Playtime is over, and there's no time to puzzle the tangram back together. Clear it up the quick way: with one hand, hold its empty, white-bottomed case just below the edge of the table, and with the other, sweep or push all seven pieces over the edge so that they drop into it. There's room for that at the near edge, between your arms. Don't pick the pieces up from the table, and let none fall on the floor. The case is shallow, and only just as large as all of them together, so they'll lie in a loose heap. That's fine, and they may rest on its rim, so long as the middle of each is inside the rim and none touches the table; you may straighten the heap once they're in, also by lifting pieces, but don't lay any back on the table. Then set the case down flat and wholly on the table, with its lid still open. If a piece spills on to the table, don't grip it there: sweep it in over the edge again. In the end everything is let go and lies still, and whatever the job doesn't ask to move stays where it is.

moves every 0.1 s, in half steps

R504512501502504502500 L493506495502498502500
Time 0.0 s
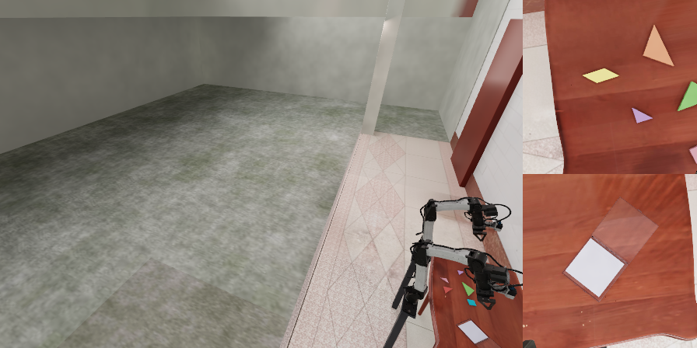C532 R787813449540588474446500416094 L861814565538589475444500417094

R509522504503508504500 L487514488503496505500
R522558510508522511484 L466534474509490513483
R535582513511534514484 L450552463512484520483
R546612513514552520475 L429572451516476527472
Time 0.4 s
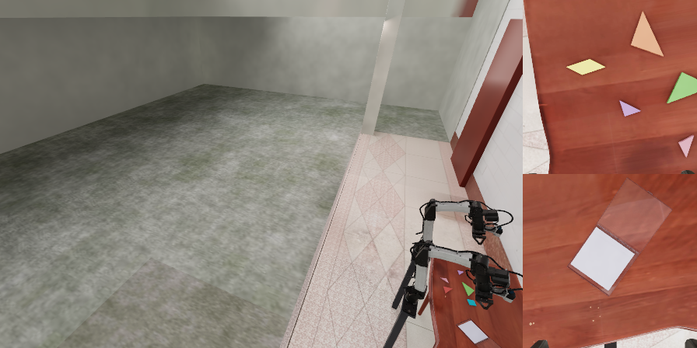C532 R791823453532592478441502420075 L855820558532592477444499417074

R551628508517566521483 L419580451519466531481
R556640507518574521475 L413588452521460534471
R558640505520578518483 L413592454524456538481
R554626505517574515479 L421588463524456536477
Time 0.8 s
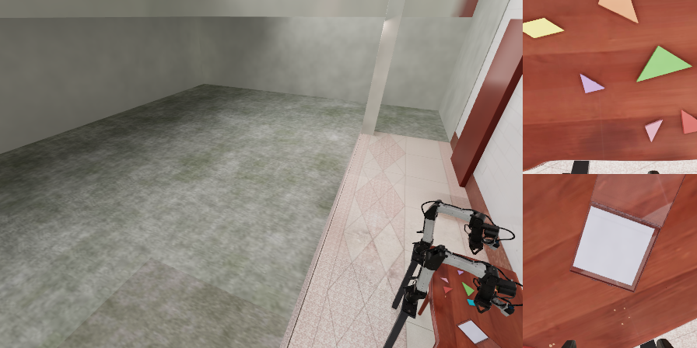C532 R799847457511598485420500441044 L842832546517598487452497412039

R550614506517568511487 L429578470523460534487
R536580505511552506489 L449552488519466525489
R524556505507540505500 L463534497514474518500
R511528506504524501500 L473520508511482512500
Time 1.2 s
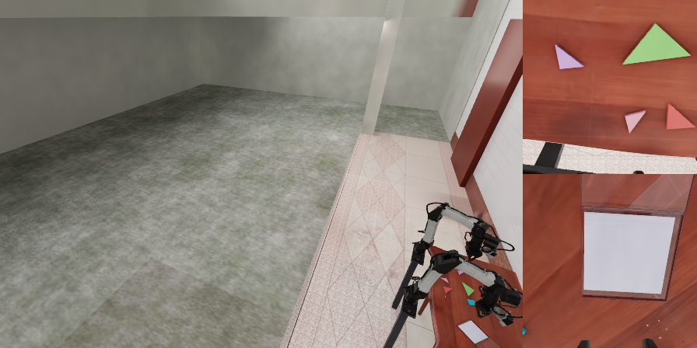C532 R805860457504599489408500462030 L836840541509599494464498407026

R504514507502514502500 L478514513508488511500
R498510509503508504500 L482510514508492509500
R496508511503504504500 L482510514508496509500
R494508511503502505500 L484510513508498509500
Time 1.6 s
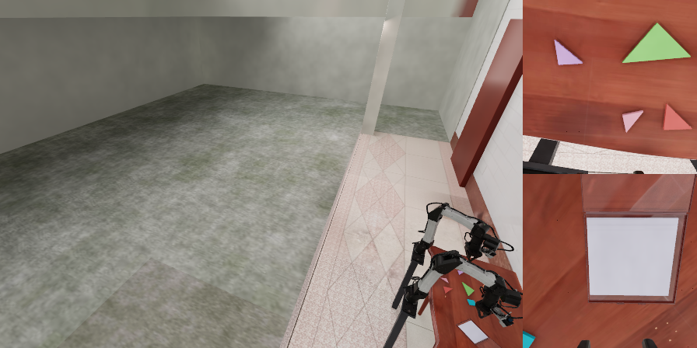C532 R806860456505599489406501466030 L835841541508600495468498405026

R494510511503500505500 L484508513508498509500
R494508509503500505500 L484508513507498507500
R495508507 L486506513507500507500
R495504503 L488504511507500505500
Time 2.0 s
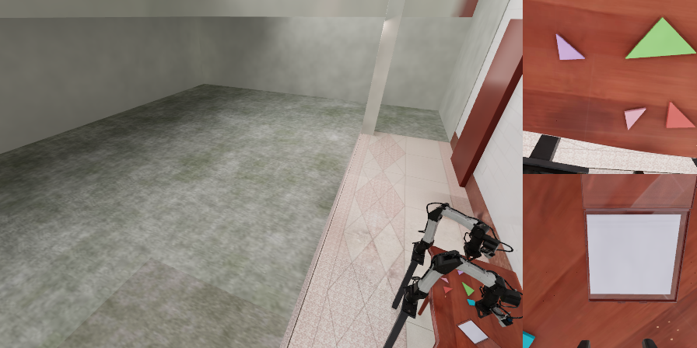C532 R806861457504599489406500466030 L834842542507600497469499405026

R495502503 L493502507
R496500503 L495500505
R496500503
R496500503
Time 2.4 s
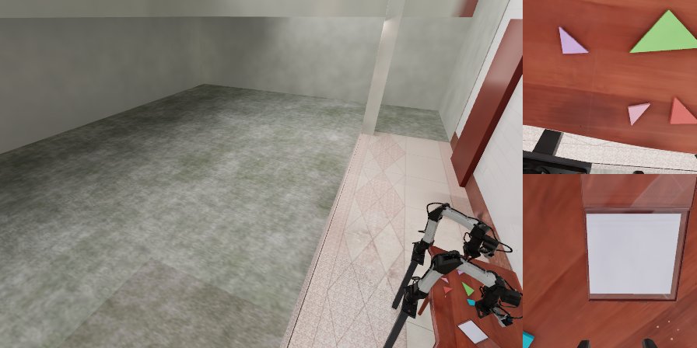C532 R806861457504599490406500466030 L833842542505600499469501405026

R496500503
R496500503
R496500503
hold
hold
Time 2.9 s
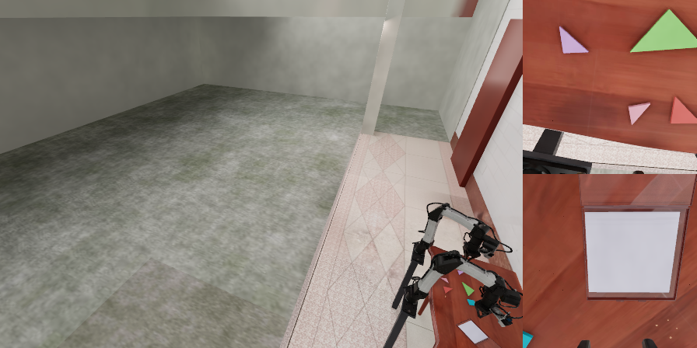C532 R806861458503599490406500466030 L833842542505600499469501405026

hold
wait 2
R505510495502500502500
R511520492507500503500
R527548482515500505500
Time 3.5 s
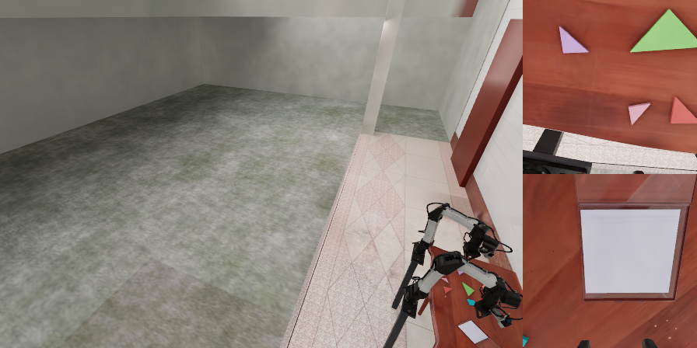C532 R806864458500600492406497466030 L833842542505600499469501405026

R543566471524500505500
R557578460529500502500
R564580452531500500500
R557570460526498497500
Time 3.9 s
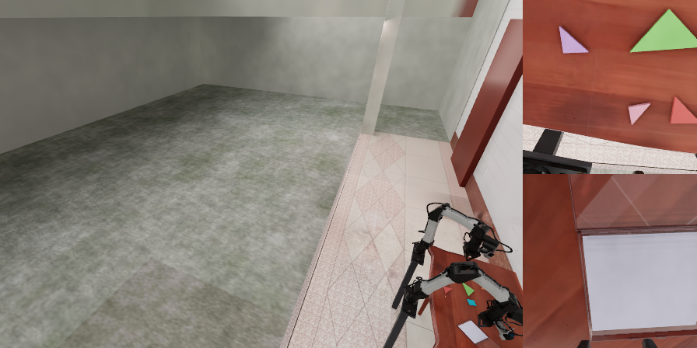C532 R811879454491599507406494468030 L833842542505600499469501405026

R549562470521496494500
R531546483513496491500
R523534485506498489500
R521520482502498487500
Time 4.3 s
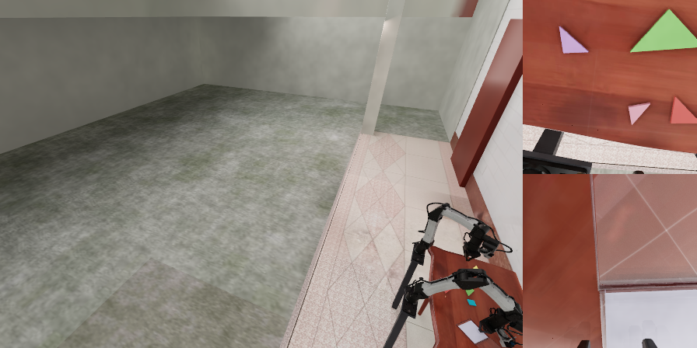C532 R815888453490598514406495466030 L833842542505600499469501405026

R517518482500498488500
R509518486500498492500
R505516487501500494500
R506512489
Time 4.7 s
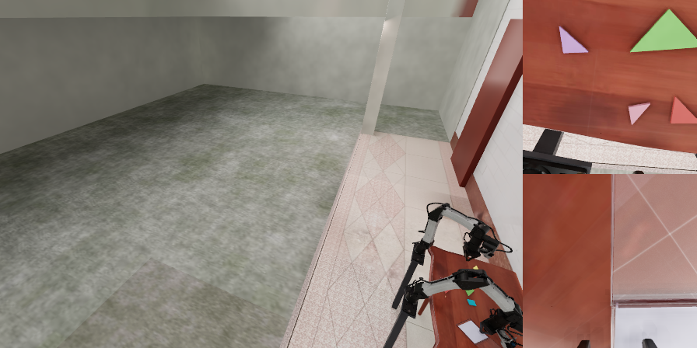C532 R816889452492599514406497466030 L833842542505600499469501405026

R504510489
R504508489
R502508489
R502508489
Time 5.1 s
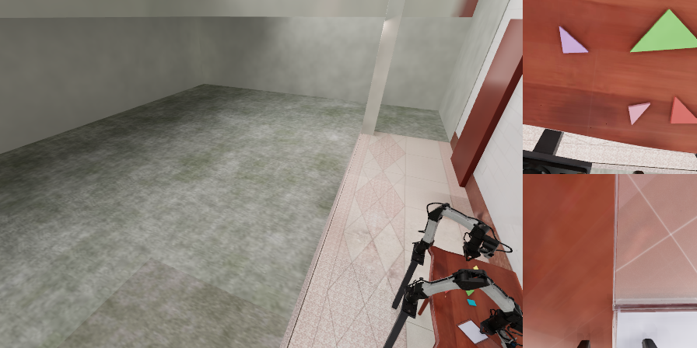C532 R816889452493599514406498466030 L833842542505600499469501405026

R502508491
R500506492
R500506492
R501506494
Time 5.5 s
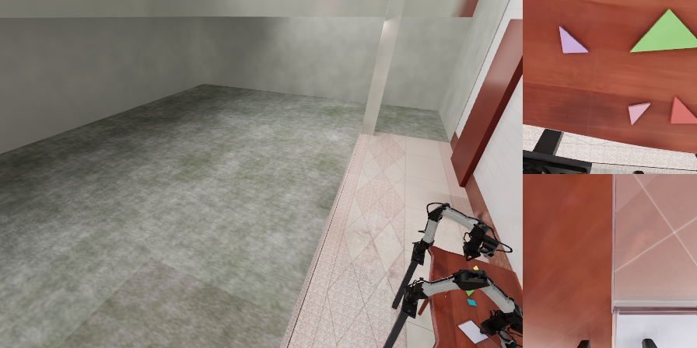C532 R816889452494599516406500466030 L833842542505600499469501405026

R501506494
R503506495
R501506496
R499504496498500500470
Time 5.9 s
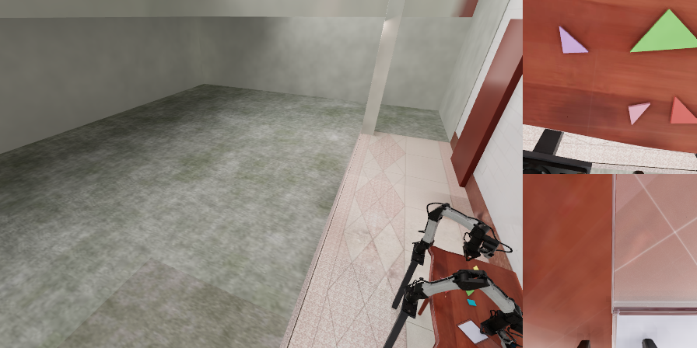C532 R816889452493599516406499466021 L833842542505600499469501405026

R499504496498500500470
R506504499500498498489
R502506502
R502506502
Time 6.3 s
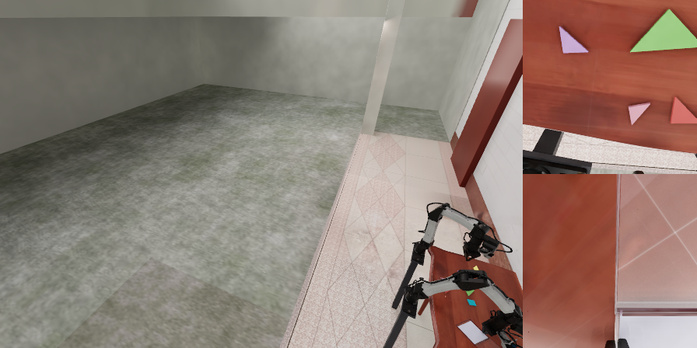C532 R816889451494599516406500467002 L833842542505600499469501405026

R502506502
R502504502
R502504502
R502504502
R502504502
R502500502
R502494502
R501482504498494500500
R500468508498488500500
R488458523498468500500
R479450535498448500500
R462446557498424500500
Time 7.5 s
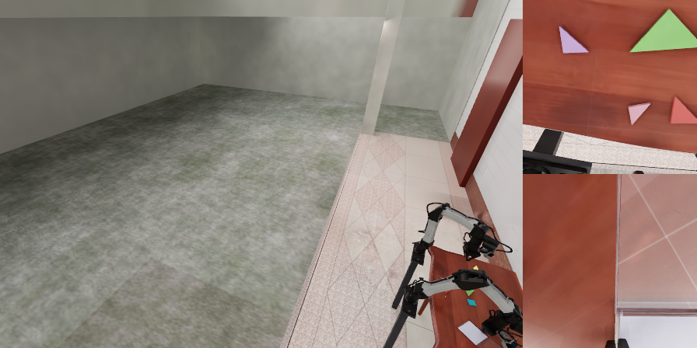C532 R815889453493598516411501455002 L833842542505600499469501405026

R452444573498404500500
R447440580498392498500
R450438575495386495500
R451440569495384495500
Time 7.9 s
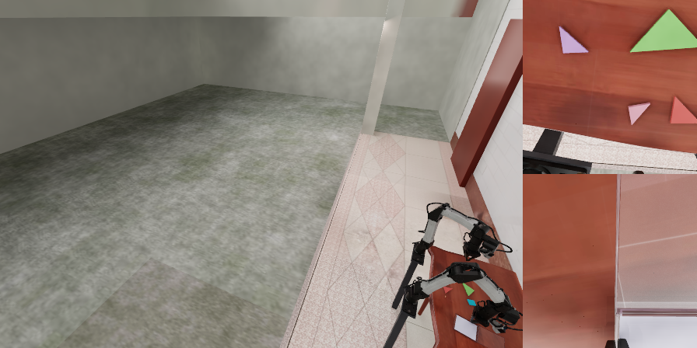C532 R806886466485598513444502417002 L833842542505600499469501405026

R454444566494384493500
R458448564494384493500
R458450564494384493500
R458450564494384491500
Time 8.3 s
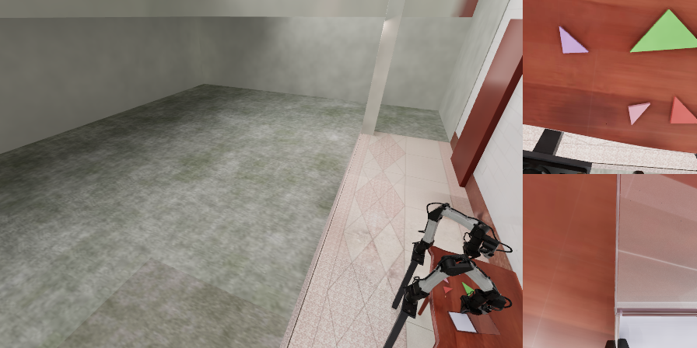C532 R798883478481598505498505400002 L833842542505600499469501405026

R457452562494386491500
R456454564494386493500
R458458564494386493500
R455464568496386493500
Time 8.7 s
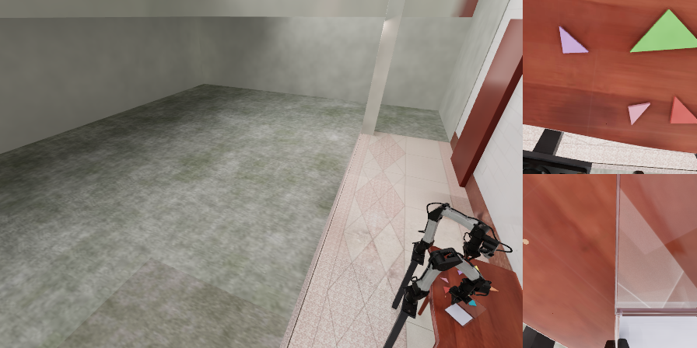C532 R790881489483598495553505415002 L833842542505600499469501405026

R451470571496388493500
R450474573496390493500
R448476578496390493500
R448478578498392492500
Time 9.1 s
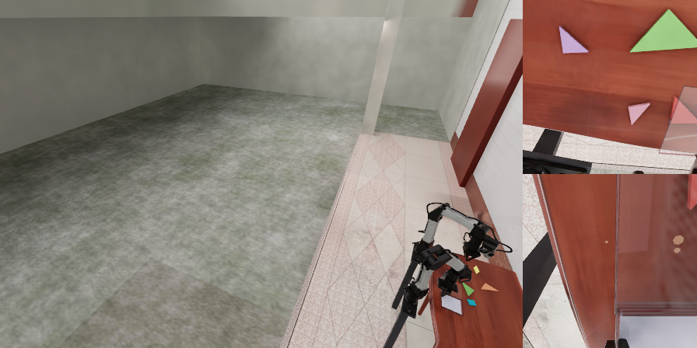C532 R781880502489599488591505459002 L833842542505600499469501405026

R448480578498392492500
R448482578498394492500
R448482578499396494500
R450482577501396494500
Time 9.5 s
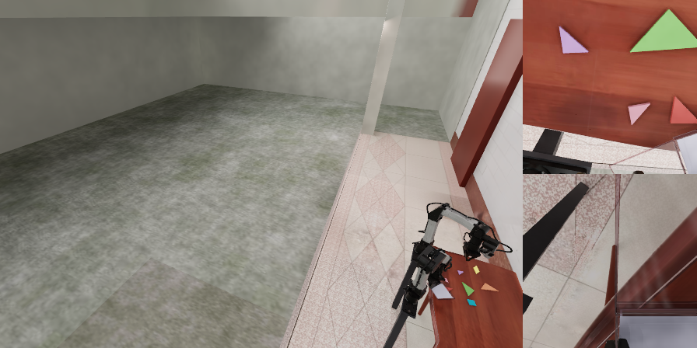C532 R772881516497599485599505516002 L833842542505600499469501405026

R451484579501398494500
R449484580502398491500
R449486580503398493500
R455498570503410493500 L500500498
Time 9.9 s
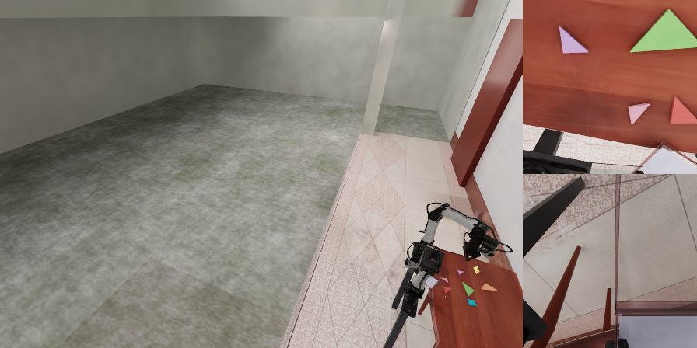C532 R763881530506599487575504565002 L833842542505600499469501405026

R464508562503420493500 L500502498
R478536543503444493500 L486516491500510502500
R488556529503462493500 L472532483500520502500
R499572516503480493500 L449560471501536504500
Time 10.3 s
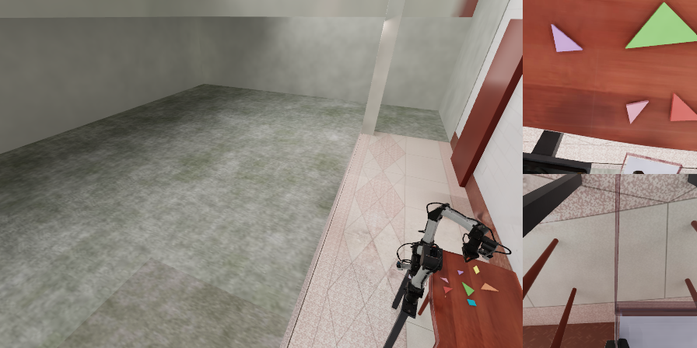C532 R758890534508599487554506584002 L830844541505600499463501407026

R508576519507488493500 L433578463501548504500
R520562518511494492500 L423590450499558504504
R530548518513496491500 L421594443496564503500
R544522514512496487500 L420596437496566503505
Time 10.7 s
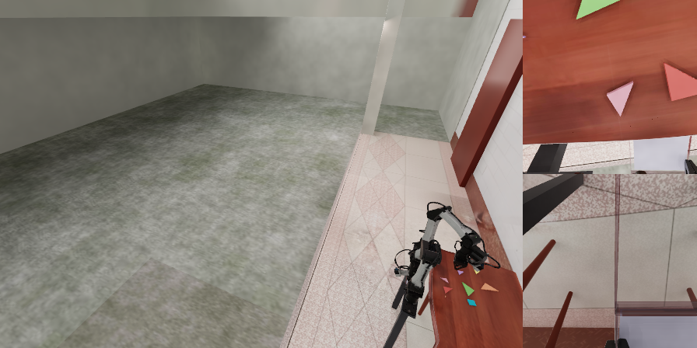C532 R758902533508599487551507586002 L816857536503600500438502422029

R552506504509496486500 L421602434496566503500
R549492498503496483500 L428602439501560504500
R544488493498496482500 L436598446503554504500
R532486496494496483500 L455574458501542504500
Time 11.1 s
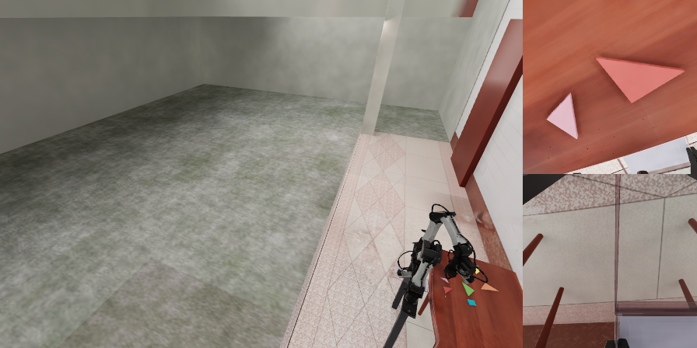C532 R764904533514598489551502586002 L804871528502600500417501444031

R525488493495498485500 L469556469501530504500
R515488495496498489500 L487536484500518502500
R512486498496498493500 L495528495504512501500
R510486498499500494500 L496526503507508503500
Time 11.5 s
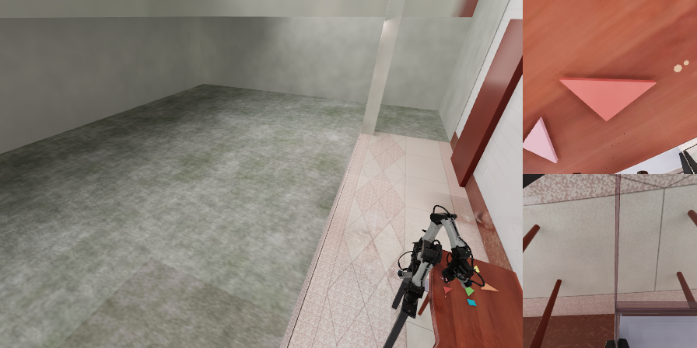C532 R766904532517598488550502587002 L802873524502600496413499451031

R508486500 L497524507509506502500
R508486500 L498524509509506502500
R506486501 L498524511509506502500
R504488501 L498522509509504502500
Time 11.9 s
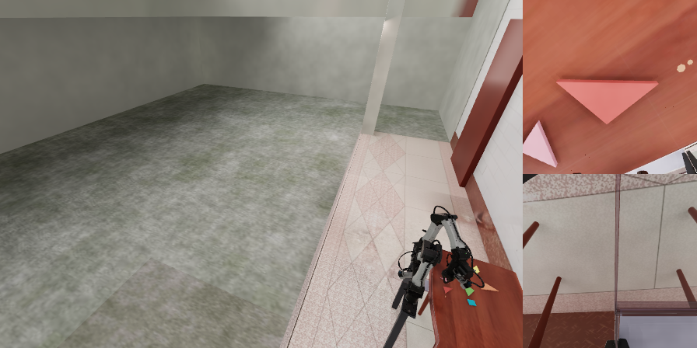C532 R767904532518597487550502587002 L802875524501600498412500453031

R502488502 L497512507506502501500
R500490502 L498504502
R500494502
hold
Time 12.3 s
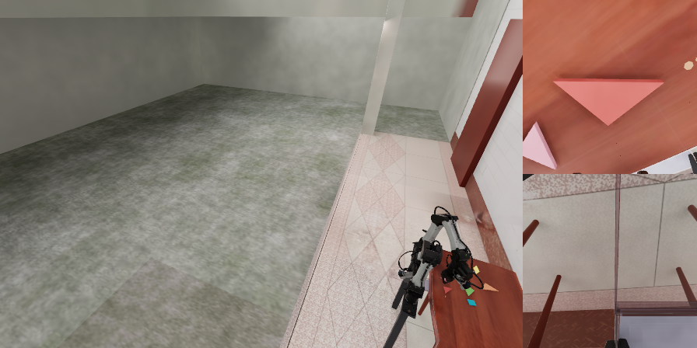C532 R767903531519597487550502587002 L802877525501600500412501453031

R501498506
R501498506
R501500504
hold
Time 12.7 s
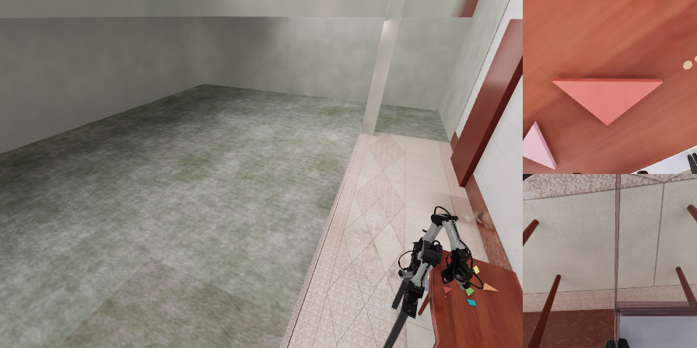C532 R767902532519597487550502587002 L801877525501600500412501453031

hold
L506502491
L511506483
L524514458
L537520429
L547522411494500499500
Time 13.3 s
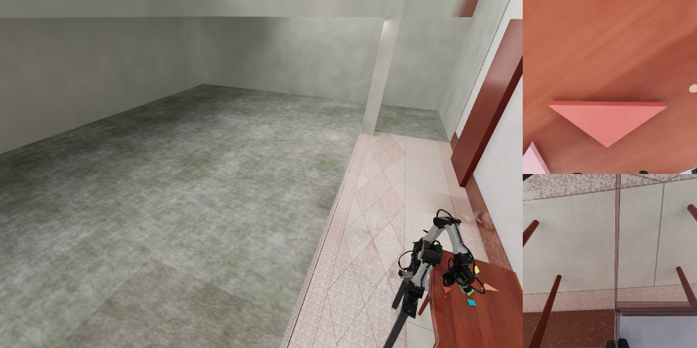C532 R767902532519597487550502586002 L804880521500600504411502454031

L549526408492500500500
L537528431492502500500
L529530449492502500500
L516524470492502500500
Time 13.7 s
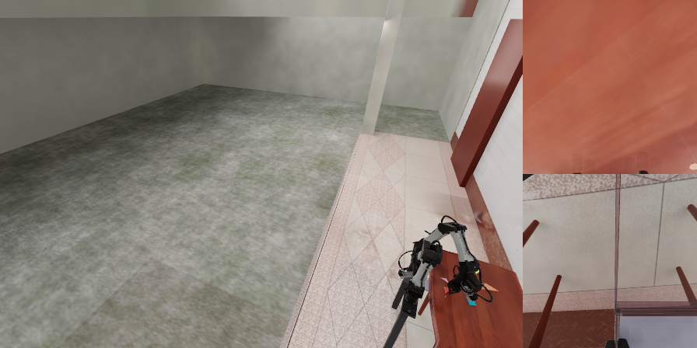C532 R767902532519597487550502586002 L808886513500600503411502454031

L512518477492500500500
L509514484494500499500
L507516493
L506518501
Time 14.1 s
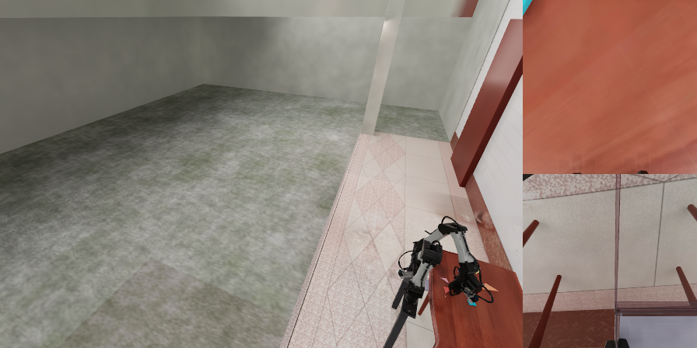C532 R767902532519597487550502586002 L808887510501600500411501455031

L505516503
L505514503
L506510501
L507510503
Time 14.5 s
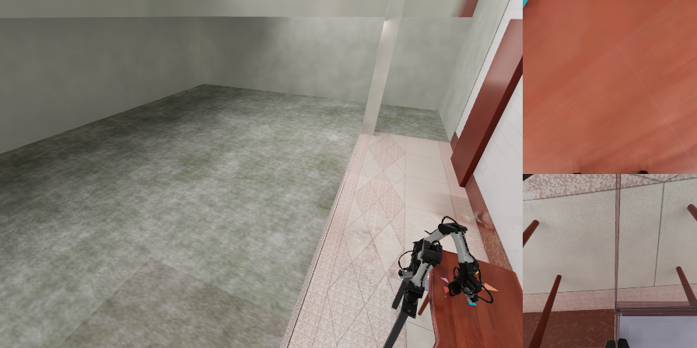C532 R767902532519597487550502586002 L808888510501600500411501455031

L505510503
L505510503
L505508503
L505508503
L504506501
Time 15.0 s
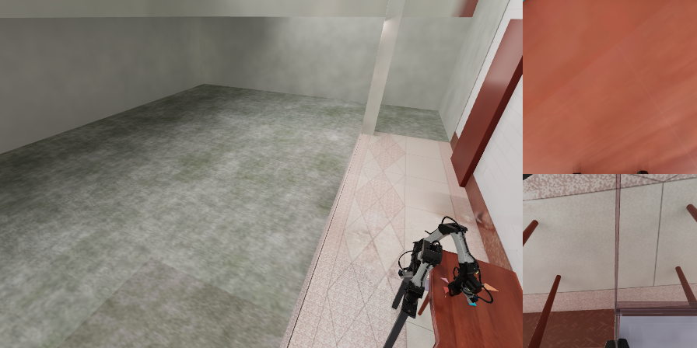C532 R767902532519597488550501586002 L808888510500600500411500455031

L501506504
L497506507
L495504513
L490502520
L486500529
L483500536
L482498544504490501500
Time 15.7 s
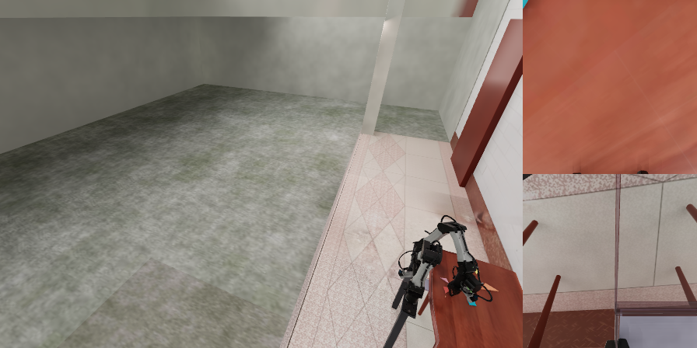C532 R767902532519597488550501586002 L808888511501600496411499455031

L480498553508484500500
L479502557511470502500
L479502557511460502500
L475502560511450504500
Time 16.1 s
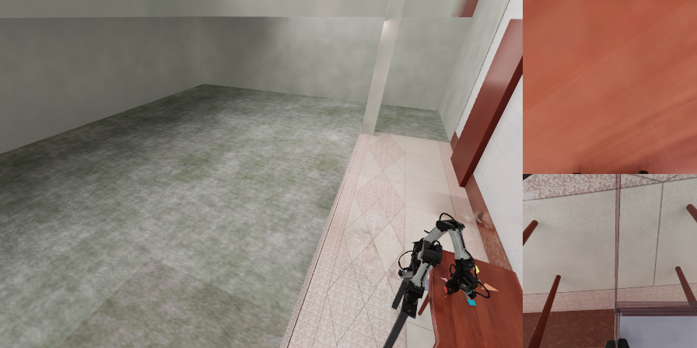C532 R767902532519597488550501586002 L807888514502600494416498445031

L472500565513446503500
L466504566513446503500
L463506567513448505500
L455500568513454505500
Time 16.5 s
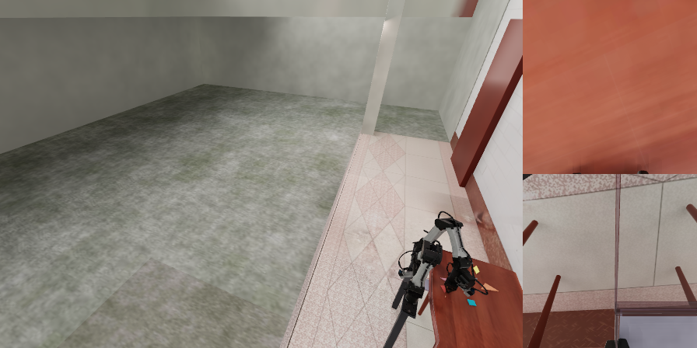C532 R767902532519597488550501586002 L805888518503600494428497431031

L448498576513450505500
L447500572515468505500
L445492570515470505500
L440492575515478505500
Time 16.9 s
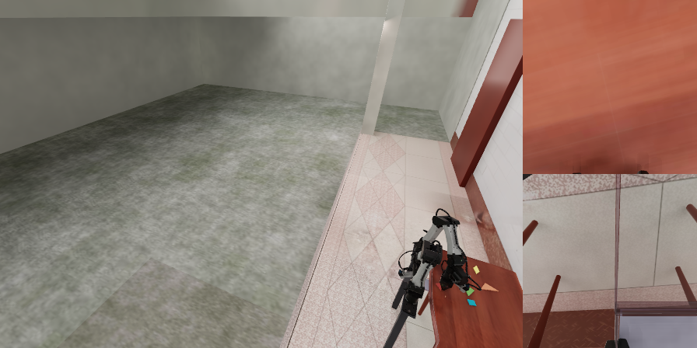C532 R767902532519597488550501586002 L799888523503600494436497424031

L446494568515492505500
L457496560513500503500
L459494559511508504500
L457498562511508504500
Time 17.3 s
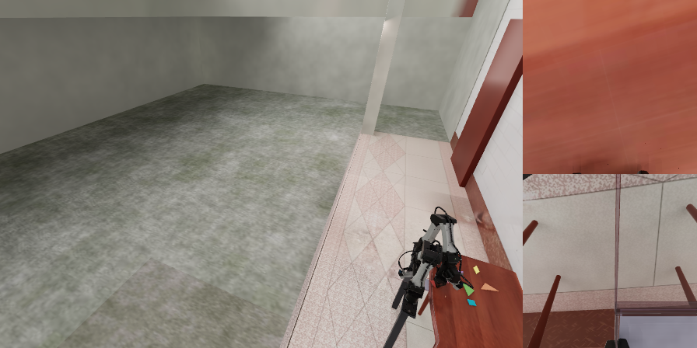C532 R767902532519597488550501586002 L793888527502600495433498426031

L459494561511506504500
L461496559511502504500
L463492559511498502500
L472490553511496502500
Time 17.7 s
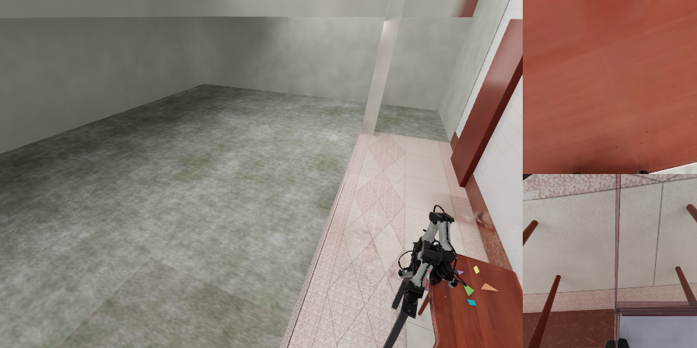C532 R767902532519597488550501586002 L788888532502600495430498429031

L479490549511494502500
L497482535511492502507
L509472527509492502507
L523452514508494500512
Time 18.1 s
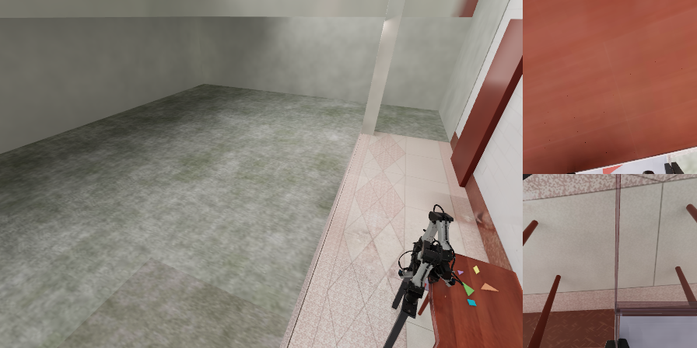C532 R767902532519597488550501586002 L787888535501600500431500428039

L534428495504496499508
L527422484498498500507
L517428484
L506448501
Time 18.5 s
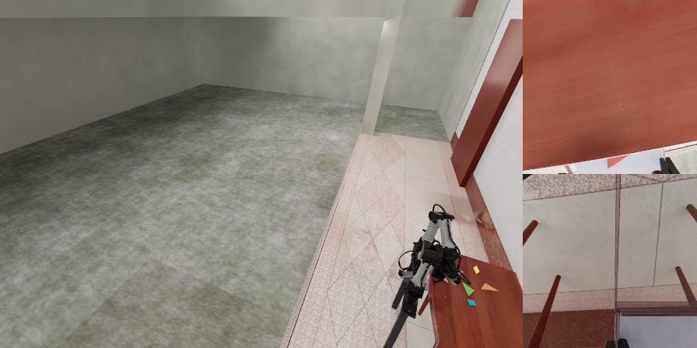C532 R767902532519597488550501586002 L791882533500600500432500426046

L504460507
L501464504
L502468498
L500500500500500500500
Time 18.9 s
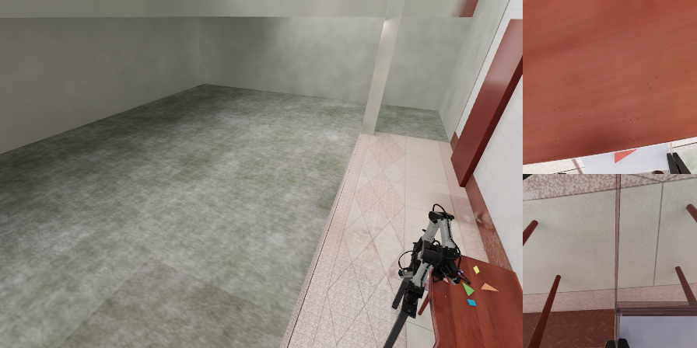C532 R767902532519597488550501586002 L791882534501600502432502427047

hold
hold
hold
L500496500
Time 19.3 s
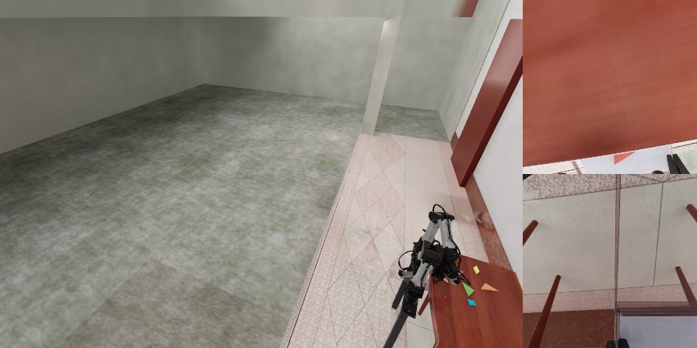C532 R767902532519597488550501586002 L791882534501600502432502427047

L500496502
L500496502
L500496502
L500496500
L500496500
L500496500
L500496500
L500496500
L500496500
L500496500
L500496500
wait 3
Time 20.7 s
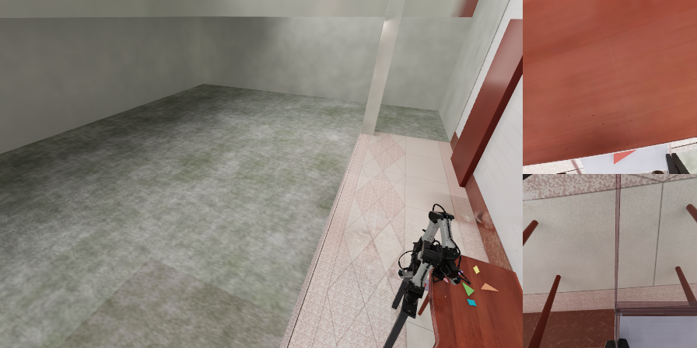C532 R767902532519597488550501586002 L791882534501600502432502427047

hold
R502502500 L511498492
R505504497 L521496482500502500500
R511512494 L551492451500508500500
R516518491 L576486421500516500500
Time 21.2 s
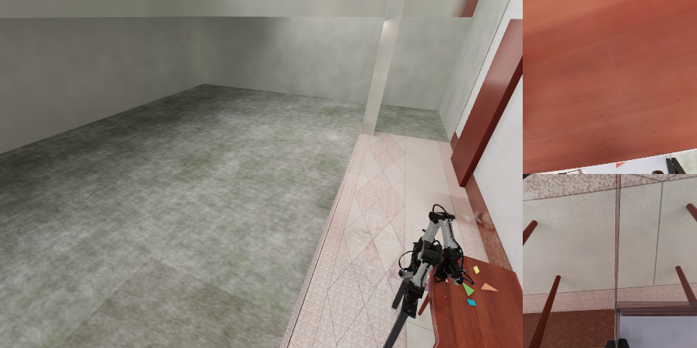C532 R768903531519597487551501586002 L796881530500600500432501426047

R522524487 L602486390500522500492
R524524489 L615490383502528500492
R520518496 L615492391506532499491
R515512501502494498500 L608494399506532499500
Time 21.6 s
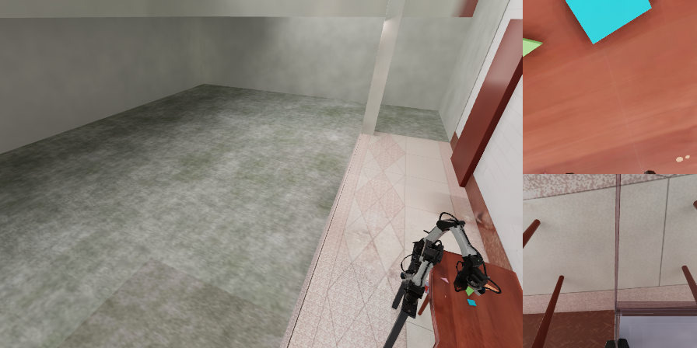C532 R770907529518597486552502586002 L815877510501600496428498431037

R504498509502494498500 L581498426508530500500
R494488511 L558504452510524500500
R486480511 L527512482513518502500
R482474514 L510516498513514502500
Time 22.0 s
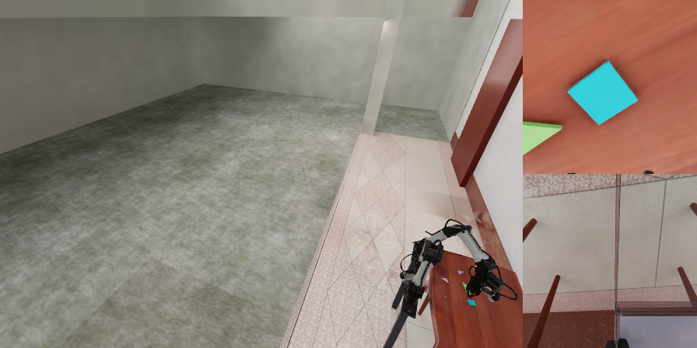C532 R769906530519597487550502587002 L825875501501600496422499438036

R486472513 L503518504511508502500
R490476510 L502518502511506502500
R496480509 L504518499508504500500
R500482510 L504518497506502501500
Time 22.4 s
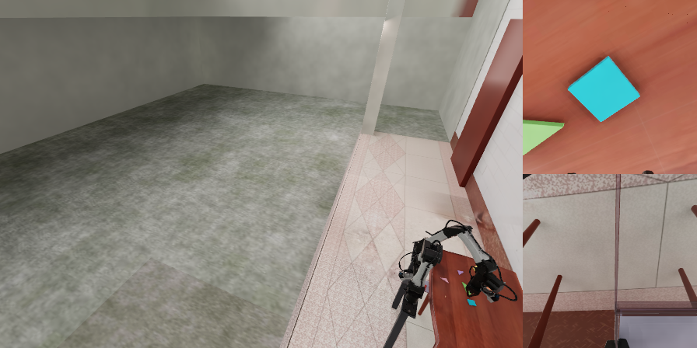C532 R767905530518597486550503587002 L825876502501600499420500440036

R504484511 L504516499
R505484513 L504508499
R505484513 L504502497
R505484513
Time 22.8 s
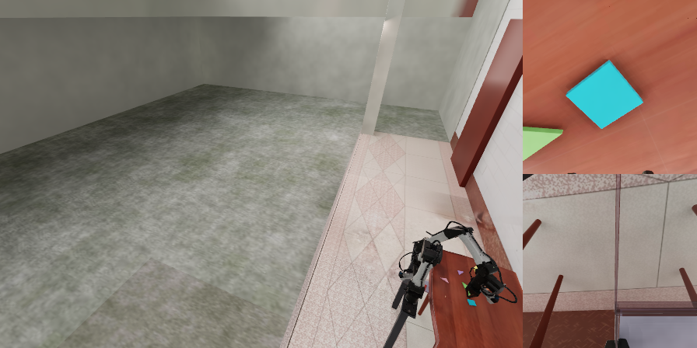C532 R767904530519597487550502587002 L825877501500600500420500440036

R505486513
R503492505
hold
hold
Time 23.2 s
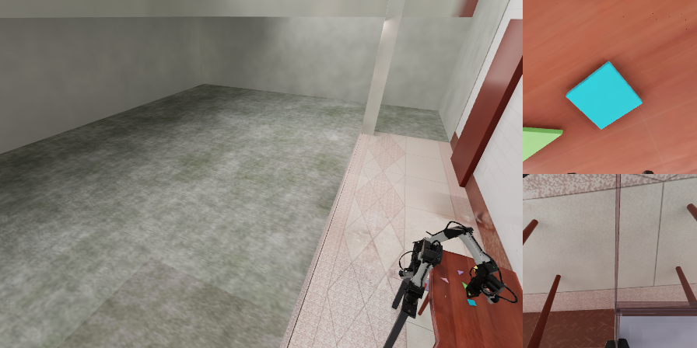C532 R768903532519597487550502587002 L825877501500600500420500440036

hold
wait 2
L505504495
L512506487
L531514469500500500494
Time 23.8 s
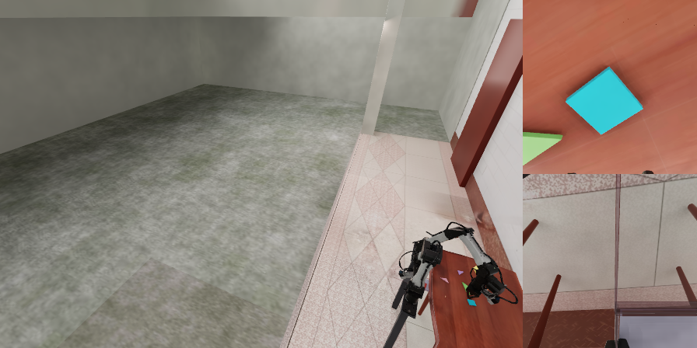C532 R768903531519597487550502587002 L826878500500600500420500440035

L546520454500500500494
L556528446500500500493
L555532448
L540534463
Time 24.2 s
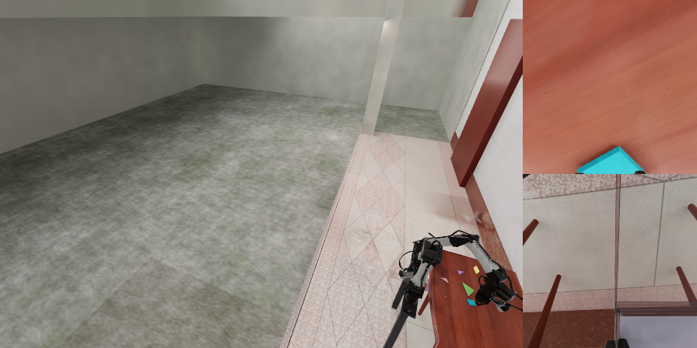C532 R768903531519597487550502587002 L835883491500600499421500438028

L526534476
L509528492
L502522498
L498516500
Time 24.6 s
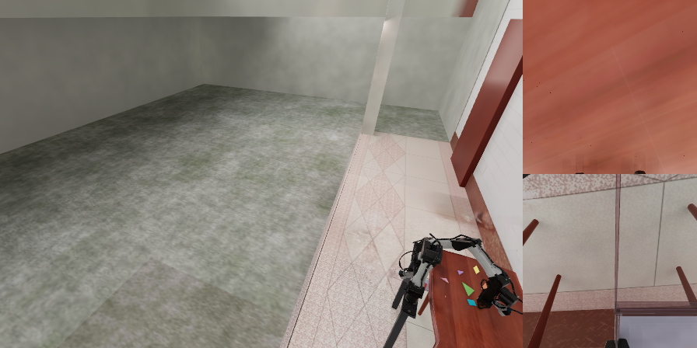C532 R768903531519597487550502587002 L837887489500600501421500439028

L498516500
L496516501
L496518501
L498514498
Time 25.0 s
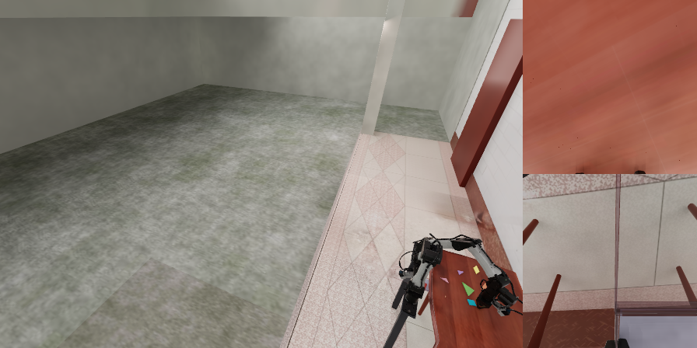C532 R768903531519597487550502587002 L837888490499600502421501439028

L499512496
L499512496
L499512496
L498512498
L498510498
L498512498
L498512498
L492512500
L486510501
L481508506
L478506511
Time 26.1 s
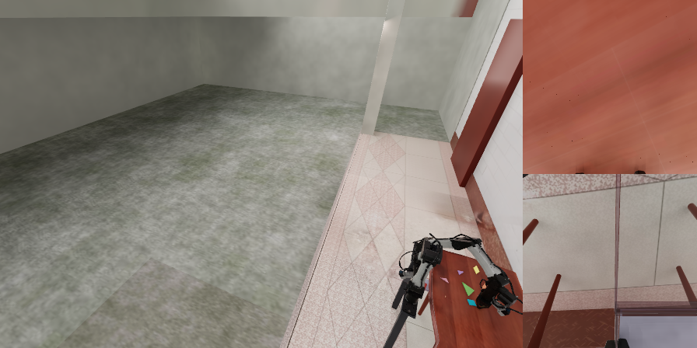C532 R768903531519597487550502587002 L837888490500600500421500439028

L471504518
L464502524
L459502531
L458500533
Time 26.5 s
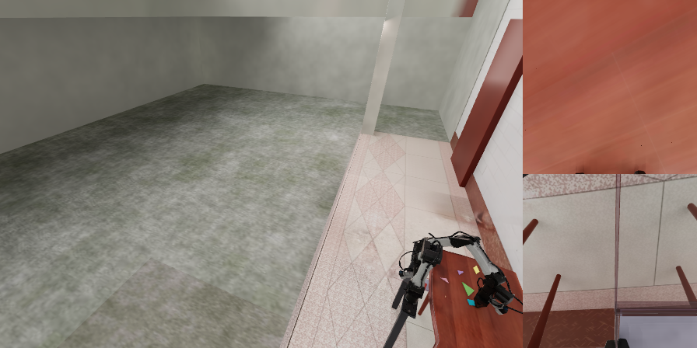C532 R768903531519597487550502587002 L835888492501600499420500440028

L455500538
L451502541504496501500
L446504544
L444500544
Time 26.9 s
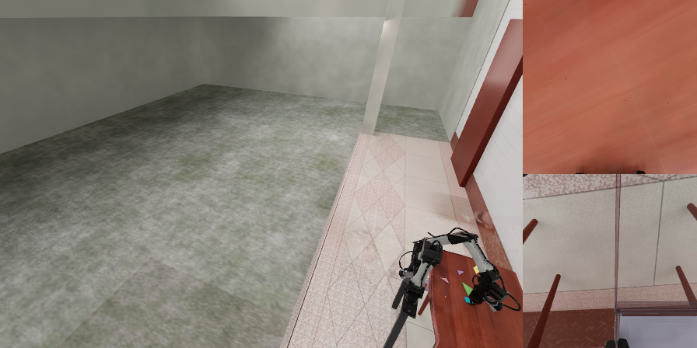C532 R768903532519597487550501587002 L830888496502600499420501440028

L444498546
L444502546
L444504546
L444508546
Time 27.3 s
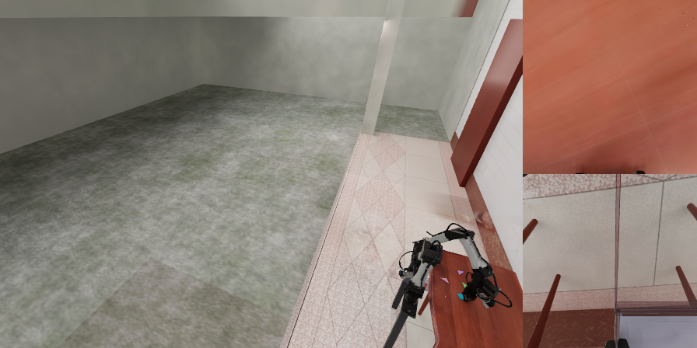C532 R768903532519597487550501587002 L823888502502600499420501440027

L442506548
L441506553
L440504555505496503500
L440500555505496505500
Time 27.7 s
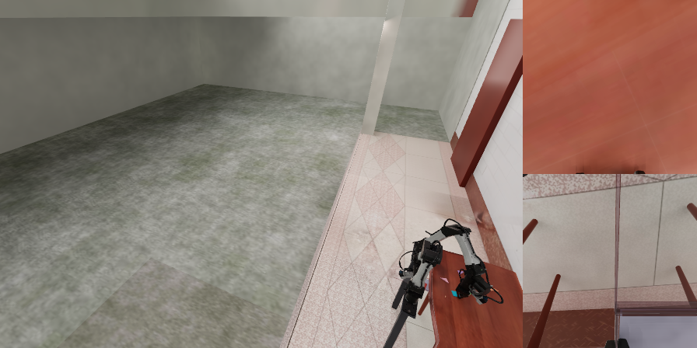C532 R768903532519597487550501587002 L817888507503600499420501440027

L440494555505496505500
L426496566505496505500
L418496578505496505500
L431498561505496503500
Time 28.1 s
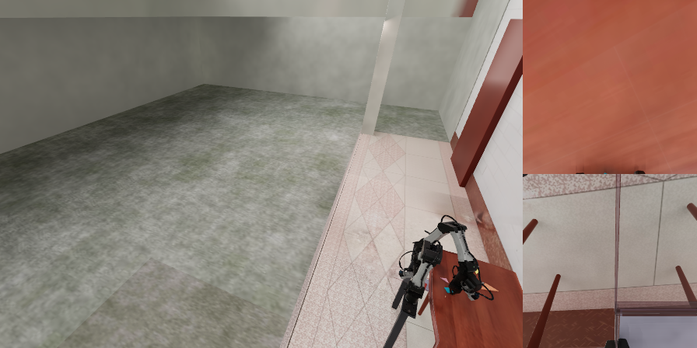C532 R768903532519597487550501587002 L809888514502600500419502441027

L447500550501492504500
L449502549501492504500
L450498547499494504500
L442500548499494504500
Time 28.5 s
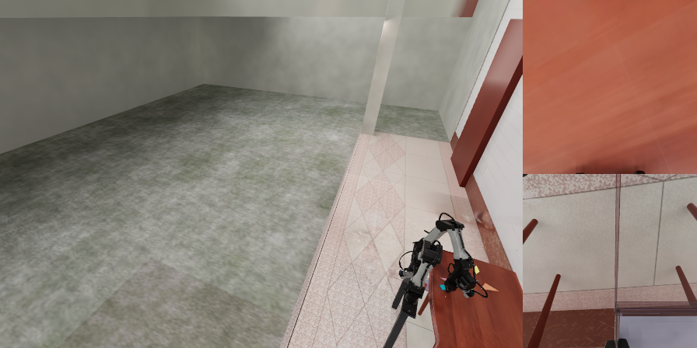C532 R768903532519597487550501587002 L805888519502600500420502441027

L438500557501494504500
L444498548503494504500
L455500542501492504500
L456498544501492504500
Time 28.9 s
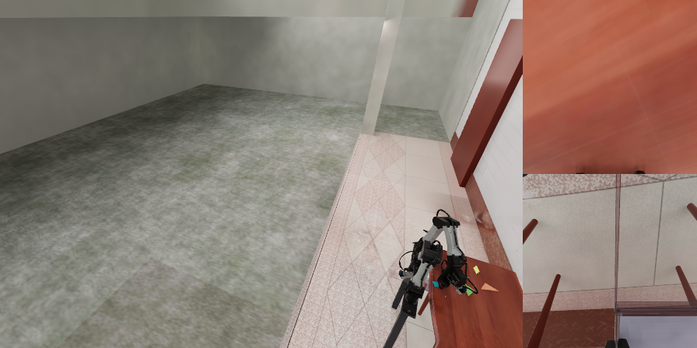C532 R768903532519597487550501587002 L798888525503600500420502440027

L456502546501494504500
L456502544501494504500
L458500543501494504500
L456500546501494504500
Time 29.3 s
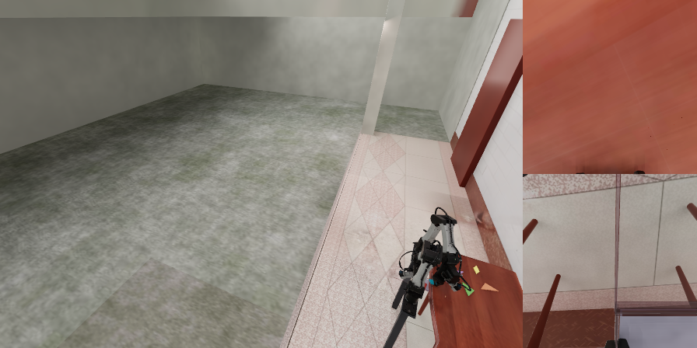C532 R768903532519597487550501587002 L792888529503600500420502440027

L458504545501494504500
L458506545501494504500
L464504542501494506500
L469502539503494505500
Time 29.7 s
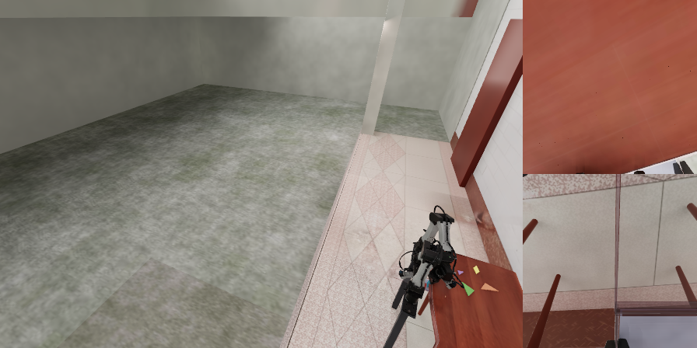C532 R768903532519597487550501587002 L788888533503600499420502440027

L486496529503494505500
L498488521503494505500
L512464510503494505510
L522440500503496505510
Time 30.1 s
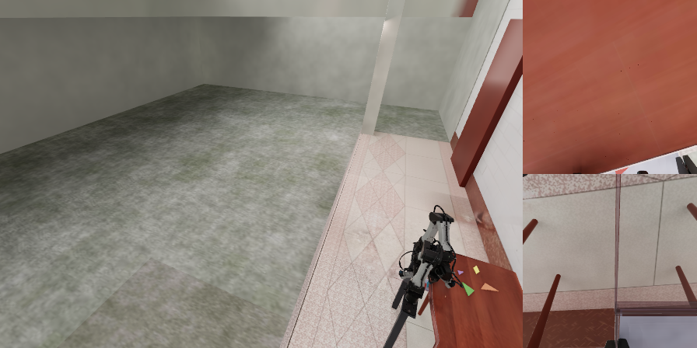C532 R768903532519597487550501587002 L788888535502600502421503439033

L525432493501498504509
L517432484495502503500
L505452497
L499468506
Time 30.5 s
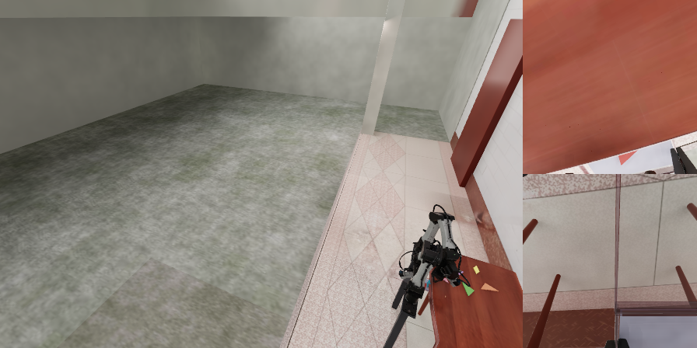C532 R768903532519597487550501587002 L791882532502600502421502438039

L497474505
L496478501
L500500500500500500500
hold
hold
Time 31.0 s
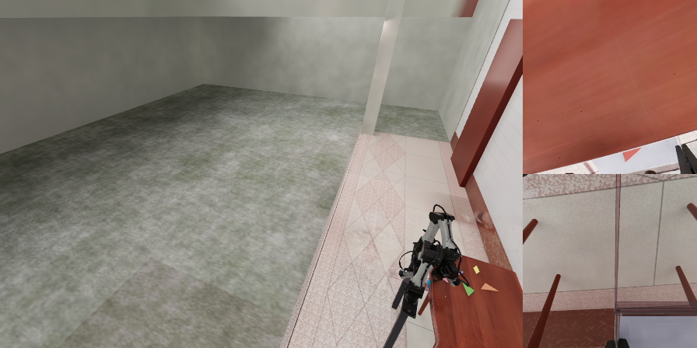C532 R768903532519597487550501587002 L791882533502600503421504439039

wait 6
L504496499498490500500
L506496499498482500500
R502502498 L516492501498454500500
R502502498 L523490502498428500500
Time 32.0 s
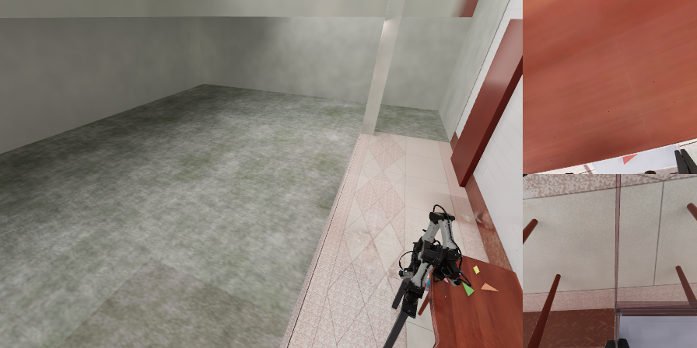C532 R768903532519597487550501587002 L793882533502600504428504431039

R502504498 L531486504496402501495
R502504498 L534482505496388501495
R502502500 L534478505494378501493
L532478508496374501500
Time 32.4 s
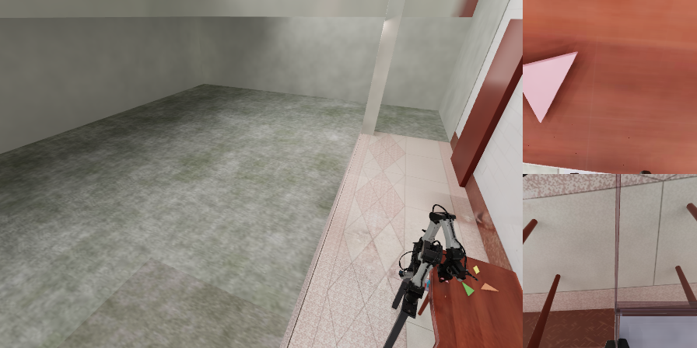C532 R768903531519597487550501587002 L799881532500600502471502404033

L533478510496372501495
L533480514498370500500
L531478514500378500495
L527480515500386500500
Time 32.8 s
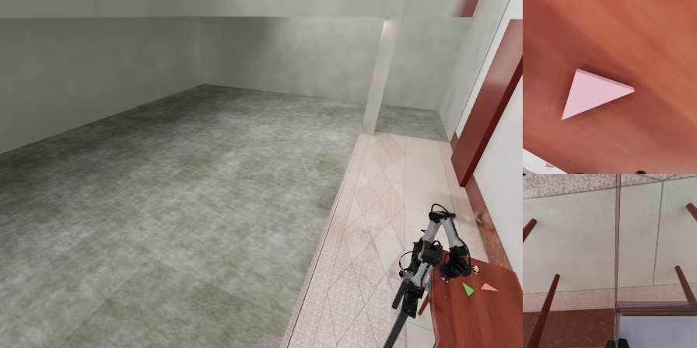C532 R768903531520597488550501587002 L805879532500600500530500404027

L519482514500412500500
L512482510500434500500
L504482509500458500500
L500484508500474500500
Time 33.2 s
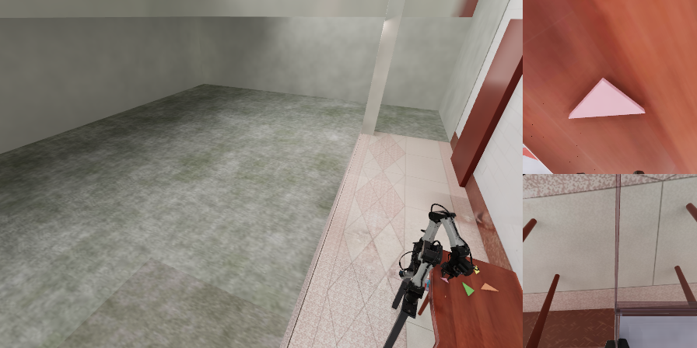C532 R768903531520597488550501587002 L807879533500600500556500417027

L500484508500484500500
L500484508500490500500
L500484508500492500500
L498484509500492500500
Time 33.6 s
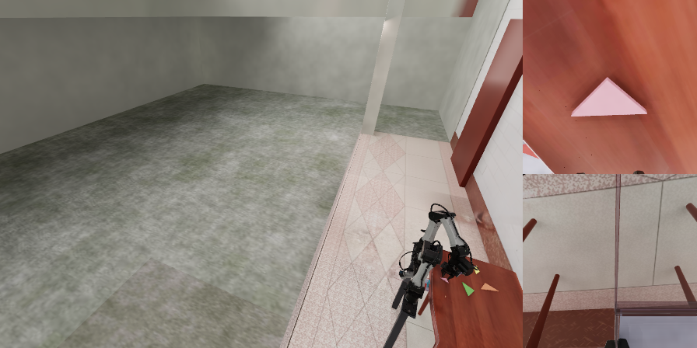C532 R768903531520597488550501587002 L807878533500600500559500419027

L499488506
L499492504
hold
hold
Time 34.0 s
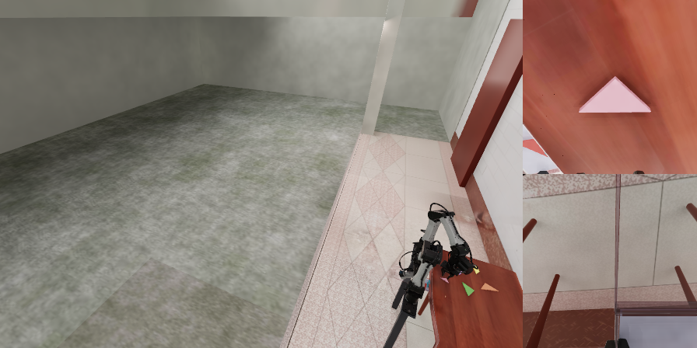C532 R768903531519597488550501587002 L806877534500600500561500421027

hold
hold
hold
L511502502
L522506508
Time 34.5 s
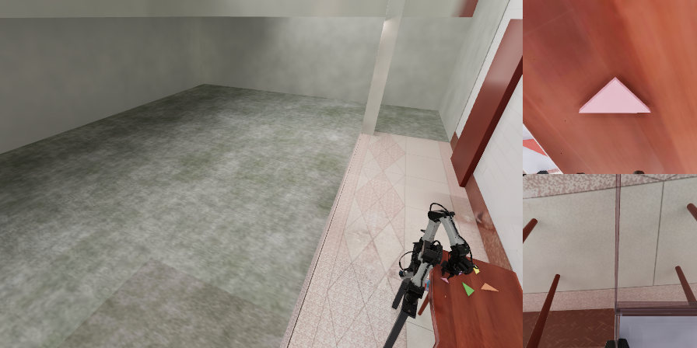C532 R768903531519597487550501587002 L807877534500600500562500422027

L545518521500504500500
L560532533500508500500
L547536531500512500500
L540548527500514500500
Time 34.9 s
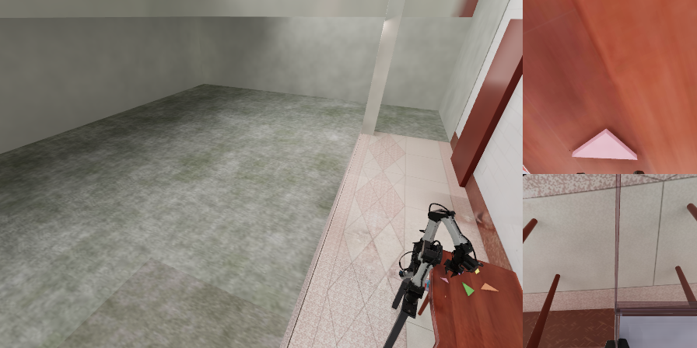C532 R768903531519597487550501587002 L816879539499600502565502424027

L538552519496516499500
L527556511496514499500
L513558503498514498500
L496550493498514500500
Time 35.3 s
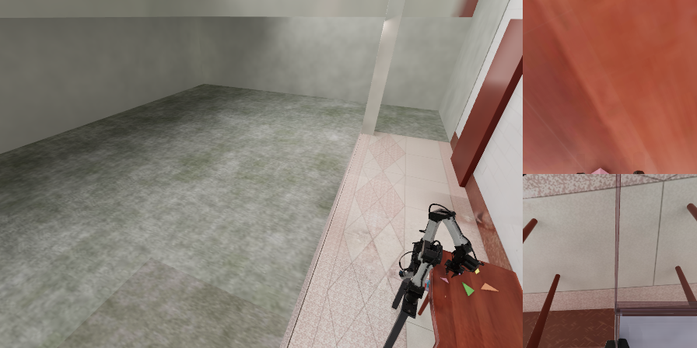C532 R768903531519597487550501587002 L820883541500600500564500423027

L490548492500512500500
L482544493500510500500
L476542495502510500500
L473540495502508502500
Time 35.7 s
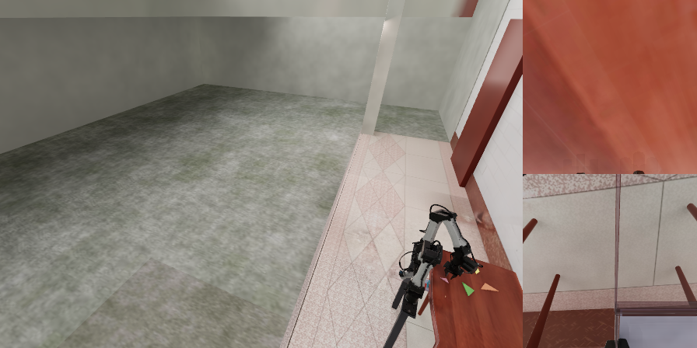C532 R768903531519597487550501587002 L818886539500600498561498421027

L468538494
L466538495502504502500
L466538495504506501500
L467538497504518501500
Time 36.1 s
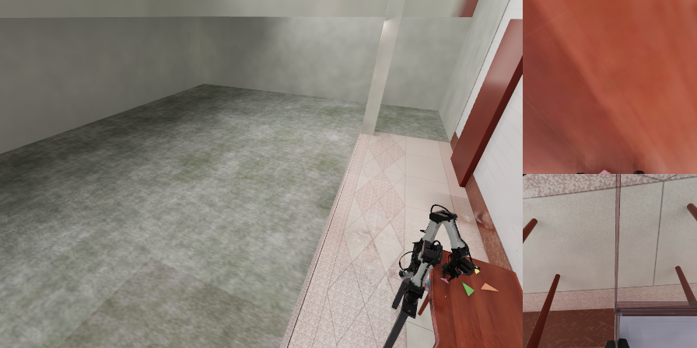C532 R768903531519597487550501587002 L814888537500600498558498419027

L469540496504528501500
L467538497504540501500
L465536497504550501500
L454534497503558504500
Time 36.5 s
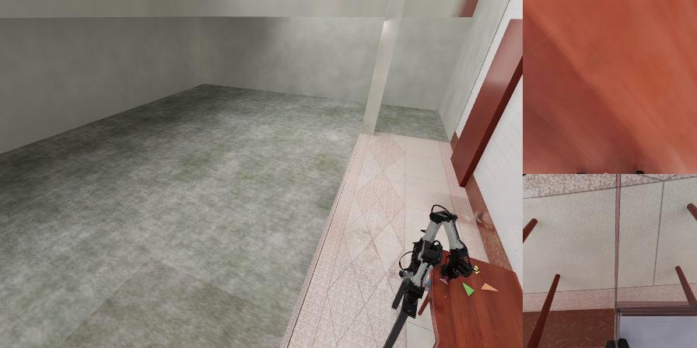C532 R768903531519597487550501587002 L811888536503600498545497411026

L447532501503560505500
L442530506505556505500
L441534510505550505500
L442532516505542505500
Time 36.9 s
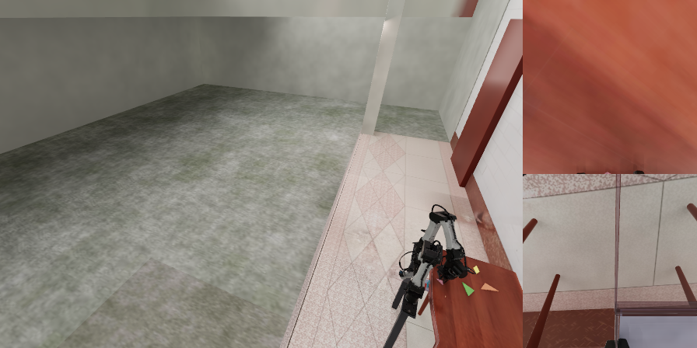C532 R768903531519597487550501587002 L805888534504600497523497403026

L443534522505534505500
L440534526507526507500
L438532529508518509500
L439526533508508509500
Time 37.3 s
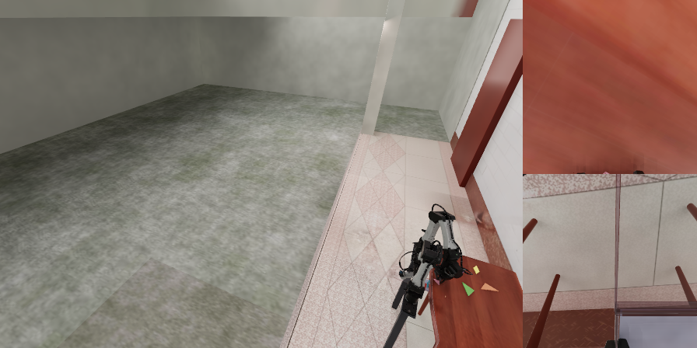C532 R768903531519597487550501587002 L800888534504600496514496401026

L428530537508506509500
L420532539508506509500
L440534537507498507500
L456532533509494506500
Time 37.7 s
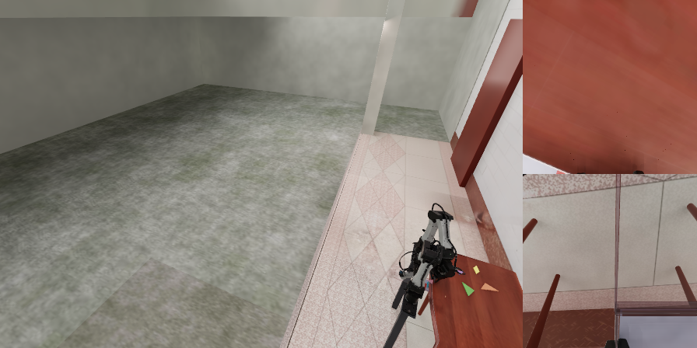C532 R768903531519597487550501587002 L791888535503600496510495401026

L460530533509496506500
L477518529509498506500
L498510521509498504500
L517490515509500502510
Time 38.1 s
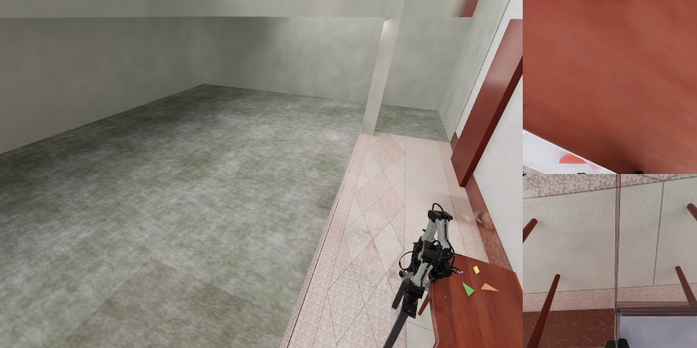C532 R768903531519597487550501587002 L788888536501600497513497401028

L532466508509502502510
L531460504506504501510
L522462500502508500500
L508482509504510499500
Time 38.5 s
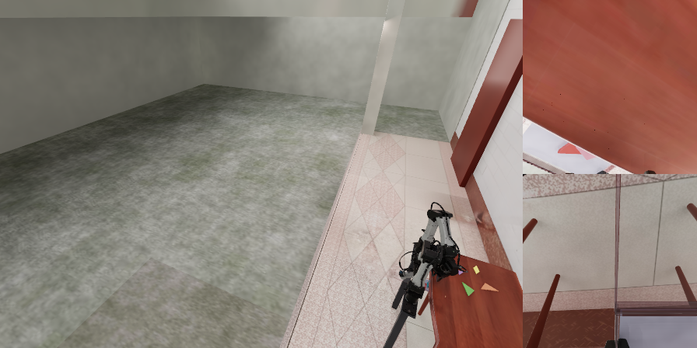C532 R768903531519597487550501587002 L792882535500600497516497401038

L503498514508510500500
L502502510506508501500
L501506506504508499500
L500500500500500500500
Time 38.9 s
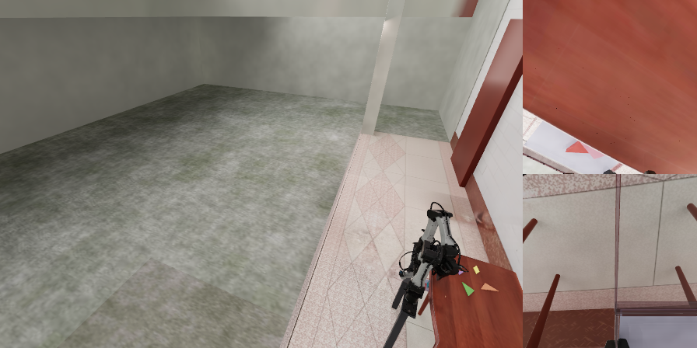C532 R768903531519597487550501587002 L793881536500600499515499401038

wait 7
R502500500 L511500504
L524498507
R504502499 L559496519500504500495
R504502499 L586496532502508500495
R504502499 L618496550506514499491
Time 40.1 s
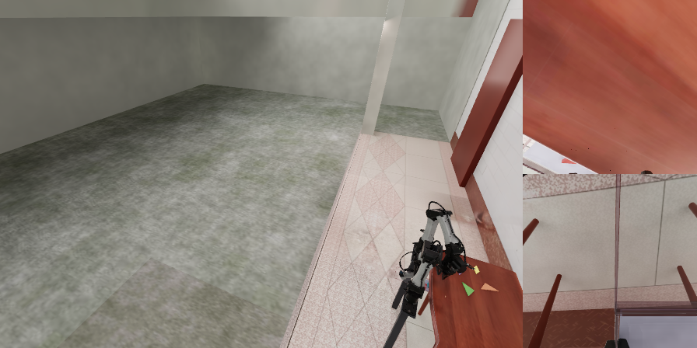C532 R768903531519597487551502586002 L804879537500600496521496402034

R504502501 L633498563508522500494
L641500569510528500491
L640498566508532500494
L622494549506534501493
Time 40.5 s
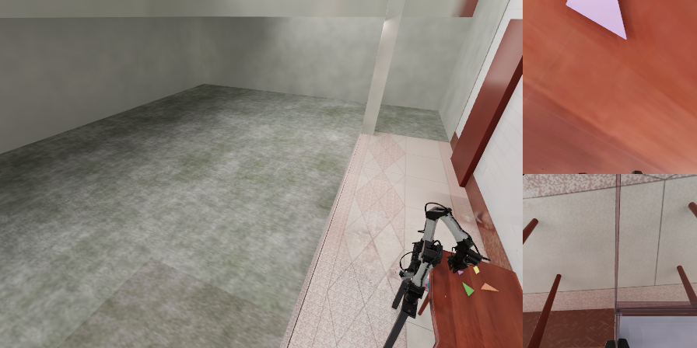C532 R769903531519597487550502586002 L829877547502600497522497402024

L610498537506534501500
L571506526507532505500
L543512520507528505500
L515514511507522505500
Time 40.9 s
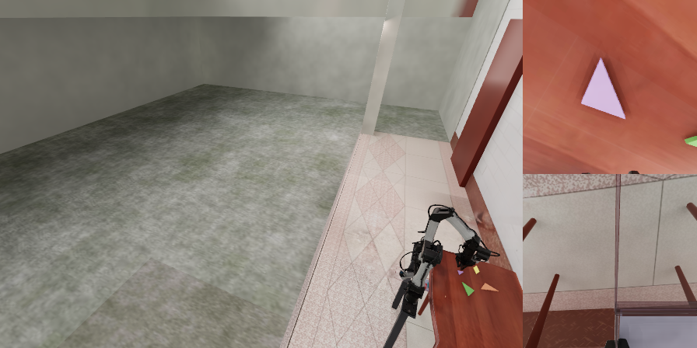C532 R769903531519597488550501587002 L841875551502600497513497401021

L503514505507516505500
L501514504505512505500
L501514504505510503500
L501514504505508503500
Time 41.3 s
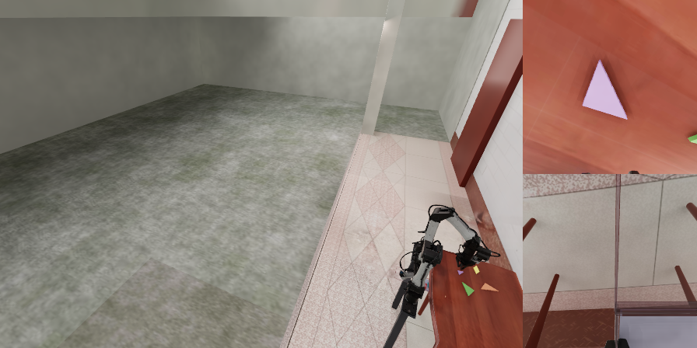C532 R769903531520597488550501587002 L841875551502600498509498400021

L501514504505506503500
L503514504505504503500
L502508502
L504504499
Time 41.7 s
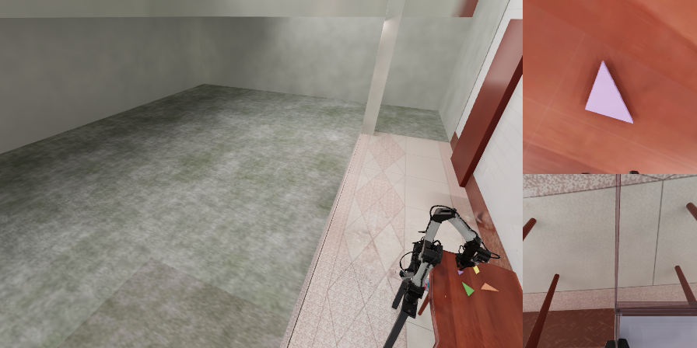C532 R769903531520597488550501587002 L841877552499600500507500400021

L504500499
L504500499
L504500499
L504498499
L504500499
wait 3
L513504502
L525508501
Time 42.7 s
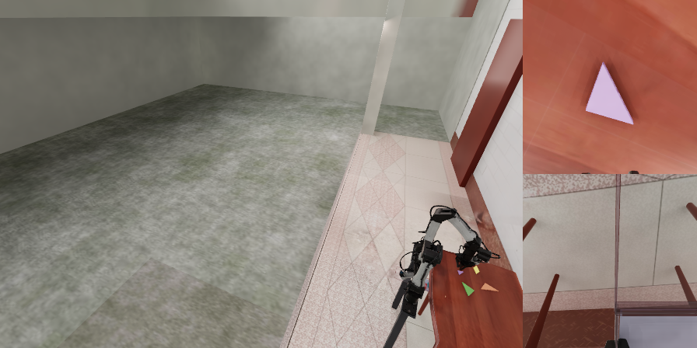C532 R769903531520597488550501587002 L842877552499600500508500400021

L554520505
L576530505
L580540504
L574544501497504495500
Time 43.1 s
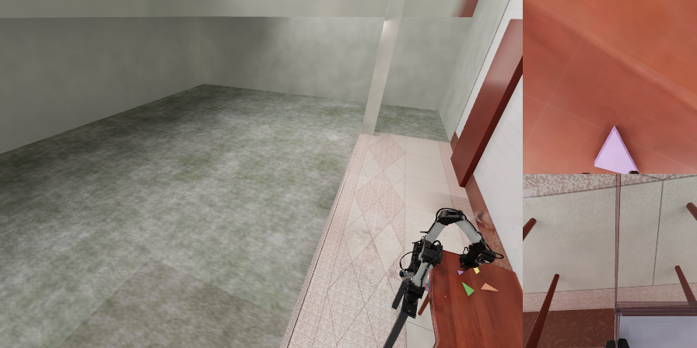C532 R769903531520597488550501587002 L852882554497600501510502401021

L546540497497506495500
L527536492497506495500
L512526489497506495500
L503522493497504495500
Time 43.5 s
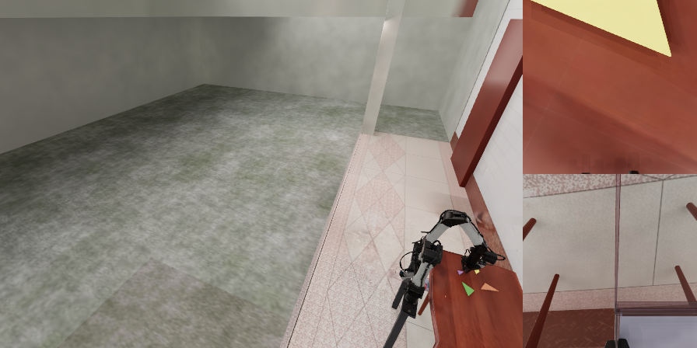C532 R769903531520597488550501587002 L856887553499600500509500400021

L495520497
L488520500
L484518503
L485516505
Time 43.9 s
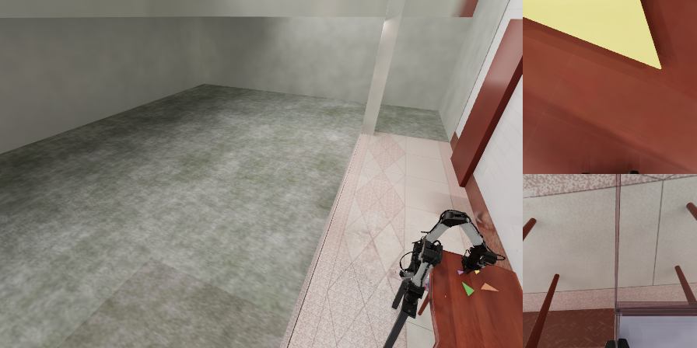C532 R769903531520597488550501587002 L857888553501600499509499400021

L485514505
L485514505
L487510505
L489510504
L489510504
L489510504
L484510503
L480508500
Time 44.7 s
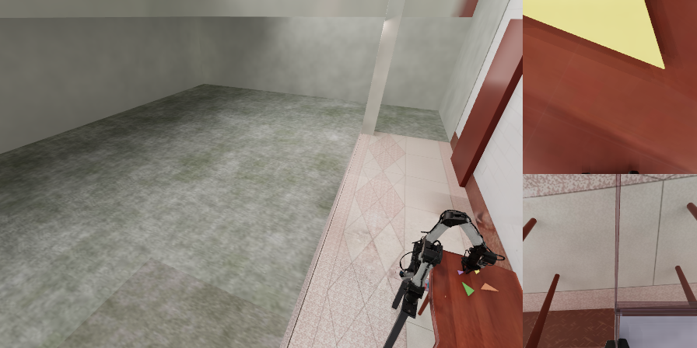C532 R769904531519597487550501587002 L857888553501600499509499400021

L471506500
L463504499
L455502499
L447502501502498508500
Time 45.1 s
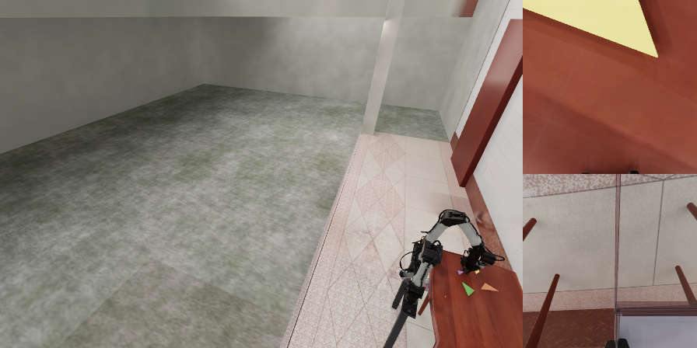C532 R769904531519597487550501587002 L856888553505600500506500400021

L441502502500492508500
L439502502500486510500
L435504503500476510500
L435508501498470511500
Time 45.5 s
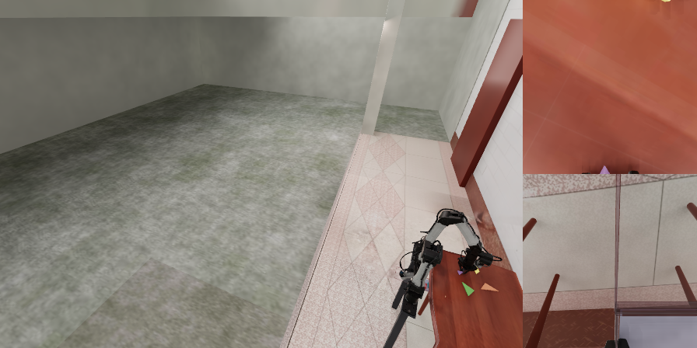C532 R769904531519597487550501587002 L851888552505600501511500401021

L426508499498466511500
L422504497498466511500
L405504493497464513500
L407504492499470515500
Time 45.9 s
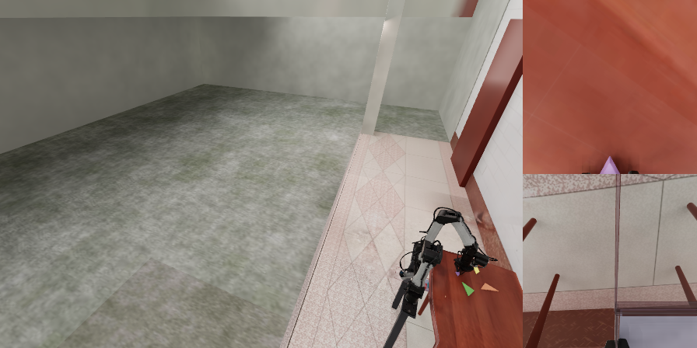C532 R769904531519597487550501587002 L844888550507600501521499402021

L415500493499472515500
L415500493499476515500
L413498495499480515500
L413502495499484515500
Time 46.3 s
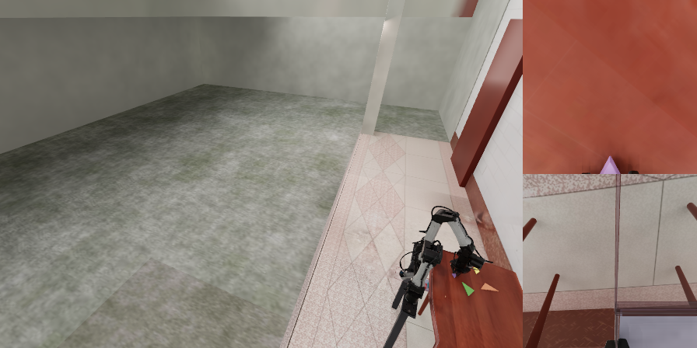C532 R769904531519597487550501587002 L835888547507600500528498404021

L414500497501486514500
L418504496501486514500
L418506498501488514500
L418510500503490514500
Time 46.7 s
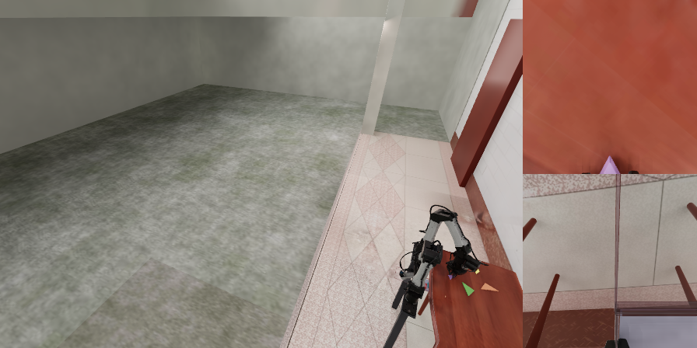C532 R769904531519597487550501587002 L827888544507600500529498404021

L416508499503492514500
L416504499503494514500
L414508501501496516500
L417506503501498516500
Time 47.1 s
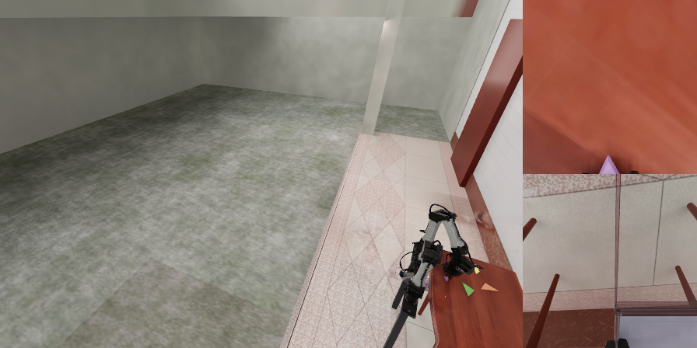C532 R769904531519597487550501587002 L818888541508600499526497404021

L419504504503500516500
L421502504503502516500
L424500505503504516500
L430496506505504515500
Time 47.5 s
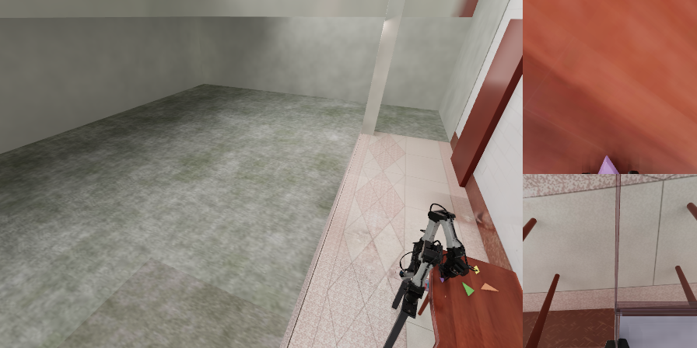C532 R769904531519597487550501587002 L809888538506600498520497402021

L435498509505508513500
L439502510506510511500
L443504510508516509500
L445508511507518507500
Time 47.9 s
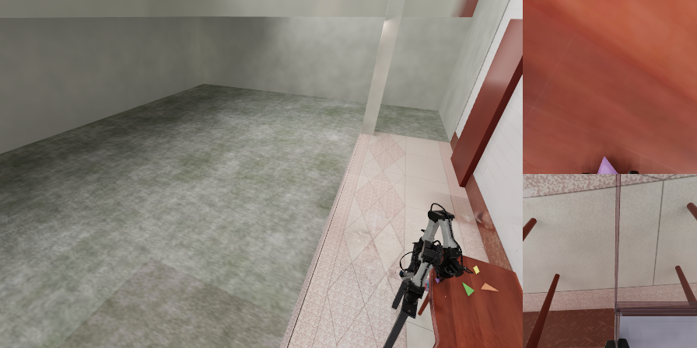C532 R769904531519597487550501587002 L801888537504600497511497401021

L447506511507526507500
L447506511507532507500
L447504513508536509500
L446504513508538509500
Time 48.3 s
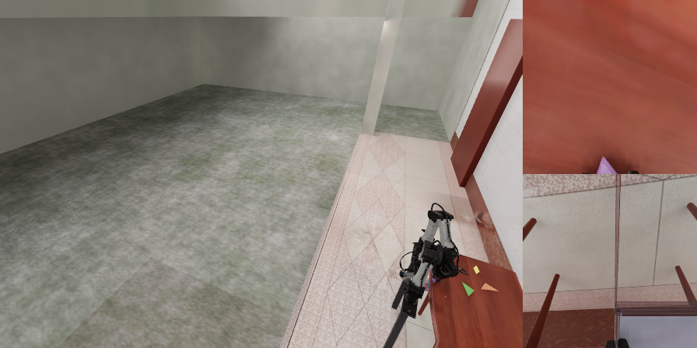C532 R769904531519597487550501587002 L796888537505600497495497400021

L444500515508528509500
L444504517508520509500
L453508518508510511500
L463510518508502509500
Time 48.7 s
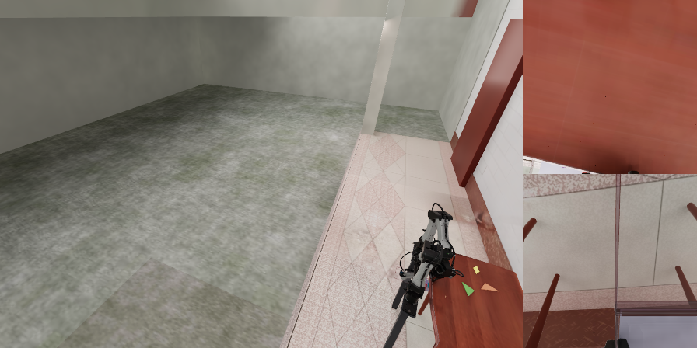C532 R769904531519597487550501587002 L790888537504600497483498401021

L480504514508498509511
L490494510508498509511
L507472505506496509508
L519450494504498507500
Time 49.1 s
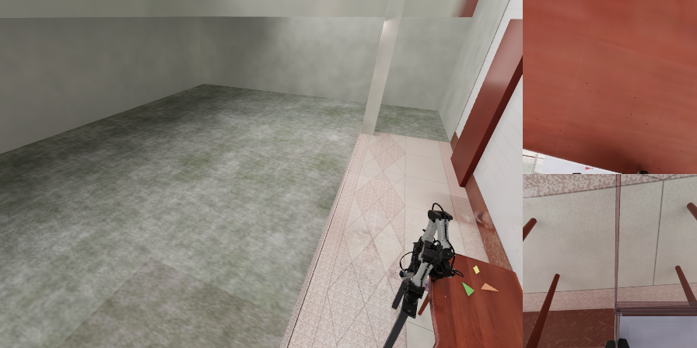C532 R769904531519597487550501587002 L790888538503600499484499401031

L523442493504498507500
L516446497503502505500
L502462508505504505500
L495476513506504507500
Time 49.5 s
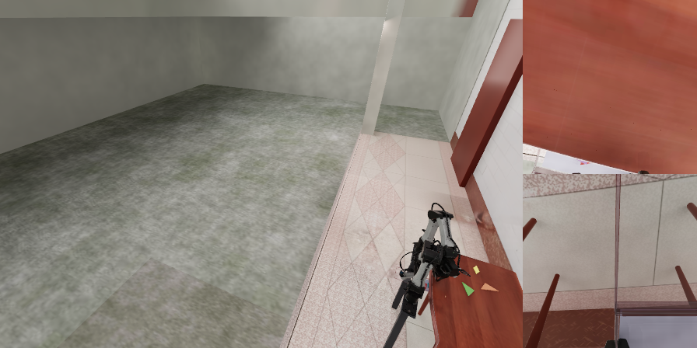C532 R769904531519597487550501587002 L793883535503600499485500401031

L494484511503502505500
L493488507501502506500
L500500500500500500500
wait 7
R500500498 L509496502
R502500498 L515492505
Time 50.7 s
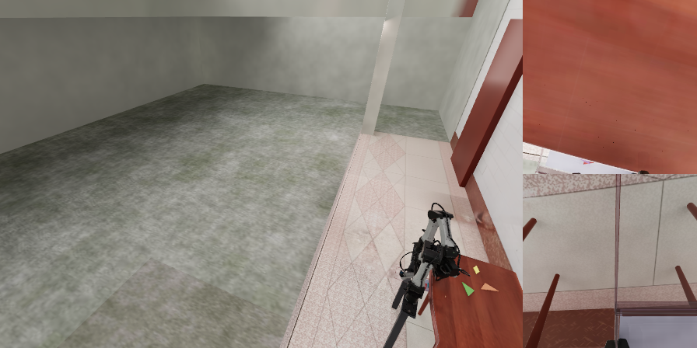C532 R769904531519597487550501587002 L794883536503600500484500401031

R502502498 L550486516500504500500
R504502497 L579478527500510502500
R504502499 L619476545500516502500
R504502499 L639476562502524502500
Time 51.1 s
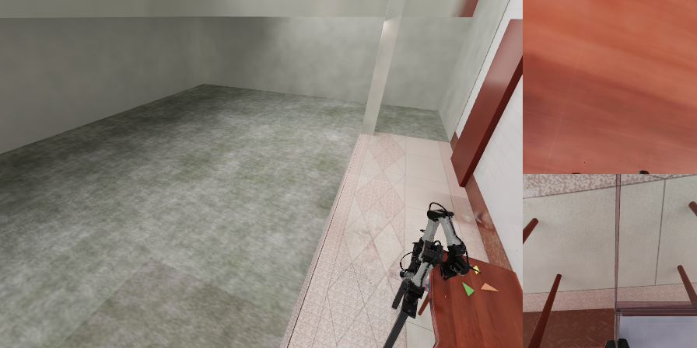C532 R769904530519597487551502586002 L810881537504600497488498401031

R502502502 L648482574505532503500
L648486574507540505500
R503502504 L648484566506544507500
R503502504 L653482553502546508500
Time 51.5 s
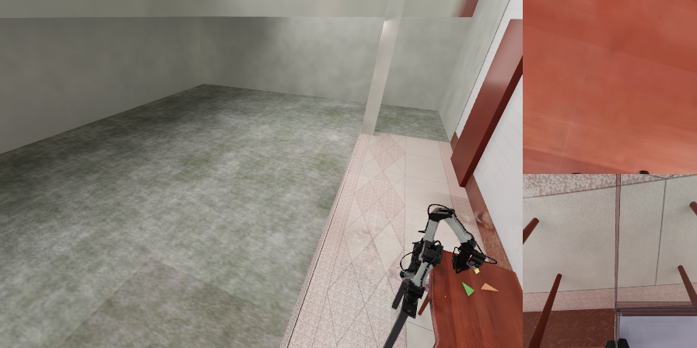C532 R769904530519597487550502586002 L838880550504600500483501401031

R503502504 L656484546499546506500
R503500504 L654486546499544506500
L639486541500542508500
L624488536500538508500
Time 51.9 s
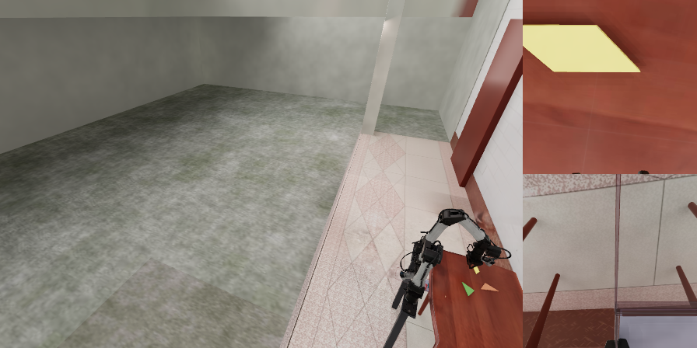C532 R769904531519597487550501587002 L866878558504600501471502404031

L580490525500532508500
L544492516500526508500
L509492506498520511500
L496494501498512511500
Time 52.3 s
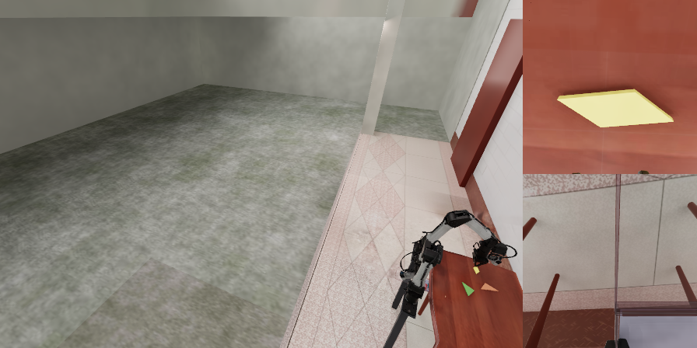C532 R769904531519597487550501587002 L876878561504600501461503408031

L494494499498508509500
L491496498497504507500
L493496495497502507500
L495496495497502507500
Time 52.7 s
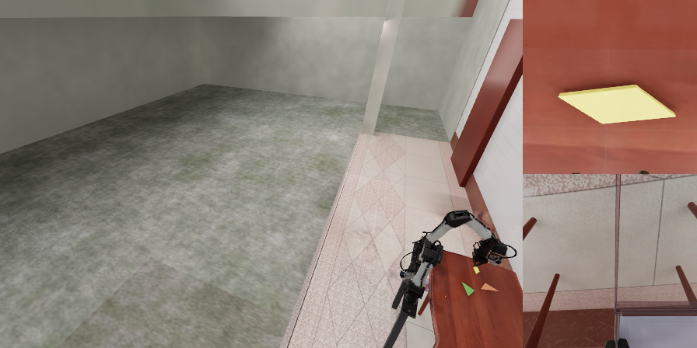C532 R769904531519597487550501587002 L875877562502600502459503409031

L497496495497502505500
L497498495
L495500497
hold
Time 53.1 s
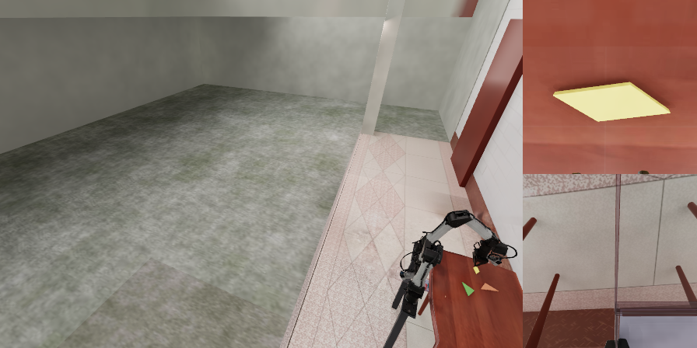C532 R769904531519597487550501587002 L875877561500600501458501409031

hold
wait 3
L509500494
L516504487
L542516473
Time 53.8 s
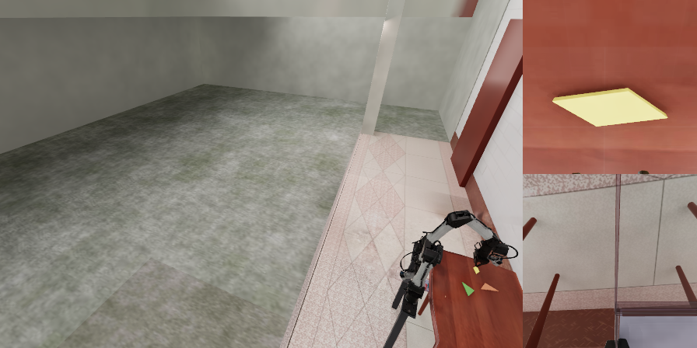C532 R769904531519597487550501587002 L877877560500600500458500409031

L558526464
L545526470
L542530473
L542530473
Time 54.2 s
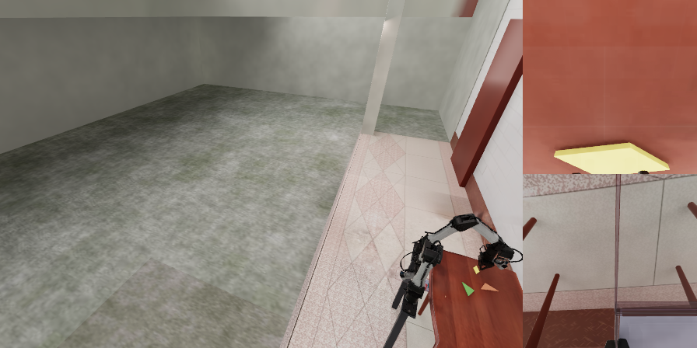C532 R769904531519597487550501587002 L885882557500600501458500409031

L544534475
L527540482
L507530493
L507522493
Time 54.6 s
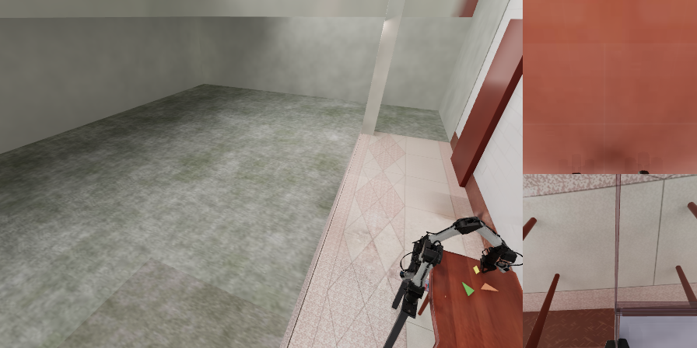C532 R769904531519597487550501587002 L888887556498600502458500409031

L503518495497498495500
L496520499
L484524503
L479518506
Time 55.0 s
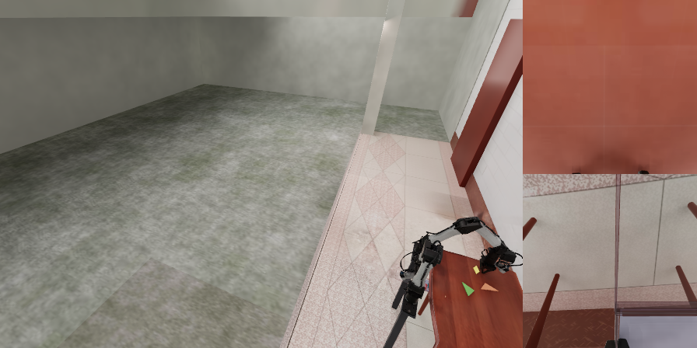C532 R769904531519597487550501587002 L888888556499600501458500409031

L473516509
L466514515500496498500
L461512520500486502500
L458510523503478505500
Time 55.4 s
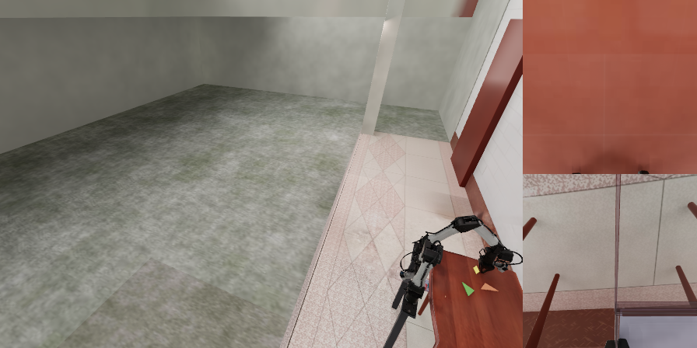C532 R769904531519597487550501587002 L886888556503600499459500409031

L460506522504464507500
L462508522503452505500
L457508521501444506500
L453508518501440506500
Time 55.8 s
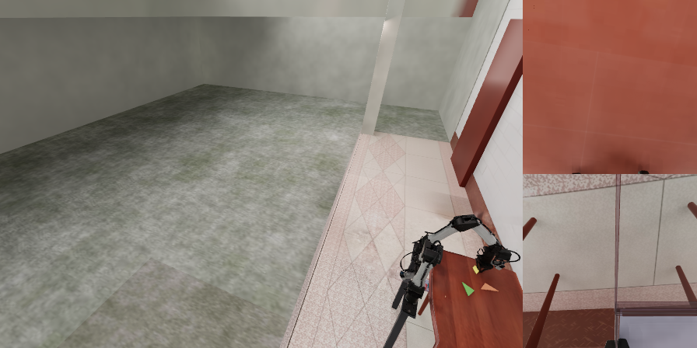C532 R769904531519597487550501587002 L884888558502600499477500403031

L448508515501440506500
L445504511503440505500
L438506508503446505500
L438510506501452504500
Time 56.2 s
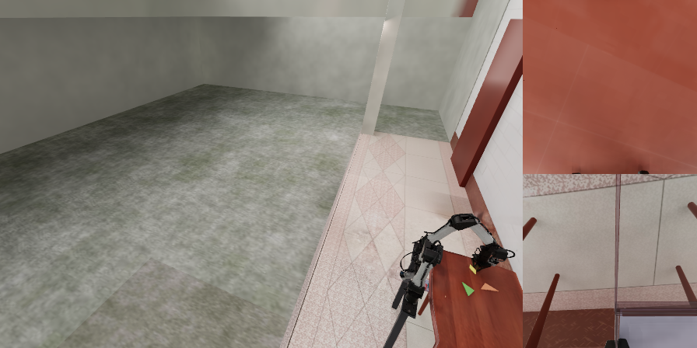C532 R769904531519597487550501587002 L878888560501600500502500400031

L437508503500460502500
L436510497500466502500
L438504494500472502500
L437508492500476502500
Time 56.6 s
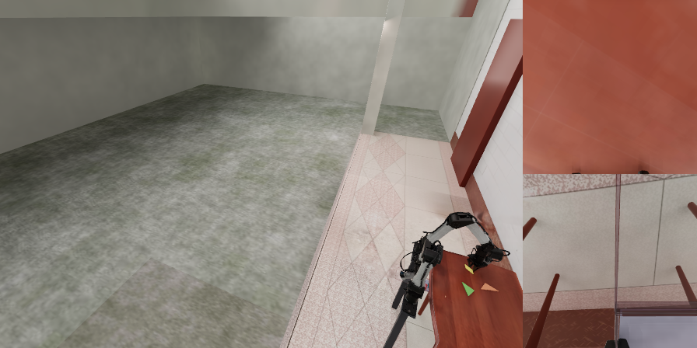C532 R769904531519597487550501587002 L873888559501600500515500401031

L437512492501480504500
L439508492500482502500
L437504490500484502500
L435508491501486504500
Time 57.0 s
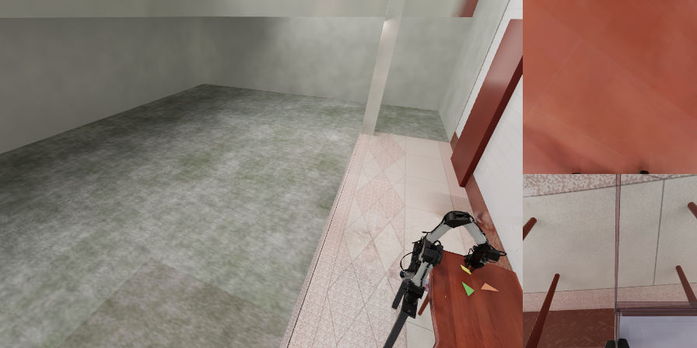C532 R769904531519597487550501587002 L865888558501600500522500402031

L437510490500486502500
L439514492500486502500
L437510490500488502500
L435514491501490504500
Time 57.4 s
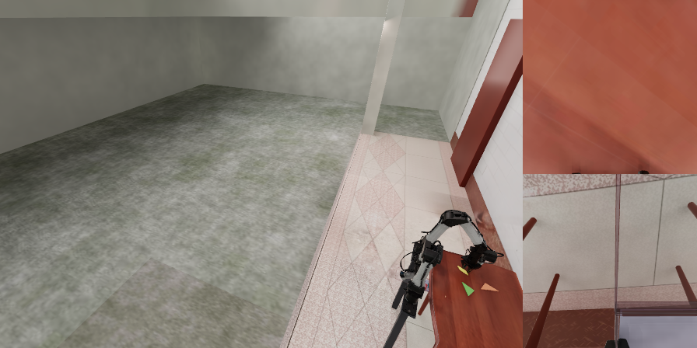C532 R769904531519597487550501587002 L859888556502600500525500403031

L435512491501490504500
L433510493501490504500
L431506492499488504500
L421506492501488504500
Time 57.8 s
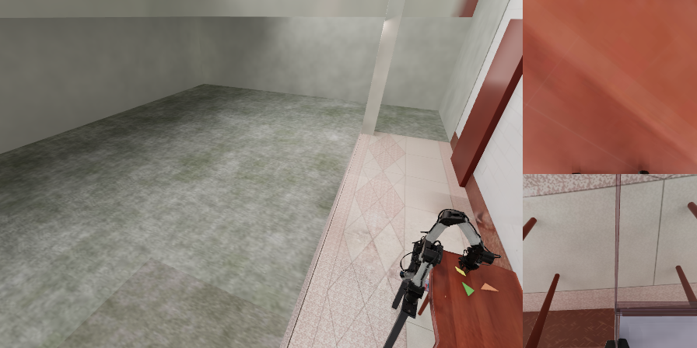C532 R769904531519597487550501587002 L853888554502600500526500403031

L429504494501490506500
L444508497501490504500
L451502502501490504500
L460500504500492502500
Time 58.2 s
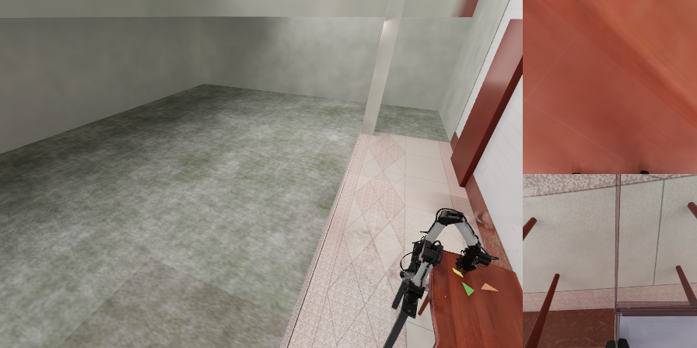C532 R769904531519597487550501587002 L847888552501600500528500404031

L462504504500492502500
L462506504502494502500
L460506504
L462504504
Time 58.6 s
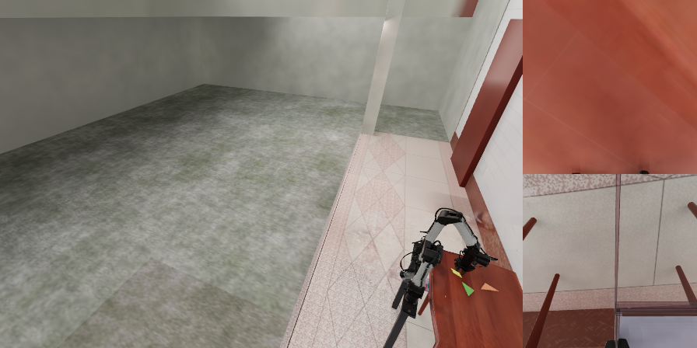C532 R769904531519597487550501587002 L845888551501600500529500404031

L465506507
L469506508500494502500
L473506509
L475506509
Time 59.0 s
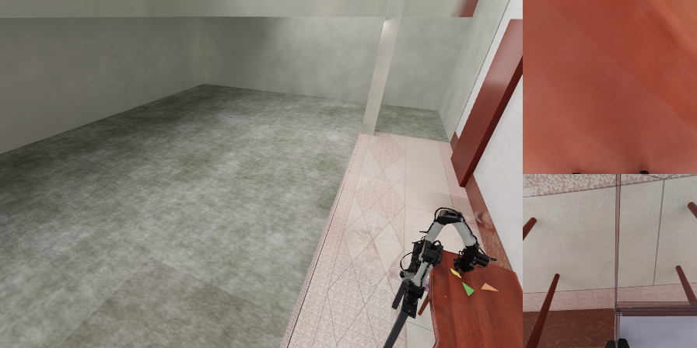C532 R769904531519597487550501587002 L843888551501600500529500404031

L477506509
L477506509
L500500500500500500500
L500500500
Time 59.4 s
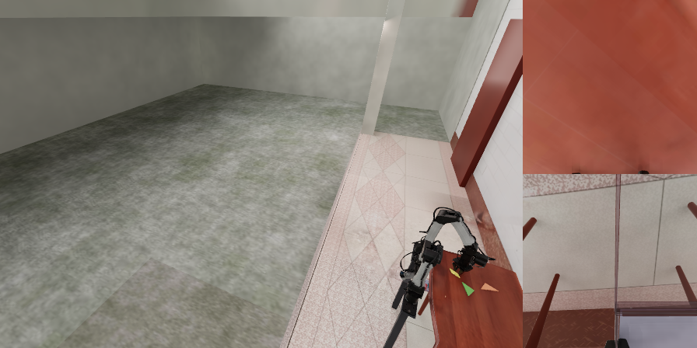C532 R769904531519597487550501587002 L842888551501600500530500405031

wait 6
L502502498
L502504498
L495506497
L489510496
L476510495500498500500
L464510493
L451506490
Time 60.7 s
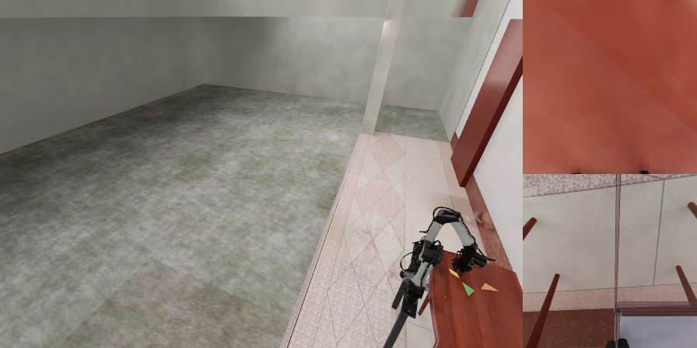C532 R769904531519597487550501587002 L840888550503600501529500404032

L445506491
L445504491499496506500
L447502492499494506500
L447498492499494506500
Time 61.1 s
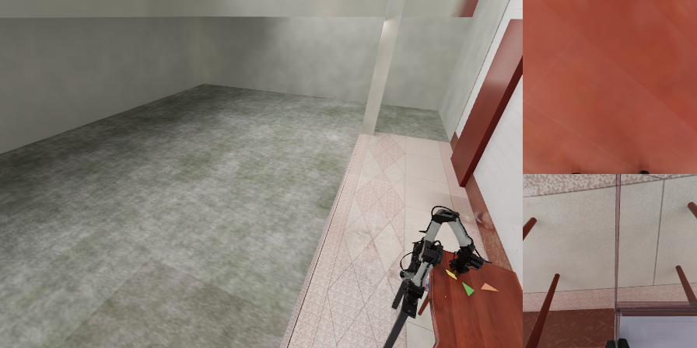C532 R769904531519597487550501587002 L833888547503600500528500404032

L444498493501494506500
L444498495501494504500
L446500497501494504500
L449504500501494504500
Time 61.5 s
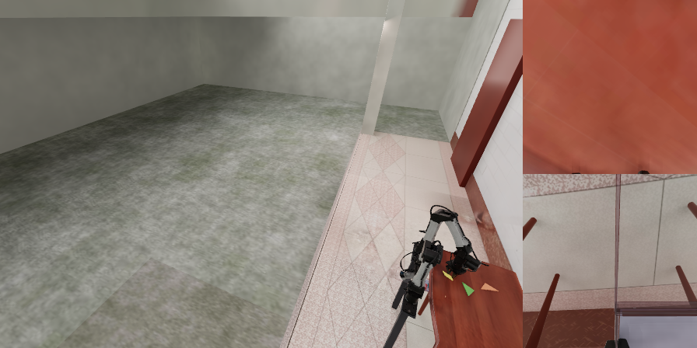C532 R769904531519597487550501587002 L826888545502600500527500404032

L453506499
L451504498500496502500
L446500495
L440500496502498502500
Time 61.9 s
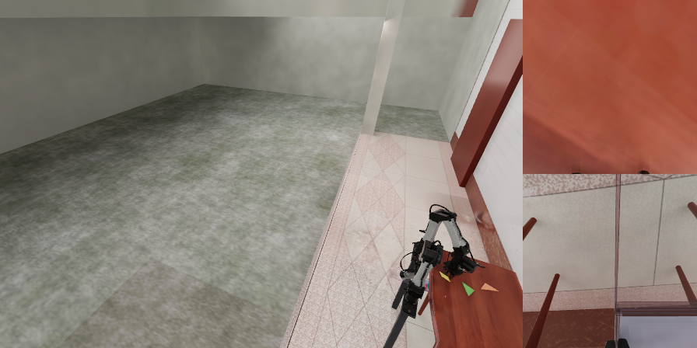C532 R769904531519597487550501587002 L819888543502600500525500403032

L448504496
L455498499500496502500
L453496499500498502500
L451500498501500504500
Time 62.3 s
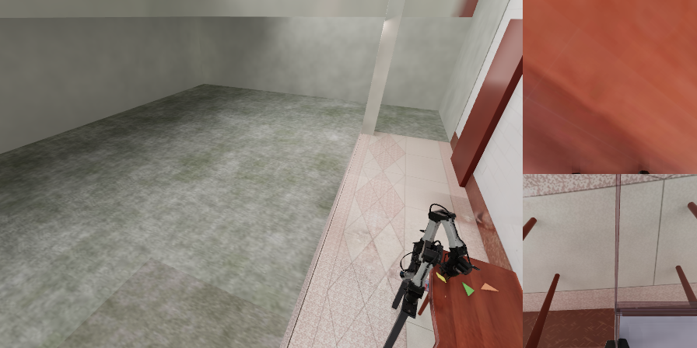C532 R769904531519597487550501587002 L812888541502600500524500403032

L454502497500502502500
L456506497500502502500
L456508497500504502500
L456506497500508502500
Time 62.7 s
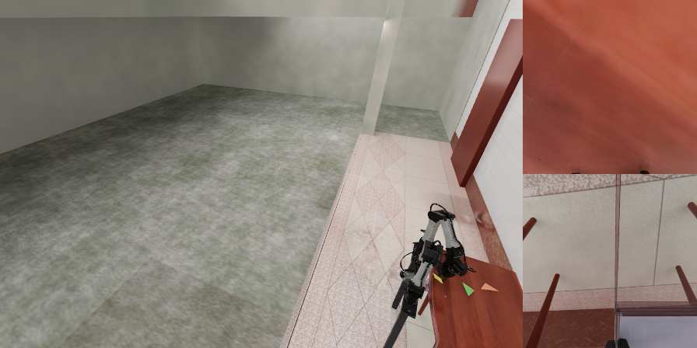C532 R769904531519597487550501587002 L806888540502600500519500402032

L454506495500512502500
L456504495500518502500
L458506492500524502500
L462510491500532500500
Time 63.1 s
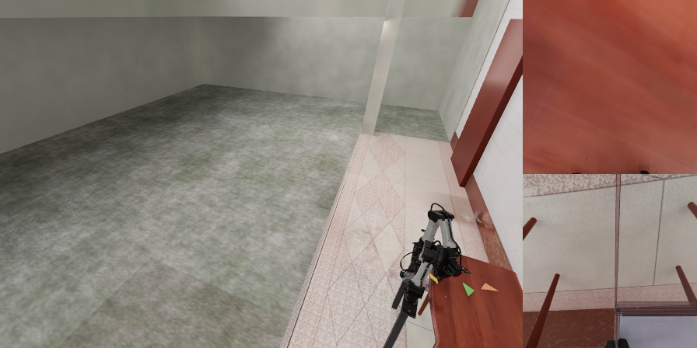C532 R769904531519597487550501587002 L799888539501600500508500400032

L464512491500538500500
L462516491500538502500
L458514494501536504500
L453514497501526506500
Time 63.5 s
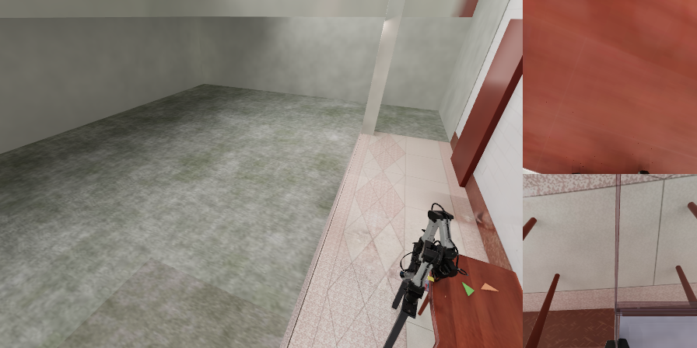C532 R769904531519597487550501587002 L795888539504600500493500400032

L445512501501518506500
L450510504502510508500
L458510506502504508500
L480498502502498508500
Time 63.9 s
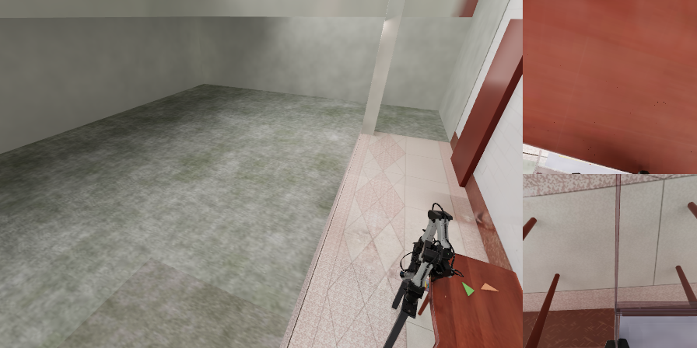C532 R769904531519597487550501587002 L789888539503600500485500401032

L498490498501498506500
L517464493501498504509
L530440488501498504509
L533436483498500502508
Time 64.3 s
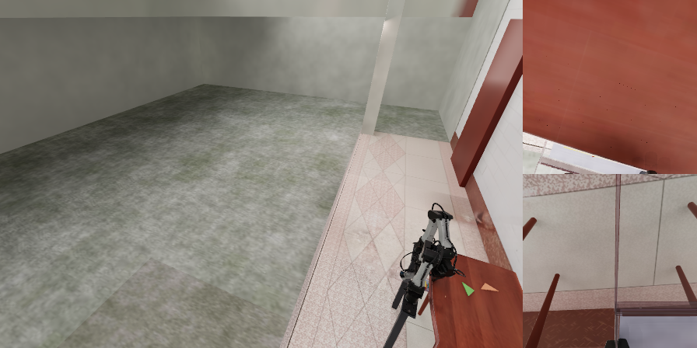C532 R769904531519597487550501587002 L790885538500600502489502401040

L527440482496504501500
L515458493498506498500
L509470496498506498500
L507476494496506499500
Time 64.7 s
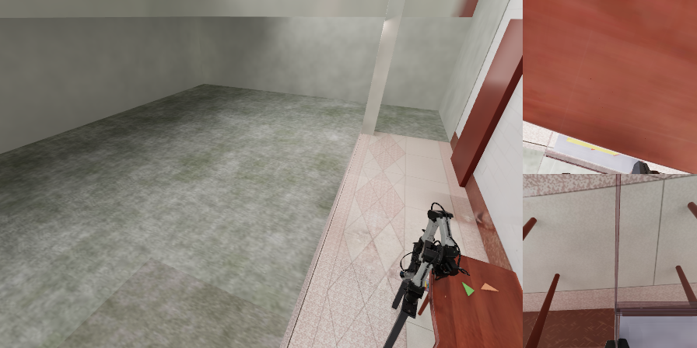C532 R769904531519597487550501587002 L792882538500600503488503401042

L506480491494504499500
L500500500500500500500
hold
hold
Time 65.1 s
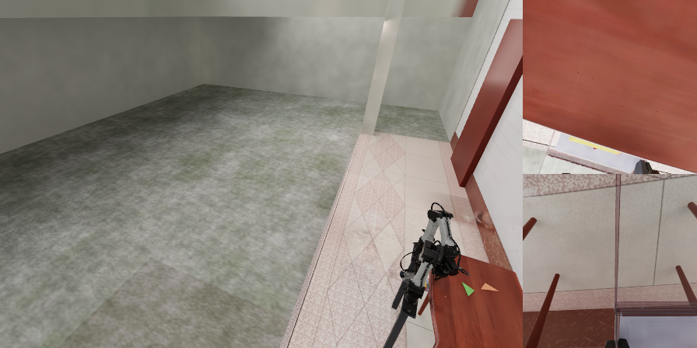C532 R769904531519597487550501587002 L792882538499600503487503401042

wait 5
R502502498 L513498495500502500500
R504504497 L525496491500504500500
R509512494 L560488476498512500500
R514518491 L588480460498520498500
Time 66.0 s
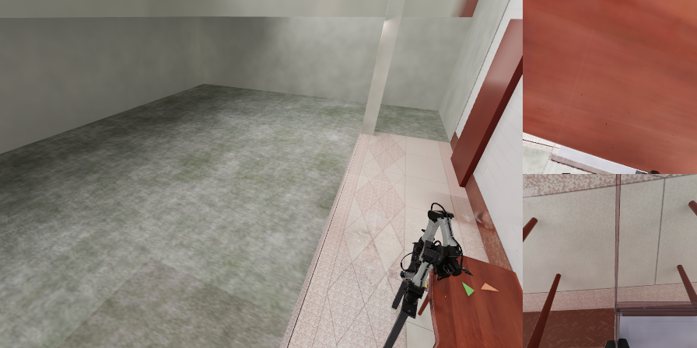C532 R770904530519597487551501586002 L798882537499600504488503401042

R518526490 L621470441496528499500
R520530490 L639466433496538499500
R517528493 L647466438498544498500
R511524494 L641468443500548498500
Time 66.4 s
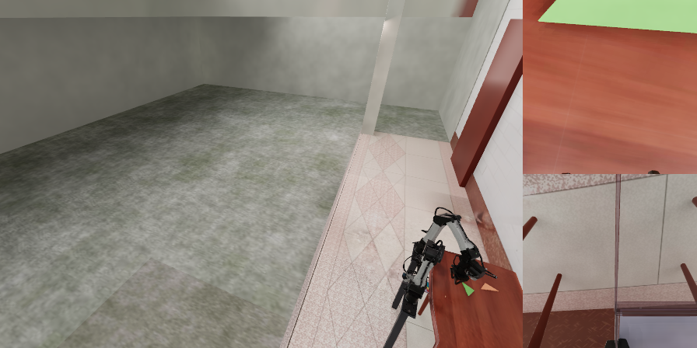C532 R774907528519597487552502586002 L820877526499600500481500402042

R498512500 L612474457500544498500
R487504505 L585480468502538498500
R477496507 L547488489504530499500
R471490510 L525492495504522499500
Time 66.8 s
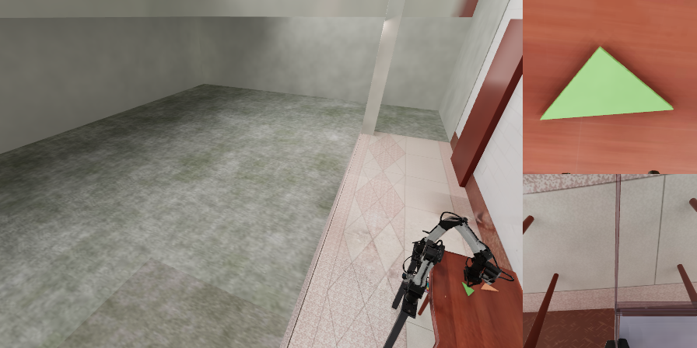C532 R773907530520597487550501587002 L833875521500600499467499406042

R467484509 L513494502504514499500
R469482508 L510494500502510500500
R474486503 L512494498502506498500
R482490502 L511496496
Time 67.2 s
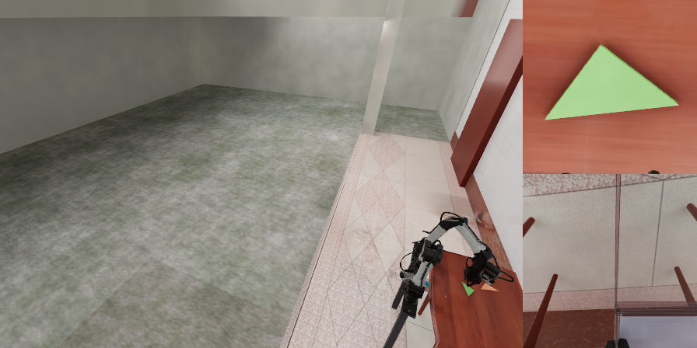C532 R769905531519597487549501587002 L833875521499600500464499407042

R488494500 L511496494
R493494504 L511496494
R495494505 L511496496
R497494507 L508498500
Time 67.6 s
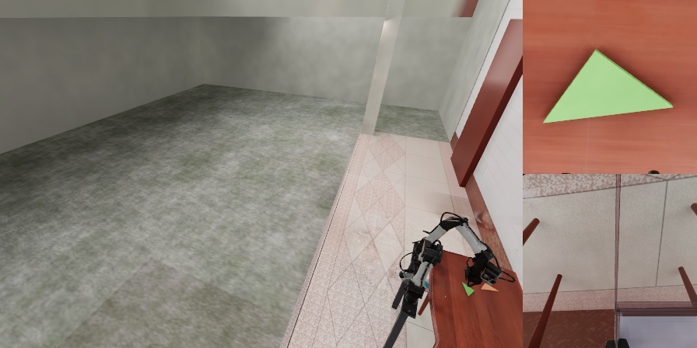C532 R769905530519597486550502586002 L834874520499600499463499407042

R497496507 L507500503
R499496506 L504500501
R499498504
hold
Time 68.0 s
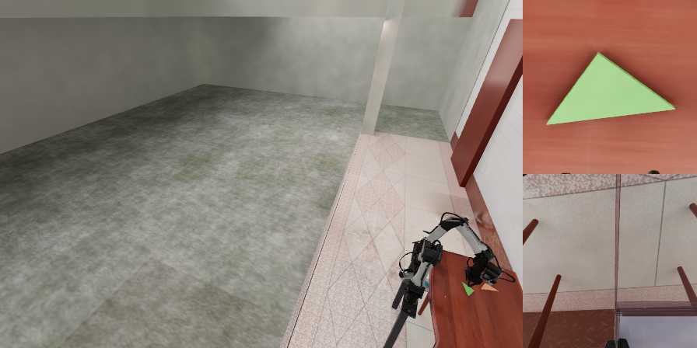C532 R768904531519597487550502586002 L834874521500600500462500407042

hold
hold
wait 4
L507504496
L513508495
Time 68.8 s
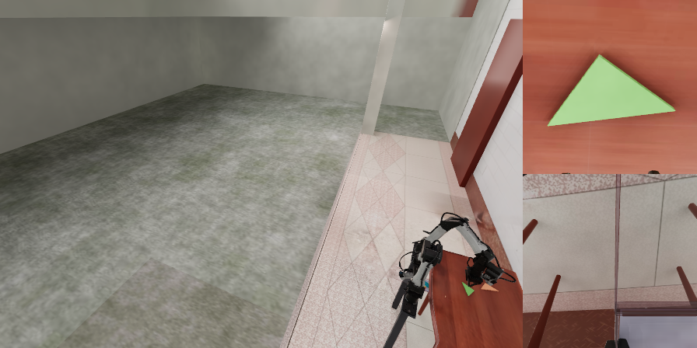C532 R768904531519597487550501586002 L835874520500600500462500407042

L536524487
L555536481
L570546472
L573548467
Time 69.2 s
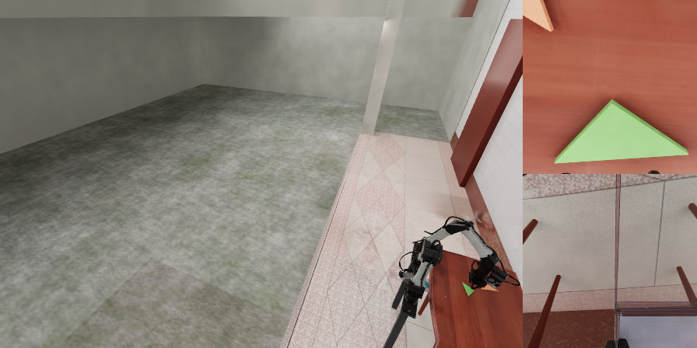C532 R768904531519597487550501586002 L842880519498600504464503407042

L558546466491502496500
L545542469491504496500
L525534474491504496500
L516528476491504496500
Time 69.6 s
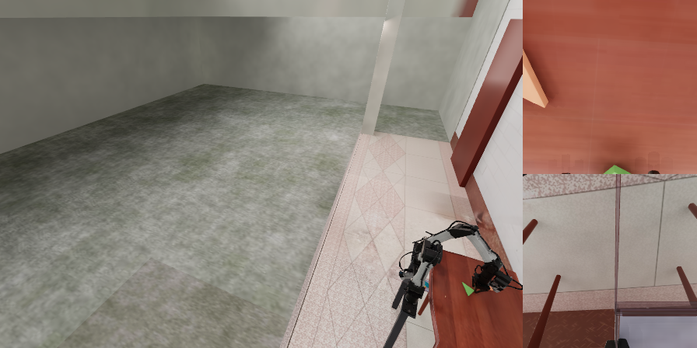C532 R768904531519597487550501586002 L848886517498600504464503407042

L509520482491502494500
L503518485491502496500
L500518492493502497500
L495518497
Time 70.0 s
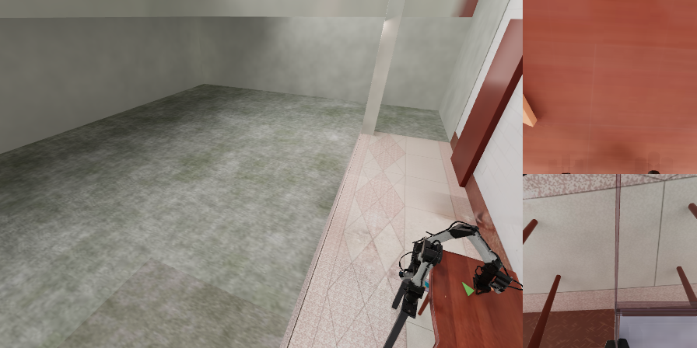C532 R768904531519597487550501586002 L849887516500600501464501407042

L494518499
L494516499
L493514497
L493514497
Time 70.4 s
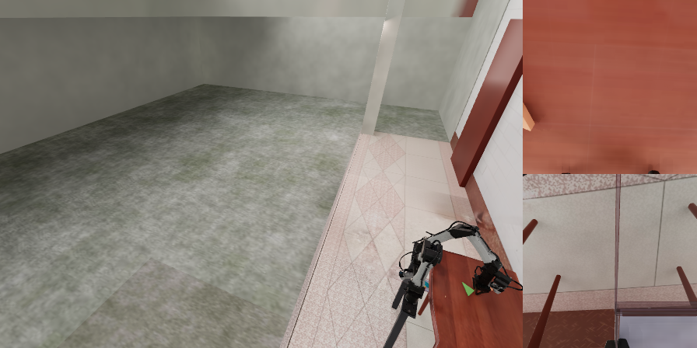C532 R768904531519597487550501586002 L849888516500600501463501407042

L495510497
L496508499
L496508499
L496510499
L491510498
L485508499
L478506502
L473504506
L465502507
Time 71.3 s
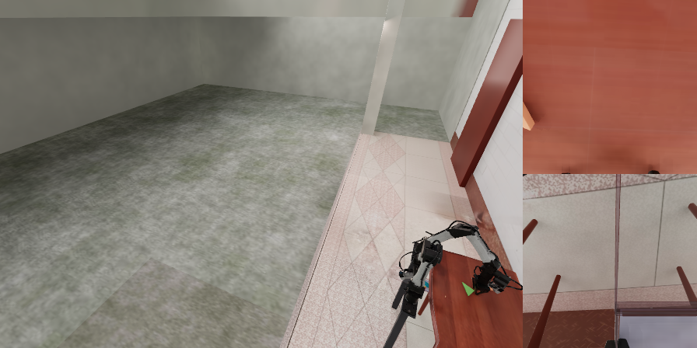C532 R768904531519597487550501586002 L849888516502600500463500407042

L457502511
L450500514
L446500517501498506500
L443494520502496508500
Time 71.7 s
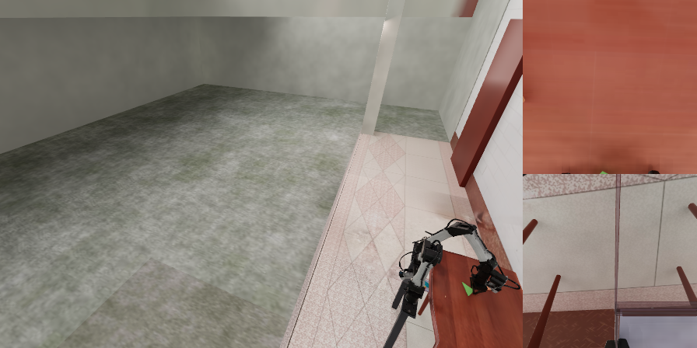C532 R768904531519597487550501586002 L845888517503600499462500408042

L439494523504496507500
L435498523502496508500
L434496526501496506500
L430500526501496506500
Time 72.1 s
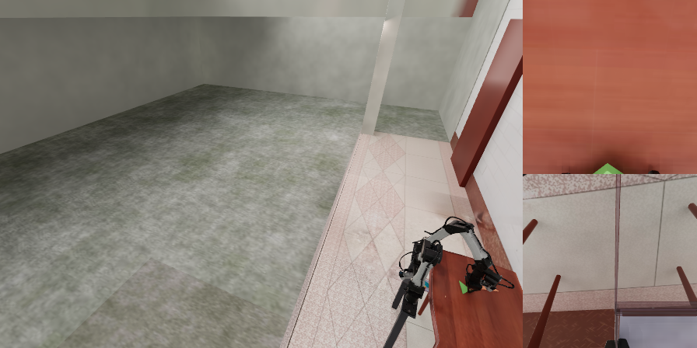C532 R768904531519597487550501586002 L838888520503600500461501408042

L430500526501496506500
L429504524499494506500
L430506526499494506500
L428510529502494508500
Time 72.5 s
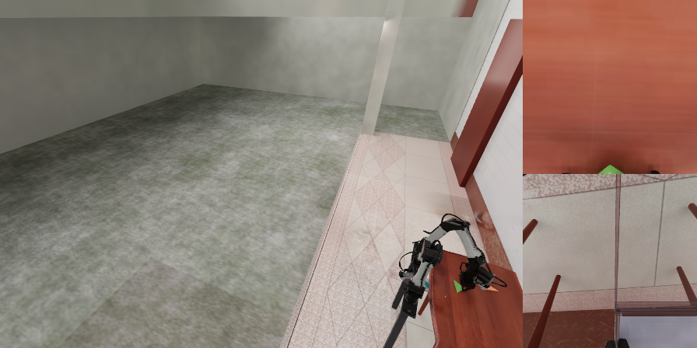C532 R768904531519597487550501586002 L832888522505600499461501408042

L425512532502494510500
L423510534504494509500
L420510537504496511500
L418504539505494513500
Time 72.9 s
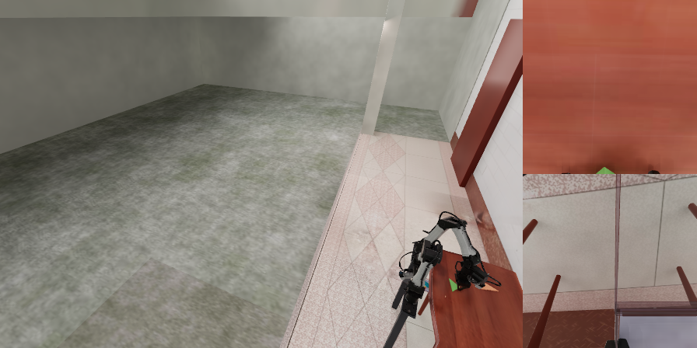C532 R768904531519597487550501586002 L826888523507600498460500408042

L403506544505494513500
L392504552505494515500
L409508545507492515500
L427508541507488513500
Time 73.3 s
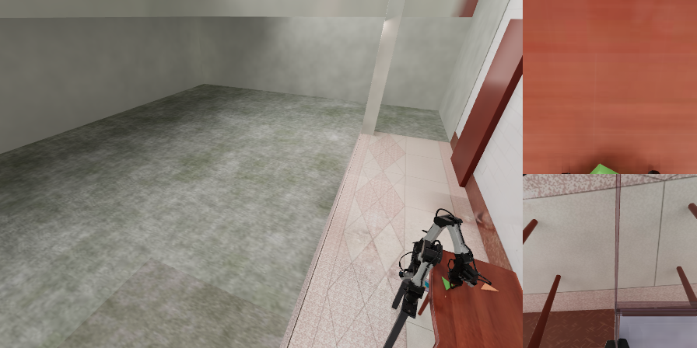C532 R768904531519597487550501586002 L816888527507600497458500409042

L427502543507488513500
L411502547505488515500
L404502552505488515500
L423496544507490515500
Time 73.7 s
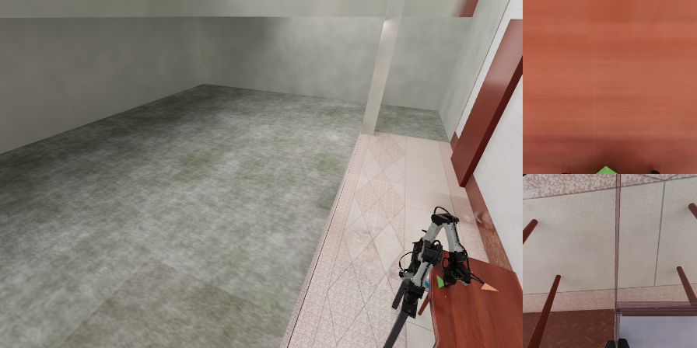C532 R768904531519597487550501586002 L807888530506600497458500409042

L439500541507488513500
L439498541506490511500
L439498543506490511500
L441498543506490511500
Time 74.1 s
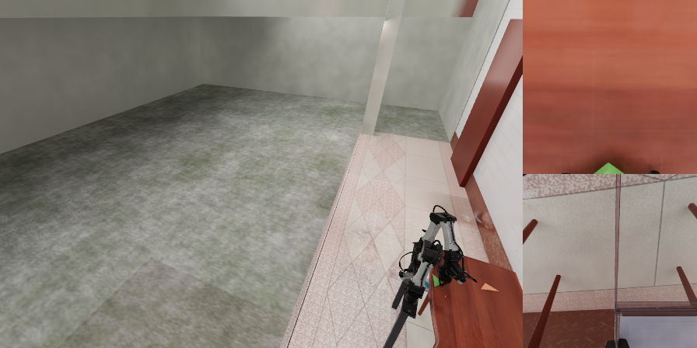C532 R768904531519597487550501586002 L800888532506600497459499409043

L443500542506490511500
L443500542506490511500
L445502542506492511500
L445502542508490511500
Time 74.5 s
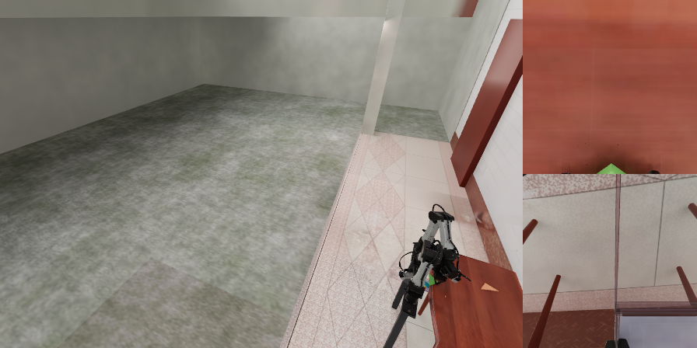C532 R768904531519597487550501586002 L794888534505600496459499409043

L445506542508490511500
L453502540508490511500
L461502540508490511500
L480486533508492511507
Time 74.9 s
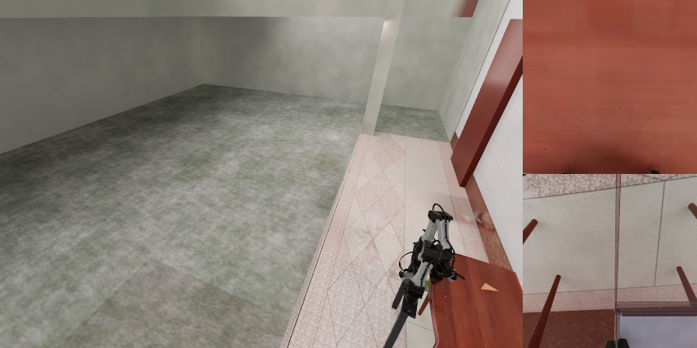C532 R768904531519597487550501586002 L790888536505600497460499408044

L495478526508492511507
L513460516506494509512
L525436501504494507509
L521430492499498506508
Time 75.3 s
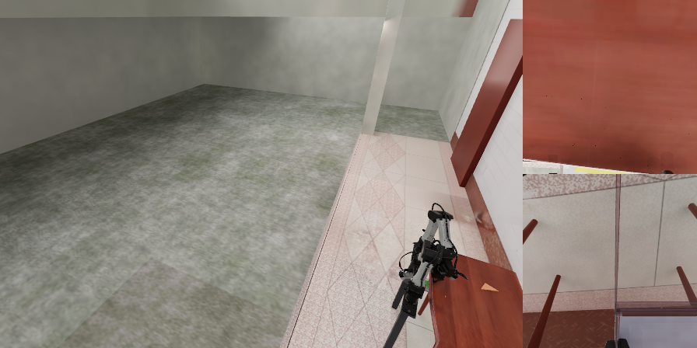C532 R768904531519597487550501586002 L792885537503600500464501407057

L510436490497502507500
L501458504501504506500
L496472511503502505500
L494476509501500506500
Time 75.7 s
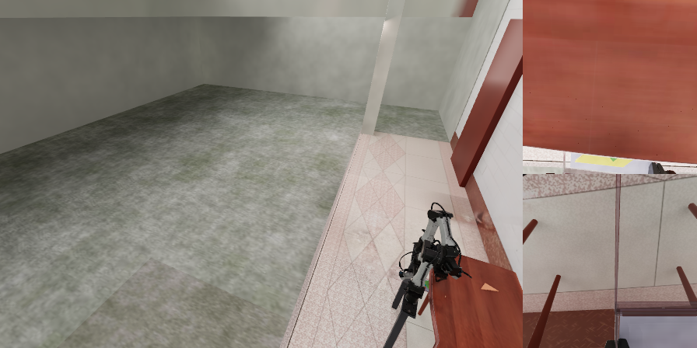C532 R768904531519597487550501586002 L794881536503600501463502407059

L493480504499500506500
L500500500500500500500
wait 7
R504502497 L516498497
R505504497 L530496496
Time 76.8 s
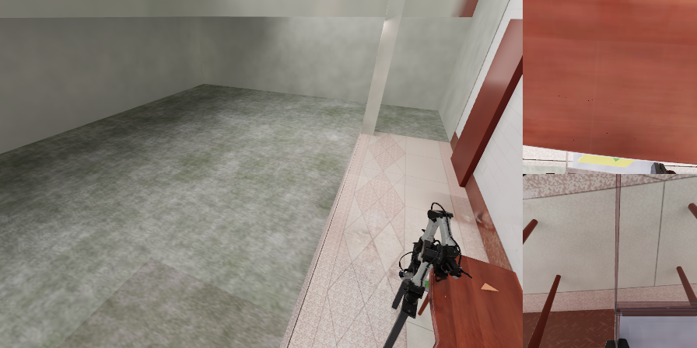C532 R768904531519597487550501586002 L795881537503600501463502407059

R513512493 L575492489500504502496
R520520488 L613486481498508502500
R523528483 L649480472498514502492
R522534477 L663474467496522503494
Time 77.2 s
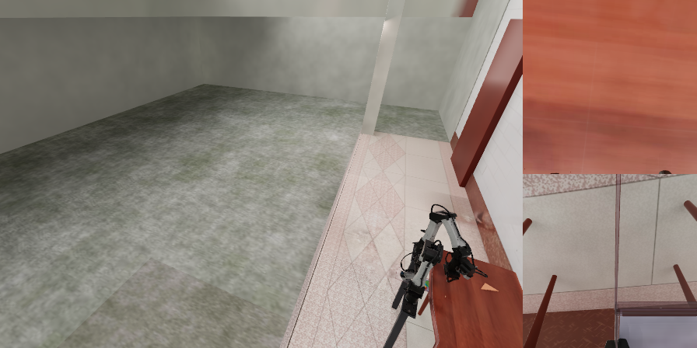C532 R771906531520597489550499586002 L815880534503600501467502405053

R510528480 L667474468499528504493
R500520482 L666476474501530504495
R487508488 L661478478503532505493
R478498490495500503500 L659478480504530507495
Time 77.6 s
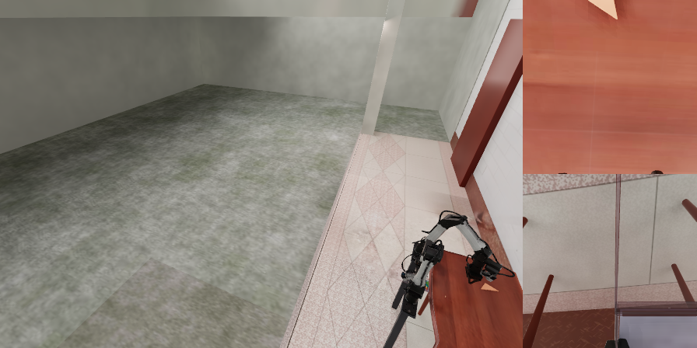C532 R773907532521597490550499587002 L846877528505600499462501408045

R472492491495502505500 L645478483504528509493
R468486494495502505500 L632480486502526510495
R474486491495504503500 L584484493504522511500
R480490490495506503500 L547490499505518513500
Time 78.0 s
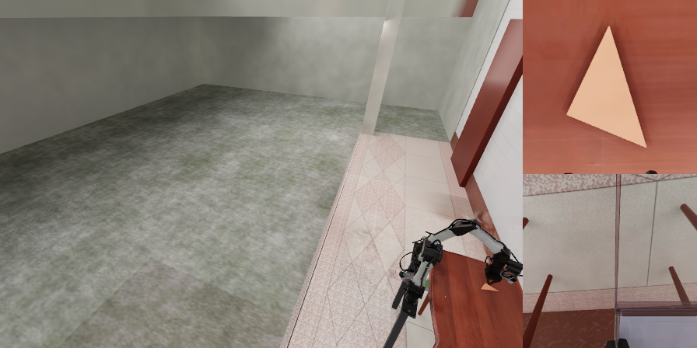C532 R770905533521597490548499588002 L871875525506600498455501411040

R485494489495506503500 L505494505505514513500
R491496487495506503500 L489496506504510511500
R496496491496504503500 L483498506502506512500
R496498493 L486498503500502510500
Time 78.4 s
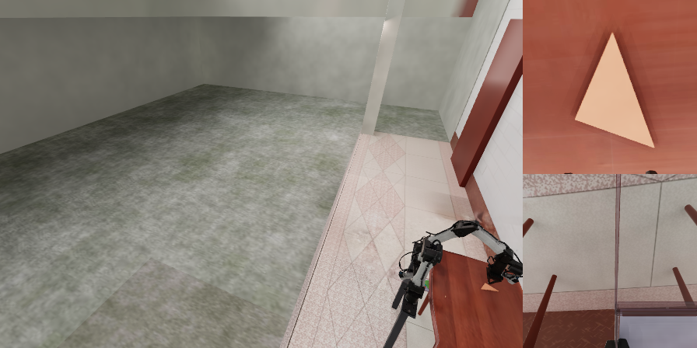C532 R769905532520597488549501587002 L872874525504600501450502413040

R496498493 L490498500500502508500
R497498495 L491498498499500506500
R499498496 L493498497499500506500
L496500499
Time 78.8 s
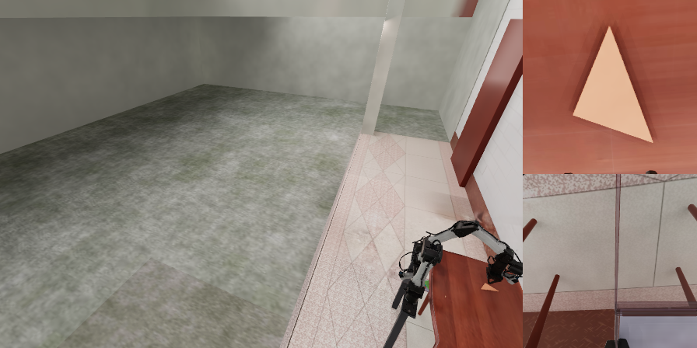C532 R768905531519597487549502587002 L871874525501600501450501413040

L496500499
hold
hold
hold
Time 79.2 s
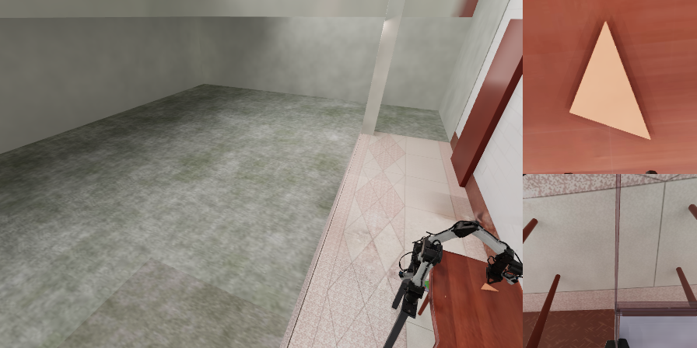C532 R768905531519597487549502587002 L870874525500600501450500413040

hold
L509504496
L515510493
L535524483
L551536478
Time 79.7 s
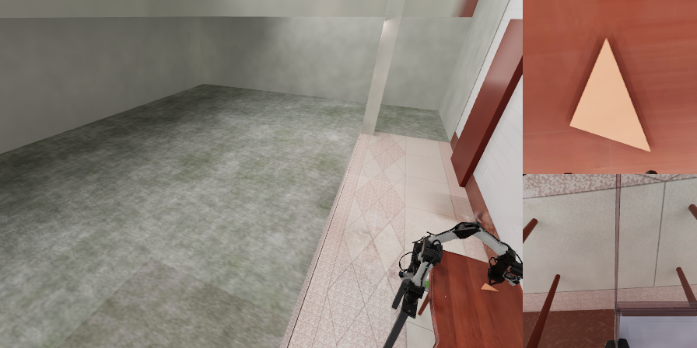C532 R768905531519597487549502587002 L874876523500600500450500413040

L562546471
L560550474
L541546480
L526540487
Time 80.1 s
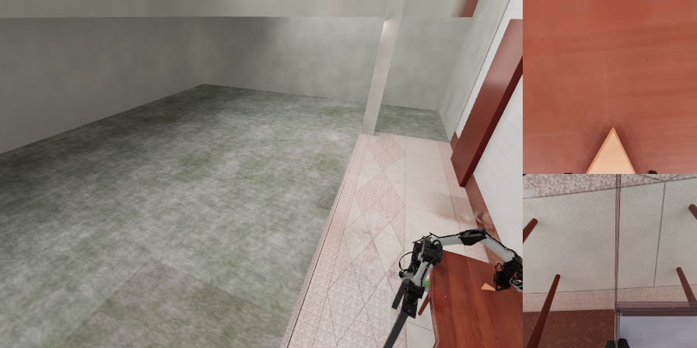C532 R768905531519597487549502587002 L883885519500600501451500413040

L509530494
L505522495
L504516497
L502518498
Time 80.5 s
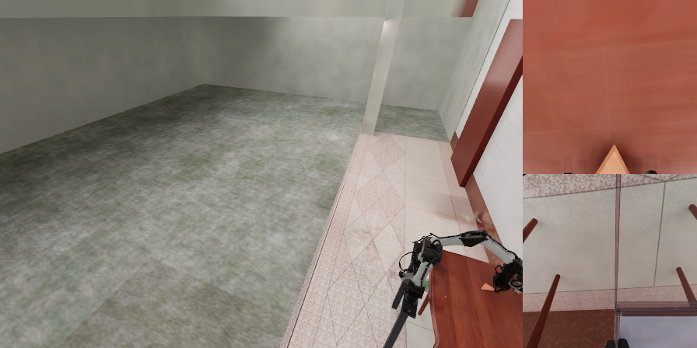C532 R768905531519597487549502587002 L883887519499600502450501413040

L500518498
L500518498
L502510498
L504510497
L503510495
L501510496
L500510498
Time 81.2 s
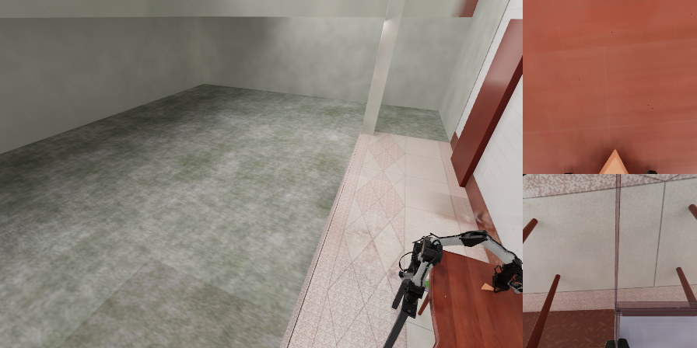C532 R768905531519597487549502587002 L883888520498600502450501413040

L502510498
L500510498
L500510498
L498510498
L493508497
L484508501
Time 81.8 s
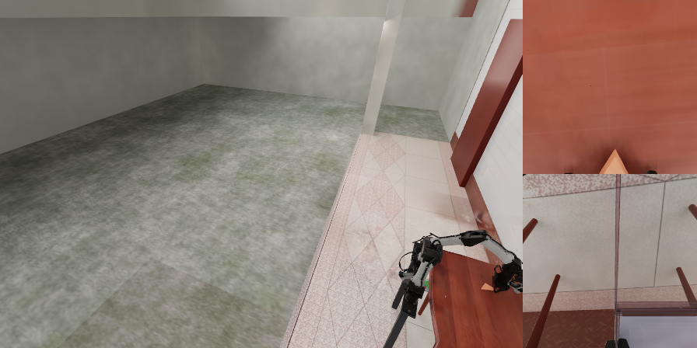C532 R768905531519597487549502587002 L883888520499600501450500413040

L477506507
L471504510
L465502517
L460500522503490504500
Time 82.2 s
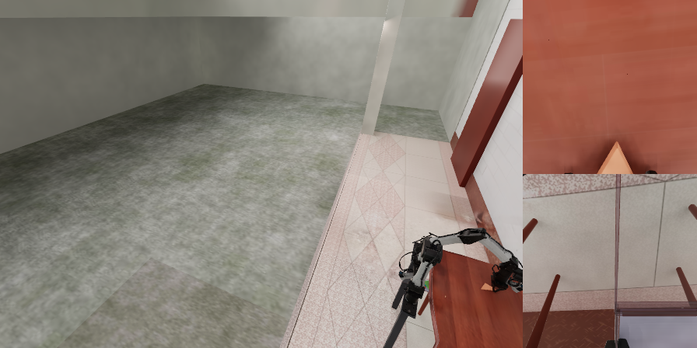C532 R768905531519597487549502587002 L881888521502600499450500413040

L454496526503482504500
L450494524503472504500
L446498523503464504500
L443502520502464502500
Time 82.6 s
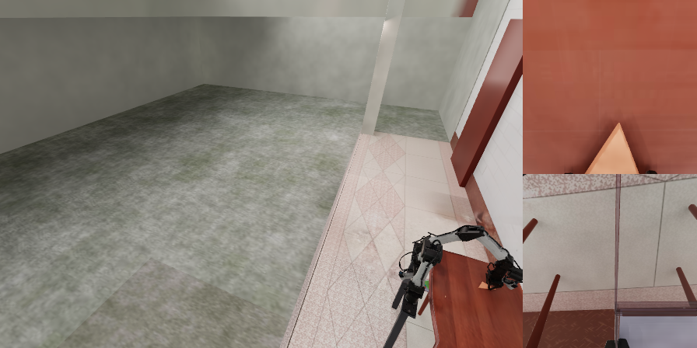C532 R768905531519597487549502587002 L876888525501600500460500408040

L440504516500464500500
L436502517500470502500
L432506516500474502500
L434504515500478502500
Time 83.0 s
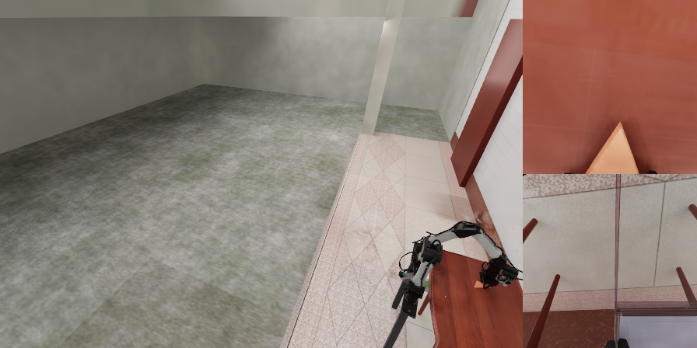C532 R768905531519597487549502587002 L869888527502600500471500404040

L434498515501482504500
L443496512501486504500
L451494510501488504500
L456492507500488502500
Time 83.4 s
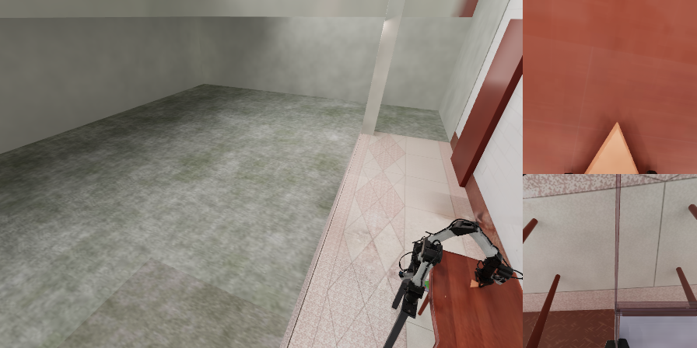C532 R768905531519597487549502587002 L862888529501600500476500403040

L458490506500490502500
L460494506500492502500
L464496505500494500500
L466500505
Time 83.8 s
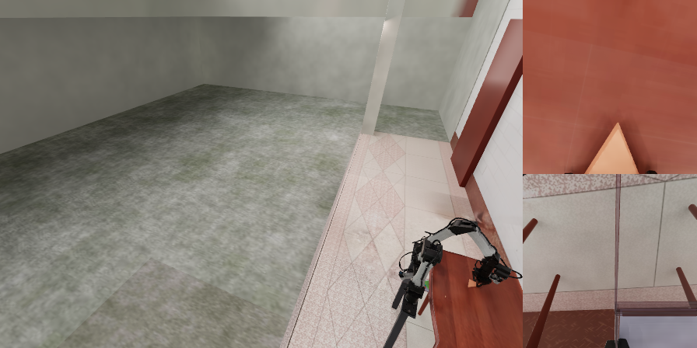C532 R768905531519597487549502587002 L859888530501600500479500402040

L467500507
L473500506
L476498505
L478496504
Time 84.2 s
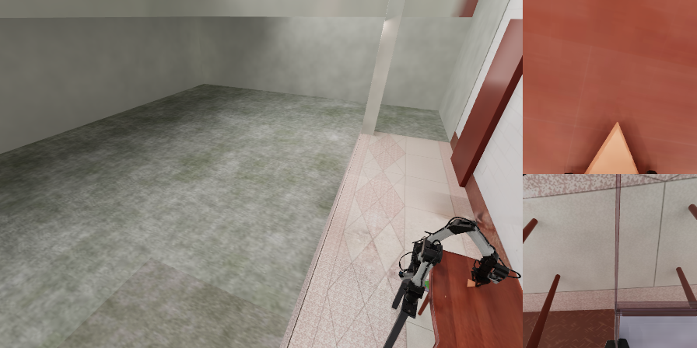C532 R768905531519597487549502587002 L858888530501600500478500402040

L478496504
L500500500500500500500
hold
hold
L498500498
hold
L497500496
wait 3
L498502498
L498504498
L489506498
L482510500500498500500
L466510503500496502500
L453510508500494502500
L435506511501492504500
L426506517503490505500
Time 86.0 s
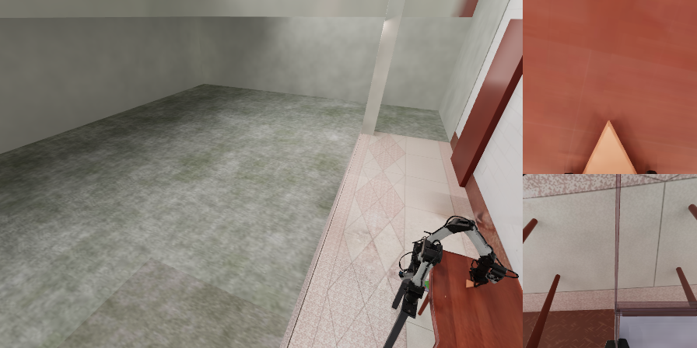C532 R768905531519597487549502587002 L854888530504600499479500402040

L422504520504490507500
L425508523504490507500
L427506523501490506500
L427502523501490506500
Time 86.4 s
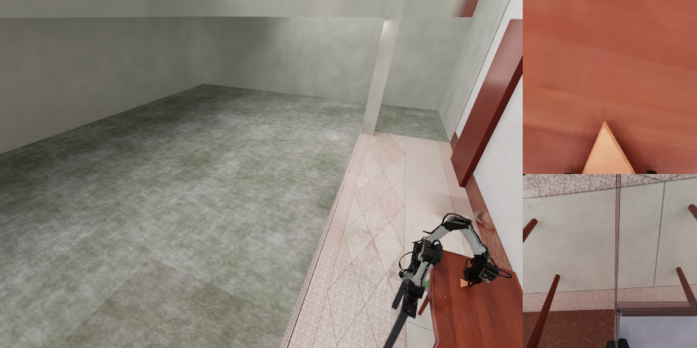C532 R768905531519597487549502587002 L845888531503600499480500402040

L425500523503490505500
L425504523503490505500
L414504528503488505500
L422506526503490505500
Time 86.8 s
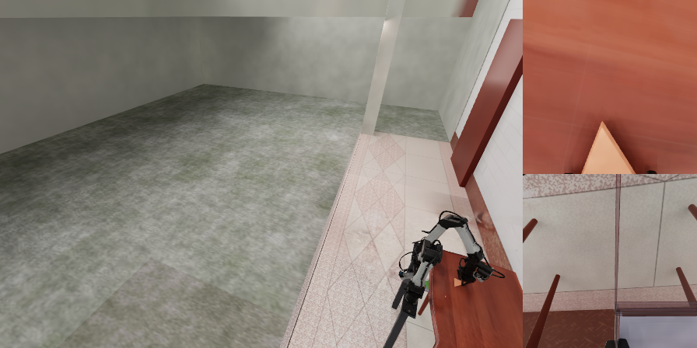C532 R768905531519597487549502587002 L835888532503600500480500402039

L433502524501488504500
L433500524501490504500
L431504524501490504500
L435506521501490504500
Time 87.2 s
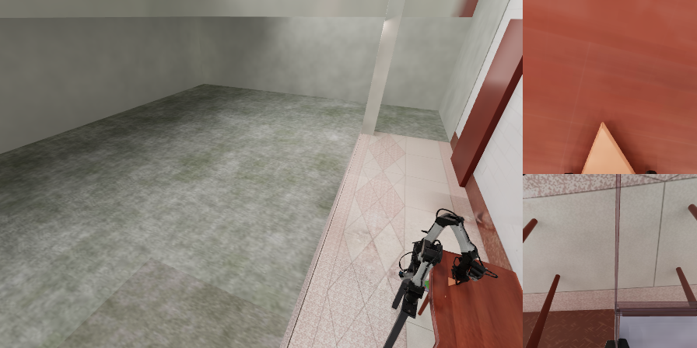C532 R768905531519597487549502587002 L827888534502600500481500402039

L433500522501490504500
L422498526501490504500
L426498525503490504500
L436502525503488504500
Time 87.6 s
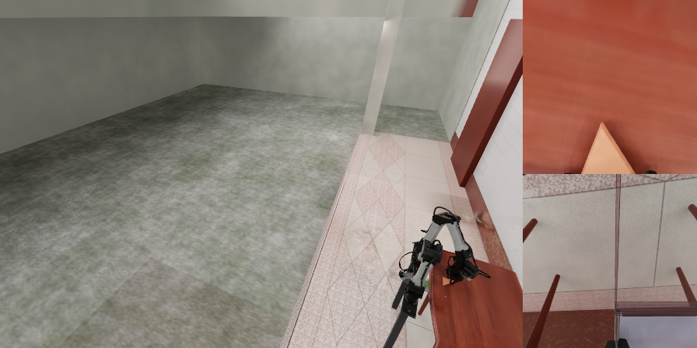C532 R768905531519597487549502587002 L817888535502600499481500402039

L440500526503488504500
L444502526503490504500
L446502525502490502500
L448506525502492502500
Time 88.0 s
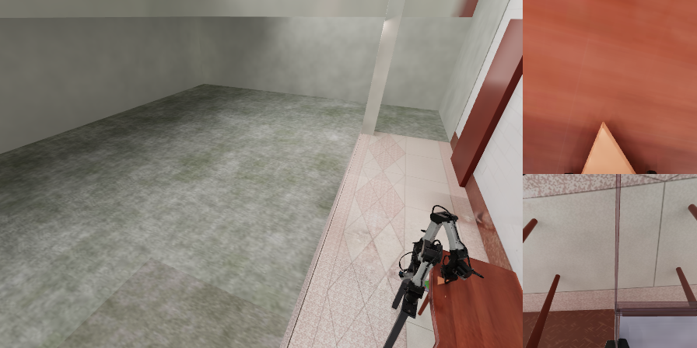C532 R768905531519597487549502587002 L809888536502600499481500402039

L450508524502492502500
L452508524502492502500
L450510524503492504500
L448508527503492504500
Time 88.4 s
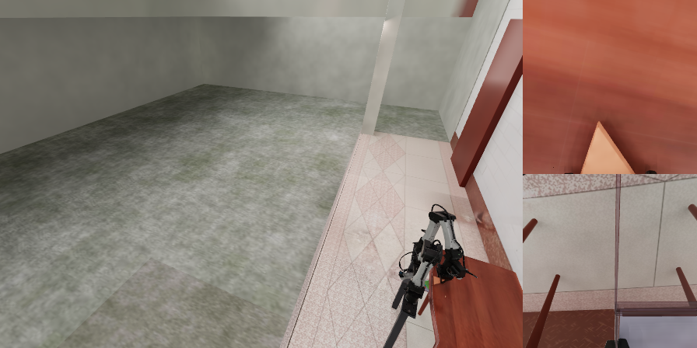C532 R768905531519597487549502587002 L803888536503600499481500402039

L449510529503494505500
L447512529503496505500
L449510529504496507500
L447508531504496507500
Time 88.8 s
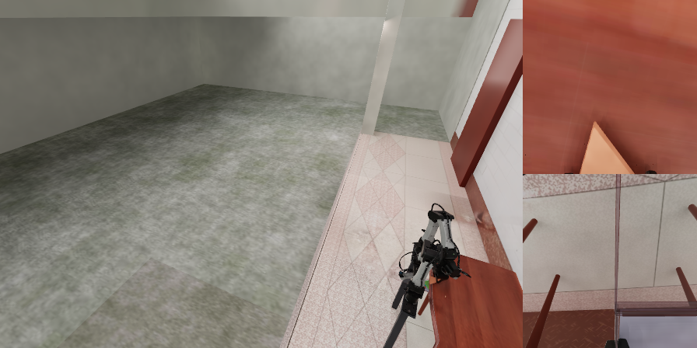C532 R768905531519597487549502587002 L796888537504600498479499402039

L447502531506494507500
L448502533506494507500
L446498533506492507505
L448496533505492505505
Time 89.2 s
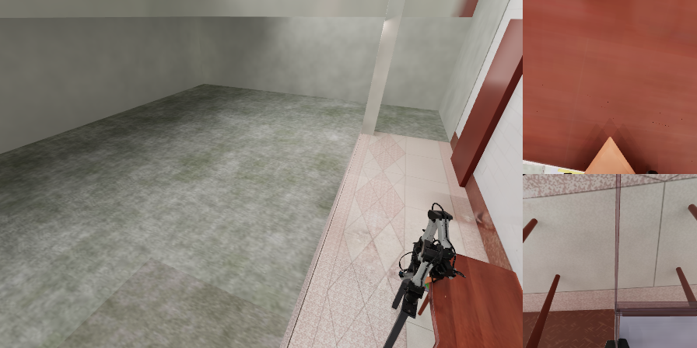C532 R768905531519597487549502587002 L789888538501600498476499403042

L487488525505488503510
L514478518504488501508
L532454508502492500506
L544432497500494500500
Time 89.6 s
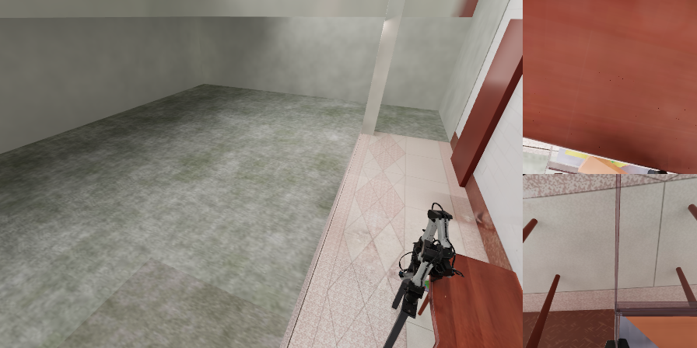C532 R768905531519597487549502587002 L789886540499600501481501402051

L539428490
L527440494
L514464509
L509476514
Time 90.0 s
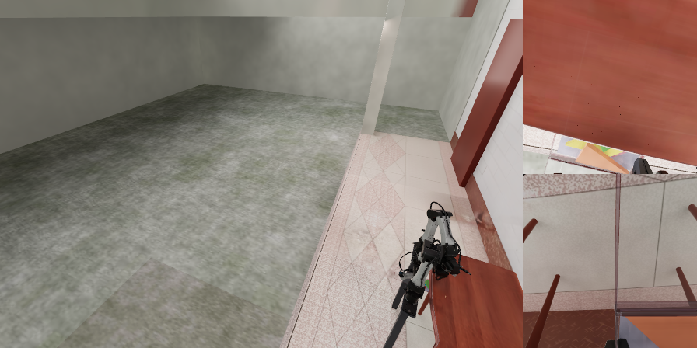C532 R768905531519597487549502587002 L793880538499600501481501402051

L508482509
L507486505
L500500500500500500500
hold
hold
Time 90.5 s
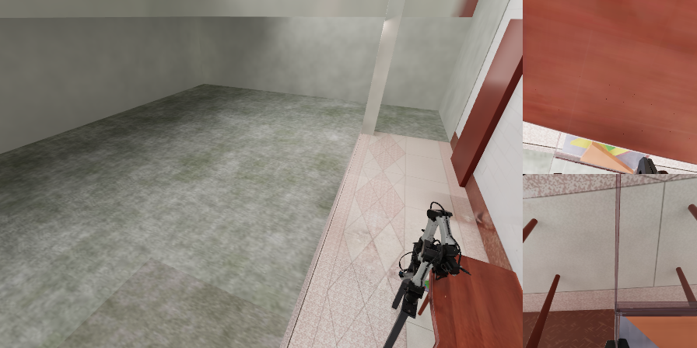C532 R768905531519597487549502587002 L793881539499600502481502402051

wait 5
R502502498 L505492497
R504504497 L511486494
R509512492 L529466492
R514518489 L545448493
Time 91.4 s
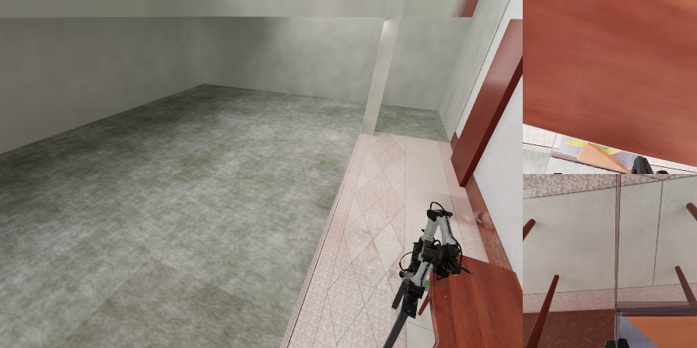C532 R770905532520597488550500586002 L795879537499600501482501402051

R517526484 L569424508
R514532479 L581408526
R506530480 L590394551502506502500
R499526484496496503500 L593386565503510504500
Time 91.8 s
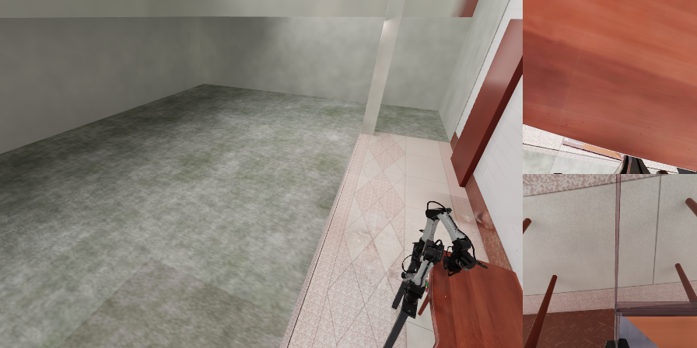C532 R773907531520597489551499586002 L810866538499600499487498401051

R482516493496496503500 L591388577505512503500
R471508498495498503500 L588390580507514505500
R457502500495498503500 L575398579507516505500
R446498505495500503500 L566404572505516505500
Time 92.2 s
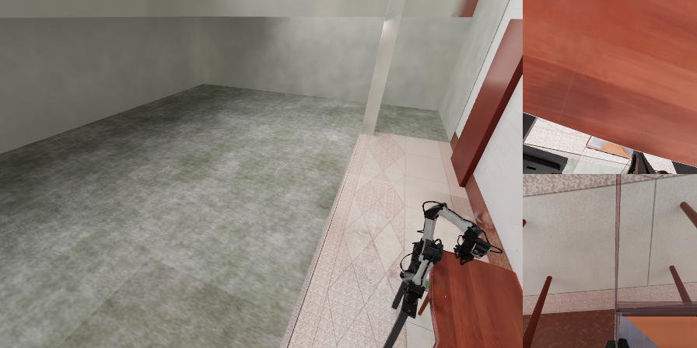C532 R771908533521597490549498587002 L828849547500600497490497401051

R442494504493502506500 L543430561507516507500
R443490501493506506500 L526450548508516509500
R446488505495506507500 L504478532510516510500
R449486510497508507500 L496488519508512509500
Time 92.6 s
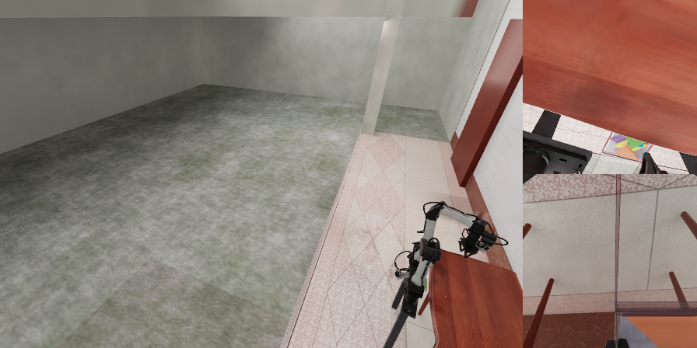C532 R763907536521597489547500588002 L834842552499600499486499401051

R452484514499508506500 L490494512505508505500
R451486512500506508500 L493494507503506504500
R458490506498506509500 L495492505
R467492499498506509500 L495494505
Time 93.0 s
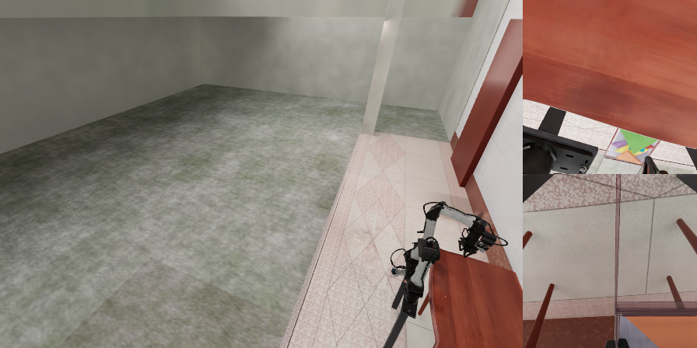C532 R758905539519598491548499588002 L833842553498600501483500401051

R477494497497506507500 L497494505
R482496493495504505500 L498496502
R484496493497502505500
R487496495497502505500
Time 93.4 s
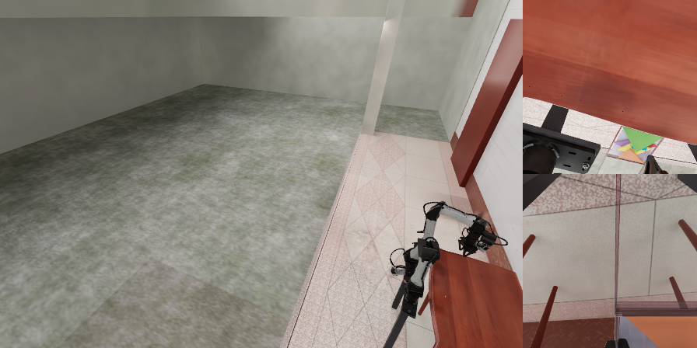C532 R757905539519598490550499587002 L833841554497600501482500402051

R488498492497502505500
R488498492497502505500
R489496494
R491496498
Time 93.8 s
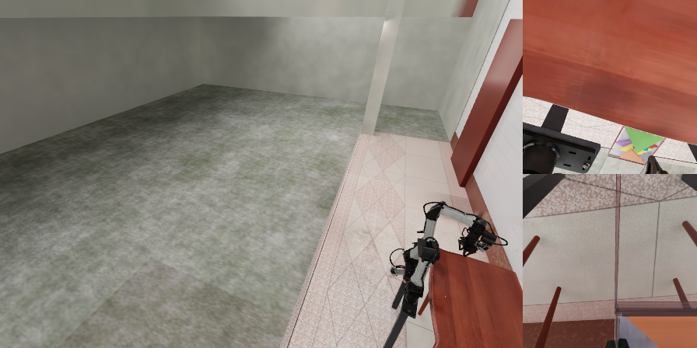C532 R756905538517598489550501586002 L833841554497600501482501402051

R496498499
hold
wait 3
R502498500
R502494500
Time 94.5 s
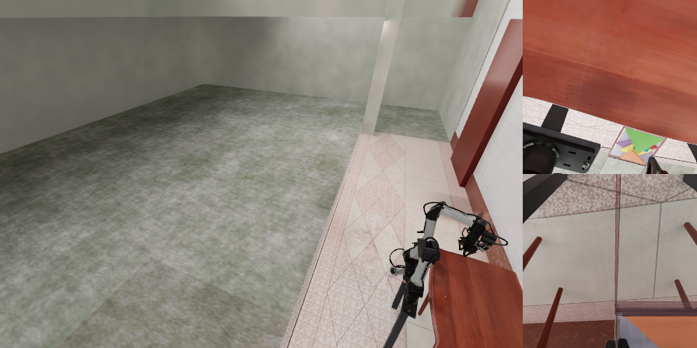C532 R756905538516598489551501586002 L833841554497600501482500402051

R500486502
R500476502
R500466500500498502500
R499458496
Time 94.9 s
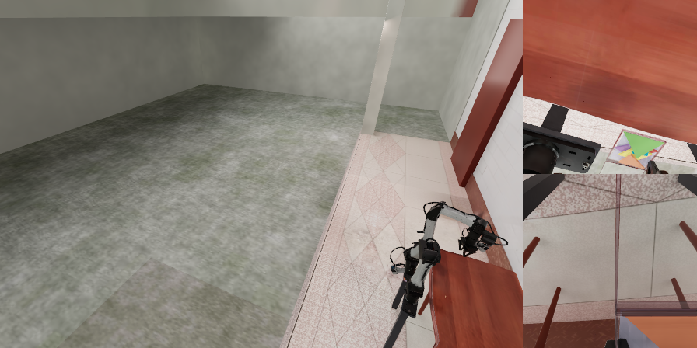C532 R756901540517598491551500586002 L833841554497600501482500402051

R498448492
R498440490497500505500
R499436486495500505500
R499434484495500507500
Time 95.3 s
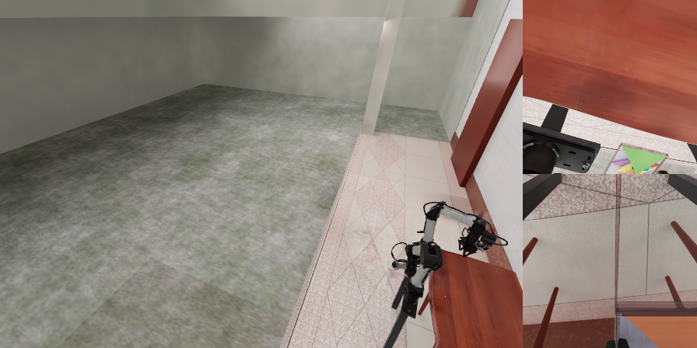C532 R756891541516598494551497586002 L833841554497600501482500402051

R505440476493502506500
R512446469493506506500
R525458462493510506500
R532466459493514506500
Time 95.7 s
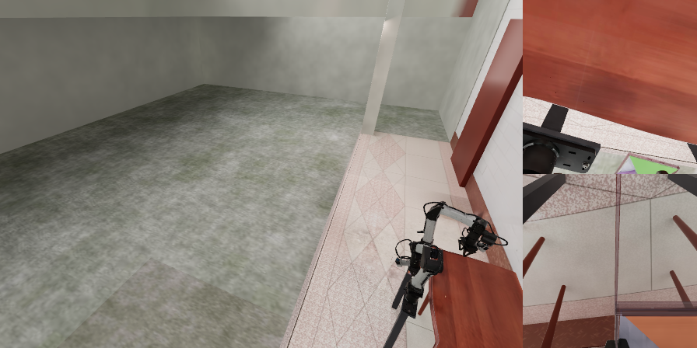C532 R759882538514599493556498583002 L833841554497600501482500402051

R544478454493520506500
R550484455495522505500
R559492451496526503500
R565496450498528502500
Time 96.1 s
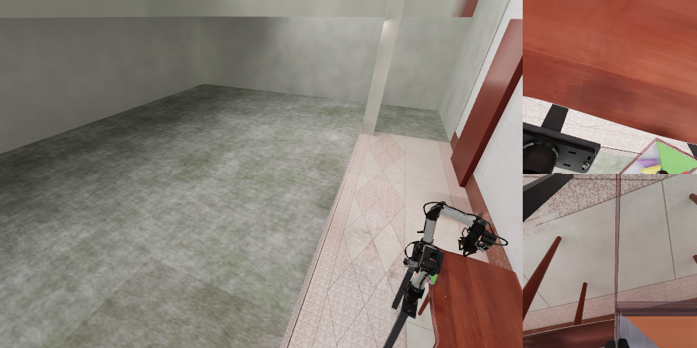C532 R767880530510599488570501572002 L833841554497600501482500402051

R572500451500530502500
R574502452500530500500
R574504454500530502500
R575508456500528502500
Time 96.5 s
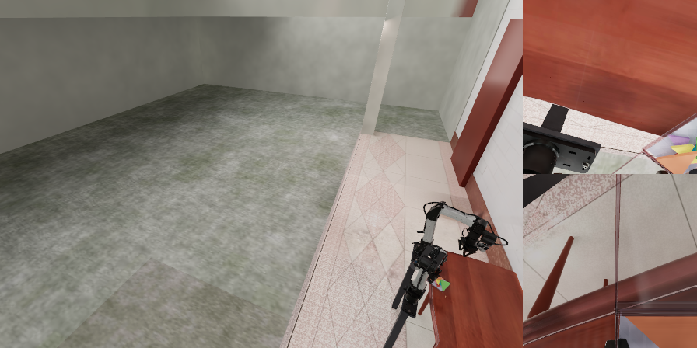C532 R778879521507599486584502555002 L833841554497600501482500402051

R579508457500530500500
R581510459502530498500
R586510460502530498500
R587512458502530498500
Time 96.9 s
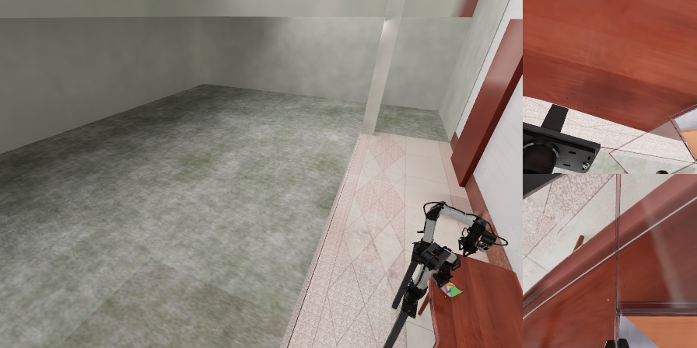C532 R788879514503599484593503537002 L833841554497600501482500402051

R583514459501530496500
R578518460501528496500
R569522466501524496500
R565526468502524498500
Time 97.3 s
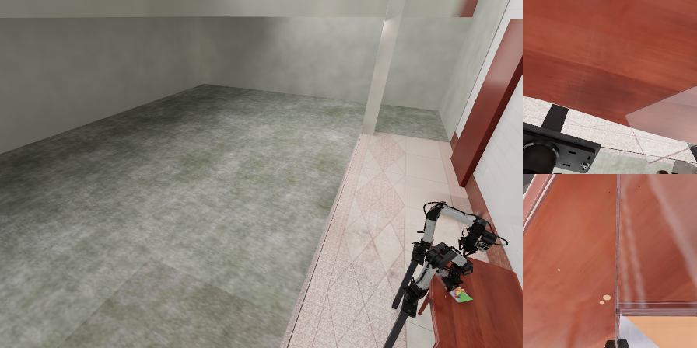C532 R798881507500599484597503522002 L833841554497600501482500402051

R556530472501520496500
R548534476501518496500
R537536482501514496500
R534538487501512496500
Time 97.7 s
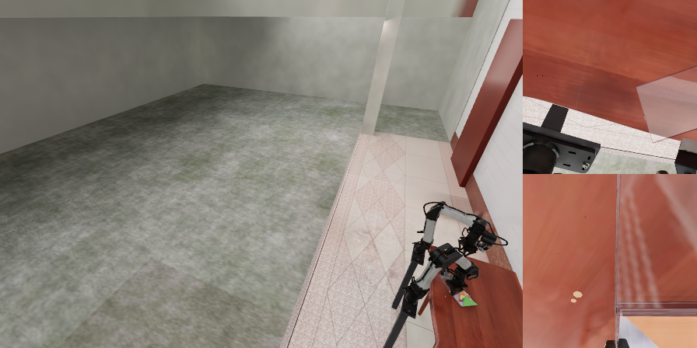C532 R803884504498599484599504514002 L833841554497600501482500402051

R531536492501510496500
R527534492501508496500
R525530493501506496500
R521526494501504496500
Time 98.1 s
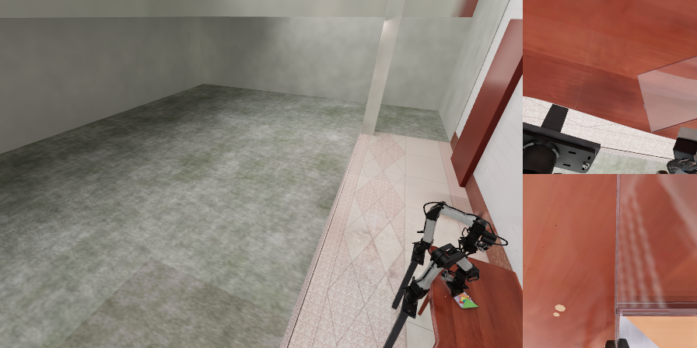C532 R805887504499599484599503512002 L833841554497600501482500402051

R517524494
R513522495
R511522494
R509522494
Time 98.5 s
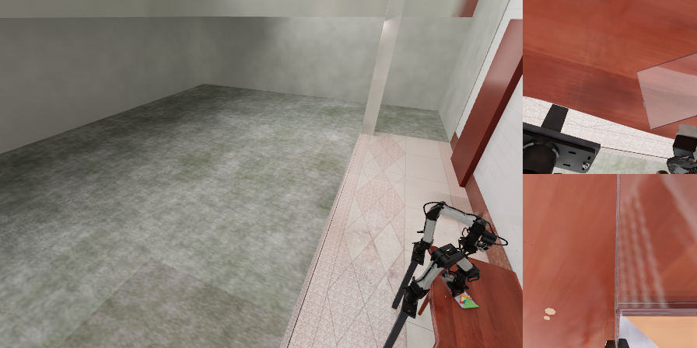C532 R806888504500599485599502512002 L833841554497600501482500402051

R507522494
R507522494
R507522493
R505518493
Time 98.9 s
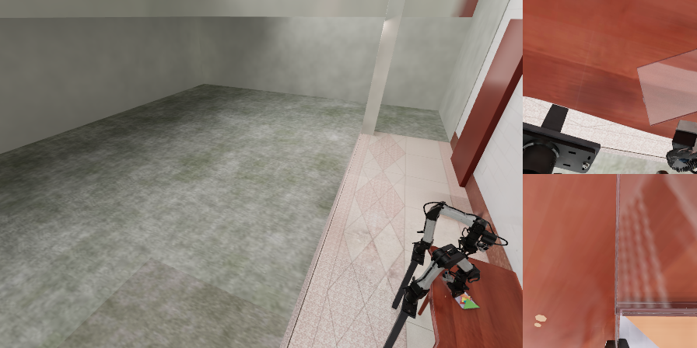C532 R807889503500599485599501511002 L833841554497600501482500402051

R501512496
R497510496
R496508499
R496508499
R496508499500500502514
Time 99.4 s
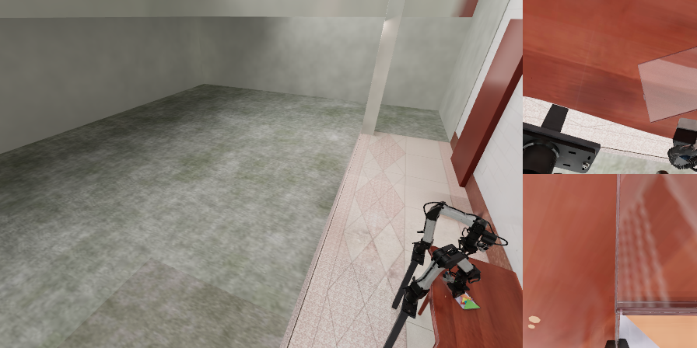C532 R807889503501599485599501511003 L833841554497600501482500402051

R496506499500500502507
R498504498500500502508
R500500498
R498488500500500500505
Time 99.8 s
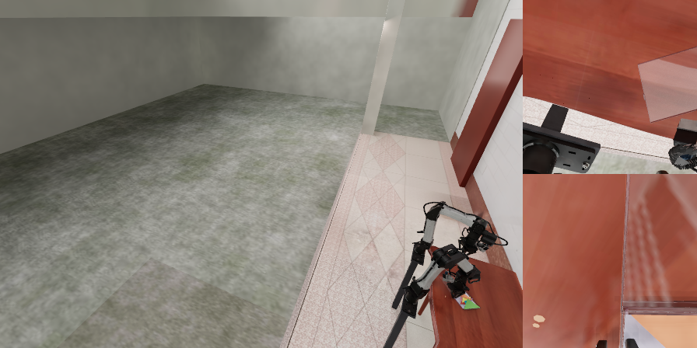C532 R807889503500599485599502510011 L833841554497600501482500402051

R502474500
R504450499500500500506
R506426501500500500505
R513392502500500500533
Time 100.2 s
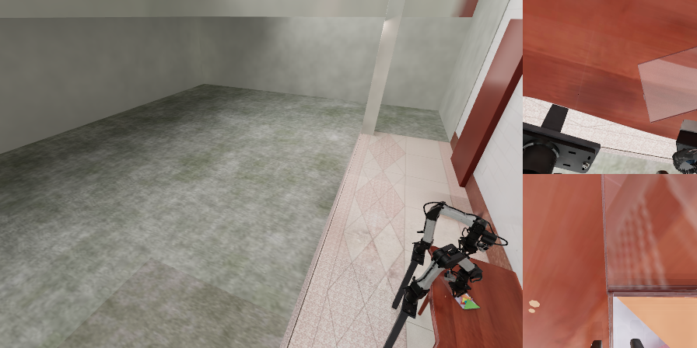C532 R809885503500599485600502510024 L833841554497600501482500402051

R515370503498500500531
R515354501498500502540
R512350500499500504537
R493380497498500509536
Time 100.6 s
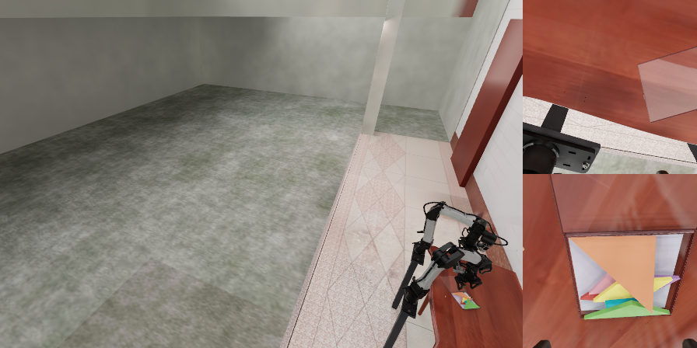C532 R818866504506599486599496509082 L833841554497600501482500402051

R478414494496498511518
R464458493497498515506
R464476493497498515500
R473482495498498511500
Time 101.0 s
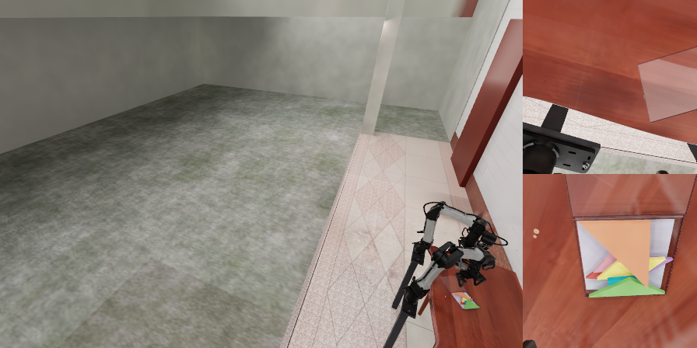C532 R817860504502599485600499509093 L833841554497600501482500402051

R481482498497498507500
R485482499
R487482498
R490484500
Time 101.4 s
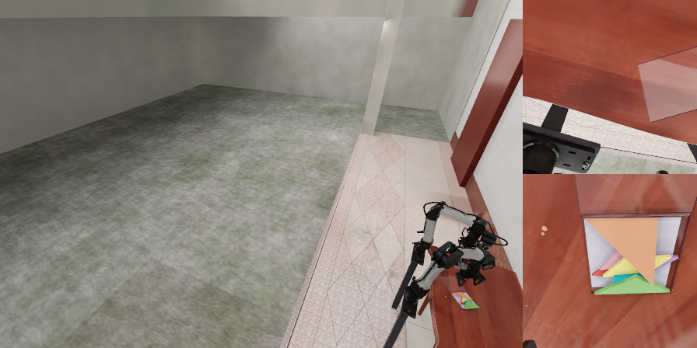C532 R816859504500599485600501509093 L833841554497600501482500402051

R492488500
R494492499
R496494499
R500496500
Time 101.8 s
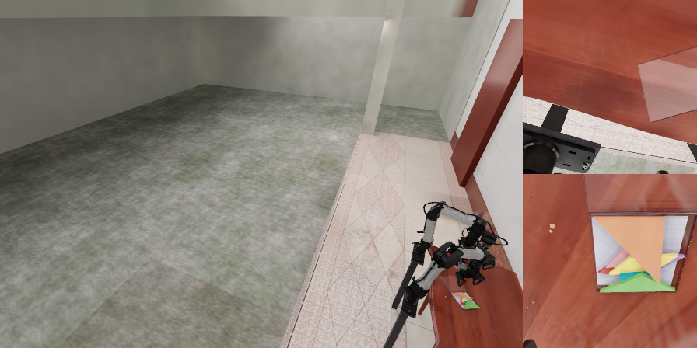C532 R814859503499599485600503509093 L833841554497600501482500402051

R502496500
R502496500
R502496500
R502496500
R502496500
R502496500
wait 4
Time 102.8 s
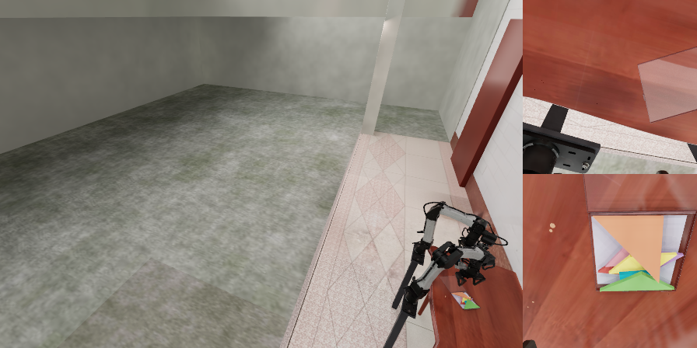C532 R814858503499599485600502509093 L833841554497600501482500402051

hold
hold
hold
hold
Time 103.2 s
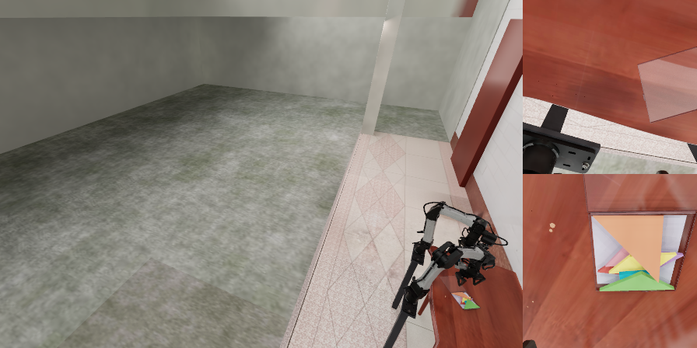C532 R814858503499599485600502509093 L833841554497600501482500402051

hold
hold
hold
hold
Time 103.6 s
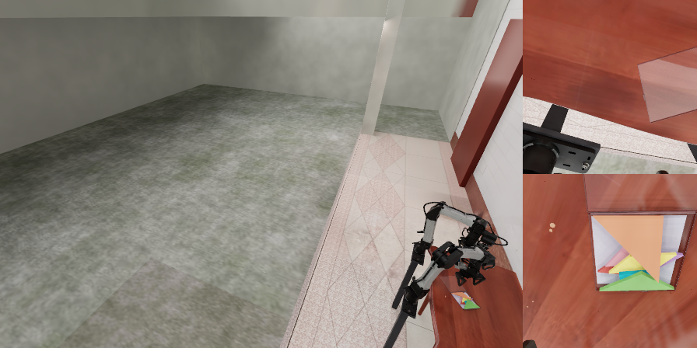C532 R814858503499599485600502509093 L833841554497600501482500402051

hold
hold
hold
hold
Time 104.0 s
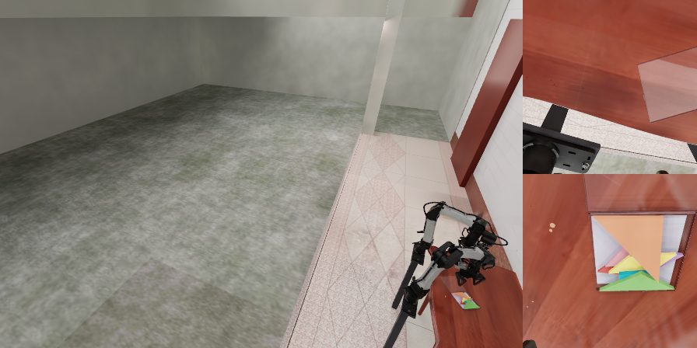C532 R814858503499599485600502509093 L833841554497600501482500402051

done
